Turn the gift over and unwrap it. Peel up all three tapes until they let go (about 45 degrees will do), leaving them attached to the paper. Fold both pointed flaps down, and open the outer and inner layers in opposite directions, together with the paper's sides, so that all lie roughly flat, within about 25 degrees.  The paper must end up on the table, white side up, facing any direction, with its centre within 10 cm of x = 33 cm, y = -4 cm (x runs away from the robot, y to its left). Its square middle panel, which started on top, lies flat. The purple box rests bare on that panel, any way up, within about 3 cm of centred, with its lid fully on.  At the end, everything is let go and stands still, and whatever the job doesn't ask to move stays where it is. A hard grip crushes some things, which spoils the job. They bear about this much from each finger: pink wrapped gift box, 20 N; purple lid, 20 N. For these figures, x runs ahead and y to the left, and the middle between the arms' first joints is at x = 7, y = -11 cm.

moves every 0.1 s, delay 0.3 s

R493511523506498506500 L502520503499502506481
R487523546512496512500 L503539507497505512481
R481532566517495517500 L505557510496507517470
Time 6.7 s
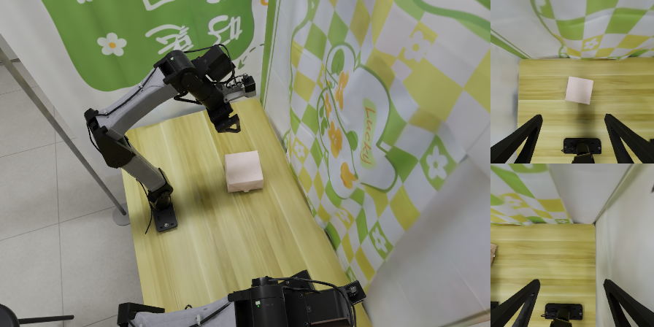C558 R535681272545588518534502406092 L490684403545588515532500405092

R481533574521496519500 L508562513496508519480
R483531576523498519500 L508560514497509517471
R484529577525499520500 L508557515498509516480
R484528578525499520500 L506557515499509516470
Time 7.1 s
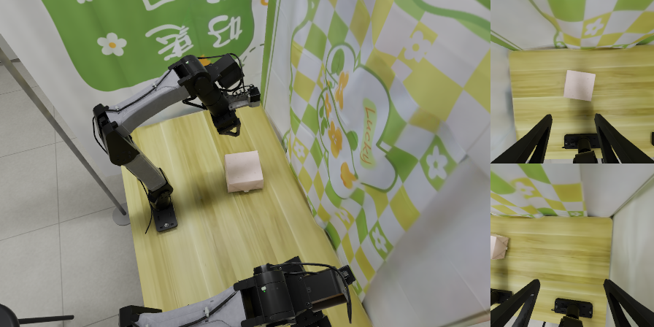C558 R531688282535591524538510408092 L490693403536593510530498405064

R484527579526498520500 L505557515499509516480
R484526581526498520500 L503554513499508515475
R483524582526498520500 L502551511499508513484
R483523583527497521500 L501546509499507510500
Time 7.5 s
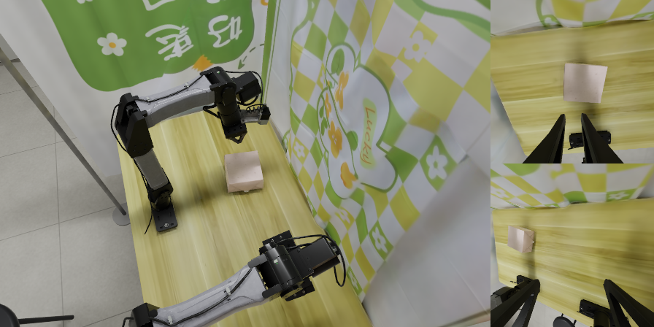C558 R525700303514590541538534414092 L493713406517598502523498403025

R483521583527497521500 L500543507500506508500
R483520583528496521500 L498535504500504505500
R483519584528496521500 L498528502501503503500
R482517582528496520500 L497517501500503502500
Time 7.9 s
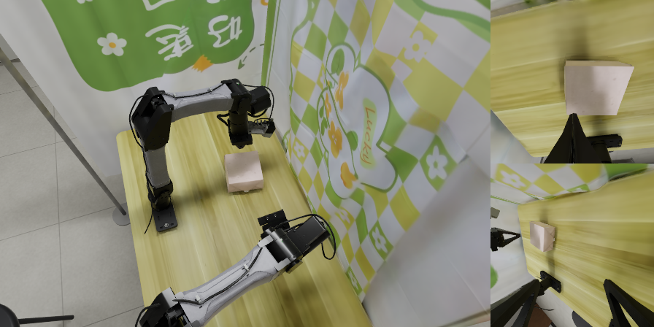C558 R518714328492580560530559425092 L495731410503600498517498401000

R483515581527496520500 L498510501500503502500
R483513574525496517500 L497506501500502503500
R484512569523496515500 L495506499499502503500
R485512559520496512500 L494506498499502504500
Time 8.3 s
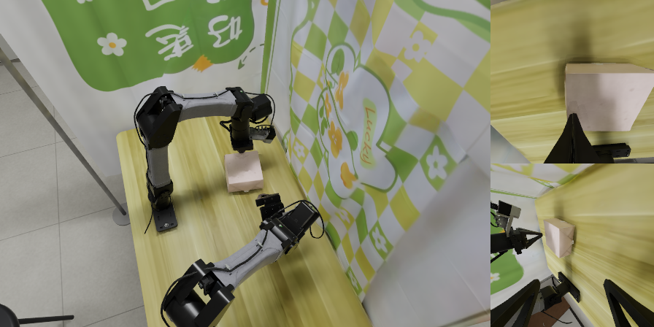C558 R513725348477565572519576438092 L495738411502600499516499401000

R485512553517496509500 L494505498499502504500
R489506538513497506500 L494505498499502504500
R492498526511498503500 L494504498499501503500
R497489516509498501500 L495502498
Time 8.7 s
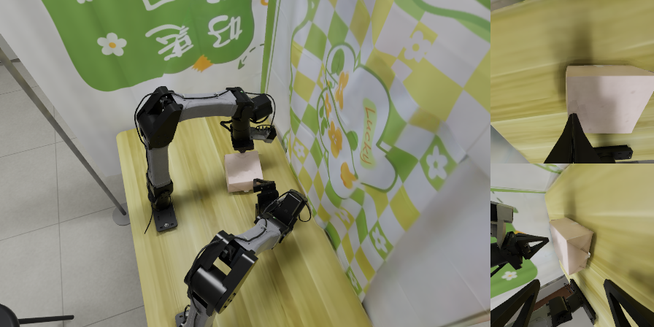C558 R509736368467548581507587451092 L496739411503600500515500401000

R498488511508498501500 L496501498
R496492507505497501500 L497500498
R495494506504497501500 L497500498
R495496505504496502500 L497500498
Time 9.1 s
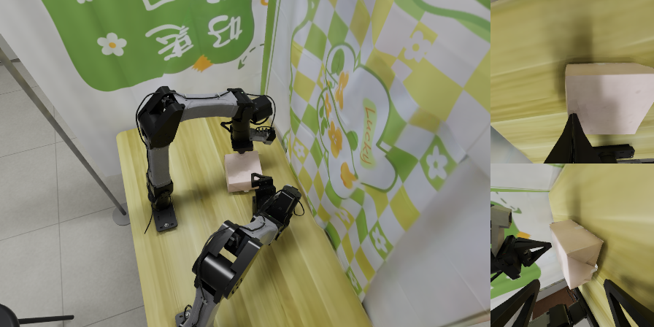C558 R507740377466541585503591458092 L495740411501600500513500401000

R495496505504496502500 L498499498
R495496504503497501500 L498499498
R497496504502498501500 L498499499
R498495503
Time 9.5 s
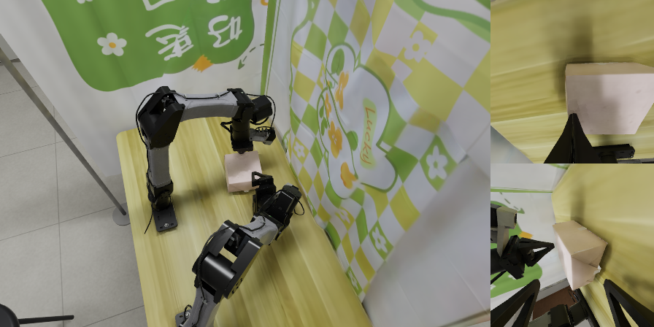C558 R507740377465539585503591459092 L495740411500600500513500401000

R501496502
R502497502
R502498502
hold
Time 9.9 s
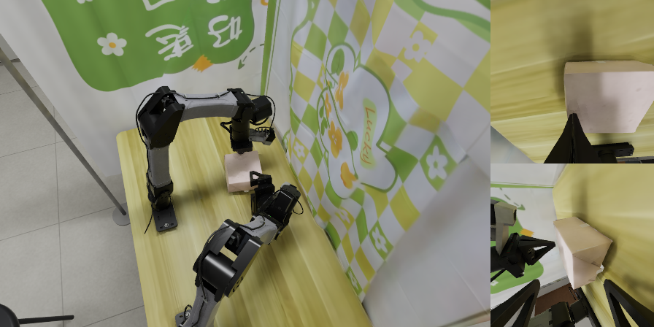C558 R505739378463537585503592461092 L494740411499600499513499401000

hold
hold
hold
L500503501
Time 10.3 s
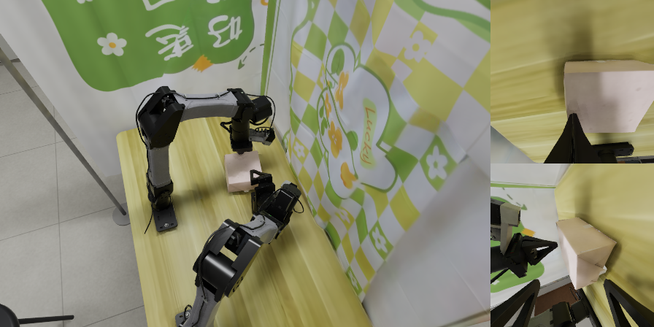C558 R506738378463536585503592462092 L494740411499600499513499401000

L500506501
L499509501500499500500
L500511502
L502510504
L504510506501498498500
L504511507502498497500
L504512507502498497500
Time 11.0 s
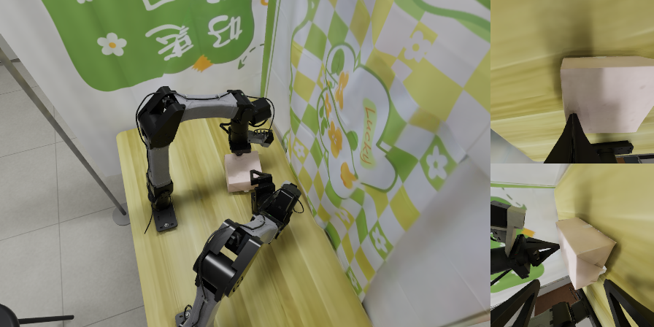C558 R505738378463536585503592462092 L493742410497600498513498401000

L503512506501498498500
L503512506501498498500
L503511506501498498500
L503511506501498498500
L503511506501498498500
L503512506501498498500
L503511506501498498500
L503511505501498498500
L503511505501498498500
L503511505501498498500
L503511506501498498500
L503511506501498498500
L503511505501498498500
R501499500 L502510509501498498500
R501497500 L502508513501498498500
R501496501500499500500 L501508516
R500495501 L501507517
R500496500 L502507520
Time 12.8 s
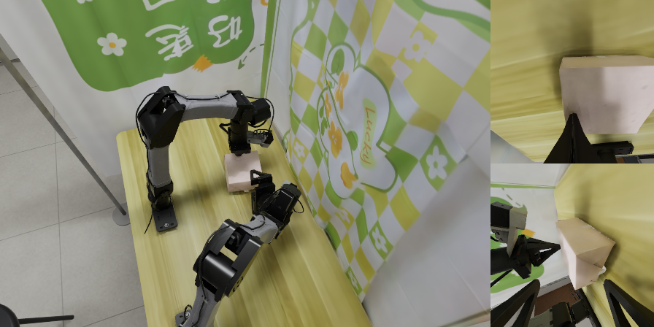C558 R506738378463536585503592462092 L492742410497600498514498401000

R499497499 L502508522
R498498498 L503508519
R498497499 L503509518
R499496499499498500500 L503509517
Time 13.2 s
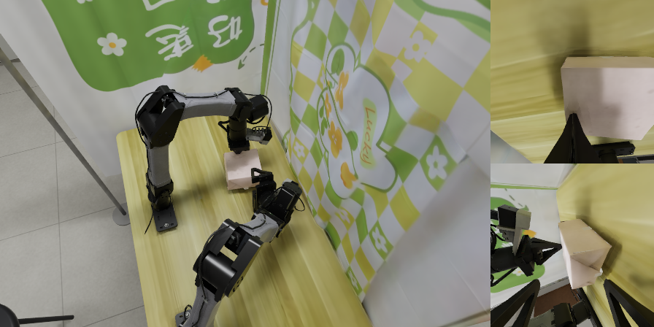C558 R506737379463536586503593462092 L492742413499600497515497401000

R499495500 L503510517
R499495499 L504510515
R497497498 L504509513
R497499497 L504509510
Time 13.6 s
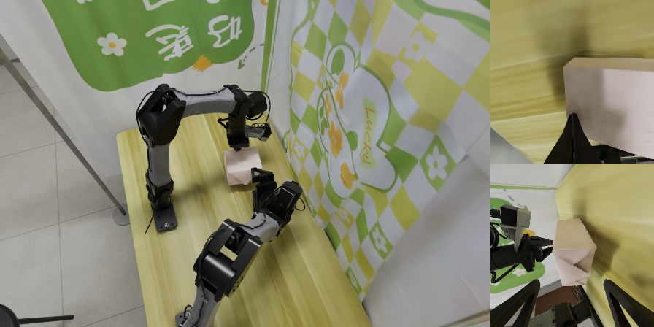C558 R506737380463537585503592462092 L491742416499600497516497401000

R497498497 L504508508
R497498498 L504508508
R498497498 L504508508
R498497498 L505508508
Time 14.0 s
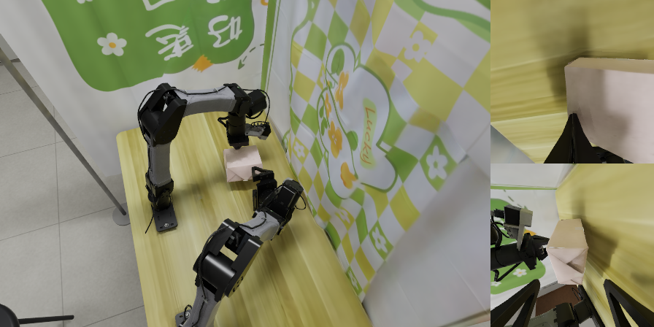C558 R507736380463537585502592461092 L491742418499600498516498401000

R498497499 L504508507
R499496499 L504507503
R499495500 L503506499
R499495500 L504504495
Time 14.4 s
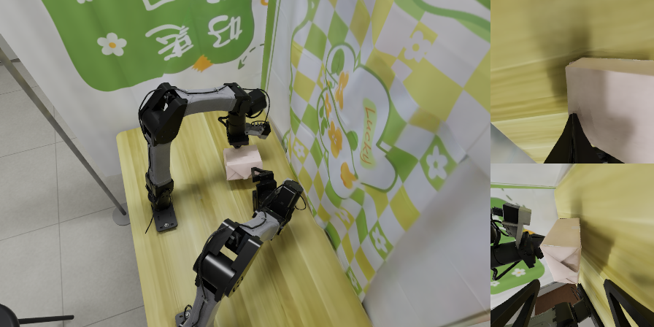C558 R506737380462538584503592460092 L491743419498600499516499401000

R499495500 L504503493497501498500
R499495500 L504502492497501498500
R500496500 L504502493497501498500
R500496500 L503502493497501499500
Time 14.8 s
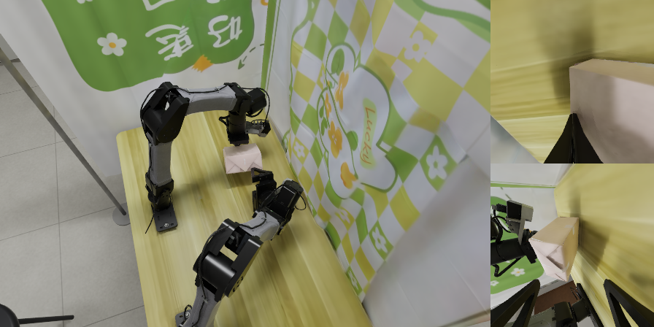C558 R506737379462538584504592460092 L491744422498600502517502401000

R500496500 L503502493497501499500
R500496500 L503502493497501499500
R500496500 L503502493497501499500
R500497500 L503502493
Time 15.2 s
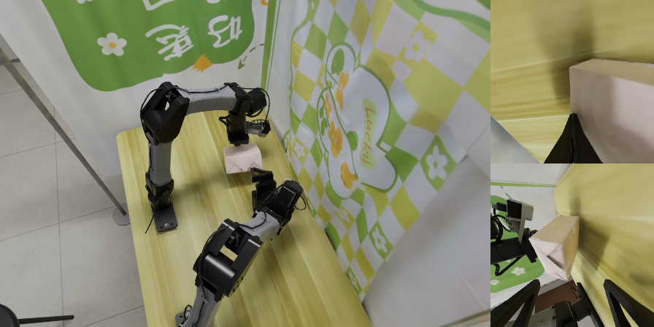C558 R506737379461538584503592461092 L491744422498600502517502401000

R500497500 L503502494
R500497500 L503502494
R500497500 L503502493
L503502493
L503502493
L503502494
L503502494
R500496504497500500500 L503502493
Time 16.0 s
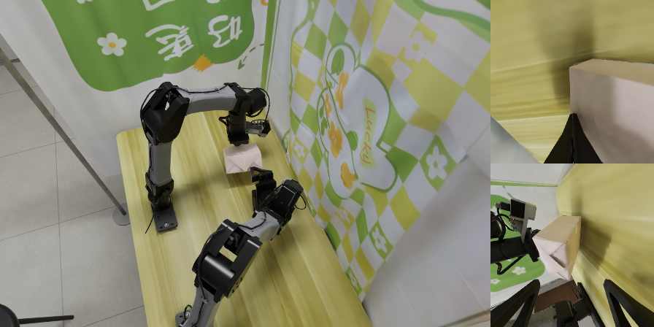C558 R506735379461537584504592461092 L491744422498600502517502401000

R499492507493500499500 L503502493
R500487510490500498500 L503502493
R498488511488500497500 L503502493
R496492508485500498500 L503502494
R496497505483501498500 L503502493
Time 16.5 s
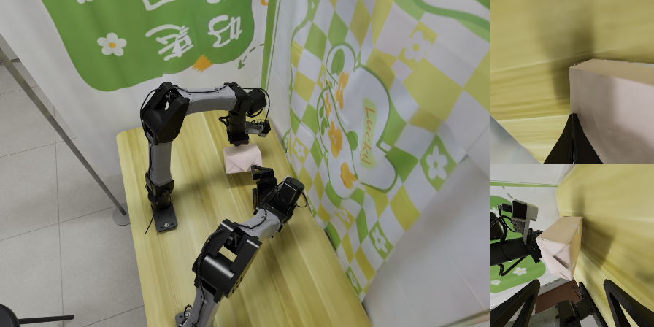C558 R507733381461538584504591460092 L491744422498600502517502401000

R497500504482501498500 L503502493
R497504504481501498500 L503502493
R497514500484501500500 L503502494
R497526497486502501500 L503502493
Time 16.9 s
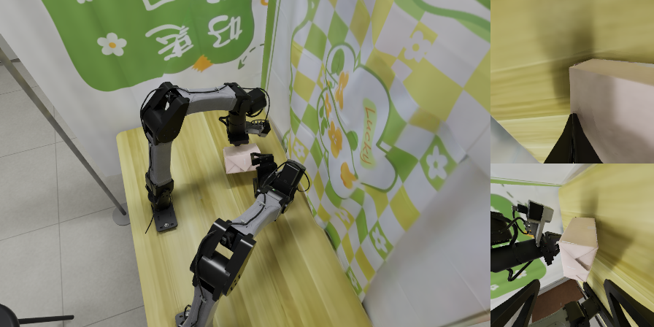C558 R506724386461545580507588454092 L491744422498600502517502401000

R498538493486502503500 L503502493
R499537495488502502500 L503502494
R499534497490501502500 L503502494
R500532498491501501500 L503502493
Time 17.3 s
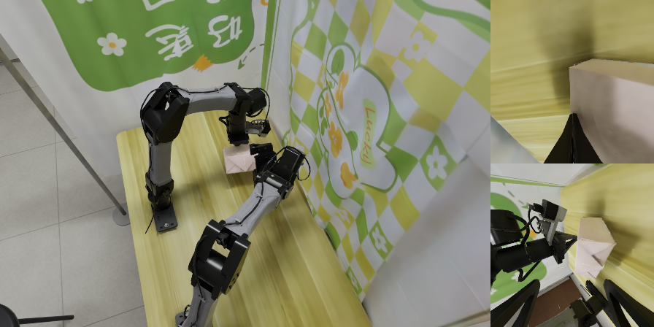C558 R506717388462551578510585449092 L491744422498600502517502401000

R499529498492501501500 L503502493
R499520499495500501500 L503502493
R499509499 L503502494
R500502499 L503502493
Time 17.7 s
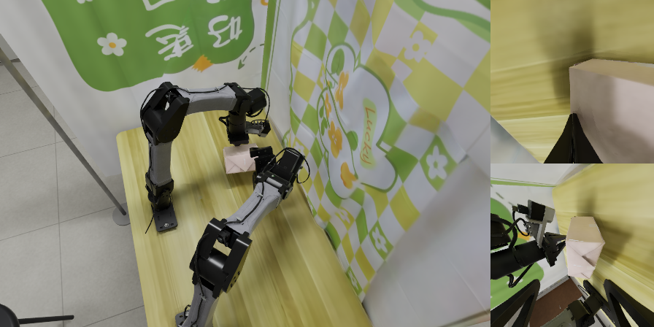C558 R506722387462555575508582444092 L491744422498600502517502401000

L503502493
L503502493
L503502493
L503502494
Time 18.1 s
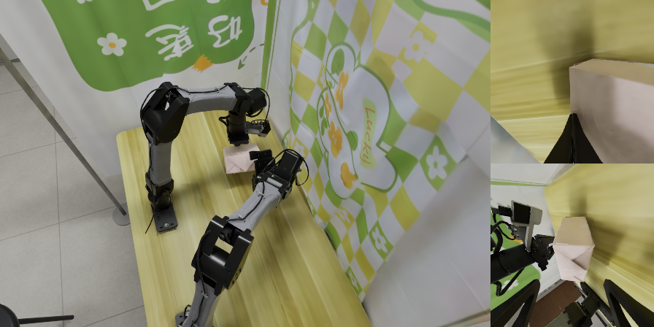C558 R506725387462557573508580441092 L491744422498600502517502401000

L503502493
R501501499 L503502493
R501502499 L503502493
R502502499502499501500 L503502493
R501503499 L503502493
R500502500 L503502493
R500499502503499500500 L503502494
R498501508503499500500 L503502493
R495505513503499500500 L503502493
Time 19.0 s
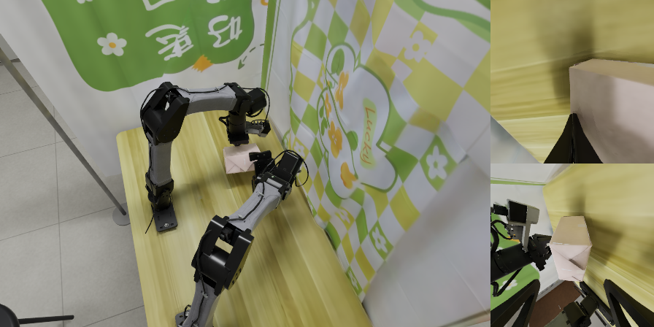C558 R505726386462558572508580440092 L491744422498600502517502401000

R493508517503499500500 L503502494
R492508520503500500500 L503502493
R490507523503500500500 L503502494
R491505525503501500500 L503502494
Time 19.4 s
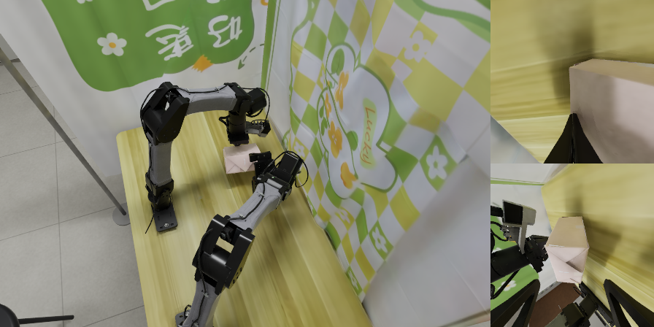C558 R505728386462558572508580440092 L491744422498600502517502401000

R494505526503502499500 L503502493
R496502528504503499500 L503502493
R494507528503503499500 L503501492497500499500
R494509523 L502501490496500499500
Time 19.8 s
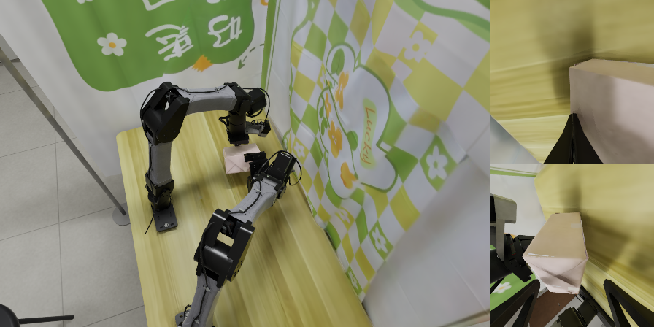C558 R501734391459557571509580441092 L491744422498600502517503401000

R495511516 L502500489495500499500
R496512510497502500500 L501499487494500499500
R495513507496502500500 L501498486494500499500
R495513507495502500500 L501498486494500499500
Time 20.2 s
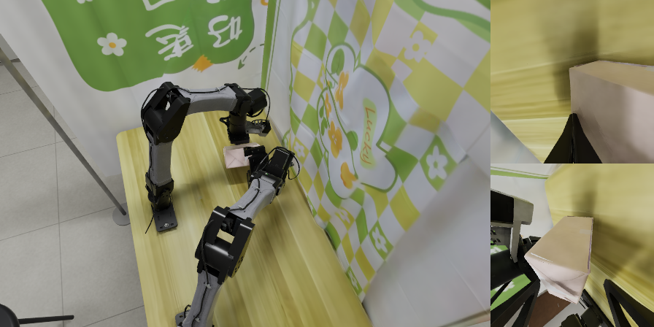C558 R501732396460553575510583446092 L491745424498600505517506402000

R495513506495502500500 L501498486493500499500
R495513504495502501500 L501498486493500499500
R496514500495502501500 L500498485493500499500
R502506497497502501500 L499497486494500500500
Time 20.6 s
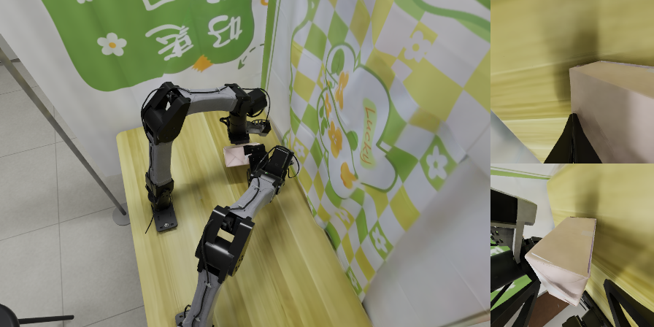C558 R501732397460553575510584446092 L491745424498600506517506402000

R509493496 L497497488495500501500
R508488497 L496497489496500501500
R507488497 L496497490496500501500
R506488498 L496497490496500501500
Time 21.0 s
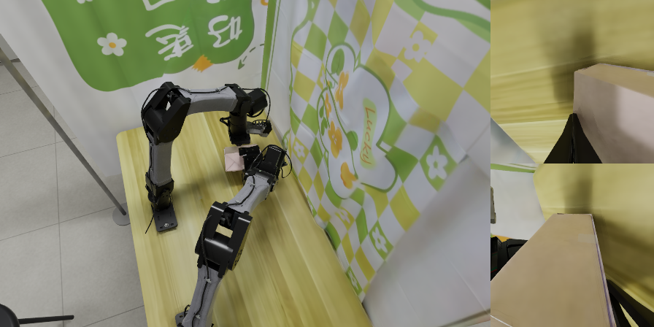C558 R497739399460557572509580441092 L493745423500600504516504401000

R505488498 L496497490496500501500
R501488499 L496497490496500501500
R499488500 L496497490496500501500
R497489500 L496497491496500501500
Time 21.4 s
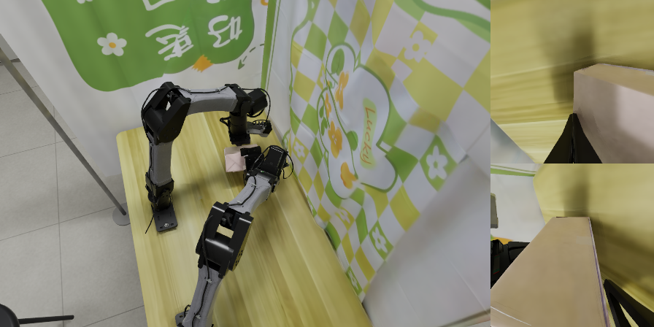C558 R499739399461557572508580441092 L493745423500600503516503401000

R497489500 L496497491496500501500
R497490501 L496497491496500501500
R497492502 L496497491496500501500
R498496501 L496497491496500501500
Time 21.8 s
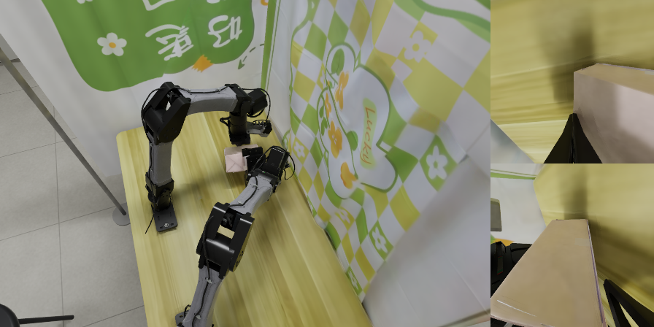C558 R499739398461557572508580440092 L493745423500600503516503401000

R499499501 L496497491496500501500
L496497491496500501500
L496497491496500501500
R499501502 L496497491490500500507
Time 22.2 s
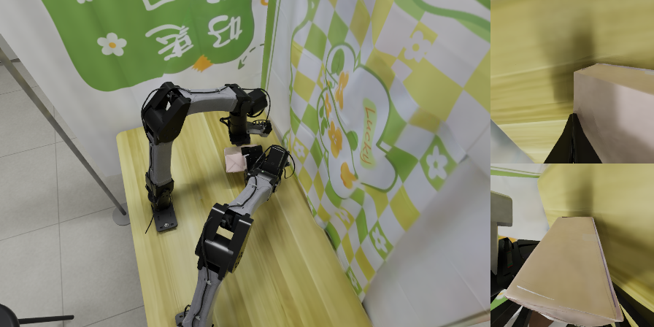C558 R499736398460556573508581442092 L493745423500600503516503401000

R499501503 L496497491484500499500
R498503506500500499500 L496497491479500499500
R497505508 L495498493477500499500
R497506511499500498500 L495497492483500499500
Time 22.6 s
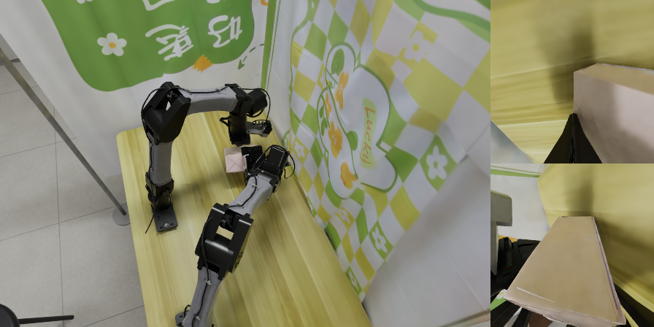C558 R499736398460556573508581442092 L493745423501600501516501401000

R499508512 L495496490488501500500
R499509513 L495495490493501501500
R497514513497501498500 L494495493495500502500
R496519514496501499500 L493495496497500503500
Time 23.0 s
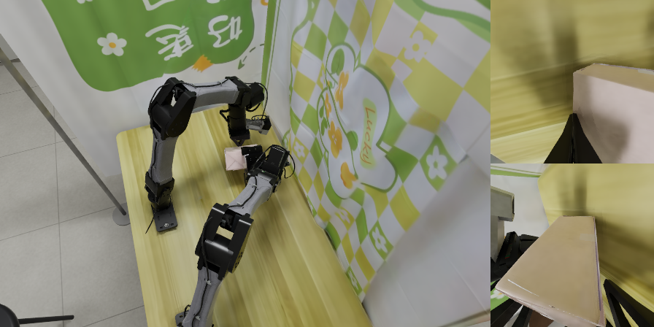C558 R499735399460556573508581442092 L493746423504599484516484403000

R497523514495501499500 L492495498498500504500
R499526511494501499500 L492496499499500504500
R499528508494502500500 L494496501
R499527506494502500495 L495496503
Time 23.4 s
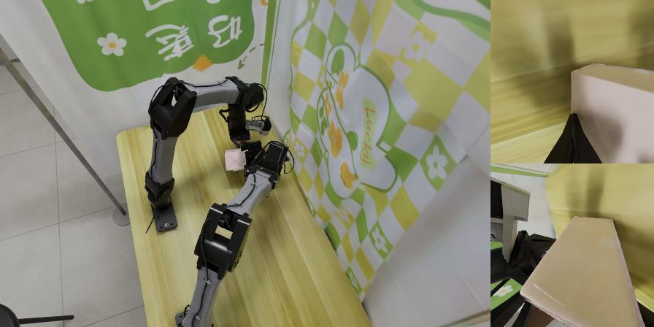C558 R498732401461554574510583445092 L494746420505598479515479403000

R499525506495502500495 L498496505
R499525507495501500494 L499497506
R499524507496501500494 L500497507503500500500
R499521506496501500494 L501498507504500499500
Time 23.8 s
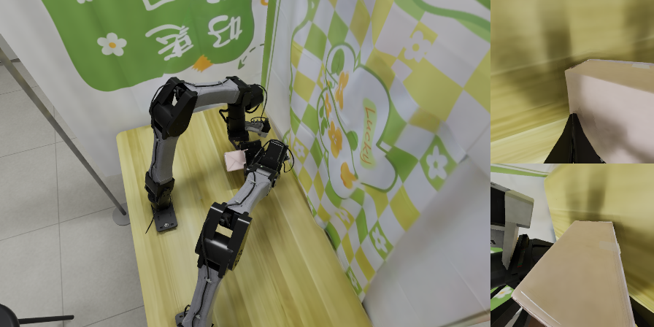C558 R498733402461555574510582444090 L492746419502597476516476404000

R499514503497501499494 L502499507504500499500
R501505502499501499494 L502499506504500499500
R499503501499500500494 L502499506503500499500
R498502501500500500494 L502499505503500499500
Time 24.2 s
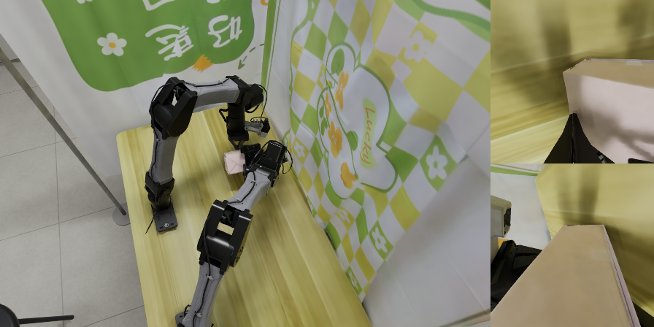C558 R498738403461557572510580441083 L492745418502597476516476404000

R499502500 L503499504
R499501500 L503500503
L502500502
L502500502
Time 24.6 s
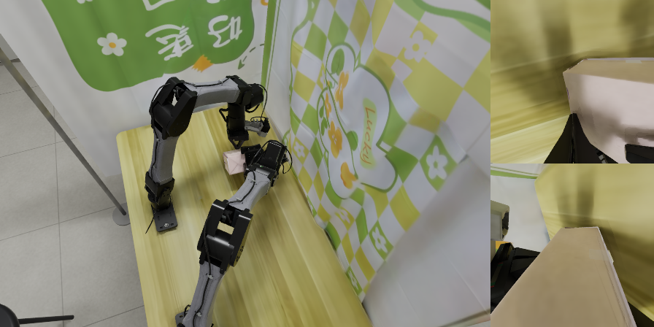C558 R498739403462559572510580440075 L491745419501597477516477404000

L502500502
R500500500501500500495
R500500500501500500495
hold
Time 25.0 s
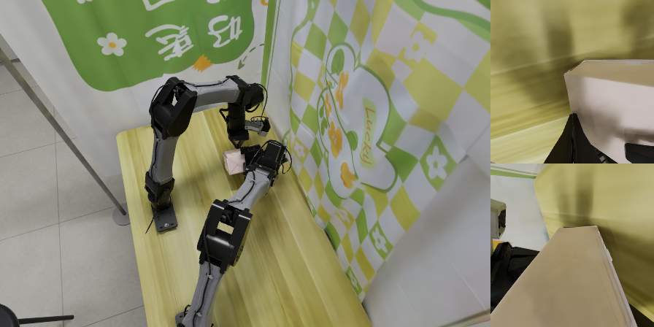C558 R498739403462559572510579440074 L492745420501598478515478404000

hold
hold
hold
R500499500501499500495
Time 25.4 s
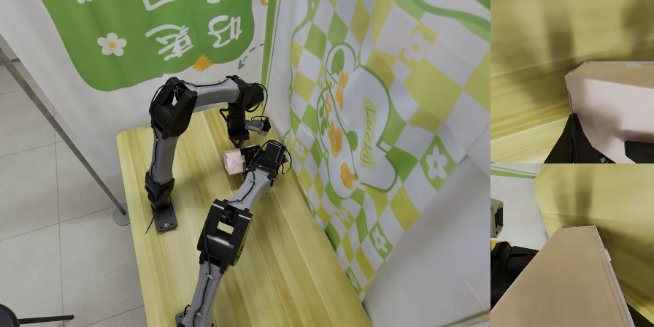C558 R498739403462559571510579440070 L492745420502598479515479403000

R500499500500499500495
R500498500500499500495
R499499500500500501495 L499500498
R499498500500500501495 L499500498
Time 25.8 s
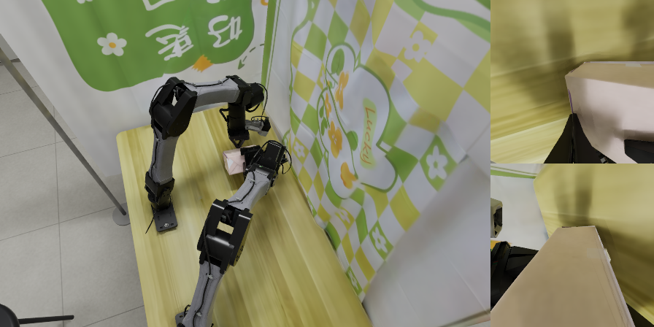C558 R498739403462559572510579440069 L492745420502598479515479403000

L499500498
R499499500500499500507 L499500498
L499500498
L499500498
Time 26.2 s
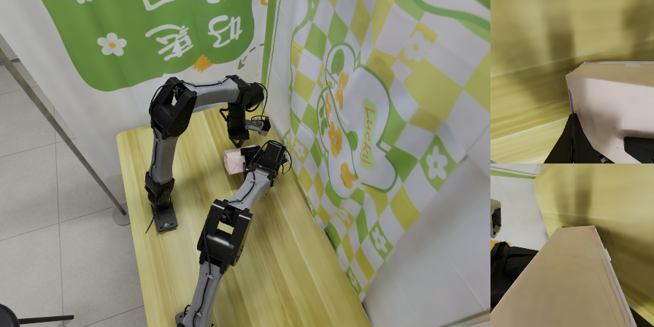C558 R498739403462559572510579440067 L492745421502598480515480403000

L499500498
L499500498
L499500498
L499500498
L499500498
L499500498
hold
L499500498
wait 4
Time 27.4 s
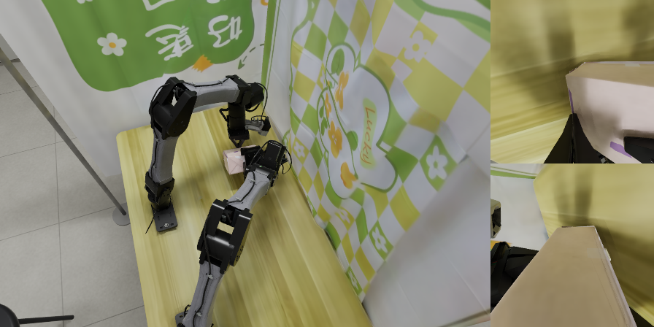C558 R498739403462559572510579440067 L492745421502598480515480403000

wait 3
R500498500 L498486502
R500497500 L497471505499500499500
R501492497 L496462502499503495514
R503487496 L497459500501507490506
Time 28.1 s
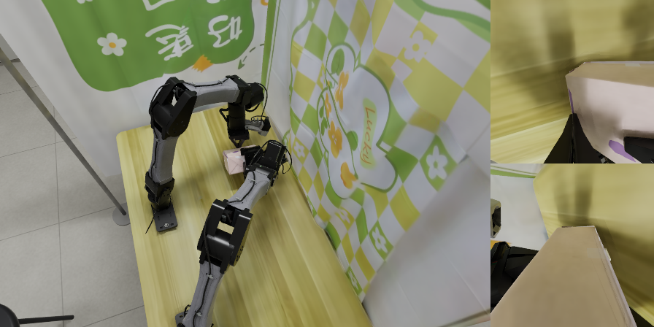C558 R498739403462559571510579440067 L492745421502598480515480403000

R506482492501501498507 L497462495502510485500
R508476490502501496500 L498466491502513481500
R509470486505499491500 L498475484502516478508
R509464481507497487500 L499482479501518476508
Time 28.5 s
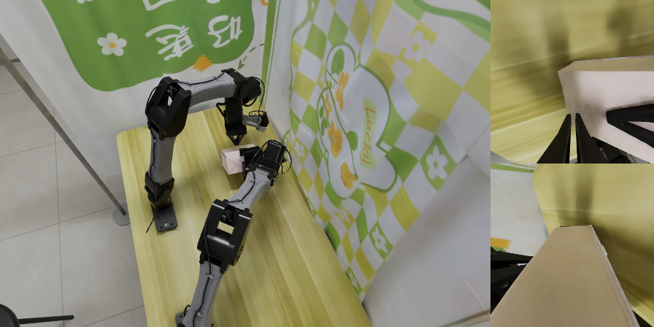C558 R497739403459558571510580440065 L490739420503597477515477404009

R508461477512493480500 L503484480503519473509
R509460475515491474500 L509482484505520470505
R511465474519488467500 L511481486506520468507
R515470475523486462500 L512481486506520467505
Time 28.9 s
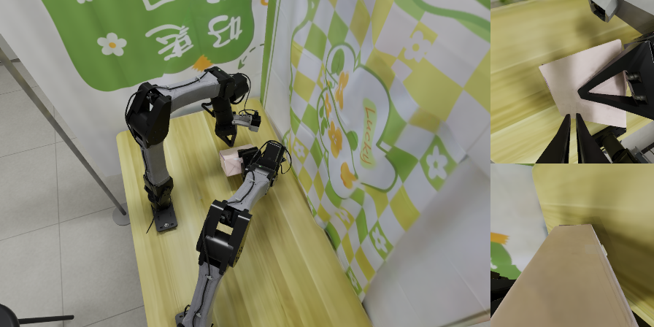C558 R496738401458558570513580441064 L487731413516595473500473404010

R519474477526484455500 L512481486506520467507
R521475479529483450500 L512481485506520466505
R522475481530481445500 L511480485507520466507
R522474483532480442500 L510479484507520466505
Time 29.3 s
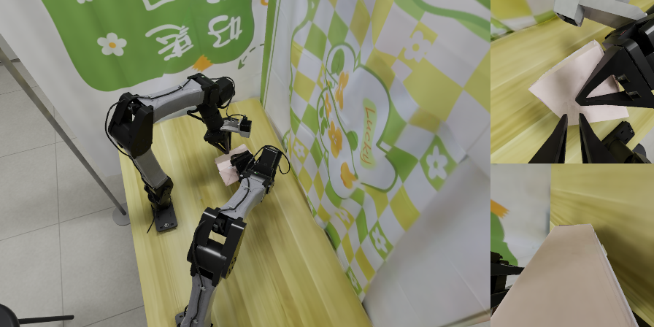C558 R493733393458558570537581455064 L485727403534588467478474406019

R523474484532480439500 L510480487507518469505
R523475483532480438500 L510481489506516472500
R524478483530481436500 L510485496506511479500
R525479483529482435500 L509489501505507485500
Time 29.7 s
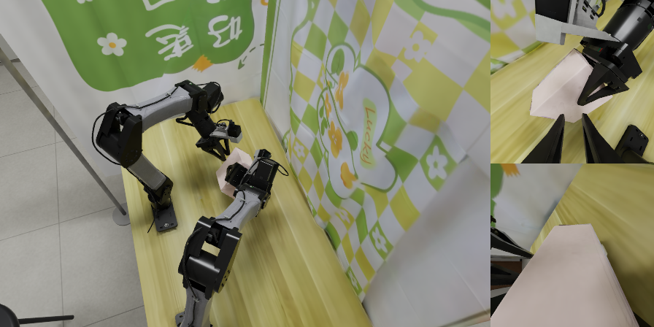C558 R492734385463557574577563490064 L485723394551575459454483413028

R524480483528483434500 L508491504505504490500
R524479483528483433500 L507493506505502492500
R524479483527484433500 L507494506504501493500
R525479483526485432500 L506494507504501494500
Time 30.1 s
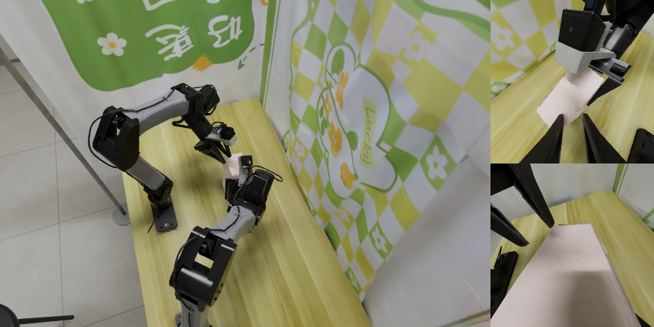C558 R492734380469555578595524521064 L486720391558568454444491417029

R525483481523487433500 L506495507504501495500
R525485480521489434500 L505496506504500496500
R525487479519491437500 L504497505503500497500
R526489478518492440500 L503497504
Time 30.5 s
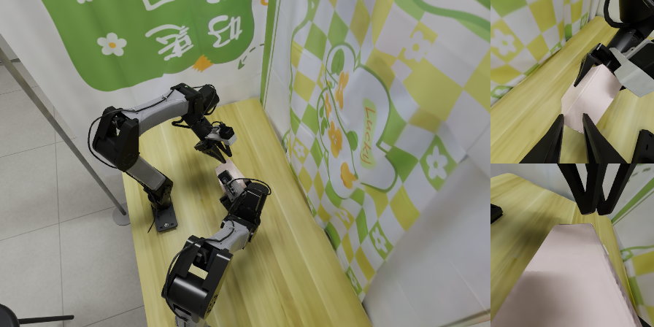C558 R492735373478550584580461545064 L486720391560566454443494418029

R525492479516495445500 L502498502
R525493479515497449500 L501498502
R523495481513499456500 L501498501
R523497483511501462500
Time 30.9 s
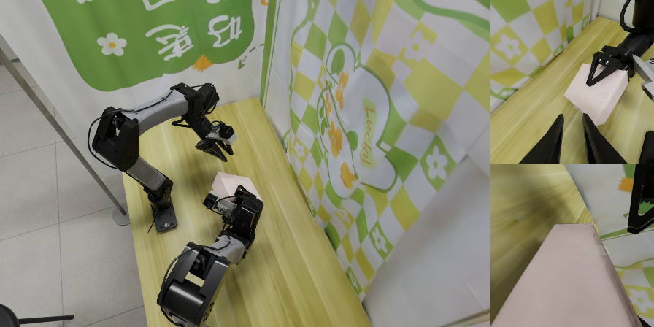C558 R492738367485546587540422548064 L487719392561565455442498418029

R523498487510504470500
R521501490508505476500
R520505493506506484500
R520506494505508488500
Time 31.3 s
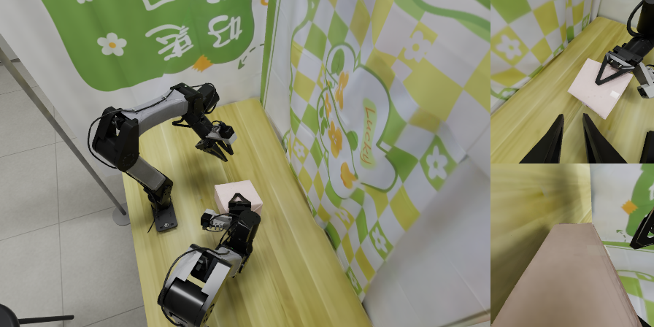C558 R493741362491542590505410543064 L487719392562565455442498418029

R519504494504509491500
R518505492503509494500
R517504491502509495500
R517503491501509496500
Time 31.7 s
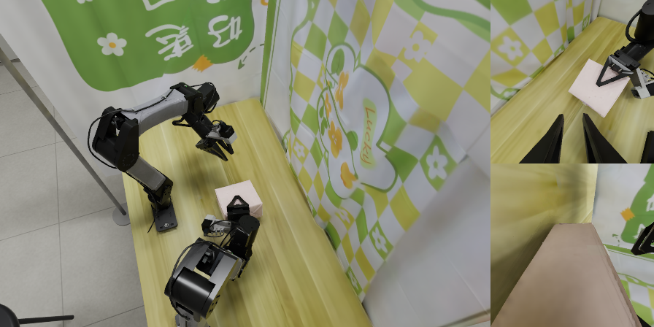C558 R494744362493539592492408538064 L488718392562565456442499418029

R516502490500509496500
R516502490499509497500
R516502490499509497500
R516502490499509497500
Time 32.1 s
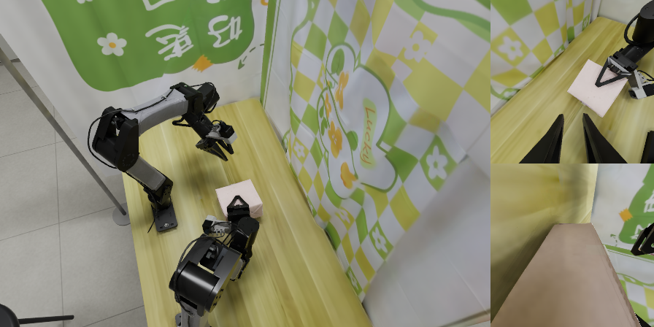C558 R494744362494537593490407536064 L488718392562565456442499418029

R515502491499509497500
R512501493499507498500
R510501495499506498500
R508501496499505499500
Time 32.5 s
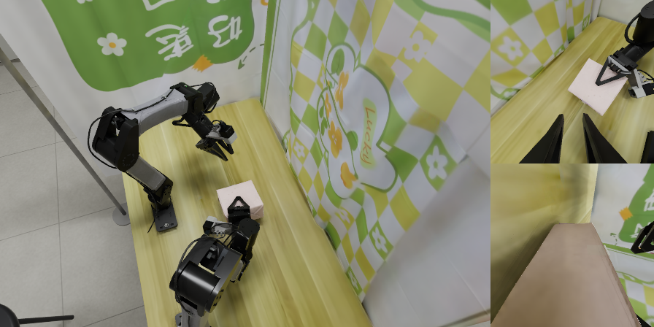C558 R495744361495536593490407536064 L488718392562565456442499418029

R506501497498504499500
R504501498498503499500
R502501499
hold
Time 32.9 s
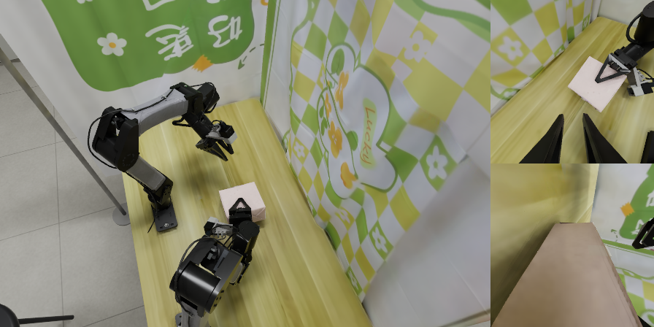C558 R497744360500536593490407536064 L488718392562565456442499418029

R498502500
R497502500
R497502500
R498501500
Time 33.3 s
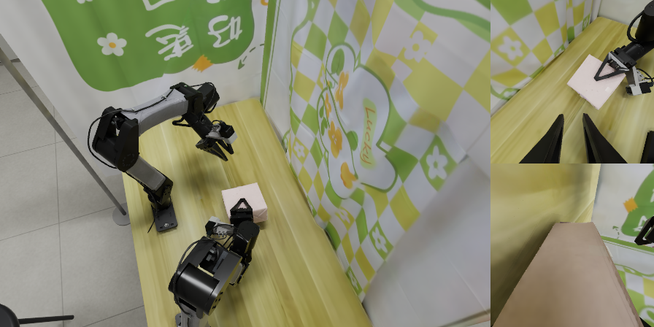C558 R498744360503537593490408537064 L488718392562565456443499418029

R497502500
R498502500
R498501501
R497501501
R498502500498499501514
R498503500497499500511
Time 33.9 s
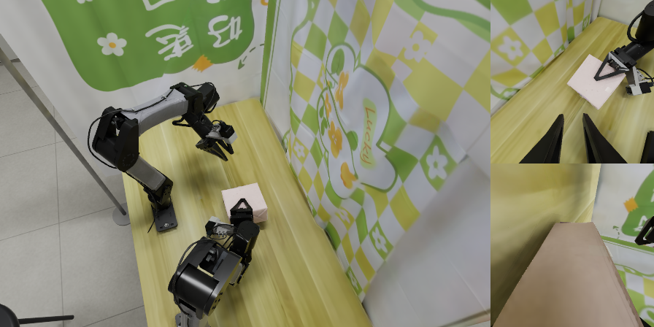C558 R498744359503537593490408537064 L488718392562565456443499418029

R499501500497499500515
R500493502499498498508
R501493499499499498514
R503496496498499498510
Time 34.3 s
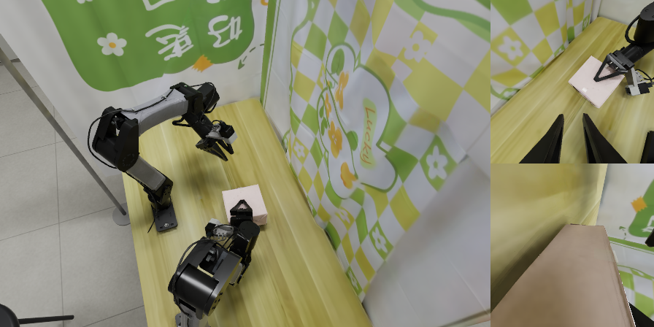C558 R498747358503542591492409542075 L488718392562565456443499418029

R505497489498499498506
R506499483
R506498477499499500500
R502497473500499502500
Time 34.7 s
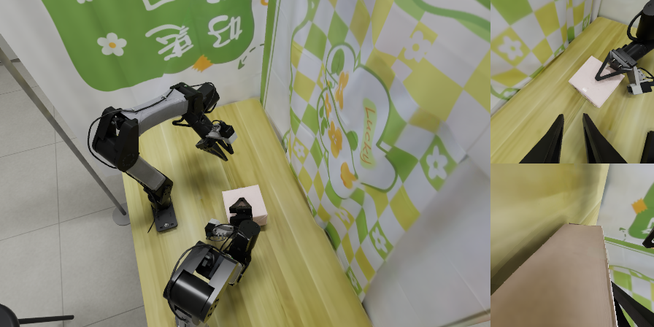C558 R498746357504544590489411544091 L488718392562565456443499418029

R500492473499499505500
R498486475498500508500
R497478479496503513500
R495473482495506517500
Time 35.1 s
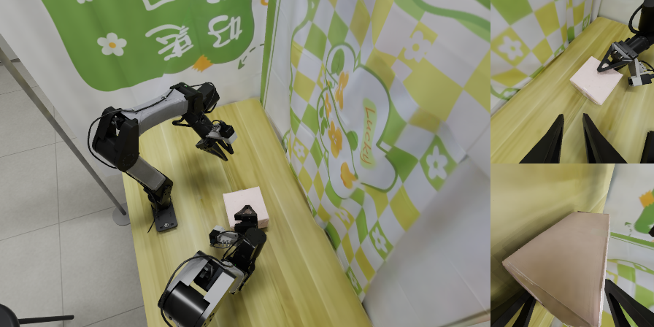C558 R503746349508547588491413548091 L488718392562565456443499418029

R494473487491512524500
R497473492487518529500
R500477496483524531495
R499484495480529533495
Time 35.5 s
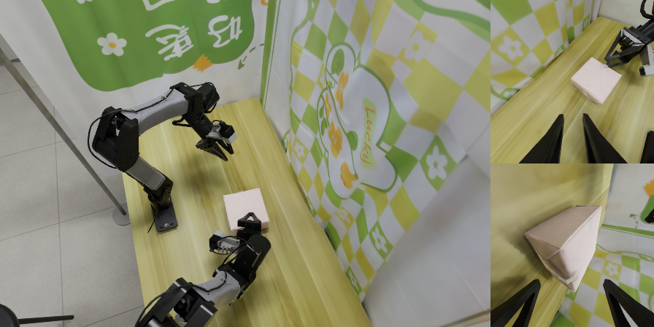C558 R504740341509553584502415553091 L488718392562565456443499418029

R495494495477532533494
R495499495476535532494
R497503497475538532494
R498507497473539531494
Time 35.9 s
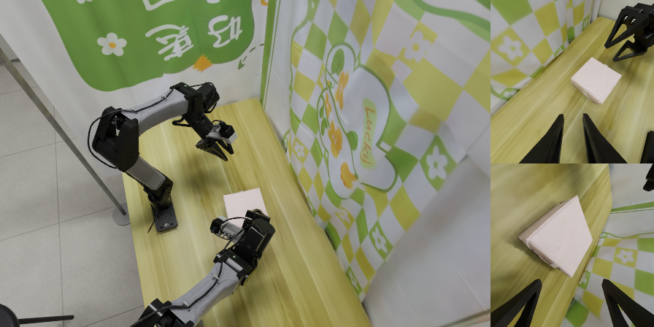C558 R505731340512568572535429561087 L488718392562565456443499418029

R498508497473539530494
R496507498473539528494
R494509499474535523494
R492513500475531520494
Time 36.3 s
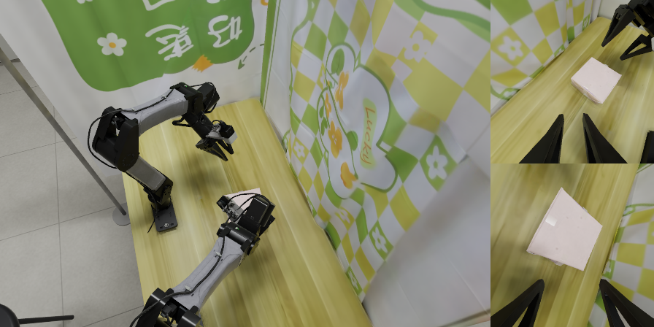C558 R505730340511585552567455559080 L488718392562565456443499418029

R490517502476526514494
R491520504476521510494
R491522507479515505494
R492522509481510501494
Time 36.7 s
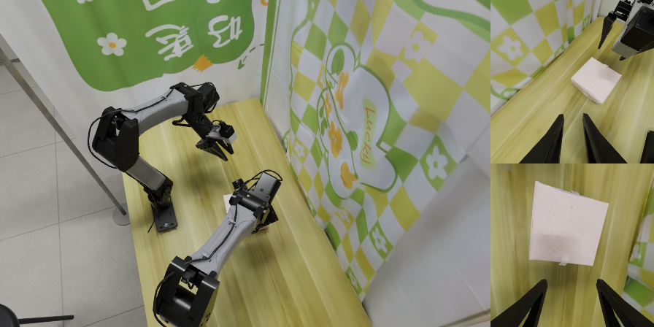C558 R506730342504596527590485540072 L488718392562565456443499418029

R493516506487507500494
R495509504493505500494
R497504502497504500494
R498503504499503500494
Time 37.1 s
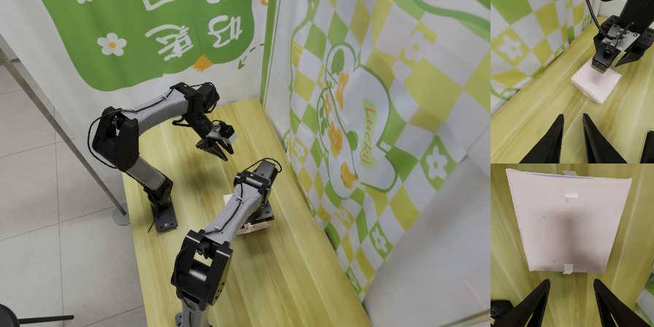C558 R505736343499600504596499528064 L488718392562565456443499418029

R498503506500502500494
R498503507500502500494
R498503507500501500494
R498503506500501500494
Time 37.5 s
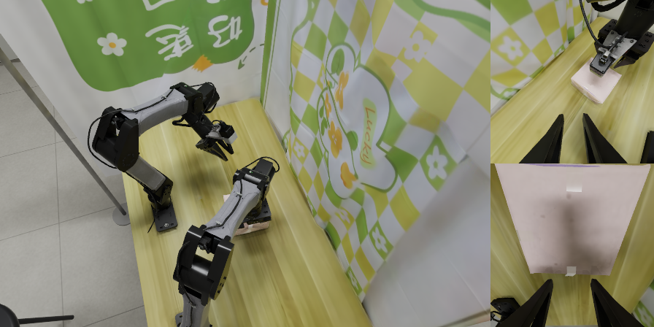C558 R504738343500600498597501525054 L488718392562565456443499418029

R498503503500500501494
R499502501500500500494
R500501501500500500494
hold
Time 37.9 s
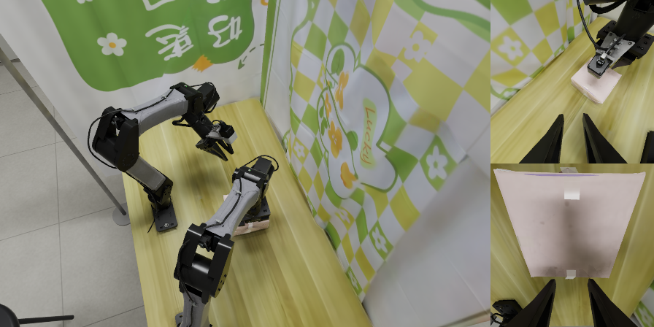C558 R504738344500600498597501524046 L488718392562565456443499418030

hold
hold
hold
hold
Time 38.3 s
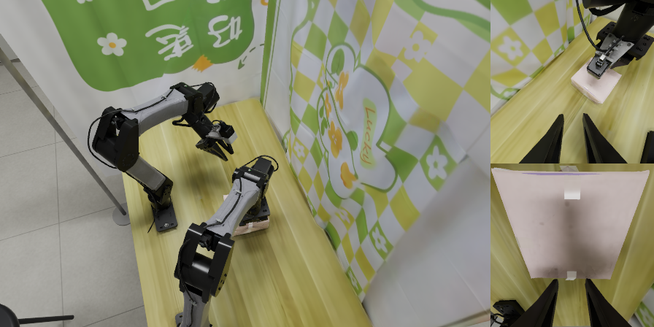C558 R503739344500600498597501524040 L488718392562565456443499418030

R500499502
R499499502501501500500
R498498503
R498498502500502500500
R498501502
R499505500
R499507498
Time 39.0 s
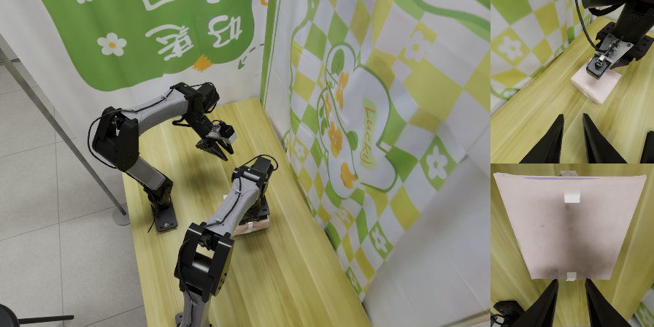C558 R503738345500600499597501523040 L488718392562565456443499418030

R500509498
R500512498
R500512498
R500511498
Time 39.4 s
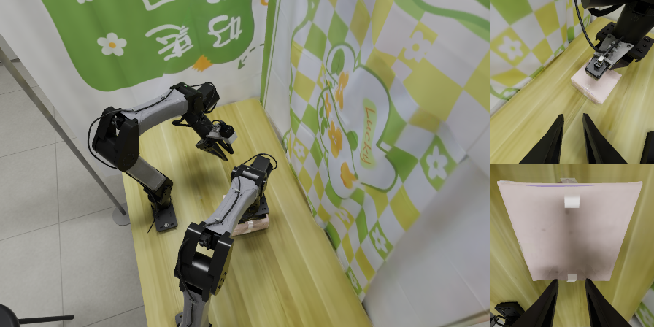C558 R503738346500600499597500522040 L488718392562565456443499418030

R500510498
R500509498
R500508498
R500508498500500501495
R500507498500500500495
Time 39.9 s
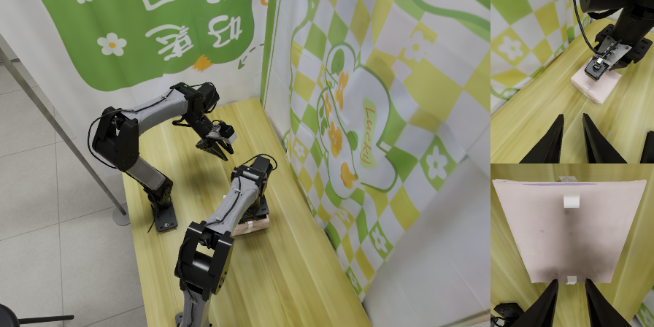C558 R503739346500600499597500522040 L488718392562565456443499418030

R501504499500500500492
R501503499500500500492
R499503498500500501492
R498502498500500502494
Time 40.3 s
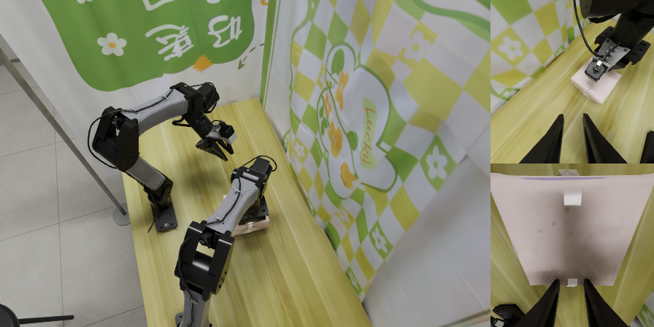C558 R503741346500600498597500522035 L488718392562565456443499418030

R497503498
R496503498
R496502498
R496502498
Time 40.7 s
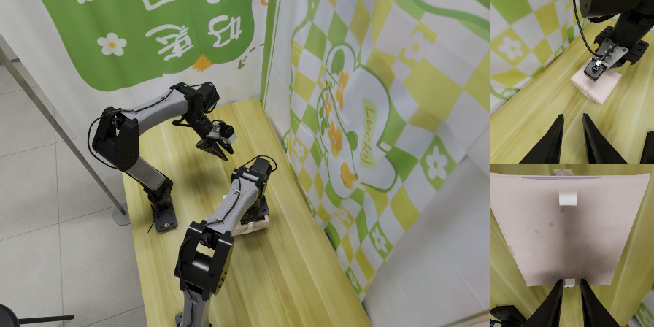C558 R504741346502600498597499522026 L488718392562565456443499418030

R496502498499500502495
R496502498499500502495
R496502498499500502492
R497502498499500502492
R497502498499500502492
R498502498499500502493
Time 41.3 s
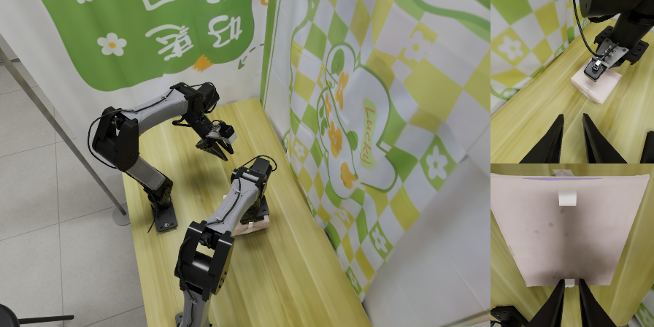C558 R504741346502600499597499522022 L488718392562565456443499418030

R498502498499500501494
R499502499
R499502499
R500502498
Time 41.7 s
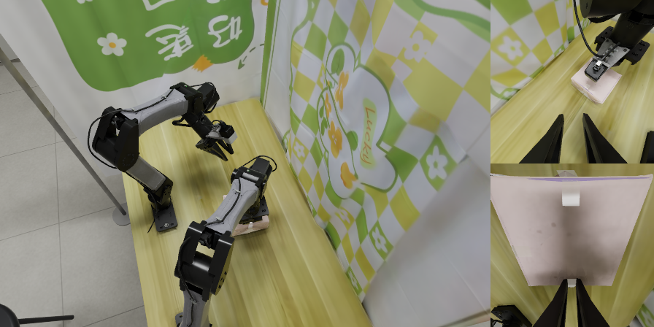C558 R503741346501600499597500522013 L488718392562565456443499418030

R500502498499500501506
R499502499
R499502499
R499502499
R499502499
R499502499
R499502499
R499502499
R499502499
R499502499
R499502499
R499502499
R499502499
R499502499
R499502499
R499502499
R499502499
R499502499
R500500497
R500499494
R500498487500498501500
R501498479500497501500
R502498469499496501500
R502498460497495501500
R502498452494494501500
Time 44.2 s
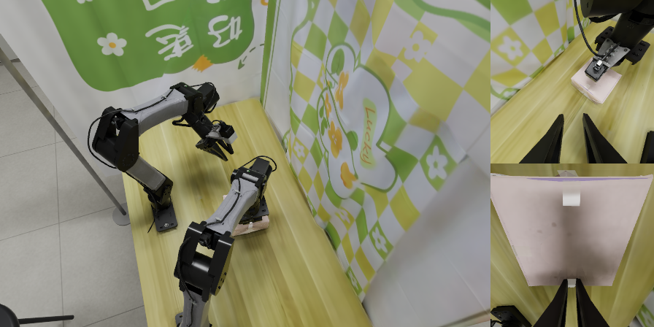C558 R503741346501600500597499523013 L488718392562565456443499418030

R502498445492494500500
R502498444492494501500
R502497445494494501500
R502496451498494502500
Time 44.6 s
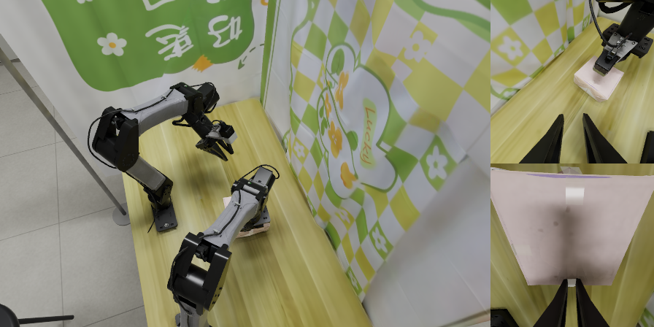C558 R504740341500600507597498526013 L488718392562565456443499418030

R501495456501495503500
R499493464507495505500
R498491473512496506500
R497489480517496507500
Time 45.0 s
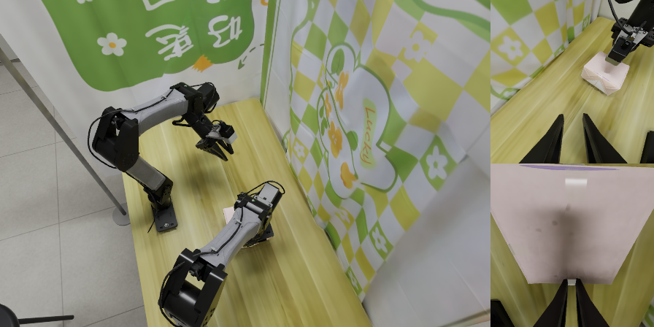C558 R505740331498599511596499530013 L488718392562565456443499418030

R497487487521497507500
R497484493524496507500
R497482498527496507500
R497480502530496507500
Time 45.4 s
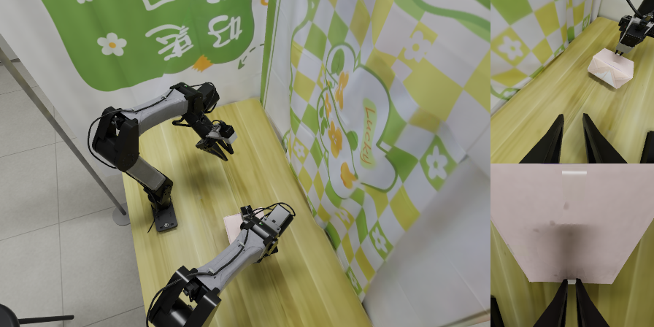C558 R506741323491597523595502530013 L488718392562565456443499418030

R497478505532496506500
R496476507533496506500
R497475509535495505500
R498473510536495504500
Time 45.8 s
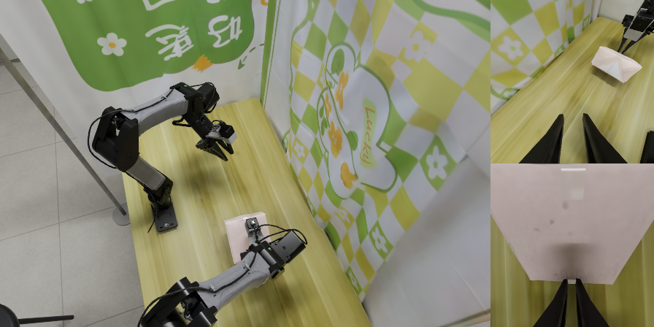C558 R506742319483590540596505529013 L488718392562565456443499418030

R500473510537495503500
R500475510537496504500
R501478508536497504500
R501480507533497503500
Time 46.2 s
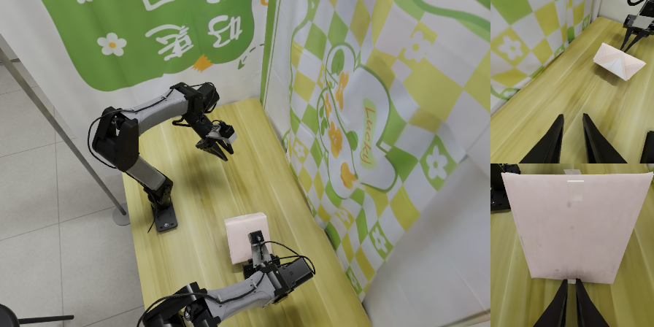C558 R506742317475575561595508529013 L488718392562565456443499418030

R502480507530497501500
R502480507523497499500
R503481506516498497500
R503482505511499496500
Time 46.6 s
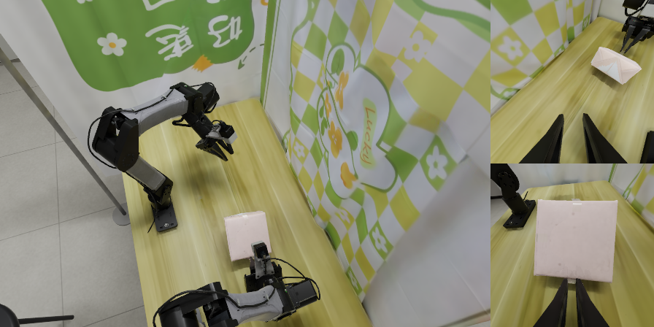C558 R505741317469549582595508531013 L488718392562565456443499418030

R504483504508500496500
R504484503507500496500
R504484503507500496500
R504485503506500496500
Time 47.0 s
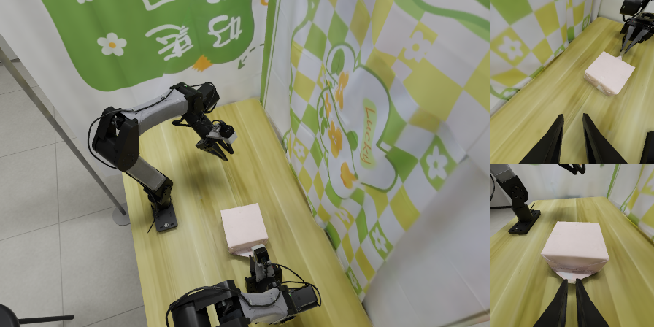C558 R505741318467540586594505534013 L488718392562565456443499418030

R504487502504500497500
R504490501503500497500
R504492501
R503495500
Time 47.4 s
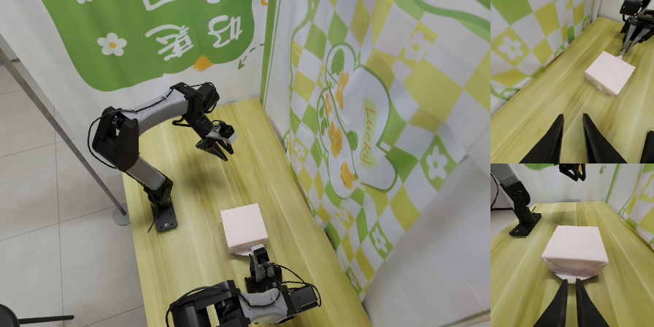C558 R505739318467537587594504534013 L488718392562565456443499418030

R502497500
R501498500
hold
hold
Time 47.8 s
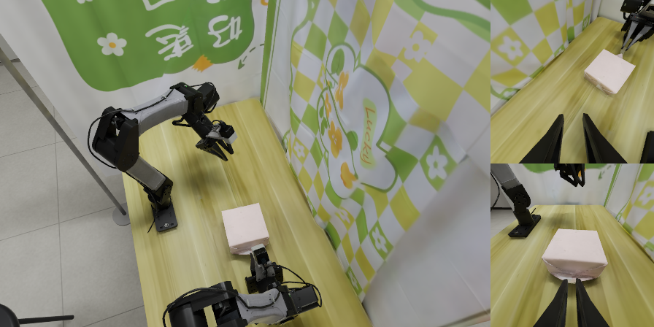C558 R506737319468535588594500534013 L488718392562565456443499418030

hold
hold
R501507494497500500500
R503513489495500499500
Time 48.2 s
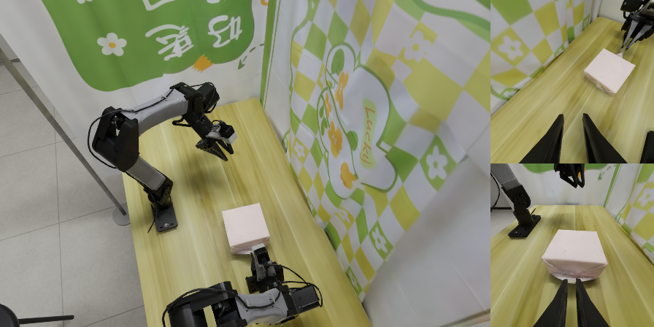C558 R506737319468535588594500534013 L488718392562565456443499418030

R505519485493500498500
R504525482491500499500
R502530481489499500500
R501531480489499500500
R501531480488498499500
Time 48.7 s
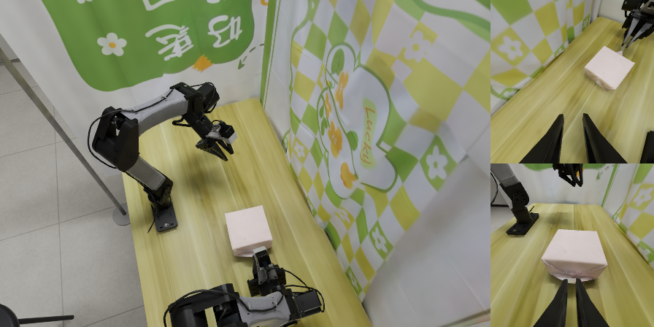C558 R508737316471537588595497533013 L488718392562565456443499418030

R501531480487497499500
R499528484489497499500
R499526485489497499500
R498523486490497500500
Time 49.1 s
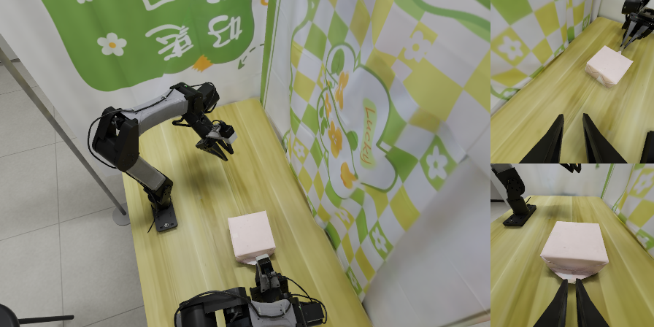C558 R510742311473542587595498531013 L488718392562565456443499418030

R497523486490498501500
R497522487491498502500
R496520489492498503500
R496520489492498503500
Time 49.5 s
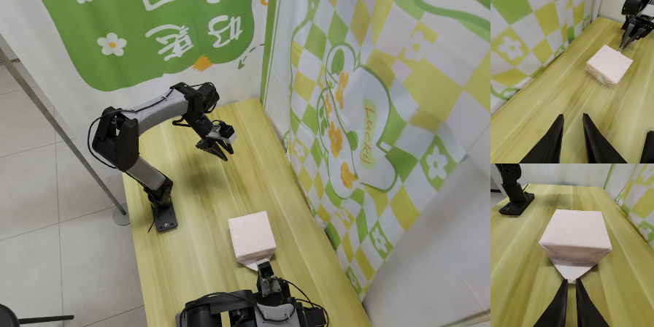C558 R511745308474548584595496532013 L488718392562565456443499418030

R496519488492498503500
R496519488492498503500
R495517490493498504500
R494516492493498504500
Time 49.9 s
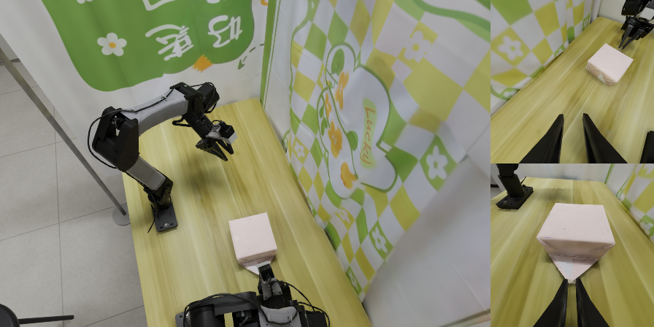C558 R512747306474551582595495532013 L488718392562565456443499418030

R493515493494498504500
R492514494494499504500
R492514494494499505500
R492514495494499505500
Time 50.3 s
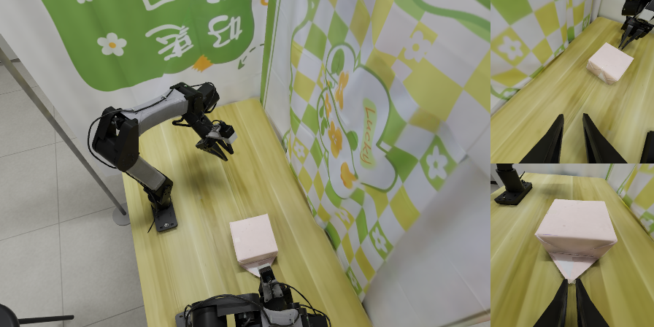C558 R513748304475552581594495533013 L488718392562565456443499418030

R492512495495499505500
R493510496496499504500
R494508497496499503500
R494507497496499502500
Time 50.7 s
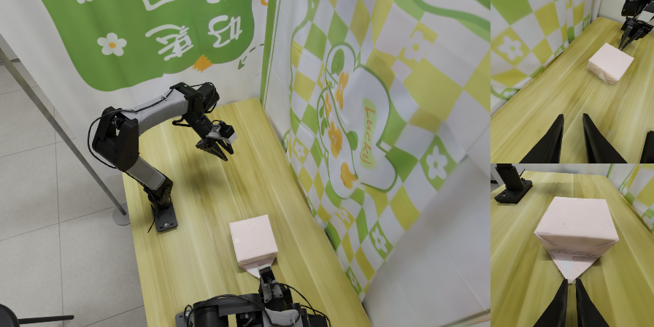C558 R513749304474553581594496533013 L488718392562565456443499418030

R495506497497499502500
R495505498497499502500
R495504498
R495503498
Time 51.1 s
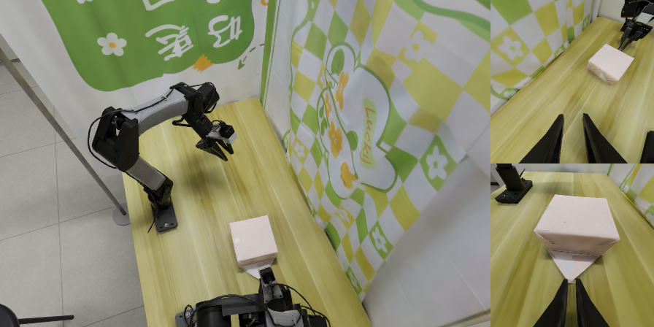C558 R512750304473553580595498533013 L488718392562565456443499418030

R497502499
R497500500
R497500500
R498500500
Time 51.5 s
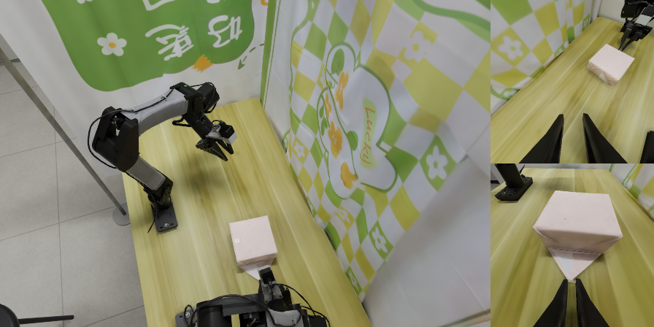C558 R512751303473555579594499533013 L488718392562565456443499418030

hold
R500498501
R500498501
R500498501
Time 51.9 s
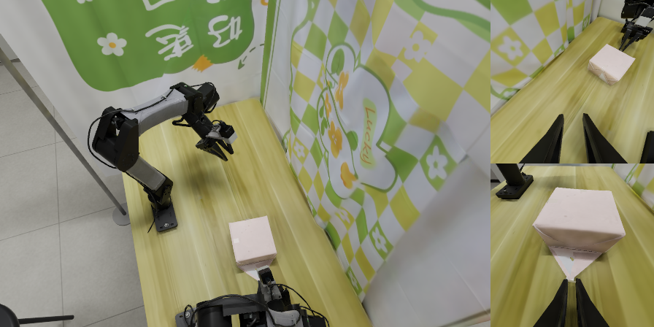C558 R511752303472556578594500534013 L488718392562565456443499418030

R500498501
R500498501
R500498501
R500497500501500500514 L504504488505506503500
R500496500501500500512 L508508476509512506500
R503490496501501500514 L513513462516520511500
R506483494501503498507 L516518458521523513500
R508477491499507498500 L519521457526524514505
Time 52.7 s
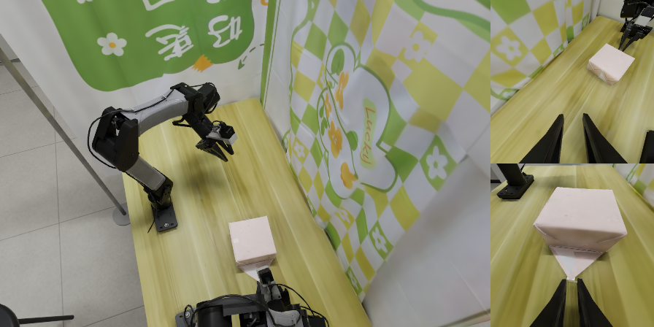C558 R511752302472556578594501534017 L488719392561565456442499419030

R511471488496511496500 L523521460529524514505
R511465487491518496495 L526521464531522513505
R507464486487524499495 L528525467531520513500
R502468486482532503492 L525529474530515512500
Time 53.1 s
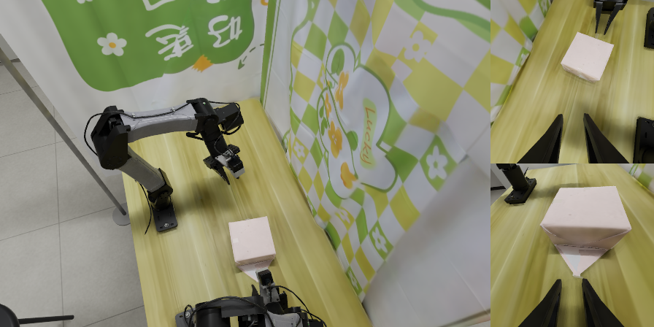C558 R509750300470558576595508531031 L491723370533581451416501445033

R500472486479538505493 L524528479530512510500
R499474485477542507492 L520529486528506507500
R500475486476544507492 L517528488528503506500
R500476485475546508492 L511525496524499504500
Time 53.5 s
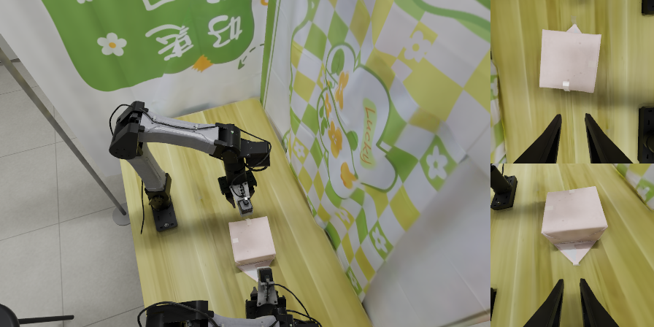C558 R509740295488570570599510508023 L498729353508595469404499473036

R502475484474548507493 L510521501520497502500
R508469482474549504495 L507514507514496501500
R511464482474550500500 L507509509510496499500
R513468484480543497495 L507506508507497499500
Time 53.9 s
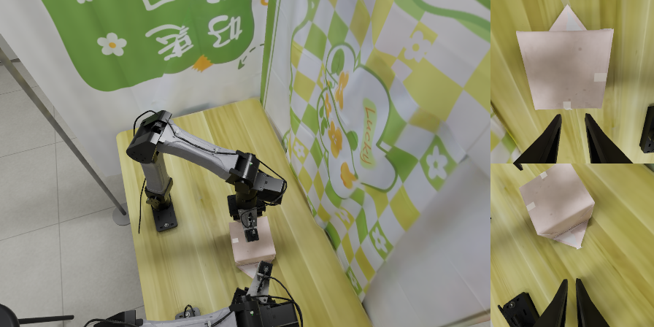C558 R504735291501585552595516473013 L501736346499599488402497482036

R512474487485536495495 L506505506505498499500
R514482492493525494500 L506505505505499500500
R515485498498515492500 L505505504504499500500
R517485504502508490500 L504505504504499500500
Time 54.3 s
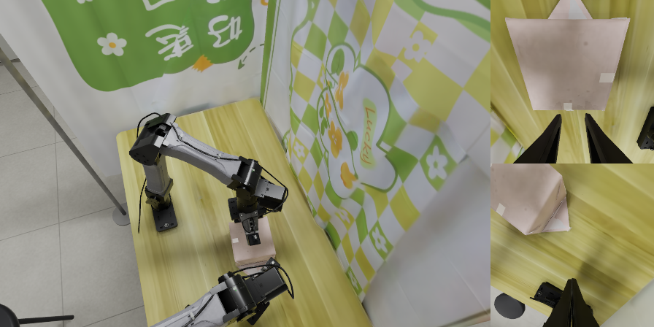C558 R500728286507598519573508432001 L501738347498600497402498480036

R518484508505504489500 L502503502
R518484511506502489500 L502502501
R519484512506501489500
R517485511506500490500
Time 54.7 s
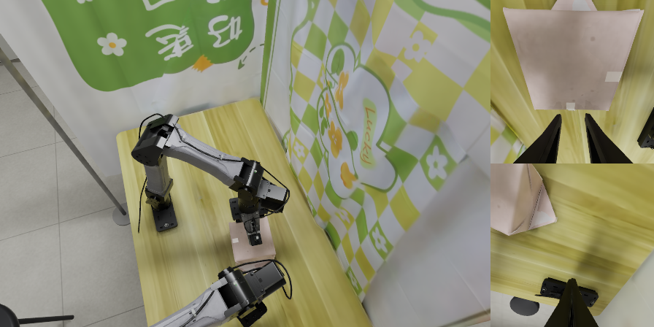C558 R499728282506599508561503421000 L502739348498600500402498478036

R514489509505500492500
R510493507504500493500
R507496505503500495500
R505497503502500497500
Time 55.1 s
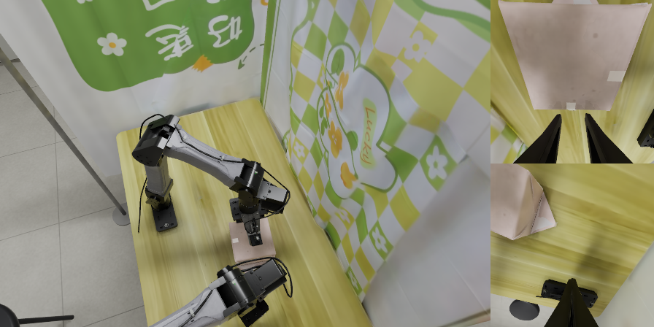C558 R501725284510599509560501420000 L502739348498600501402498478036

R503499502
hold
hold
hold
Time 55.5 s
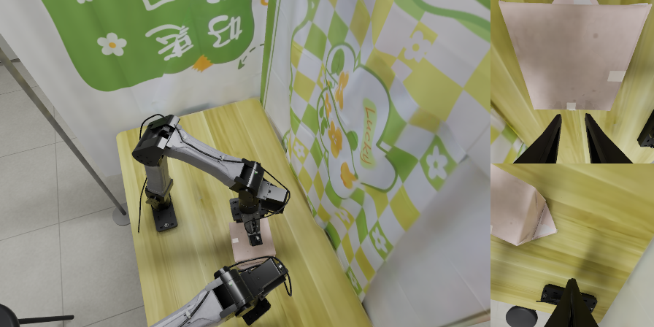C558 R503724285515598512560501420000 L502739348498600501402498478036

hold
L501500498
L501501497499501500500
L502502497
L502503497499502500500
L501505497
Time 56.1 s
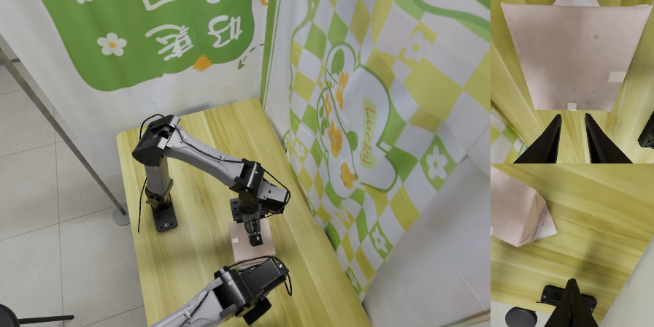C558 R503724285516598513560501420000 L503739348499600501402499478036

L500507497
L499506498
L497509499
L496511500
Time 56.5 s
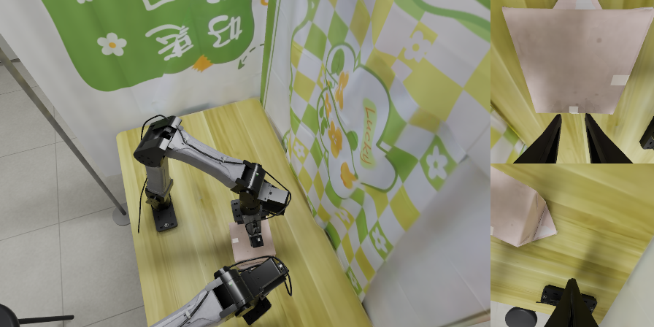C558 R503724285516598513560501420000 L504740347499600501402499479036

L494512501
L492511501
L491509502500501503500
L492507501
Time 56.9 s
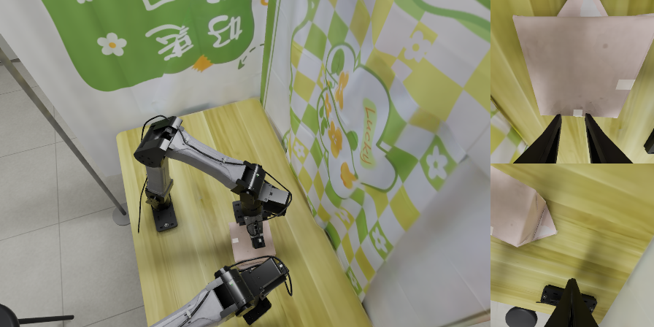C558 R503724285515598512560501420000 L505741346501600500402501479036

L492507502500501503500
L491507502500501503495
L492506501500501503495
L494504501500501502492
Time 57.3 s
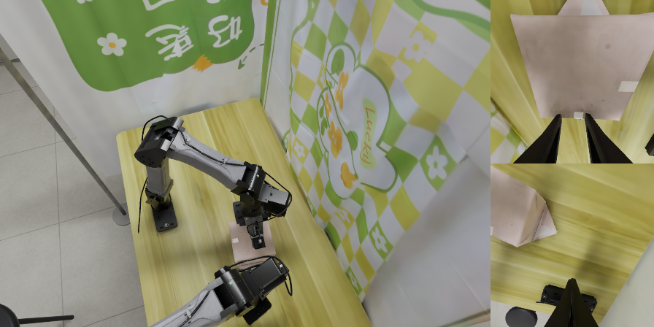C558 R503724285515598512560501420000 L505742346502600500402502479036

L495504501500501502492
L495504501500501502493
L495504501
L495504501
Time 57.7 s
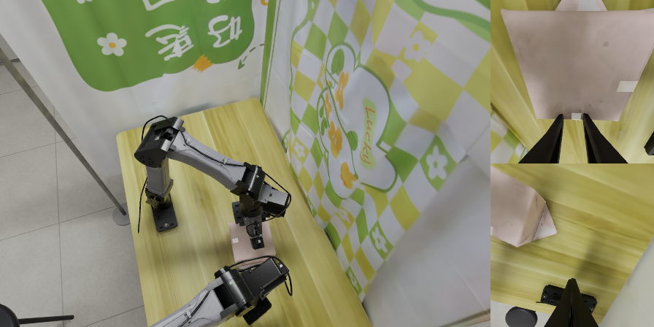C558 R503724285515598512560501420000 L504742347501600500402501479029

L496504501
L496504501
L496504501500501502495
L496503501500501502495
L495504501500501502492
L496504501500501501492
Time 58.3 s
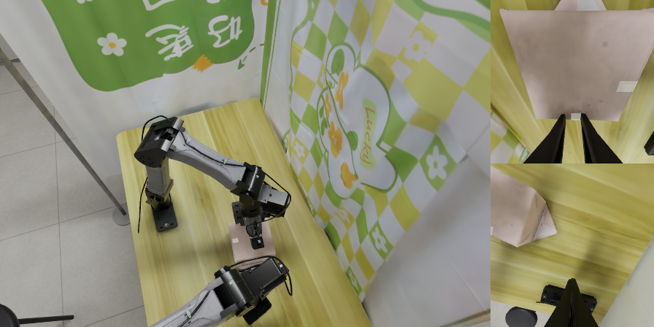C558 R503724285515598512560501420000 L504742347500600500402500479023

L497504501501500501492
L498504501501500501494
L499504501501500501495
L499504501
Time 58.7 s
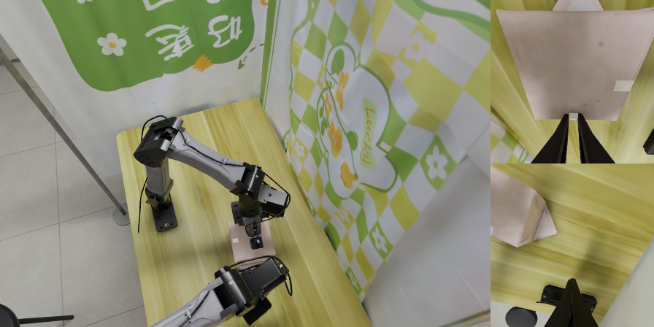C558 R503724285515598512560501420000 L504742346500600500402500480015

L499504501
L499504501501500501506
L499504502
L499504501
L499504501
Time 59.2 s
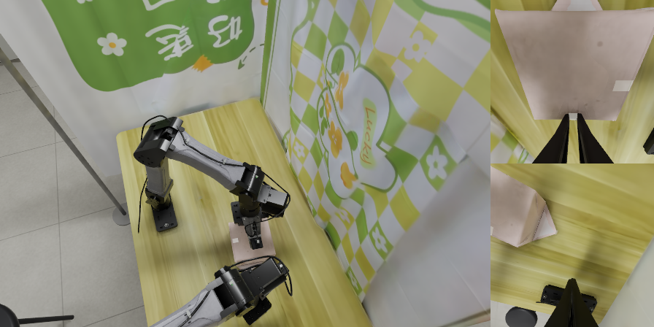C558 R503724285515598512560501420000 L503742346500600500402500480014

L499503501
L499503502
L499503501
L499504501
L499503501
L499503501
L499503501
L499503501
L499503501
L499503501
L499503501
L499503501
L499503501
L499503501
L497501501500498501500
L495499501500496501500
L491498501499493500500
L488496501497490500500
L485495501492488499500
L482494501489487499500
L482492499482489499500
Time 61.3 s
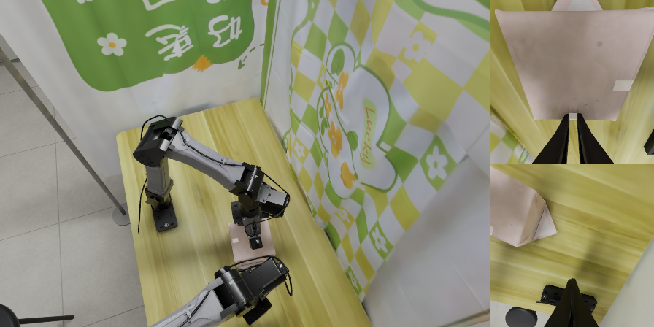C558 R503724285515598512560501420000 L503742347501600500402501479014

L483491498477492499500
L486489497473495498500
L488488494470498496500
L491486491469501494500
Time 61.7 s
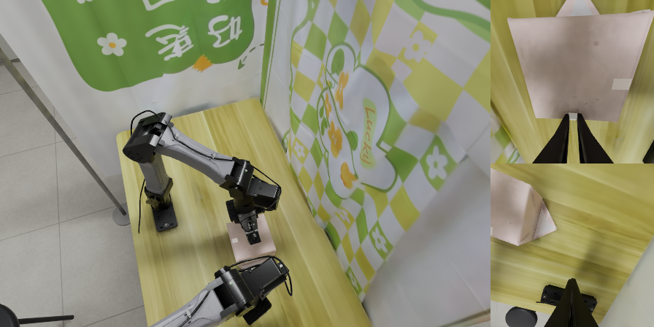C558 R503724285515598512560501420000 L502742348507600494404505472014

L492485489468503492500
L494483487467504491500
L495482486466505490500
L495482485466505489500
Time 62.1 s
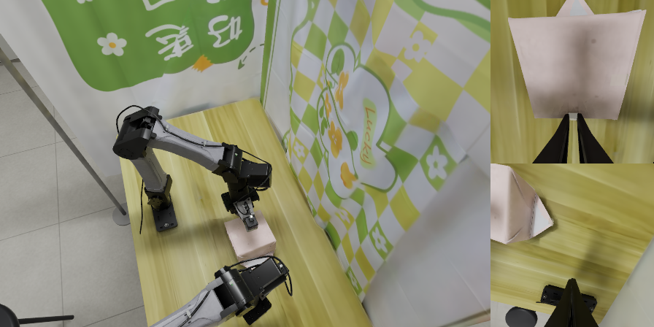C558 R503724285515598512560501420000 L499742351513595470407501464013

L495482486466505489500
L495483487466505488500
L494484489467505488500
L496485490467504488500
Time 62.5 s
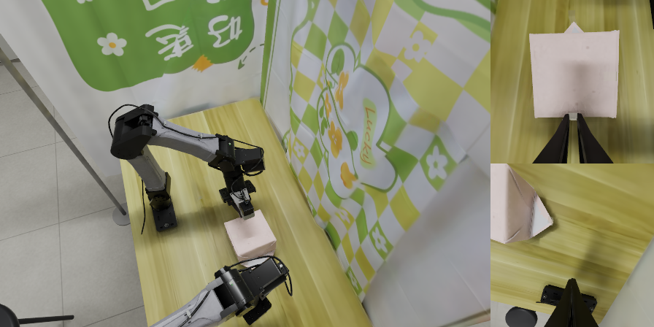C558 R503724285515598512560501420000 L499741351521581446407500463013

L495486492468504489500
L495487493471504490500
L495488494474503490500
L496488494482502493500
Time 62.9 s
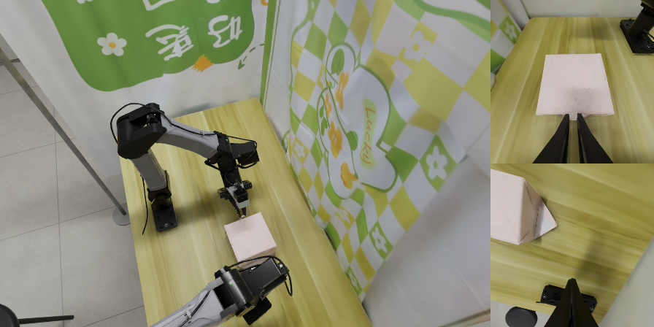C558 R503724285515598512560501420000 L498741351528559425406499465013

L496489495488501496500
L497489496493501498500
L499490498495501498500
L499489498496501499500
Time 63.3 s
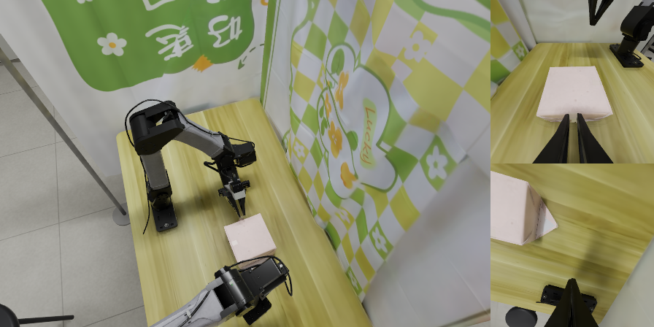C558 R503724285515598512560501420000 L498740350530540413406499466013

L499489498496500499500
L500490499497500499500
L501490499497500499500
L501491499
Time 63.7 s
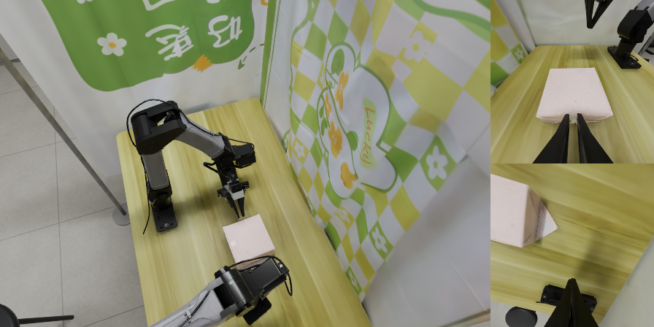C558 R503724285515598512560501420000 L497740349530537412405499467013

L503491499
L504492500
L504494501
L504495502
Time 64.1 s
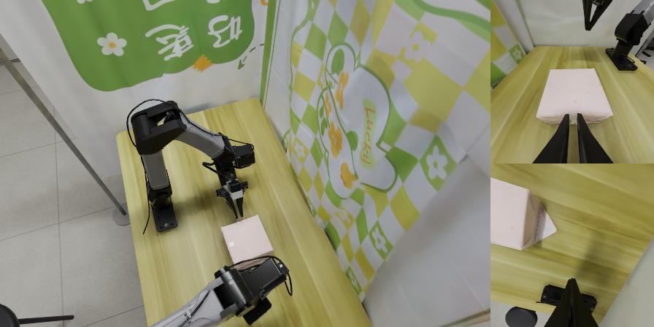C558 R503724285515598512560501420000 L496739349529536411405497468013

L504496501
L503498501
L502499501
hold
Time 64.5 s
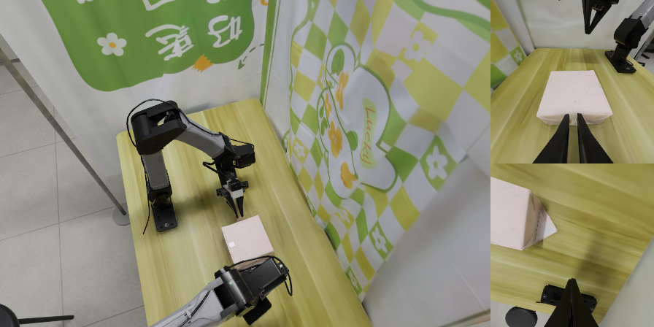C558 R503724285515598512560501420000 L496738349529535411405496468013

hold
L499503508503500500500
L496506515505500501500
L493511520507500502500
L488518522509500505500
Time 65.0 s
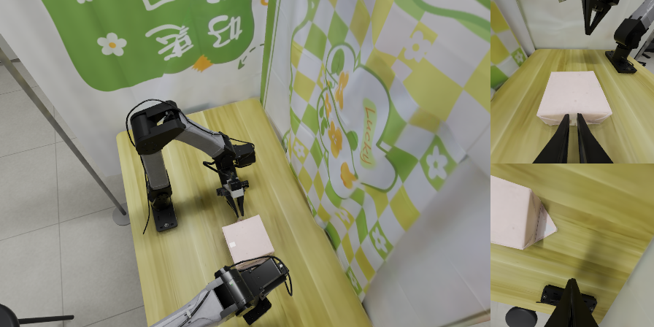C558 R503724285515598512560501420000 L497738349529535411405497468013

L484527519510501508500
L483530518510502509500
L484532516510503509500
L485532514510503509500
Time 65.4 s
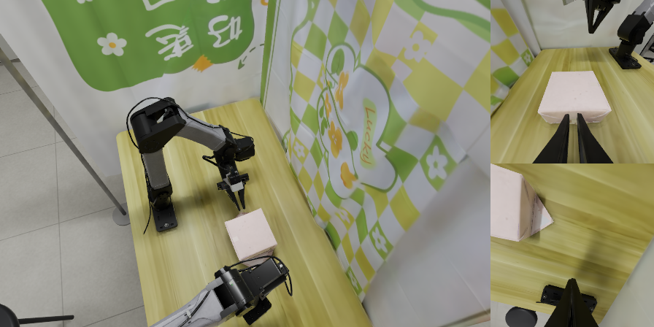C558 R503724285515598512560501420000 L498736355533537413406503466013

L486528510509503509500
L486530508509503509500
L486531507510503509500
L486533507510503509500
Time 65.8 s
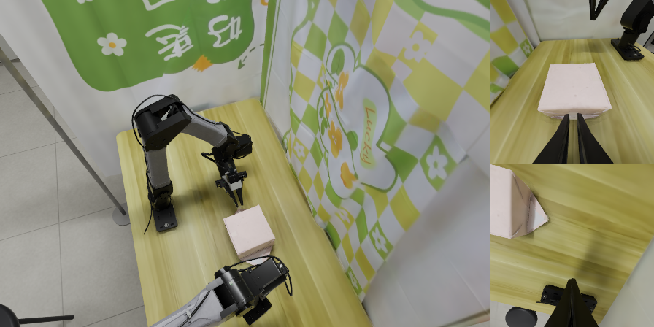C558 R503724285515598512560501420000 L496740359533542415406503465013

L485535507510504509500
L485536507511504509500
L485538507511504509500
L486540506512504510500
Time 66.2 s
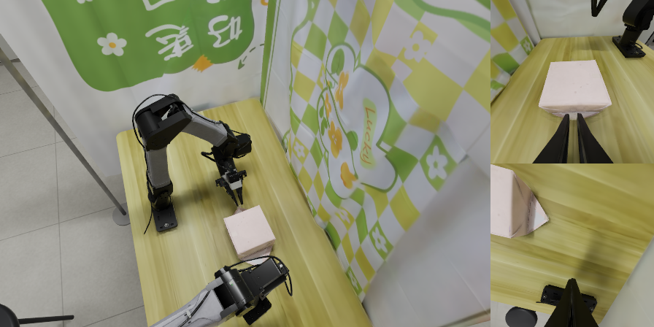C558 R503724285515598512560501420000 L496741360533543416407503464013

L486538506511504509500
L486535504510504509500
L486528502507503508500
L487524500506503507500
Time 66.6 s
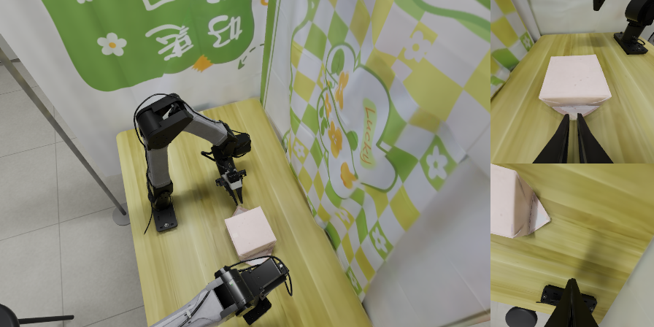C558 R503724285515598512560501420000 L496743362533545417407502464013

L487522499505503507500
L487522499504502507500
L488518499503502506500
L490514499503502505500
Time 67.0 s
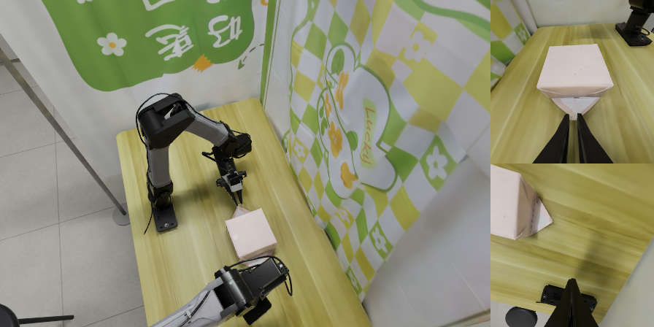C558 R503724285515598512560501420000 L495747363531551420406503465013

L491513499503502505500
L491511500503502505500
L492510500503502505500
L493508500502501504500
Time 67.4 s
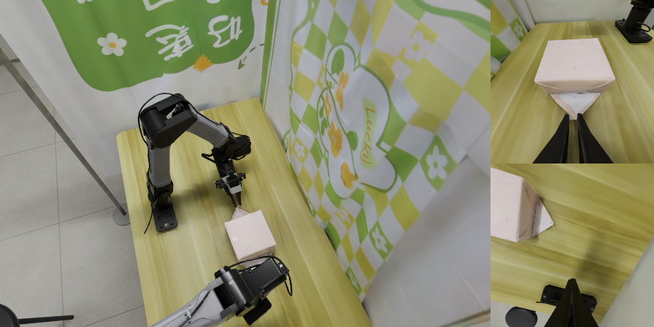C558 R503724285515598512560501420000 L495749363531551420406502465013

L495505500502501503500
L496503499501501503500
L498501500
hold
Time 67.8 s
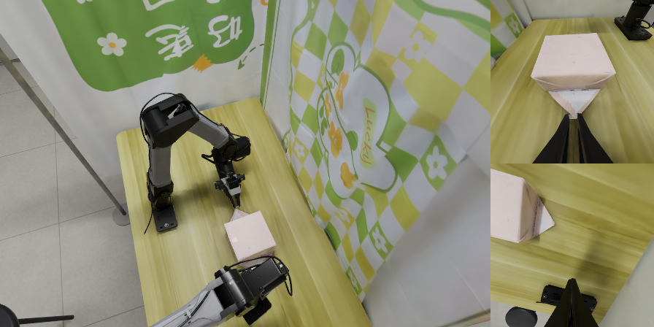C558 R503724285515598512560501420000 L494751363529553420406501466013

L500498499
L500497499
L501496499
L501496499
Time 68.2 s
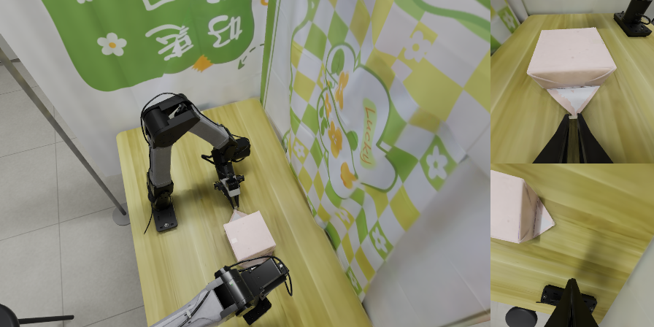C558 R503724285515598512560501420000 L492752363527555421406499467013

L501496499
L501497500
L501497500
L501497500
L501497500
L502497500
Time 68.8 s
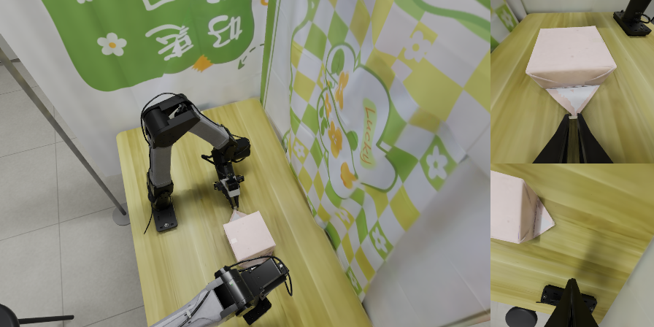C558 R503724285515598512560501420000 L492753363526555421405499468013

L502497500
L502497500
L503497500
L503498500
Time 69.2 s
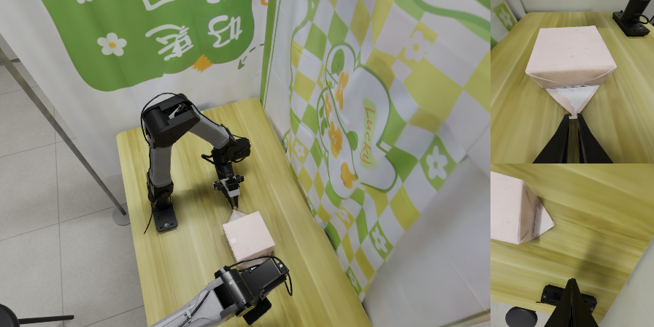C558 R503724285515598512560501420000 L492752363525556421405498468013

L503496501499499498514
L503495501499499498511
L502489504500499498513
L502482507500499498506
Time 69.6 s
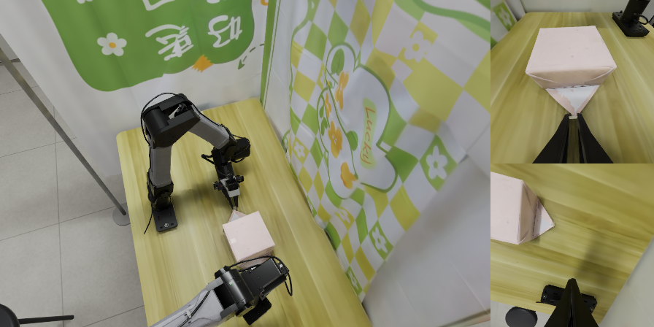C558 R503724285515598512560501420000 L492752363525556421405497468013

L501475508503496499500
L500471509507493500500
L497469506512488504500
L495470504514483510500
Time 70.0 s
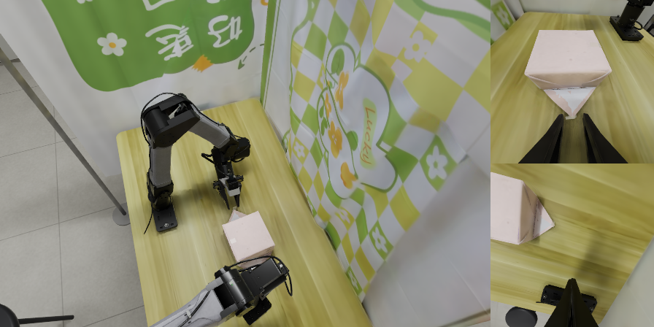C558 R503724285515598512560501420000 L491751363523555420405493468030

L492477498518476517500
L489483493520471523500
L489488493523465526500
L491490497525460527500
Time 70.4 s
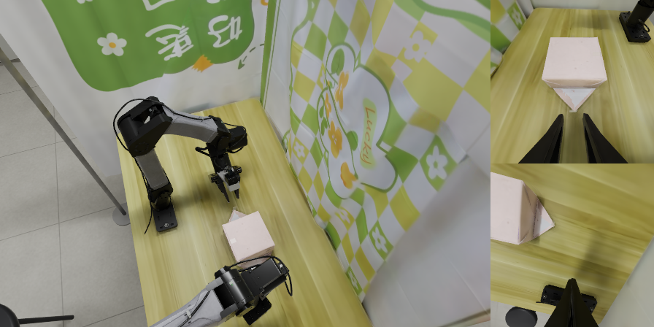C558 R503724285515598512560501420000 L491742365529564428408497461030

L493492500526456526500
L498488502528454523500
L504485498526451517500
L507484493523448512500
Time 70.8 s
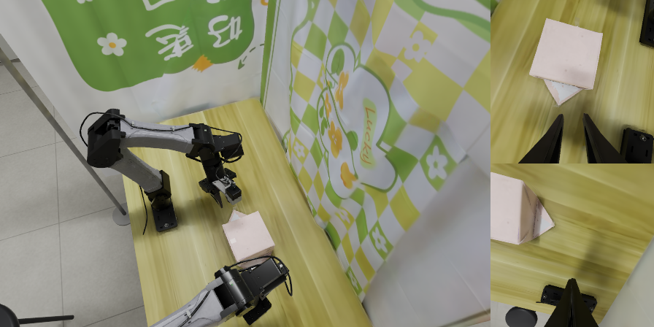C558 R503724285515598512560501420000 L484736358521587455422487438030

L509490484517445507500
L512492477514443502500
L517494469509441496506
L522494462505440490506
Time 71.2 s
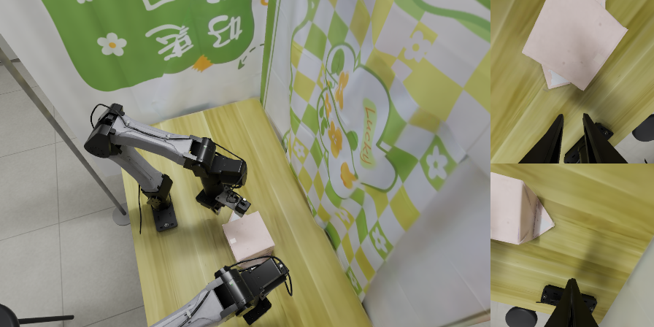C558 R503724285515598512560501420000 L480733353510598482446490416030

L526498463502445489505
L527501466500450490500
L530505474497458494500
L530509479496466496500
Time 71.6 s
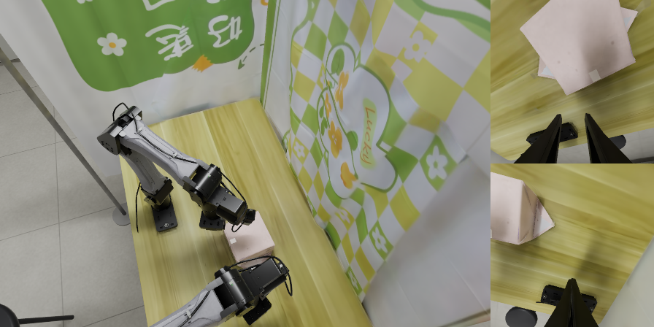C558 R503724285515598512560501420000 L478733341506600502495502400036

L529511487494477500500
L527514491491486503500
L524508493490491500500
L520502490491495497500
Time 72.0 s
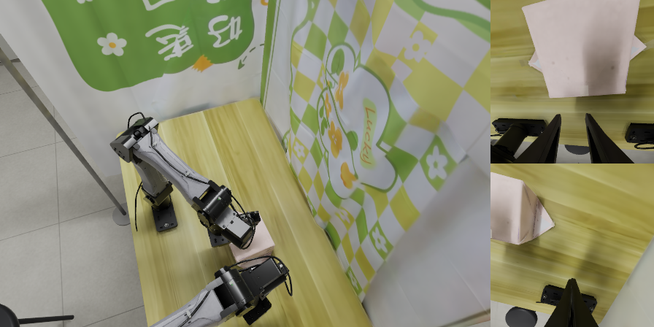C558 R503724285515598512560501420000 L481736334501600508530508405037

L518497486492498494500
L518497486493499493500
L518498488493499493500
L517498489494499493500
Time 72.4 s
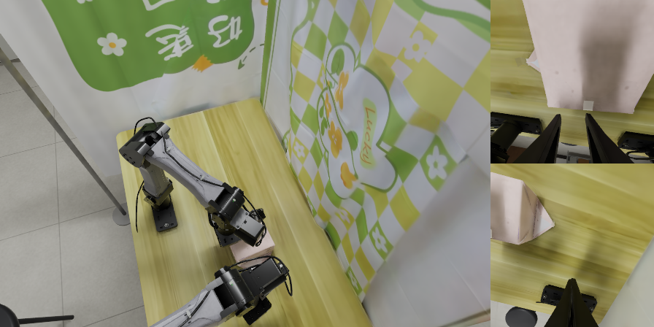C558 R503724285515598512560501420000 L483740335493600507539509408037

L516498489494499493500
L514498492496499494500
L511499495497500495500
L507499498498500497500
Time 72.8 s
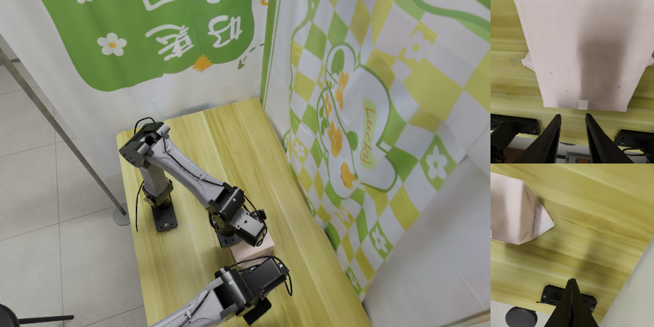C558 R503724285515598512560501420000 L484740334494600505539506408037

L503499499
hold
hold
hold
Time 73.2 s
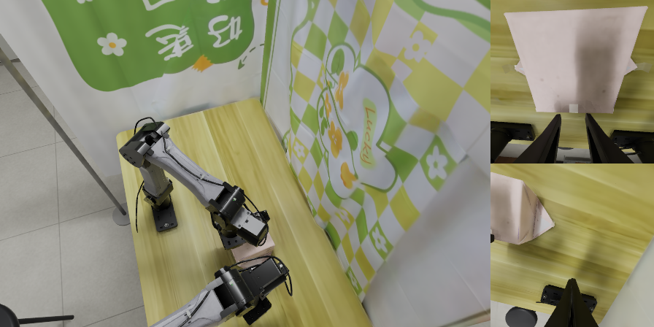C558 R503724285515598512560501420000 L488739332499600501540501408037

L498500500
L498501499
L497502498500501500500
L497503498500502500500
L497506498
L497509500
L496509501
L494512502
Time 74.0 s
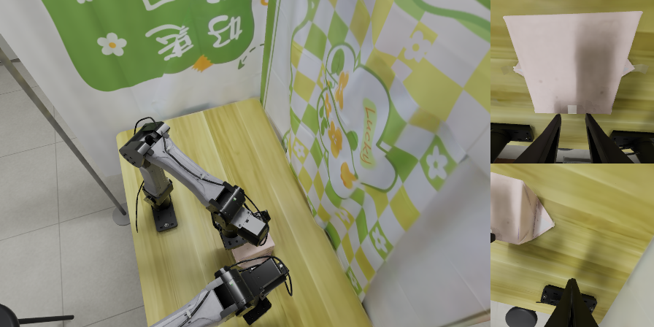C558 R503724285515598512560501420000 L488739331500600500540500408037

L493514502502501502500
L493513502502501502500
L494511502502501502500
L494510502502501502500
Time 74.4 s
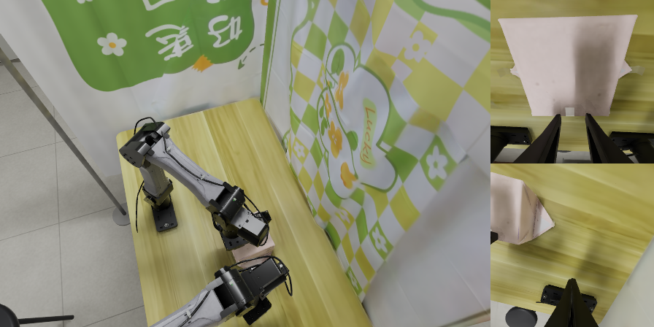C558 R503724285515598512560501420000 L489740331501600499540499408037

L493509502502501503500
L493509502502501503500
L492509503502501503495
L493508502502501503495
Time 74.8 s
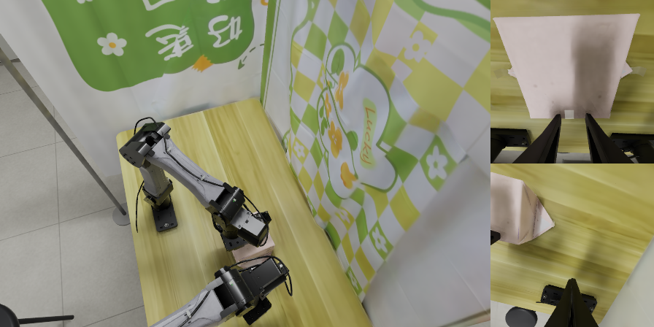C558 R503724285515598512560501420000 L489741331502600499540498408037

L495506501501501502492
L496505502502501502492
L496505503502501502492
L496505503502500502495
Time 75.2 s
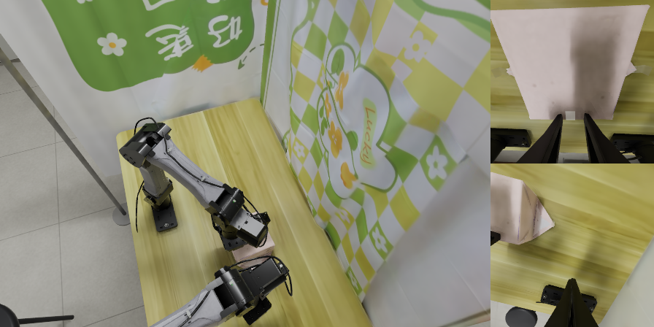C558 R503724285515598512560501420000 L488742331501600499539499408032

L496505503
L496505503
L496505503
L496505503
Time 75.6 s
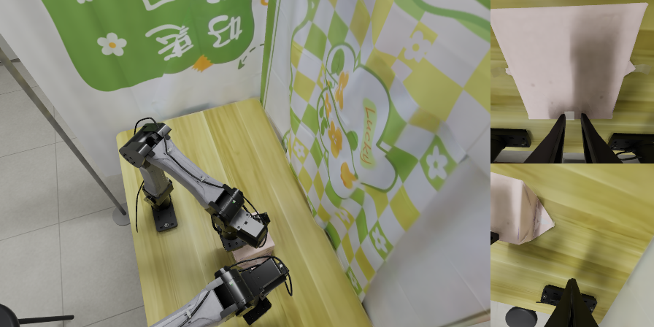C558 R503724285515598512560501420000 L488742330501600499539498408024

L497505503502500502495
L497505503502500502495
L497505503502500502492
L497505502501500502492
L497505502501500502492
L498505501501500501492
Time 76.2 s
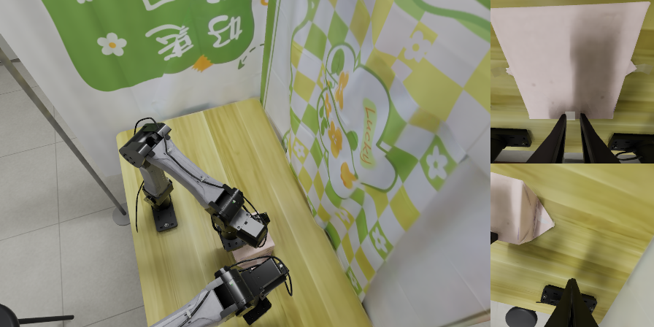C558 R503724285515598512560501420000 L488742331501600499539499408021

L499505501501500501493
L499505500500500501495
L499505500
L499505500
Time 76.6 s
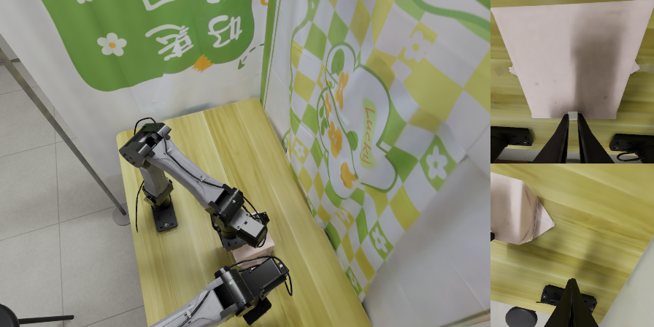C558 R503724285515598512560501420000 L488742331500600500539500408014

L499505500
L499505500500500501506
L499505500
L499505500
L499505500
L500505499
L500505499
L500505499
L500505499
L500505500
L500505499
L500505499
L500505499
L499505499
L500505499
L500505500
L499505499
L500505499
L500505499
R505502508499502501500 L500501500501500498500
R510503517498504503500 L500498500502500496500
R515503524498506504500 L500496500504500490500
R521499528498509502500 L499494499506500485500
R523498528499511500500 L500493500508500480500
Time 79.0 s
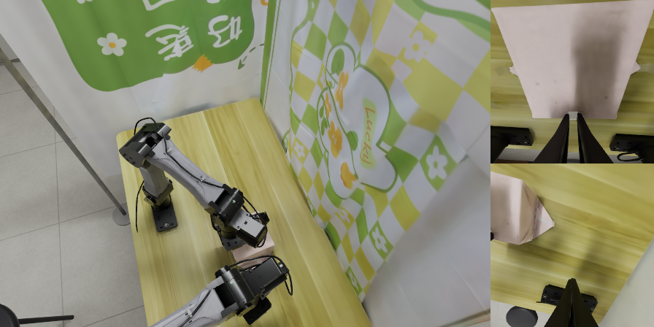C558 R503725286513598512560501420000 L487742332500600501539501408013

R524498530499511500500 L502491501509499476500
R524500529499511500500 L504490502510498473500
R523500529499511501500 L507488503510497471500
R522501529499511500500 L509487504510496469500
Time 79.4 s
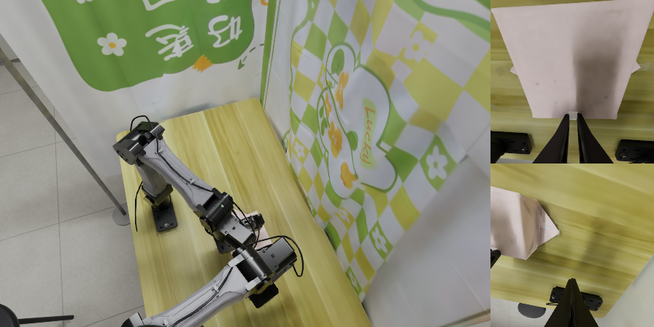C558 R507726294506600506556502417000 L486742331512599506536502407013

R522500529498511501500 L512486506510495468500
R519502529498510501500 L514485506510494466500
R517502529498509502500 L515484507509494465500
R509504530498508502500 L514484507509494464500
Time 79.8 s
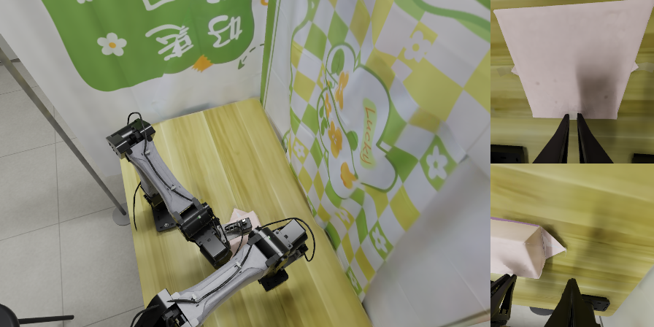C558 R513727301502600504549502413000 L483742329531594514533503406013

R504505531497507502500 L514484507508494464500
R496506532497506502500 L513484505508495465500
R492507533497506502500 L512485505509495465500
R487508533497505502500 L510487504509496465500
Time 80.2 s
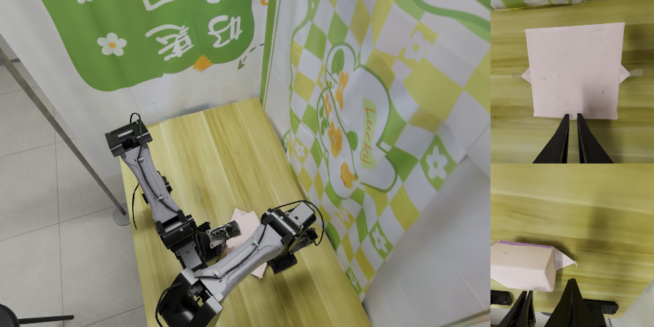C558 R519728312501600503543502410000 L483742330555581523533505406013

R486508534497504501500 L508488504509496466500
R489506522497504501500 L507489504505497475500
R490507519498504501500 L505490503504498478500
R492507516498504501500 L503492503504498481500
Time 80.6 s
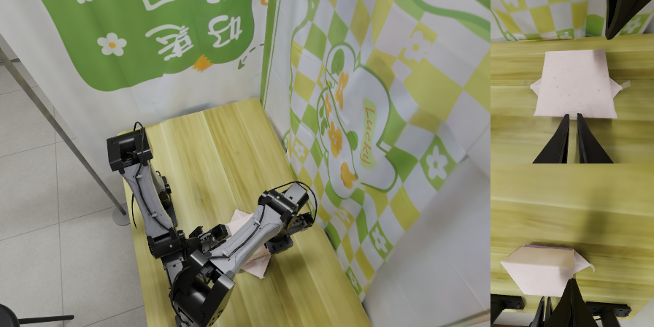C558 R517730325500600502541502409000 L484741330577555532536504407013

R493507517498504501500 L503492503504499481500
R492509517498502500500 L502492503502499487500
R494509515498502500500 L501492502500499493500
R496509513 L501493502499499496500
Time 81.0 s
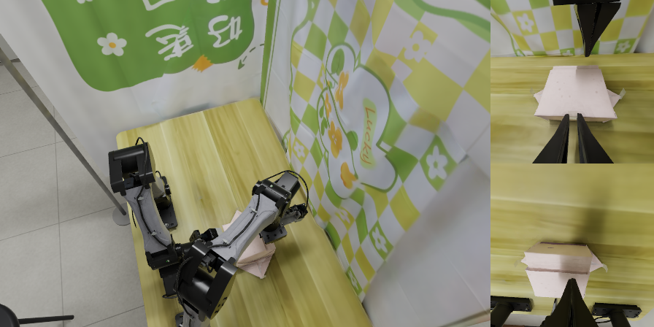C558 R514731331500600502540502408000 L485741330585538535537503407013

R498508512 L501493502499499497500
R499506509 L501493502500499497500
R500507508 L501493502500499497500
R502509507 L501494501
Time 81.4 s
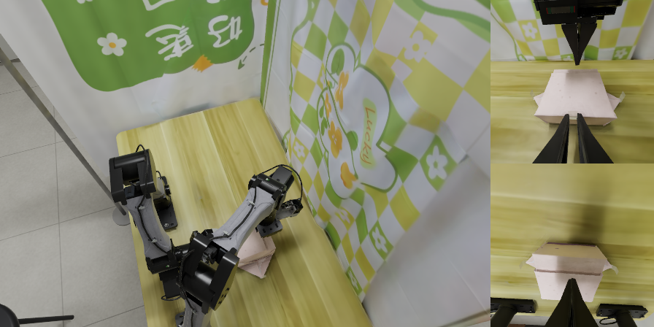C558 R512734336499600501540501408000 L485741330588530536537501407013

R502512507 L502494501
R502513506 L502495500
R501512505 L502495499
R500511503 L502495498
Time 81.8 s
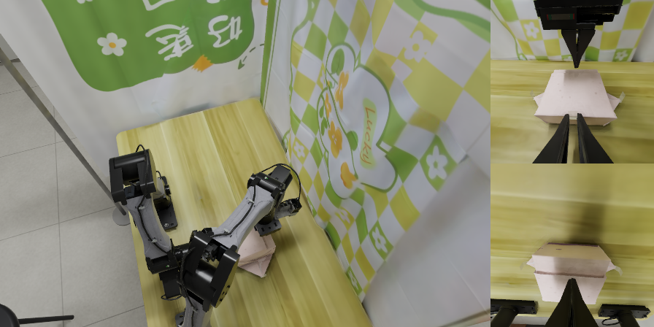C558 R511735337499600500539501408000 L485741331588530536538499408013

R499511501 L502496498
R499511500 L502496498
R498510500 L501497498
R498509499 L501497498
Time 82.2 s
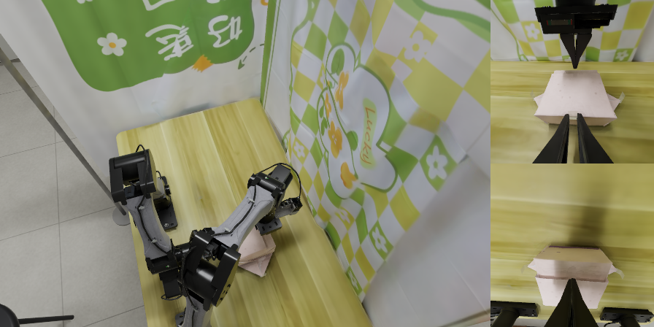C558 R512735339499600502539502408000 L485740331588530537538500408013

R499506499 L501498498
R501503499
R501501499
hold
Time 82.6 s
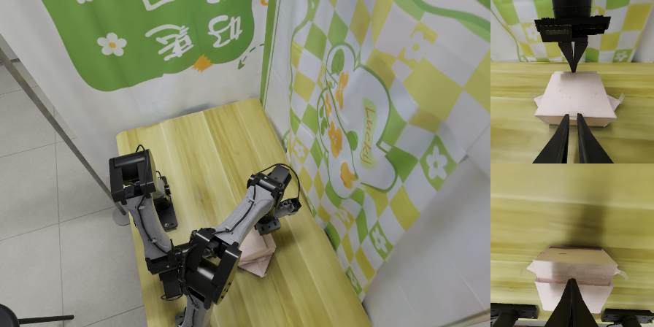C558 R511737339499600501538501408000 L485740331588529537538500408013

hold
hold
hold
L501503500
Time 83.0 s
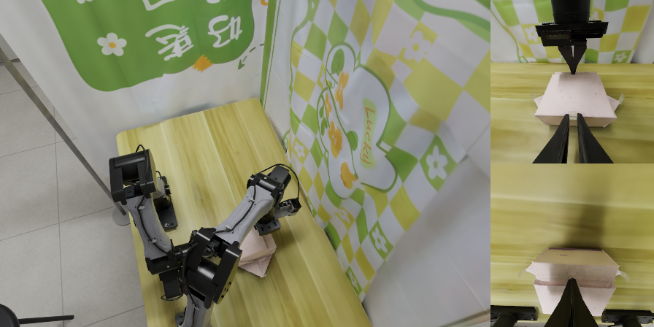C558 R511738339500600500538500407000 L486739331589528536538500407013

L502506501
L503508501
L502508500
L502507502
L501505503
L501505503
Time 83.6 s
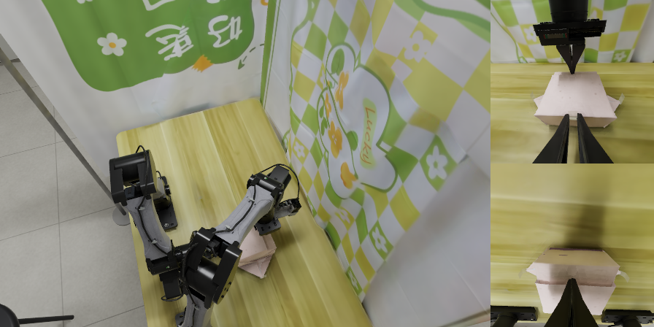C558 R512738339500600500538500407000 L486740330589528536537501407013

L501504504
L501504504
L500504504
L500502503
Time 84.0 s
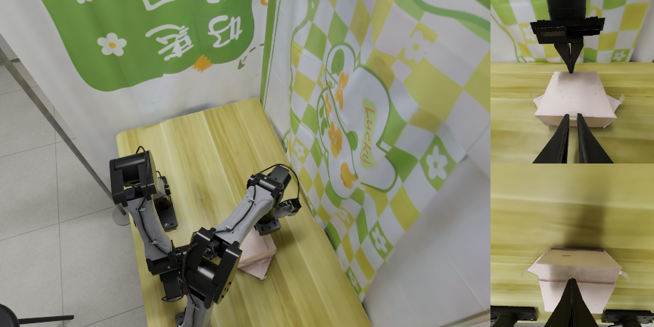C558 R512738339500600500538500407000 L486740330589528536537501407013

L499503502
L499503502
L499503502
L499502502
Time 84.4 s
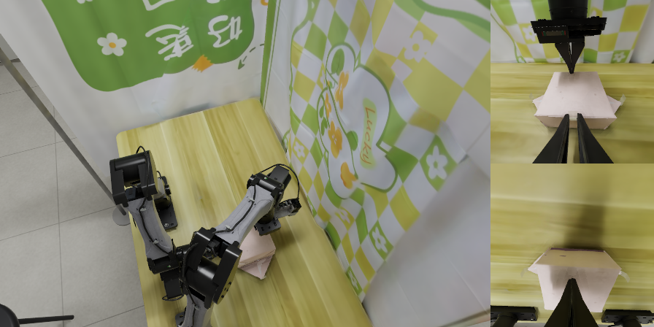C558 R512738339500600500538500407000 L487741330590527536537500407013

L499502502
L499502502
L499502501
L499502501
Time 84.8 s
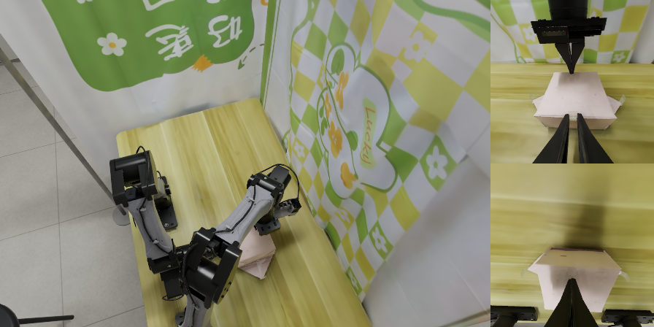C558 R511738339500600500538500407000 L487741330590527535537500407013

L499502500
L499502500
L499502500
L499502500
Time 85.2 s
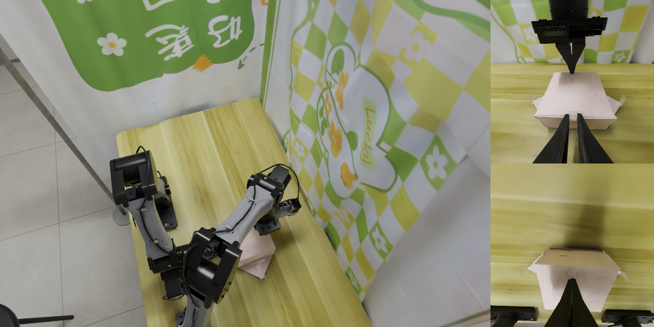C558 R511738339500600500538500407000 L487741331590527536537500407013

L499502500
L499502500
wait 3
R501501500
hold
R502502500
R502503500
R502506500
R502509500
R502512501
R504513503
R504510504
R504507504
R508507505
R513507507
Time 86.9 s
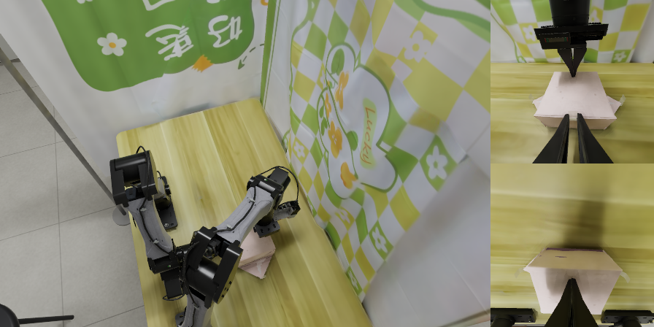C558 R511740338499600499538499407000 L487741331589527536537500407013

R517507509
R519507512
R516507511
R518507512
R519508512503500500500
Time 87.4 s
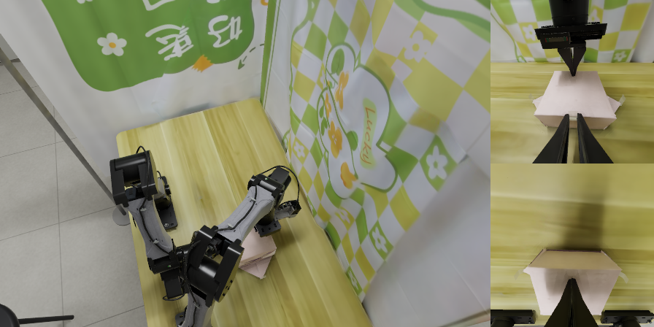C558 R512740338499600497538498408000 L487741331589528536537500407013

R520508512503500500500
R518509512503500500500
R516510511
R515510510
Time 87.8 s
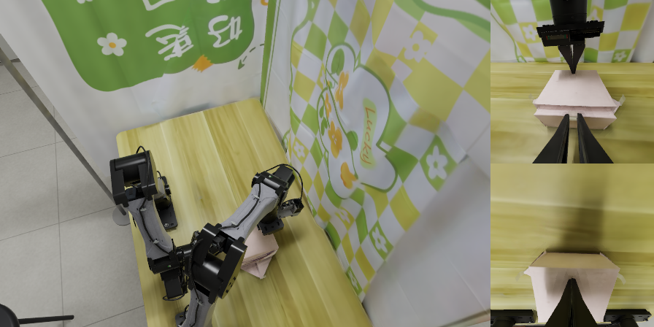C558 R514740339499600496538497408000 L486741331589528536537500407013

R513510509
R510510508
R507510507
R506509507
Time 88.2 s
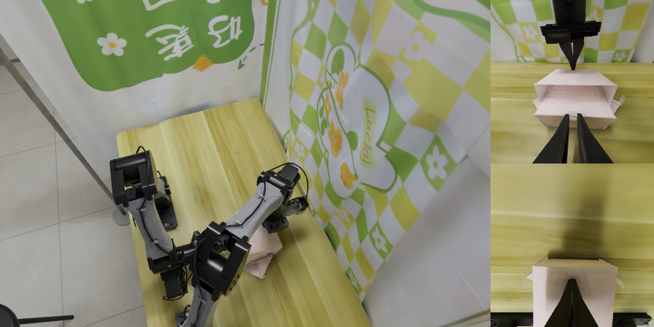C558 R518740341500600498538498407000 L486741331589528536537500407013

R506509507
R506509507
R504509505
R501508503
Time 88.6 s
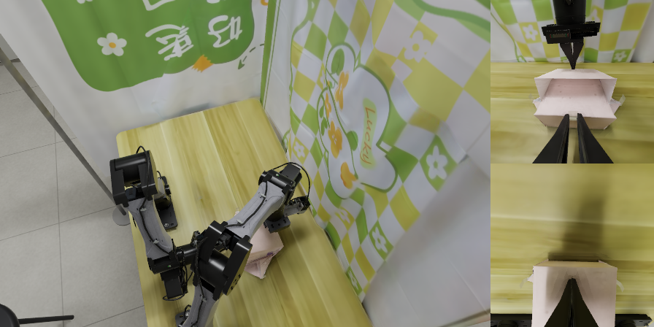C558 R519740341500600498538498407000 L486741331589528536537500407013

R497506501
R493504497
R492503497499500503500
R492503497499500503500
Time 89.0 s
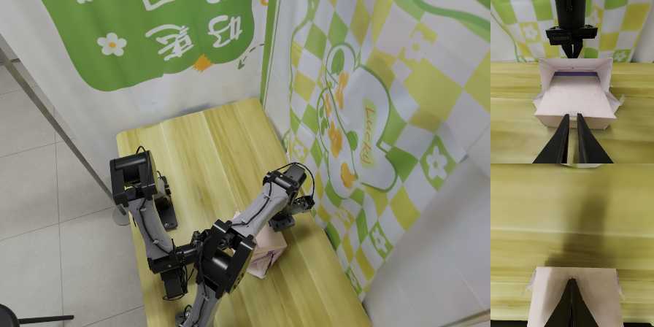C558 R523742343502600501537500407000 L486741331589528536537500407013

R492503497499500503500
R492503497499500503500
R492503497499500503500
R492503496499500503500
R492503497499500503500
R493489493499500503500 L500500500500500500514
R494475490499500503500 L500500500500500500511
R496468478499500503500 L501499500500500499513
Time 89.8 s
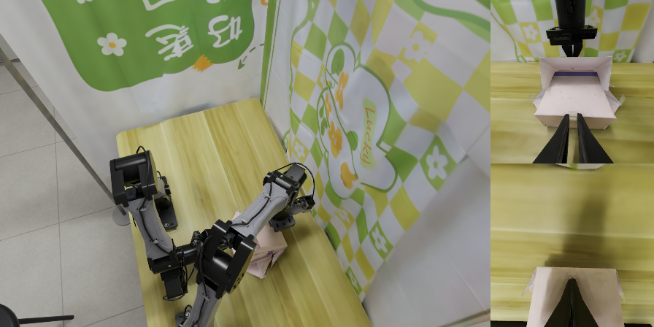C558 R523742343503600501537500407000 L486741331589528536537500407013

R499461467 L502495499501501497506
R504459456 L504493499501501496500
R510457447 L505493499501501497500
R512458456502500495500 L505493500
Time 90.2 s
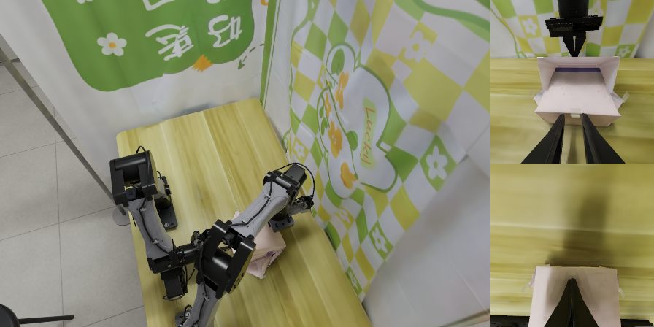C558 R521741342499600500538501408000 L486743331588532537538501408029

R512461459504499493500 L508492500499501499500
R510466459504499493500 L510491499498501500500
R509469459503499493500 L511489498496501500500
R509469458505500490507 L514489497494501502500
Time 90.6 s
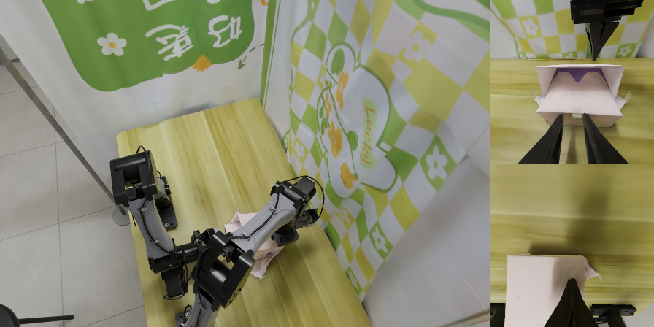C558 R522736329494600497537500407000 L486743332587532537539503408030

R505469457506499488507 L516489498494502504500
R504471466506499487507 L515489497494502503500
R505471470508499483512 L518487496494502504500
R503475470508499481512 L521486496493502506500
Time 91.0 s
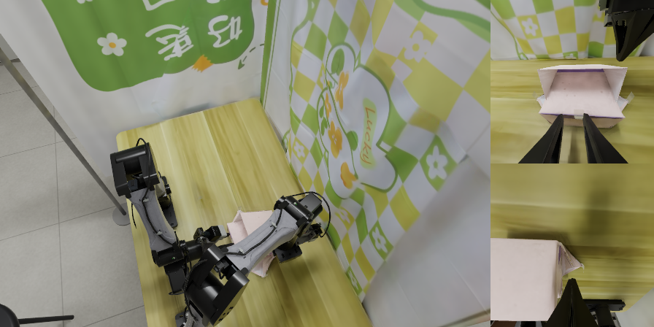C558 R521734316492600496538500407002 L488742334586535538539504408030

R504478476507500483506 L518488496494502504500
R502477476508501479512 L519485496493503504500
R499478476509501476512 L520483495493504505500
R499480477507502479507 L518483495493503503500
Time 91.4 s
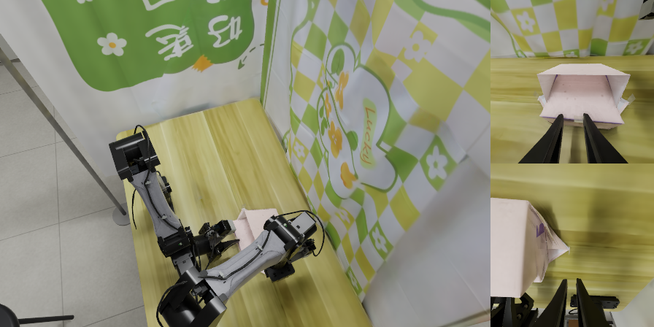C558 R516732305495600499539501408015 L493740336582542538540504409030

R501477478507502477511 L522479495493503503500
R502479478507502477511 L526476493492503503500
R504484481505503480506 L535472496490502503500
R511481489505503483500 L539470496490503503500
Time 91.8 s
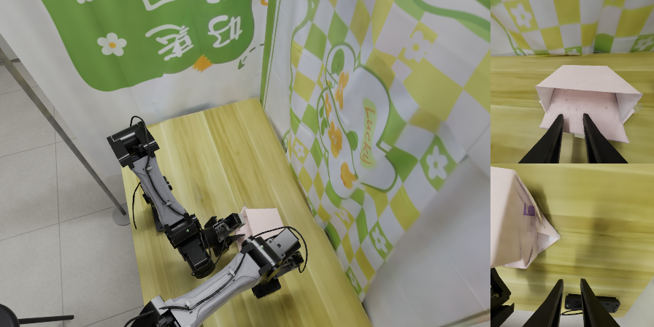C558 R509731298504600505540503408028 L496739339578550538540507409030

R518481496503503486500 L541473496490504502500
R519484497502503487500 L544476496490505502500
R518484497503503487500 L547481497491505500500
R518484497503503487500 L551485497492505499500
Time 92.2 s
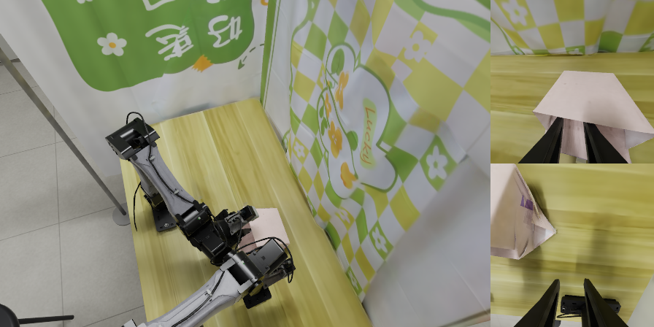C558 R505731293511599508540503409036 L503737343571559538542508409030

R516485498503502488500 L552492497494506497500
R511488500502501491500 L553495497494506496500
R507493501501501495500 L554496497494506493500
R504496501 L557495496494505490500
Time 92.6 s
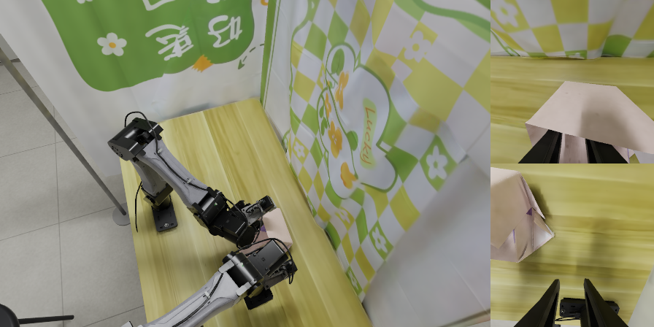C558 R507729293517598509539502408036 L513736348565567536542508410030

R502497501 L556496496494505489500
R501497502 L556497496495505488500
R501497502 L553499496495504487500
R501497502 L549511497494504489500
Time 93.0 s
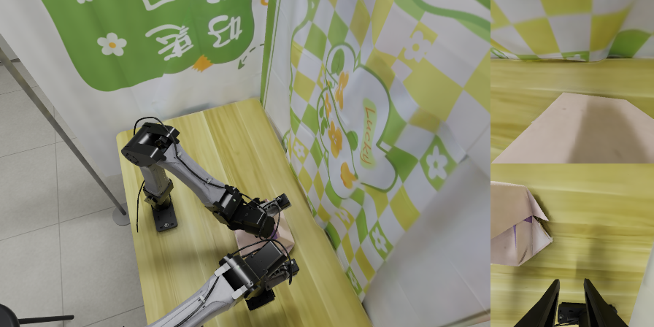C558 R509727292522597509539500408036 L523743352561571535541509409030

R501497502 L542515496494504491500
R501497502 L535512495496504492500
R500498501 L526510493497504494500
L520512493497504496500
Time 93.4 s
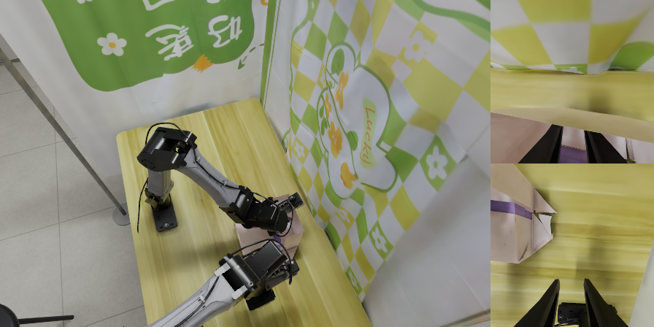C558 R509727292523597509539500408036 L534747355565568533541506409030

L516516494497503497500
L515517495497503497500
L512513495497502497500
L509514495497502499500
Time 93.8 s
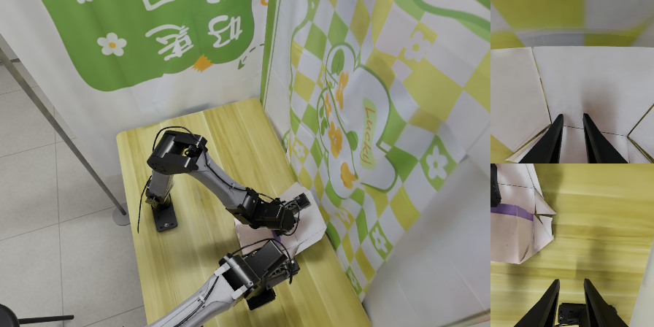C558 R509727292523597510538500408036 L539749355568566532540505408030

L507515495497502499500
L507517495497502500500
L506519495497502500500
L505520495498502501500
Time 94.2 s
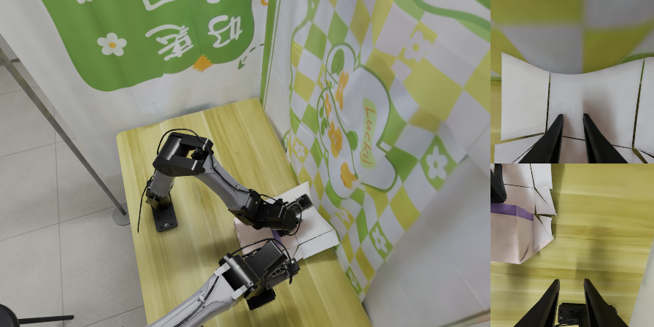C558 R509727292523597510538500408036 L542752356570564532539503408030

L503517495497501501500
L501516495497501501500
L500516494497501501500
L500515494497501501500
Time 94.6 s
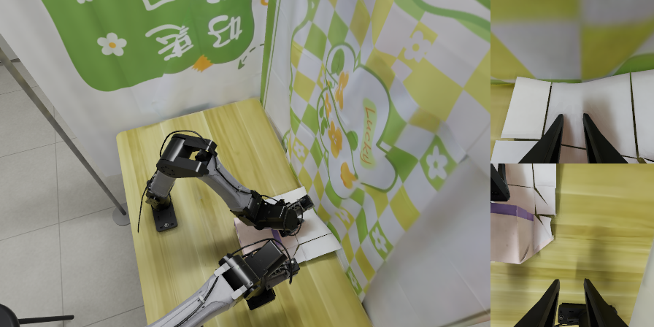C558 R509727292523597510538500408036 L544753356570564532539503408030

L500515495497501501500
L500515495497501501500
L500515495497501501500
L500515494497501501500
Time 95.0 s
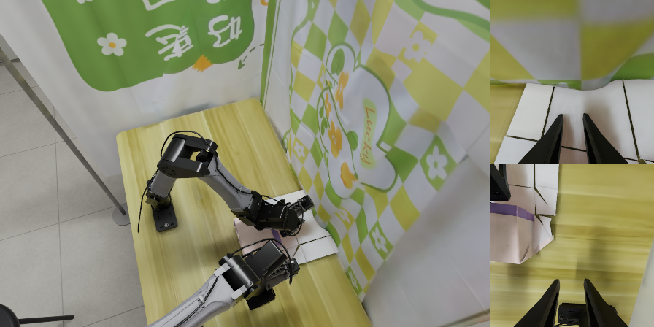C558 R509727292523597510538500408036 L544753356571563532538503408030

L500515494497501501500
L500515495497501501500
L500515495497501501500
L500515495497501501500
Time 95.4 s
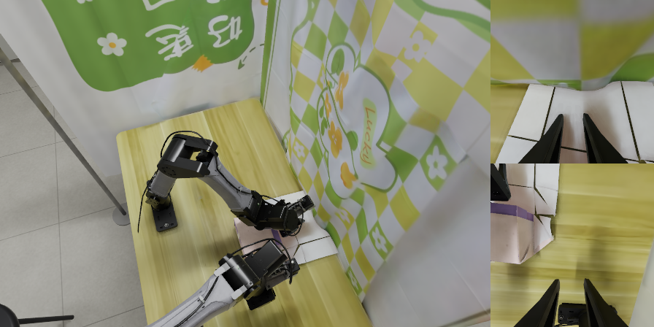C558 R509727292523597510538500408036 L544753356571563532538503408030

L500515495497501501500
L495501494496501503500
L490487493495501505500
R496501504 L484476494492501511495
R492501509500500499500 L482464495490500515495
R486501516501500497500 L485452496486499517492
R481501521501500496500 L487446498484498519492
R478503524501502494500 L481451502483498524492
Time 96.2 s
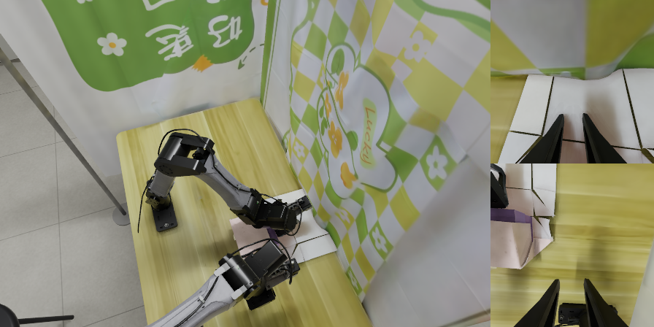C558 R509727293523597510538500407036 L539754356562572530537507407028

R476505526500504493500 L473458503483499529492
R476507528501505492500 L467463502483500532492
R477508529501507491500 L464467500483500534494
R481510530501508491500 L470483498487501528495
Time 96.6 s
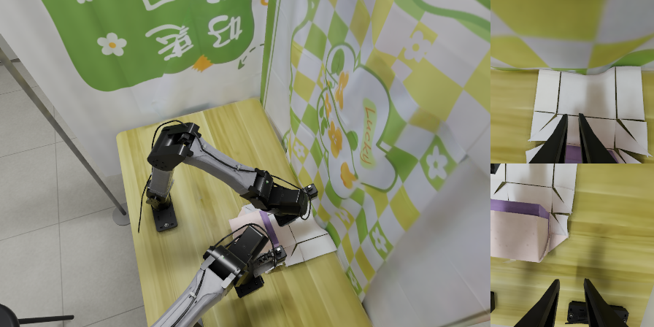C558 R501725301525596514543502410036 L536741357544587521538503407016

R483512531500508491500 L474496496491502521495
R489510531501508491500 L480501494495503513495
R493507533502508491500 L492498494496503505500
R498507534503507492500 L503494495497503500500
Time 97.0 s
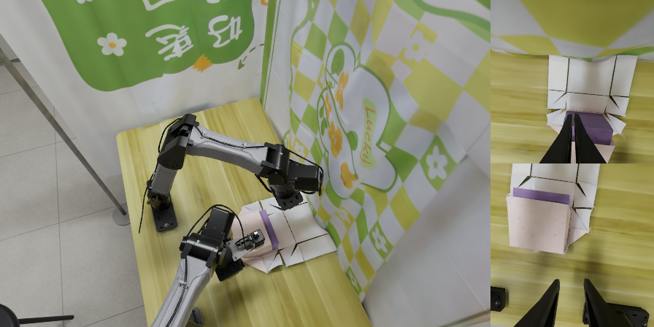C558 R492726310529594517544502410036 L531730359523597510541500409005

R500509534503505493500 L508494495497503497500
R502510529502504494500 L509493495498502497506
R503510526502503494500 L509495496498502497500
R504506518501502494500 L507497498499501497500
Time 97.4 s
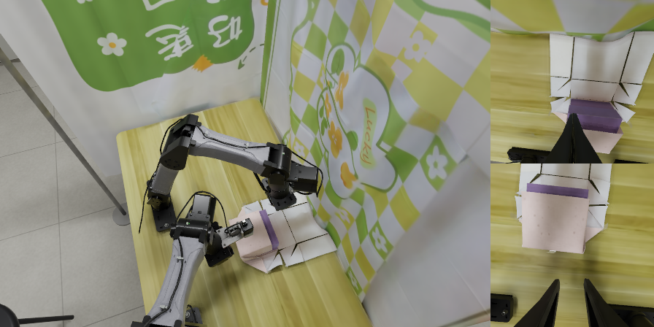C558 R485730321533593515541500409036 L524731358509599508540503408000

R505504512501501495500 L503500499
R505502507500501495500 L503501500
R505502505500500495500 L503501500
R505502504499500495500 L502501500
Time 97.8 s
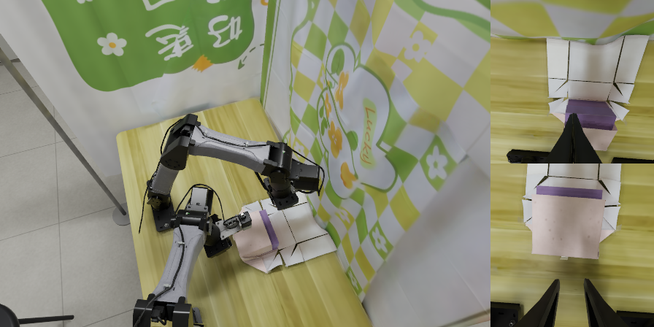C558 R485733327535592515538501408036 L525730358511599506538501408000

R505502504499500495500 L502501500
R504502503499500496500
R503502502
R502500502
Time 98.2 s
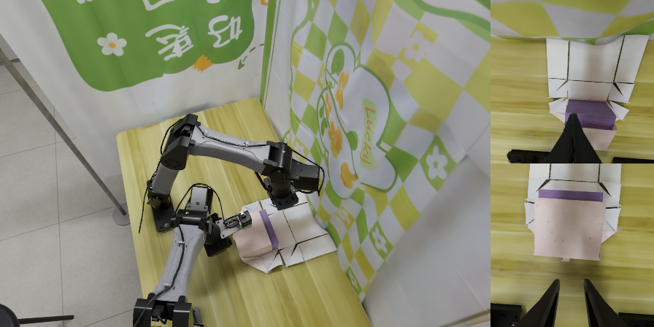C558 R485733327536592516538501407036 L525730358511599506538501408000

hold
hold
hold
hold
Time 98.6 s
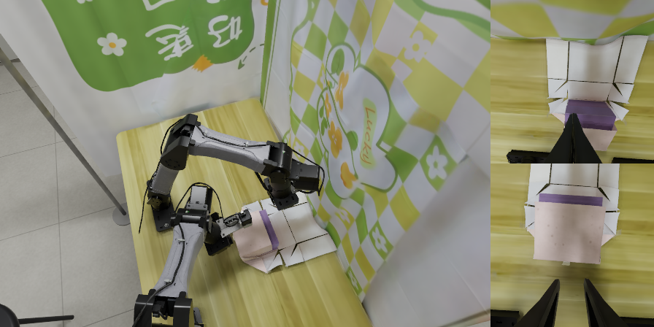C558 R486733328539591516538500407036 L526730357511599506538501408000

hold
hold
hold
hold
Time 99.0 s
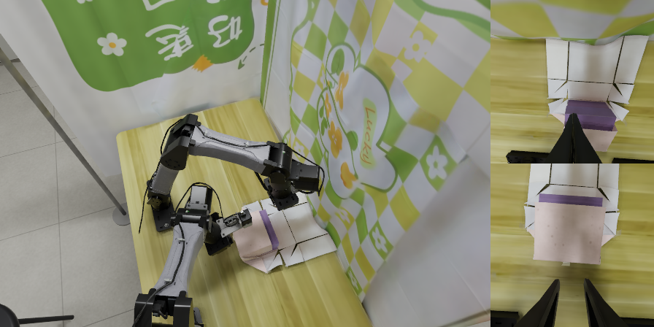C558 R486733328539591515538499407036 L526730358511599506538501408000

R502504505498502503500
R504507510497504506500
R504508508498504506500
R503510504498504507500
R503510501498504507500
R502509502499504506500
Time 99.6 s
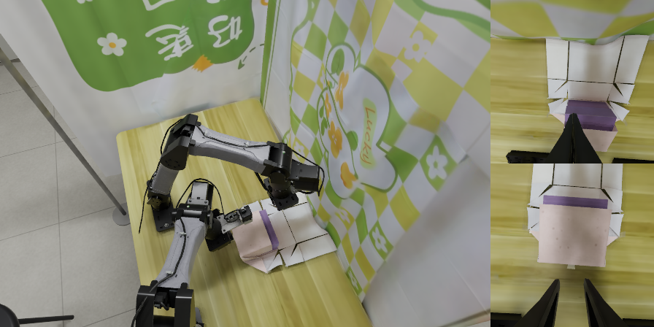C558 R487734331539591514537499407036 L526730358511599506538501408000

R501510502499503506500
R500509501500502505500
R501509501500502505500
R501510501500502504500
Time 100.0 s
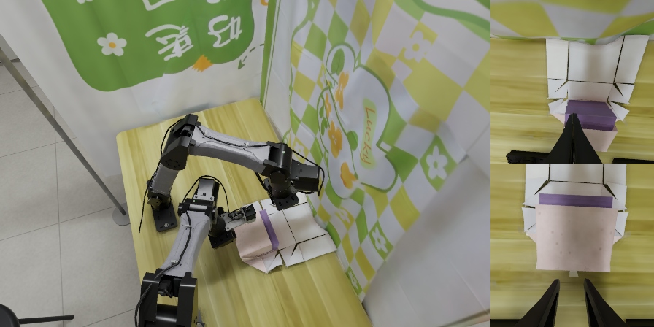C558 R488736333536593511535498406036 L526730358511599506538501408000

R501512500500502504500
R501512499500502503500
R501510497500501503495
R500509495499501504495
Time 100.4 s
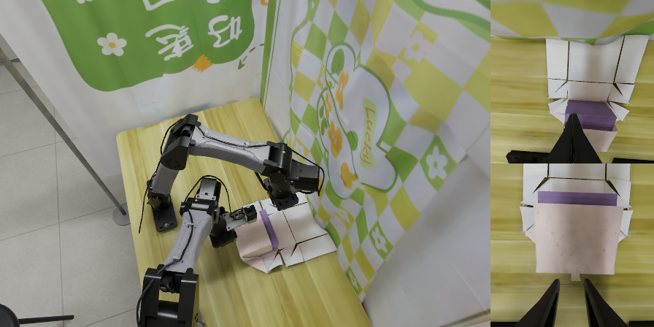C558 R488738334535593511534498406036 L526730358511599506538501408000

R500509493498501504494
R499509493498501504494
R499509493498501503494
R498509493498501503494
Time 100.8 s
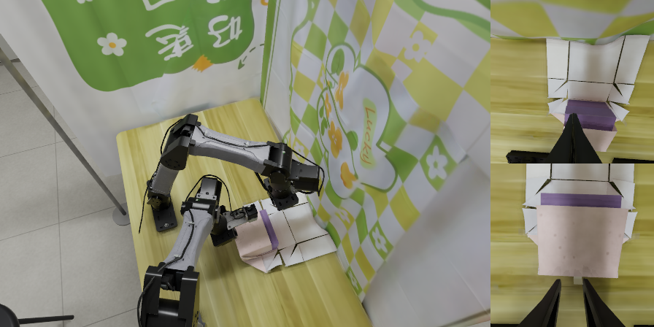C558 R489738335535593512533500406032 L526730358511599506538501408000

R498507494498500502500
R499504496
R500502498
hold
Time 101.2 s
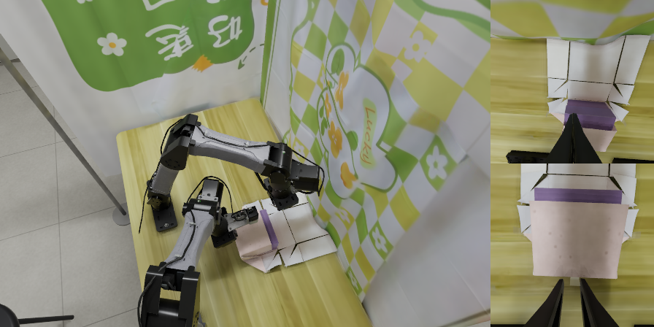C558 R489740334533594511533500405024 L526730358511599506538501408000

hold
R500500499500500500495
R500500499499500500495
R500500500500500500494
R500499500500500500494
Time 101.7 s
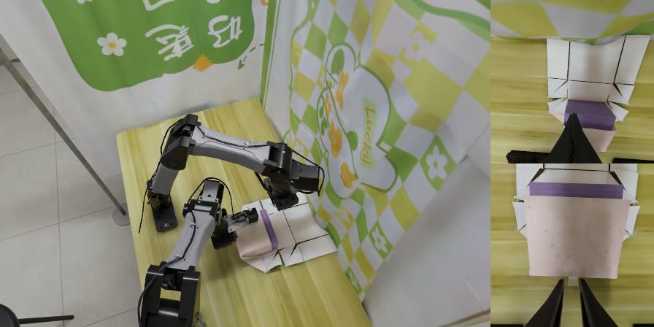C558 R488740333532594511532500405022 L526730358511599506538501408000

R500499500500500500494
R500499500500500500495
hold
hold
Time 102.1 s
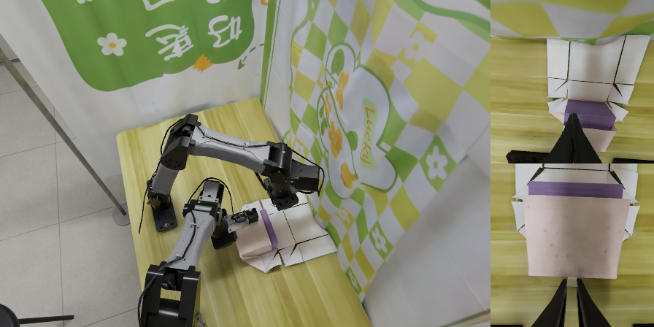C558 R488741333532594510532499405015 L526730358511599506538501408000

hold
R500499500500500500495
R500499500500500500507
hold
hold
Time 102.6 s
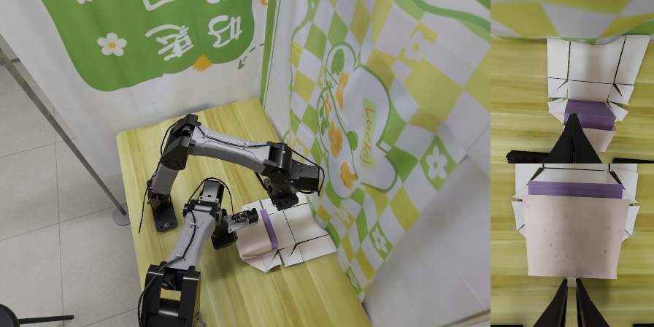C558 R489741333532594510532499405013 L526730358511599506538501408000

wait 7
R494500499502500495500
R488502497503500491500
R485504493504500487500
R482506491505500485500
R485507492506501485500
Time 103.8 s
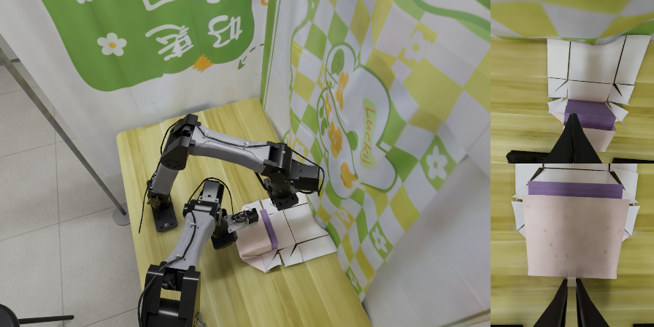C558 R488741333533594511532499405013 L526730358511599506538501408000

R490505494507502484500
R497500497507503487500
R498499498507503488500
R499499497507503489500
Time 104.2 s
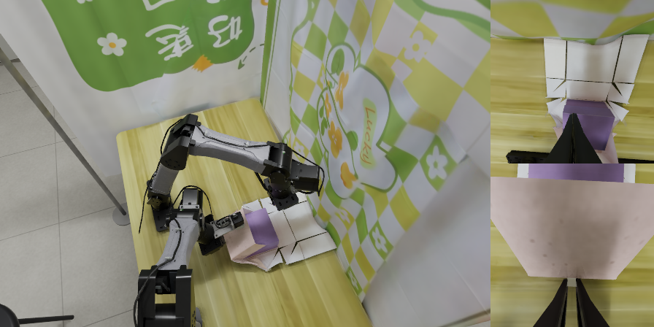C558 R481744331543589513535497406013 L526730358511599506538501408000

R499501496506502488500
R500500496505501490500
R500501497504501490500
R500502497504502490500
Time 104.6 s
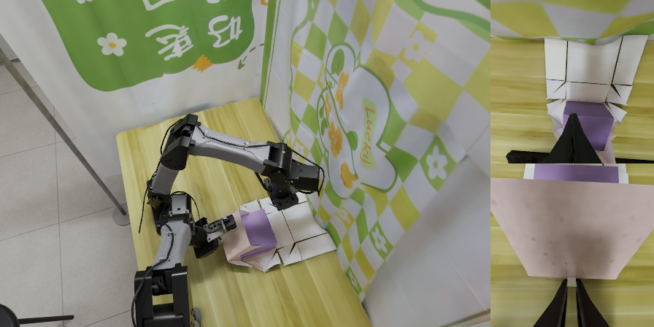C558 R479745330550585517534499406013 L526730358511599506538501408000

R499503496504502490500
R501503496503501491514
R502502497502501493512
R503500498502501494507
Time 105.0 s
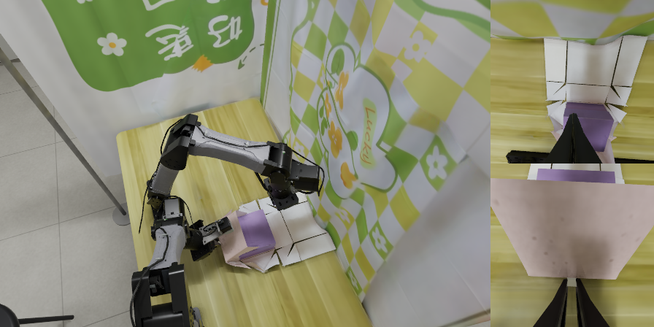C558 R477746330555582519534499406013 L526730358511599506538501408000

R504500497501501495500
R503500497501501495500
R503501497500500495500
R503501497500500496508
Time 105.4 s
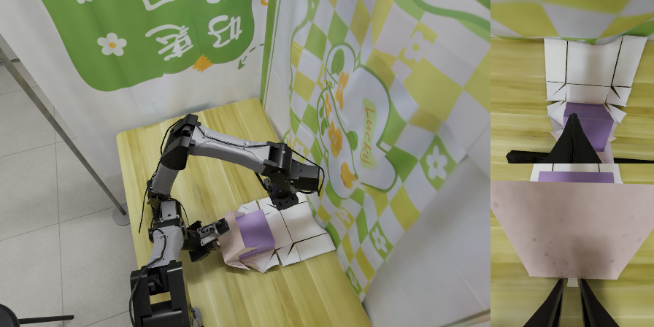C558 R477747330557579521533500406025 L526730358511599506538501408000

R502501497500500497508
R502501497499500498505
hold
hold
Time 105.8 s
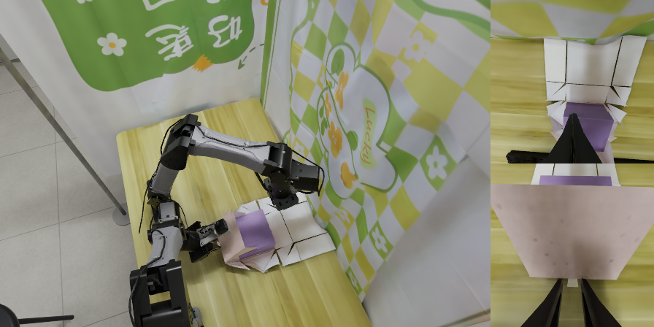C558 R477747330560577521533500406028 L526730358511599506538501408000

hold
hold
hold
hold
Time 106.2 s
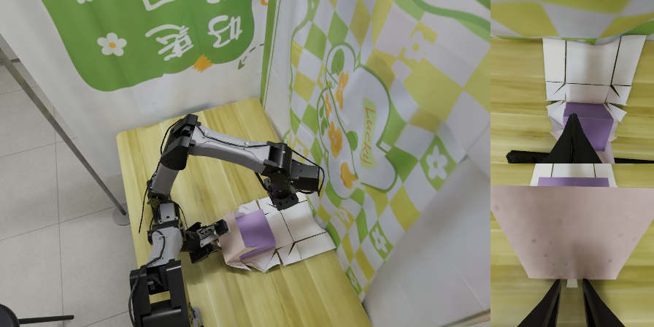C558 R477747329561576521533500406032 L526730358511599506538501408000

hold
R498490493499500502500
R496480487498500504500
R503474476497500509500 L498500498
R508468469497500514500 L496500497
R507475475497500513500 L496500497
R513484469493499514500 L494499495
R514492465490497516500 L491498491500501497500
R514491465491496516500 L491497489500501497500
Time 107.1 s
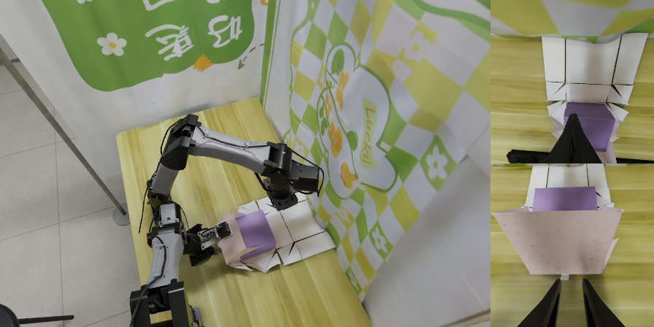C558 R479739324557579521532503405032 L525731358510599506538502408000

R513487464493495517500 L489495485500501495500
R511487464492493518500 L489495484500500494500
R510489465492493518500 L487496485500500494500
R508485466494492517500 L485496483500500494500
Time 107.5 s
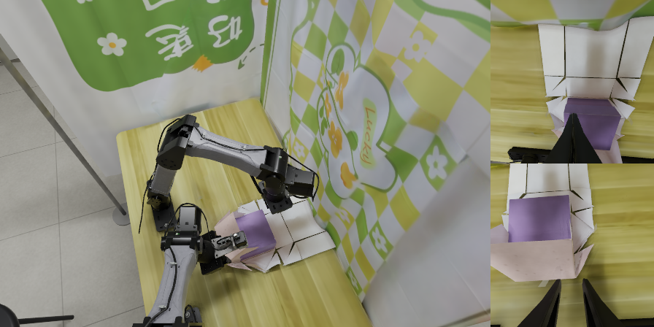C558 R486735316548586515528501404032 L521733356508599506536503407000

R506479469497491516500 L485497482501499493500
R506474473499491515500 L485498482501499493500
R505469474501491513510 L485498484502499494500
R504469474501490512510 L485498486502498494500
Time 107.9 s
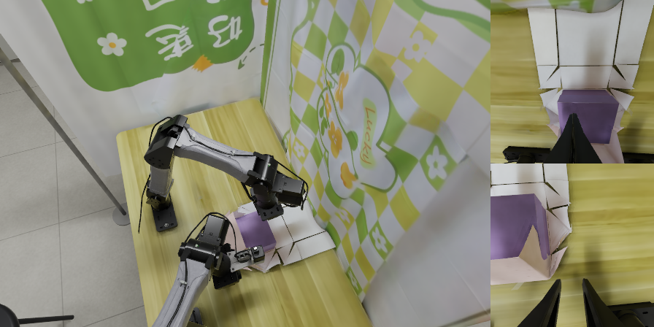C558 R493733305538592507526497403032 L515733351510599505534502406000

R503469474502491511506 L485498488502498494500
R502467473503491509508 L484498488502498495500
R501465473504490508508 L484497489502498495500
R501464473504490507500 L484497490501497496500
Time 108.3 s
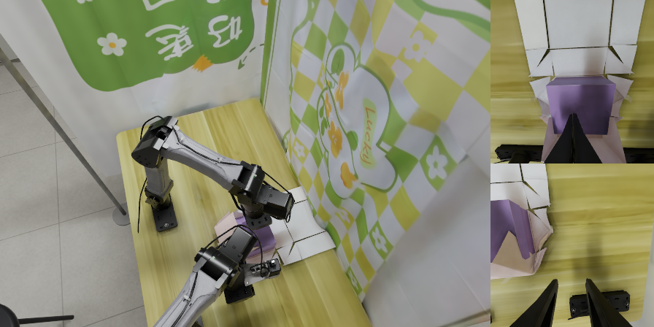C558 R498727294527596502525495403041 L507735345511599505532501405000

R498469481505490506500 L479498490501497497500
R496475489505490505500 L474498490500497499500
R492484498505491504500 L470499489500497501500
R493488504506492502500 L467500489499497503500
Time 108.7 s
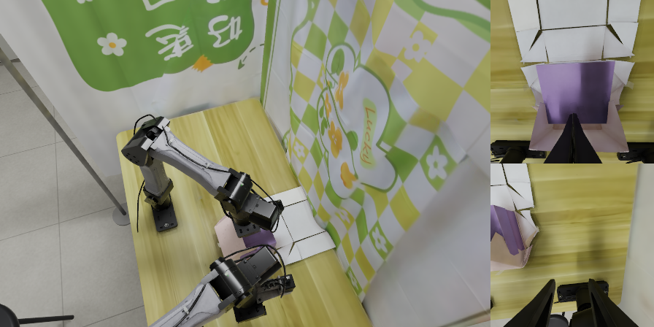C558 R504718281520598500525495403048 L499736339511599504531501405000

R494491507506494501500 L466502489499497505500
R496491507507496501500 L462503489498497507500
R497490507507497500500 L459506489498496509500
R497490508507498500500 L456508490497496511500
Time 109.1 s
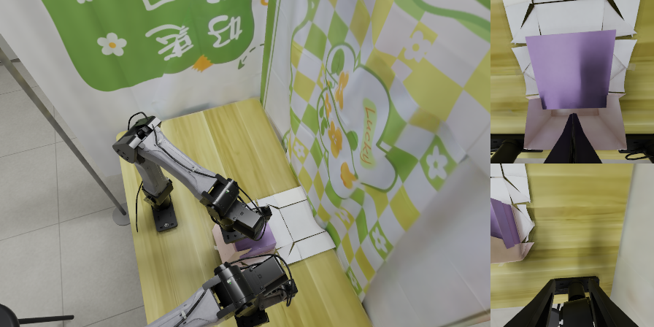C558 R503715278516599499530494405048 L490736335511599504530500405000

R498491507506498499500 L456511491497496512500
R498494505505499499500 L457513491497497512500
R498496502503499499500 L460515491498497511500
R499497501 L463517490498497509500
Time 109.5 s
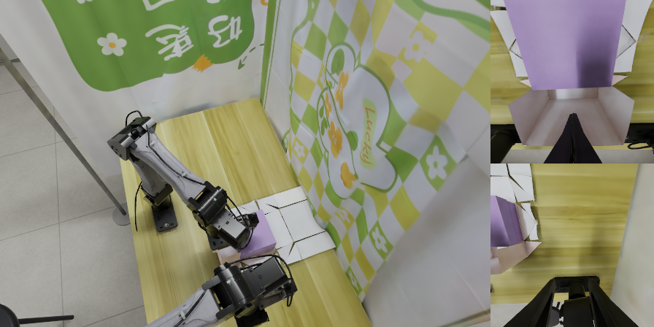C558 R503714279515599502532497405048 L479739331505600501531500405000

L469518489497497506500
L475518489497497504500
L485512490496496502500
L490510490496496501500
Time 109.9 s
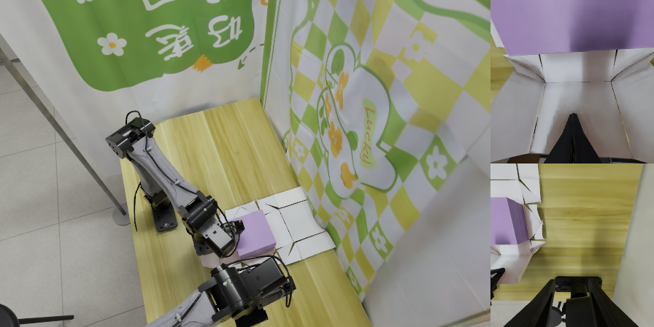C558 R502713280516599506533500406048 L467744329494600501530503405000

L492509491497497500500
L491510492498498500500
L493508493
L495507494
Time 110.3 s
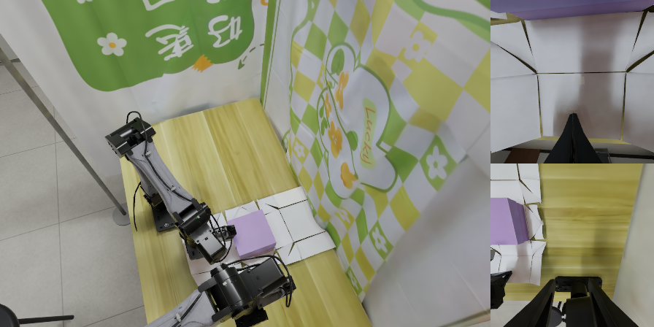C558 R502713280516599506533500406048 L461749327492600500532503405000

L496508495
L495509496
L495510497
L495510497
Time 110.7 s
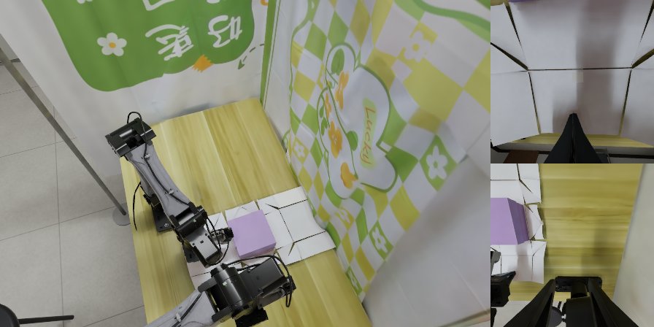C558 R502713280516599506533500406048 L460752326492600499532501405000

L496508498
L496506498
L497505499
L496504499
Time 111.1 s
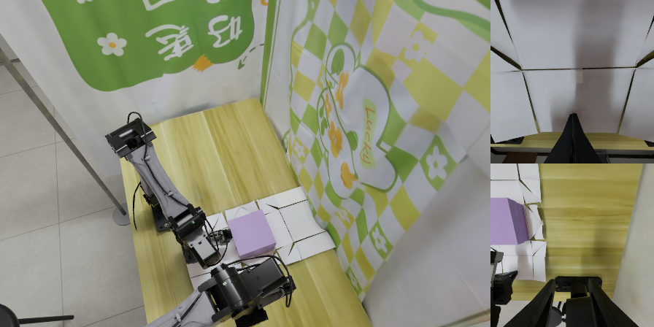C558 R502713280516599506533500406049 L459754325493600498532500405000

L496504500
L496504500
L496504500
L497502500
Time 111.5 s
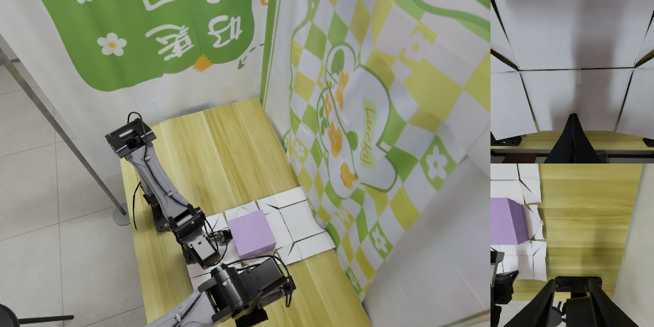C558 R502713280516599506533500406049 L459754325494600497533499405000

hold
hold
hold
hold
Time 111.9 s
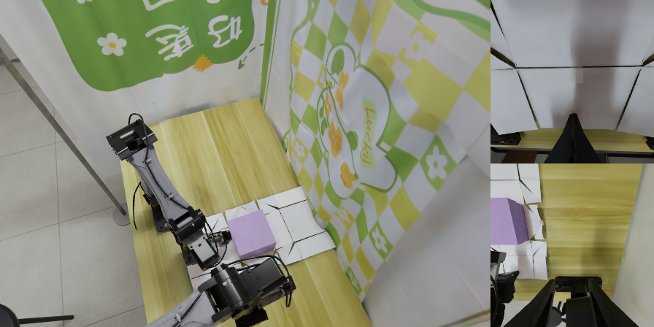C558 R502713280516599506533500406049 L458755325492600498533501406000

L502483502
L503465503
L507450509501503496514
L509440514500506492507
L510440526502509488510
L511444536506511486506
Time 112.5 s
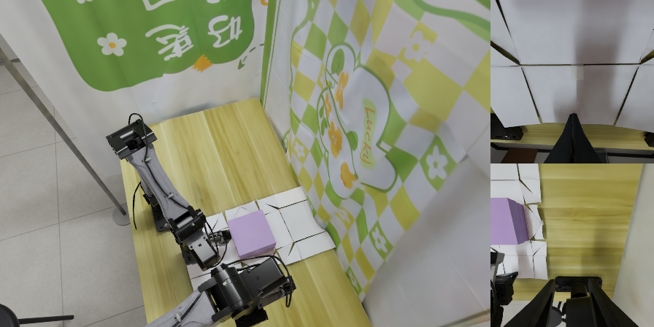C558 R502713280516599506533500406049 L458753325491600499533502406000

L514447543509513482517
L517448546510515479512
L519448548510517476517
L521447549510517475511
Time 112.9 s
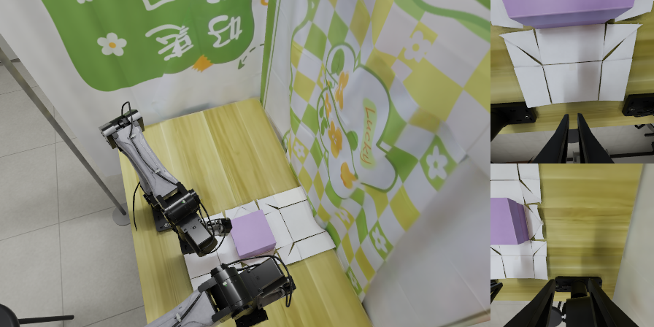C558 R502713280516599506533500406049 L461735327501600494528494404017

L521447549511518474517
L522447548511518474512
L517458537510515479508
L513469527509511485500
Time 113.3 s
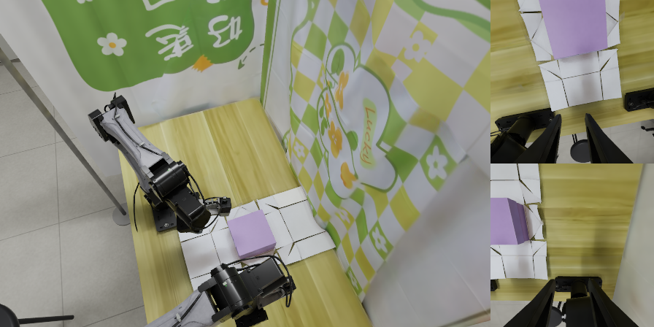C558 R502713280516599506533500406049 L466722338521598495514492401039

L508481517508508490500
L507486513506505493500
L506486510504503493500
L506486510504501493500
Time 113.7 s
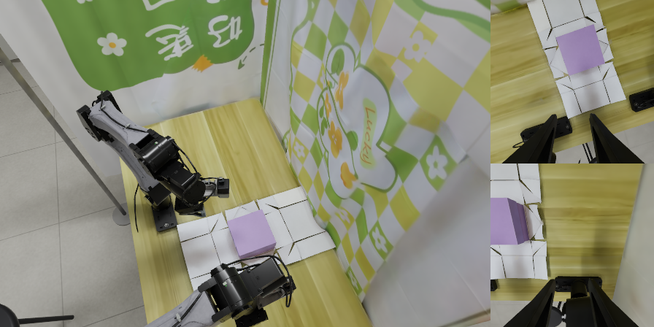C558 R502713280516599506533500406049 L470713347535594496502495400049

L506486509503501493500
L506486509503501493500
L505487507502501494500
L503491505501500495500
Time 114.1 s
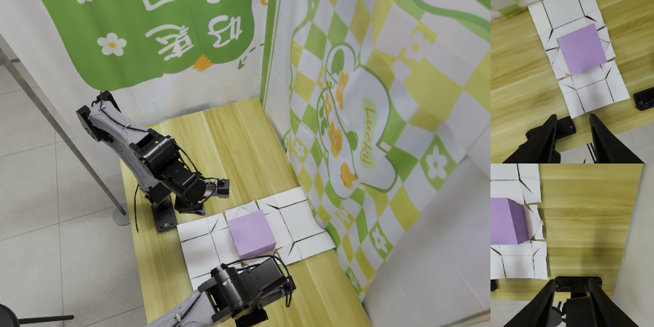C558 R502713280516599506533500406049 L470712348535593498499498400049

L502496503
hold
hold
hold
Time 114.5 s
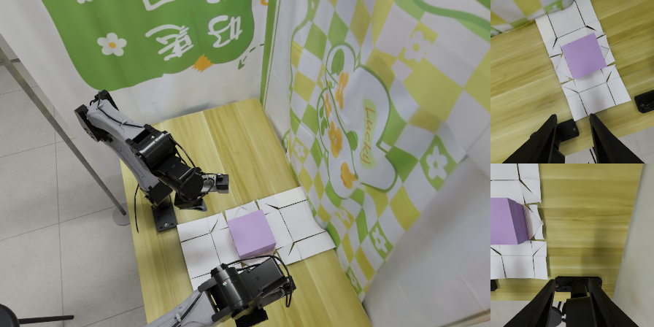C558 R502713280516599506533500406049 L471709349541591499498500400049

hold
R504508512501500502495 L509511506498496504495
R508516524502500503495 L517521513496493508495
R512523534503500505494 L523530514493492511492
R516528540504501505494 L525537507490495512492
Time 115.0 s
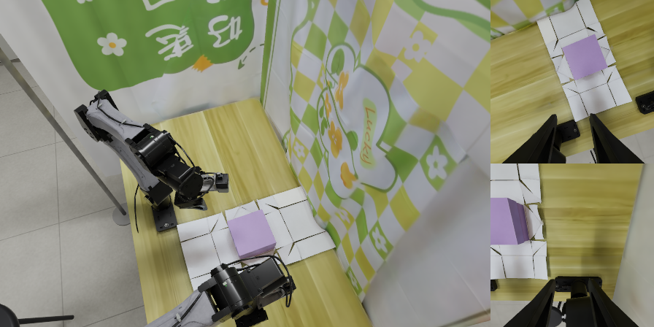C558 R502713280516599506533500406048 L472709350541591500499500400049

R517531541505502505494 L528539502488497512492
R516530541505503504494 L529537500487497510492
R515531542505502504494 L530536500486497509492
R515533542505502504494 L530535500486497507492
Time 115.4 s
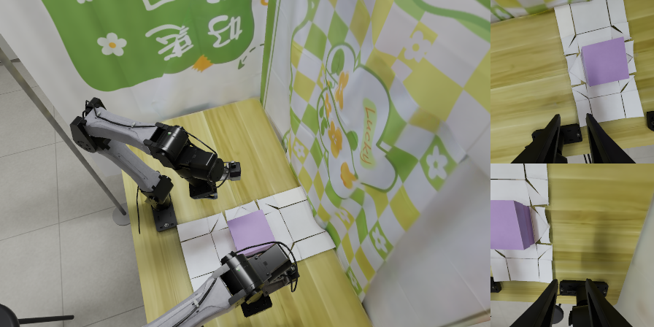C558 R505717288511599507536503407040 L477716360531595506516501401038

R513533539505502504494 L528535499487497507492
R512536536505502504494 L526538497488498506492
R510539535505502504494 L525541495488498505492
R508536529504502504494 L520536493489498504492
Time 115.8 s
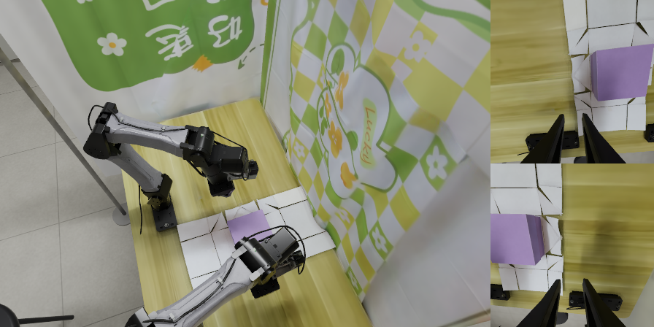C558 R510725300507599510535507407032 L485726365519598501526496403026

R506539526503502503494 L518538491490499503492
R506542525503501502494 L517540489491499502493
R503535518502501502494 L512533489492500501495
R501535514501501502494 L509533488493500500495
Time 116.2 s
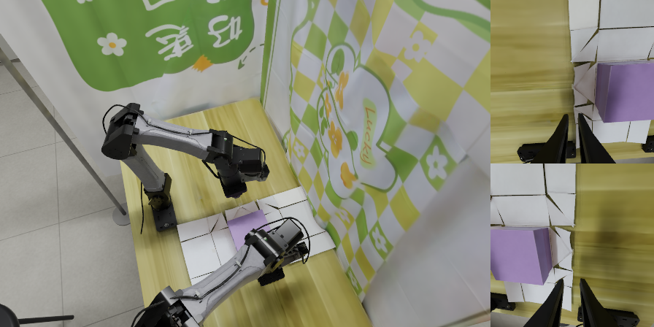C558 R513734308505599513535511407024 L492736368512599497531493405015

R501532511501501501494 L508530487493500499495
R499529508501501502494 L506527487494500499500
R498530505500501502495 L504528487494500500500
R498527505500501502495 L503525487494500500500
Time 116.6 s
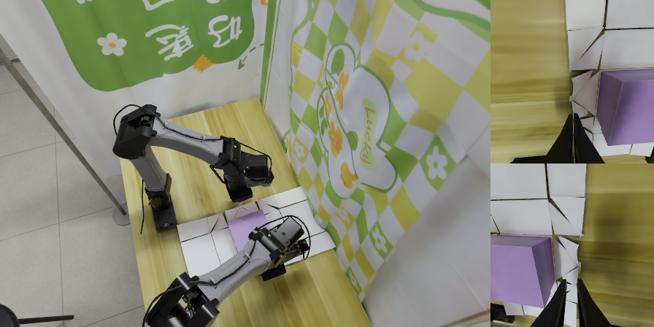C558 R515742313505599515534513407016 L495745367511599495532492405002

R497525504500501502495 L502523488494500500500
R496524502500501502495 L500522488494499501500
R495522501 L499521488494499501500
R494521500 L499520488494499501500
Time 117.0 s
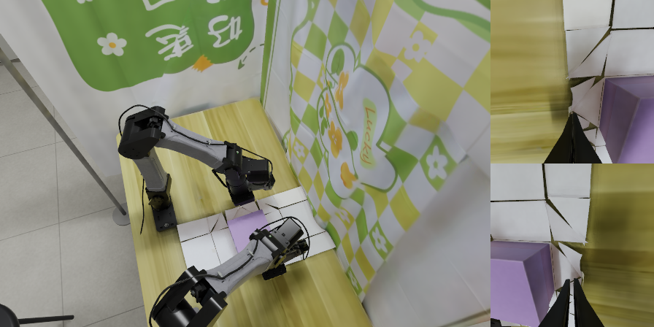C558 R516747315505599516534513407005 L496751367512599495531492405000

R494520500499500503500 L498519488494499502500
R494521500499500503500 L497515488494499502500
R494522499499500503500 L497512488494499502500
R493523499498500503500 L495511488494499502500
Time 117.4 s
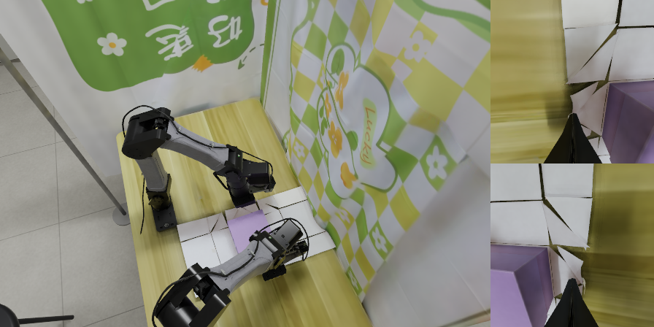C558 R516750315506598517534514407000 L497754367512599495531491405000

R493520499498500503500 L495511488494499502500
R493517499499500503500 L494511488494499502500
R493515498499500503500 L495509489495500502500
R492514497499500503500 L498505492496500501500
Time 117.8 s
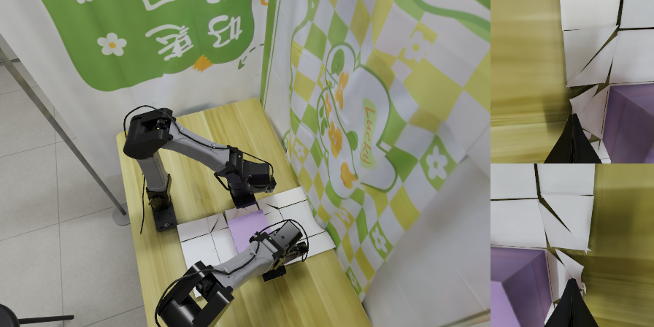C558 R516752315506598517534514407000 L498755367513599495531491405000

R493514498498500503500 L500501495
R493514497498500503500
R494511498499500503500
R495507499
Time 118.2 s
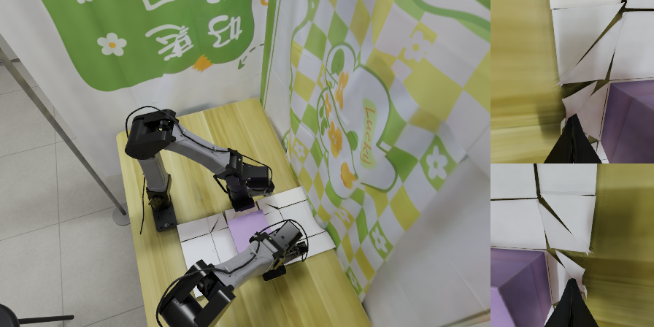C558 R516753316506598517534514407000 L496758365511599491532487406000

R498503500
hold
hold
R500485497 L497484504
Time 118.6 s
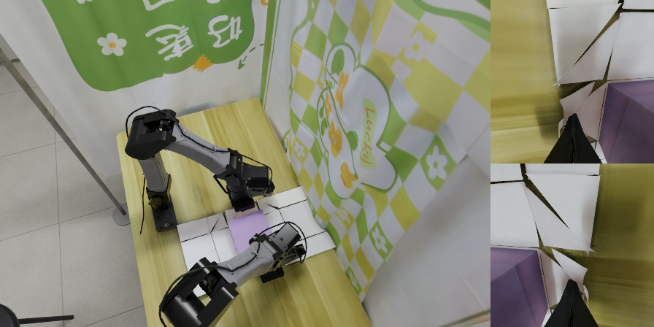C558 R515756315503599515534513407000 L496758364512599490532486406000

R500469494 L495469507
R497455484499501499507 L489454512502500499508
R495441477499501497507 L484442516503500498508
R491436467498500495517 L474439521505501498516
R488439457495500496514 L464443525506501501512
R482444447493500496519 L454447528508502502518
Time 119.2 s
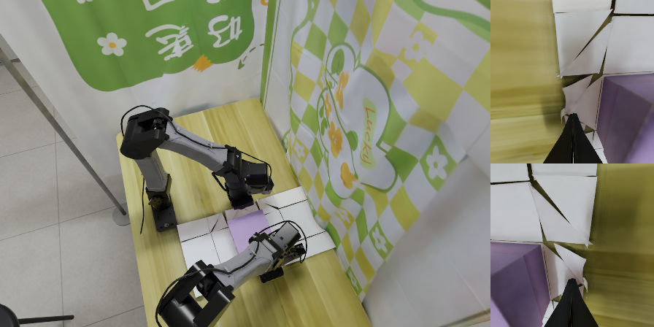C558 R514751314503599516534514407002 L495752365512599490533486407003

R480446441491500495513 L449448530510502503513
R478446438490500494519 L445448532511502503519
R478446437489499494513 L445447532512502503513
R478450440489499495516 L448452530511502503515
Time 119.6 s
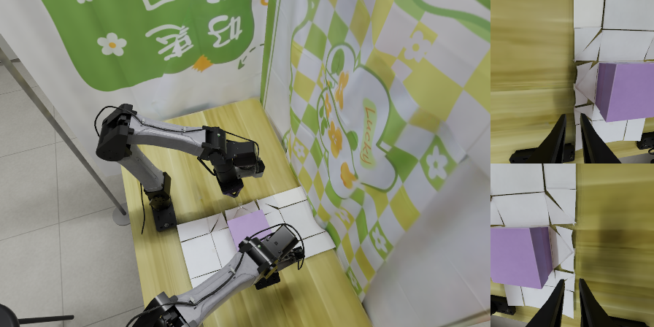C558 R510734306507598518532514406025 L488735370517598492534486407026

R478454442489498495510 L450457526511503504509
R482469456490498497506 L462472518509504505505
R486481469492497498500 L474483511507504505500
R491490479493497499500 L483491507505504504500
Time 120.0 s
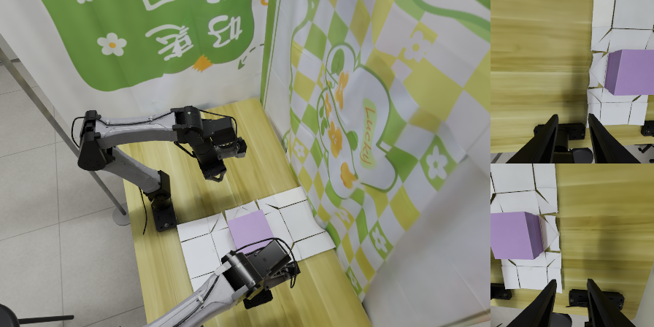C558 R506721293513598514531510405045 L477722378520598498536491407045

R495491484494498499500 L488492507505503502500
R497490486495499498500 L491491508505502501500
R498490487496499497500 L492491507505502501500
R499491489497500497500 L494492506504501500500
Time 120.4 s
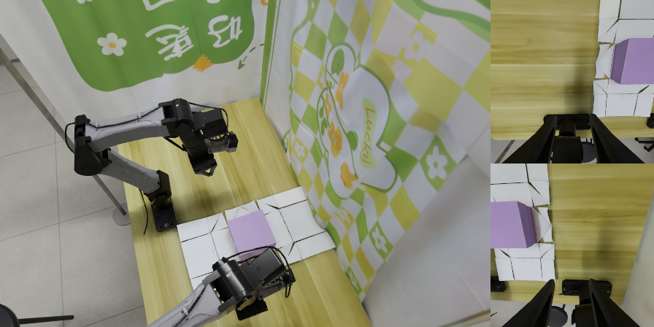C558 R502716286514599510532505406050 L469716381517599501534495406050

R499493492 L496494504503500499500
R500496496 L498497502
L499499501
hold
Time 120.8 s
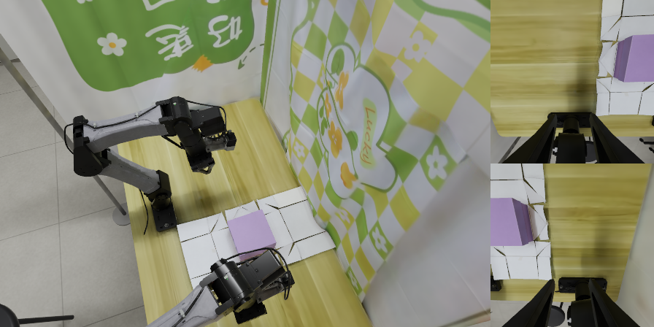C558 R501714283515599507533502406050 L468715382516599504533498406050

hold
hold
hold
hold
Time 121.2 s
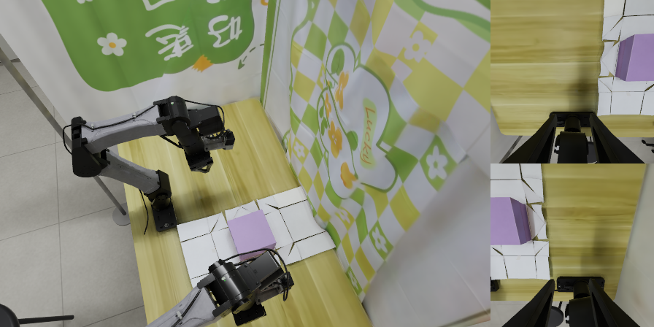C558 R501713282516599506533500406050 L467714383516599505533500406050

hold
hold
hold
hold
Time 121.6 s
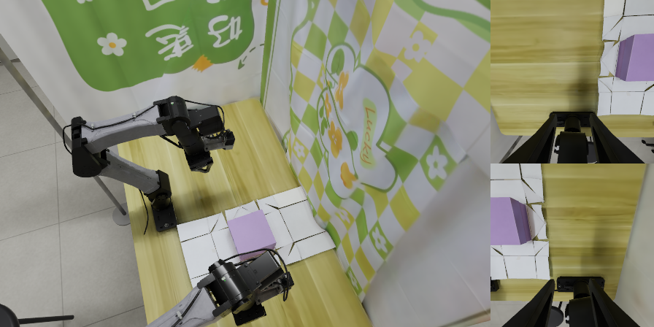C558 R501713282516599506533500406050 L467714383516599505533500406050

hold
hold
hold
hold
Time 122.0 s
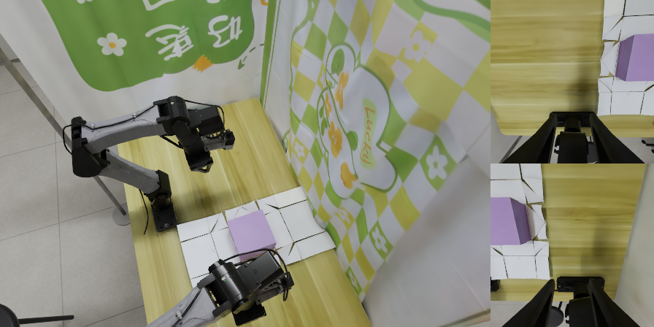C558 R501713282516599506533500406050 L467714383516599505533500406050

hold
hold
hold
hold
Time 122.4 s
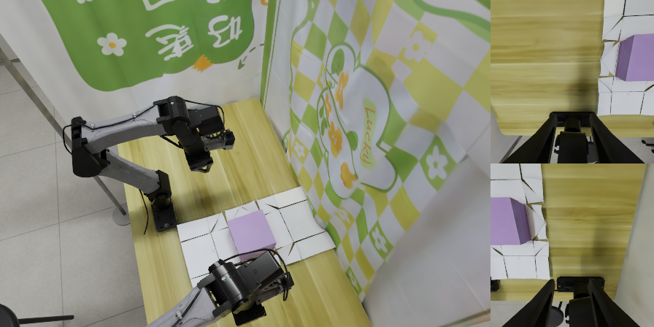C558 R501713282516599506533500406050 L467714383516599505533500406050

done
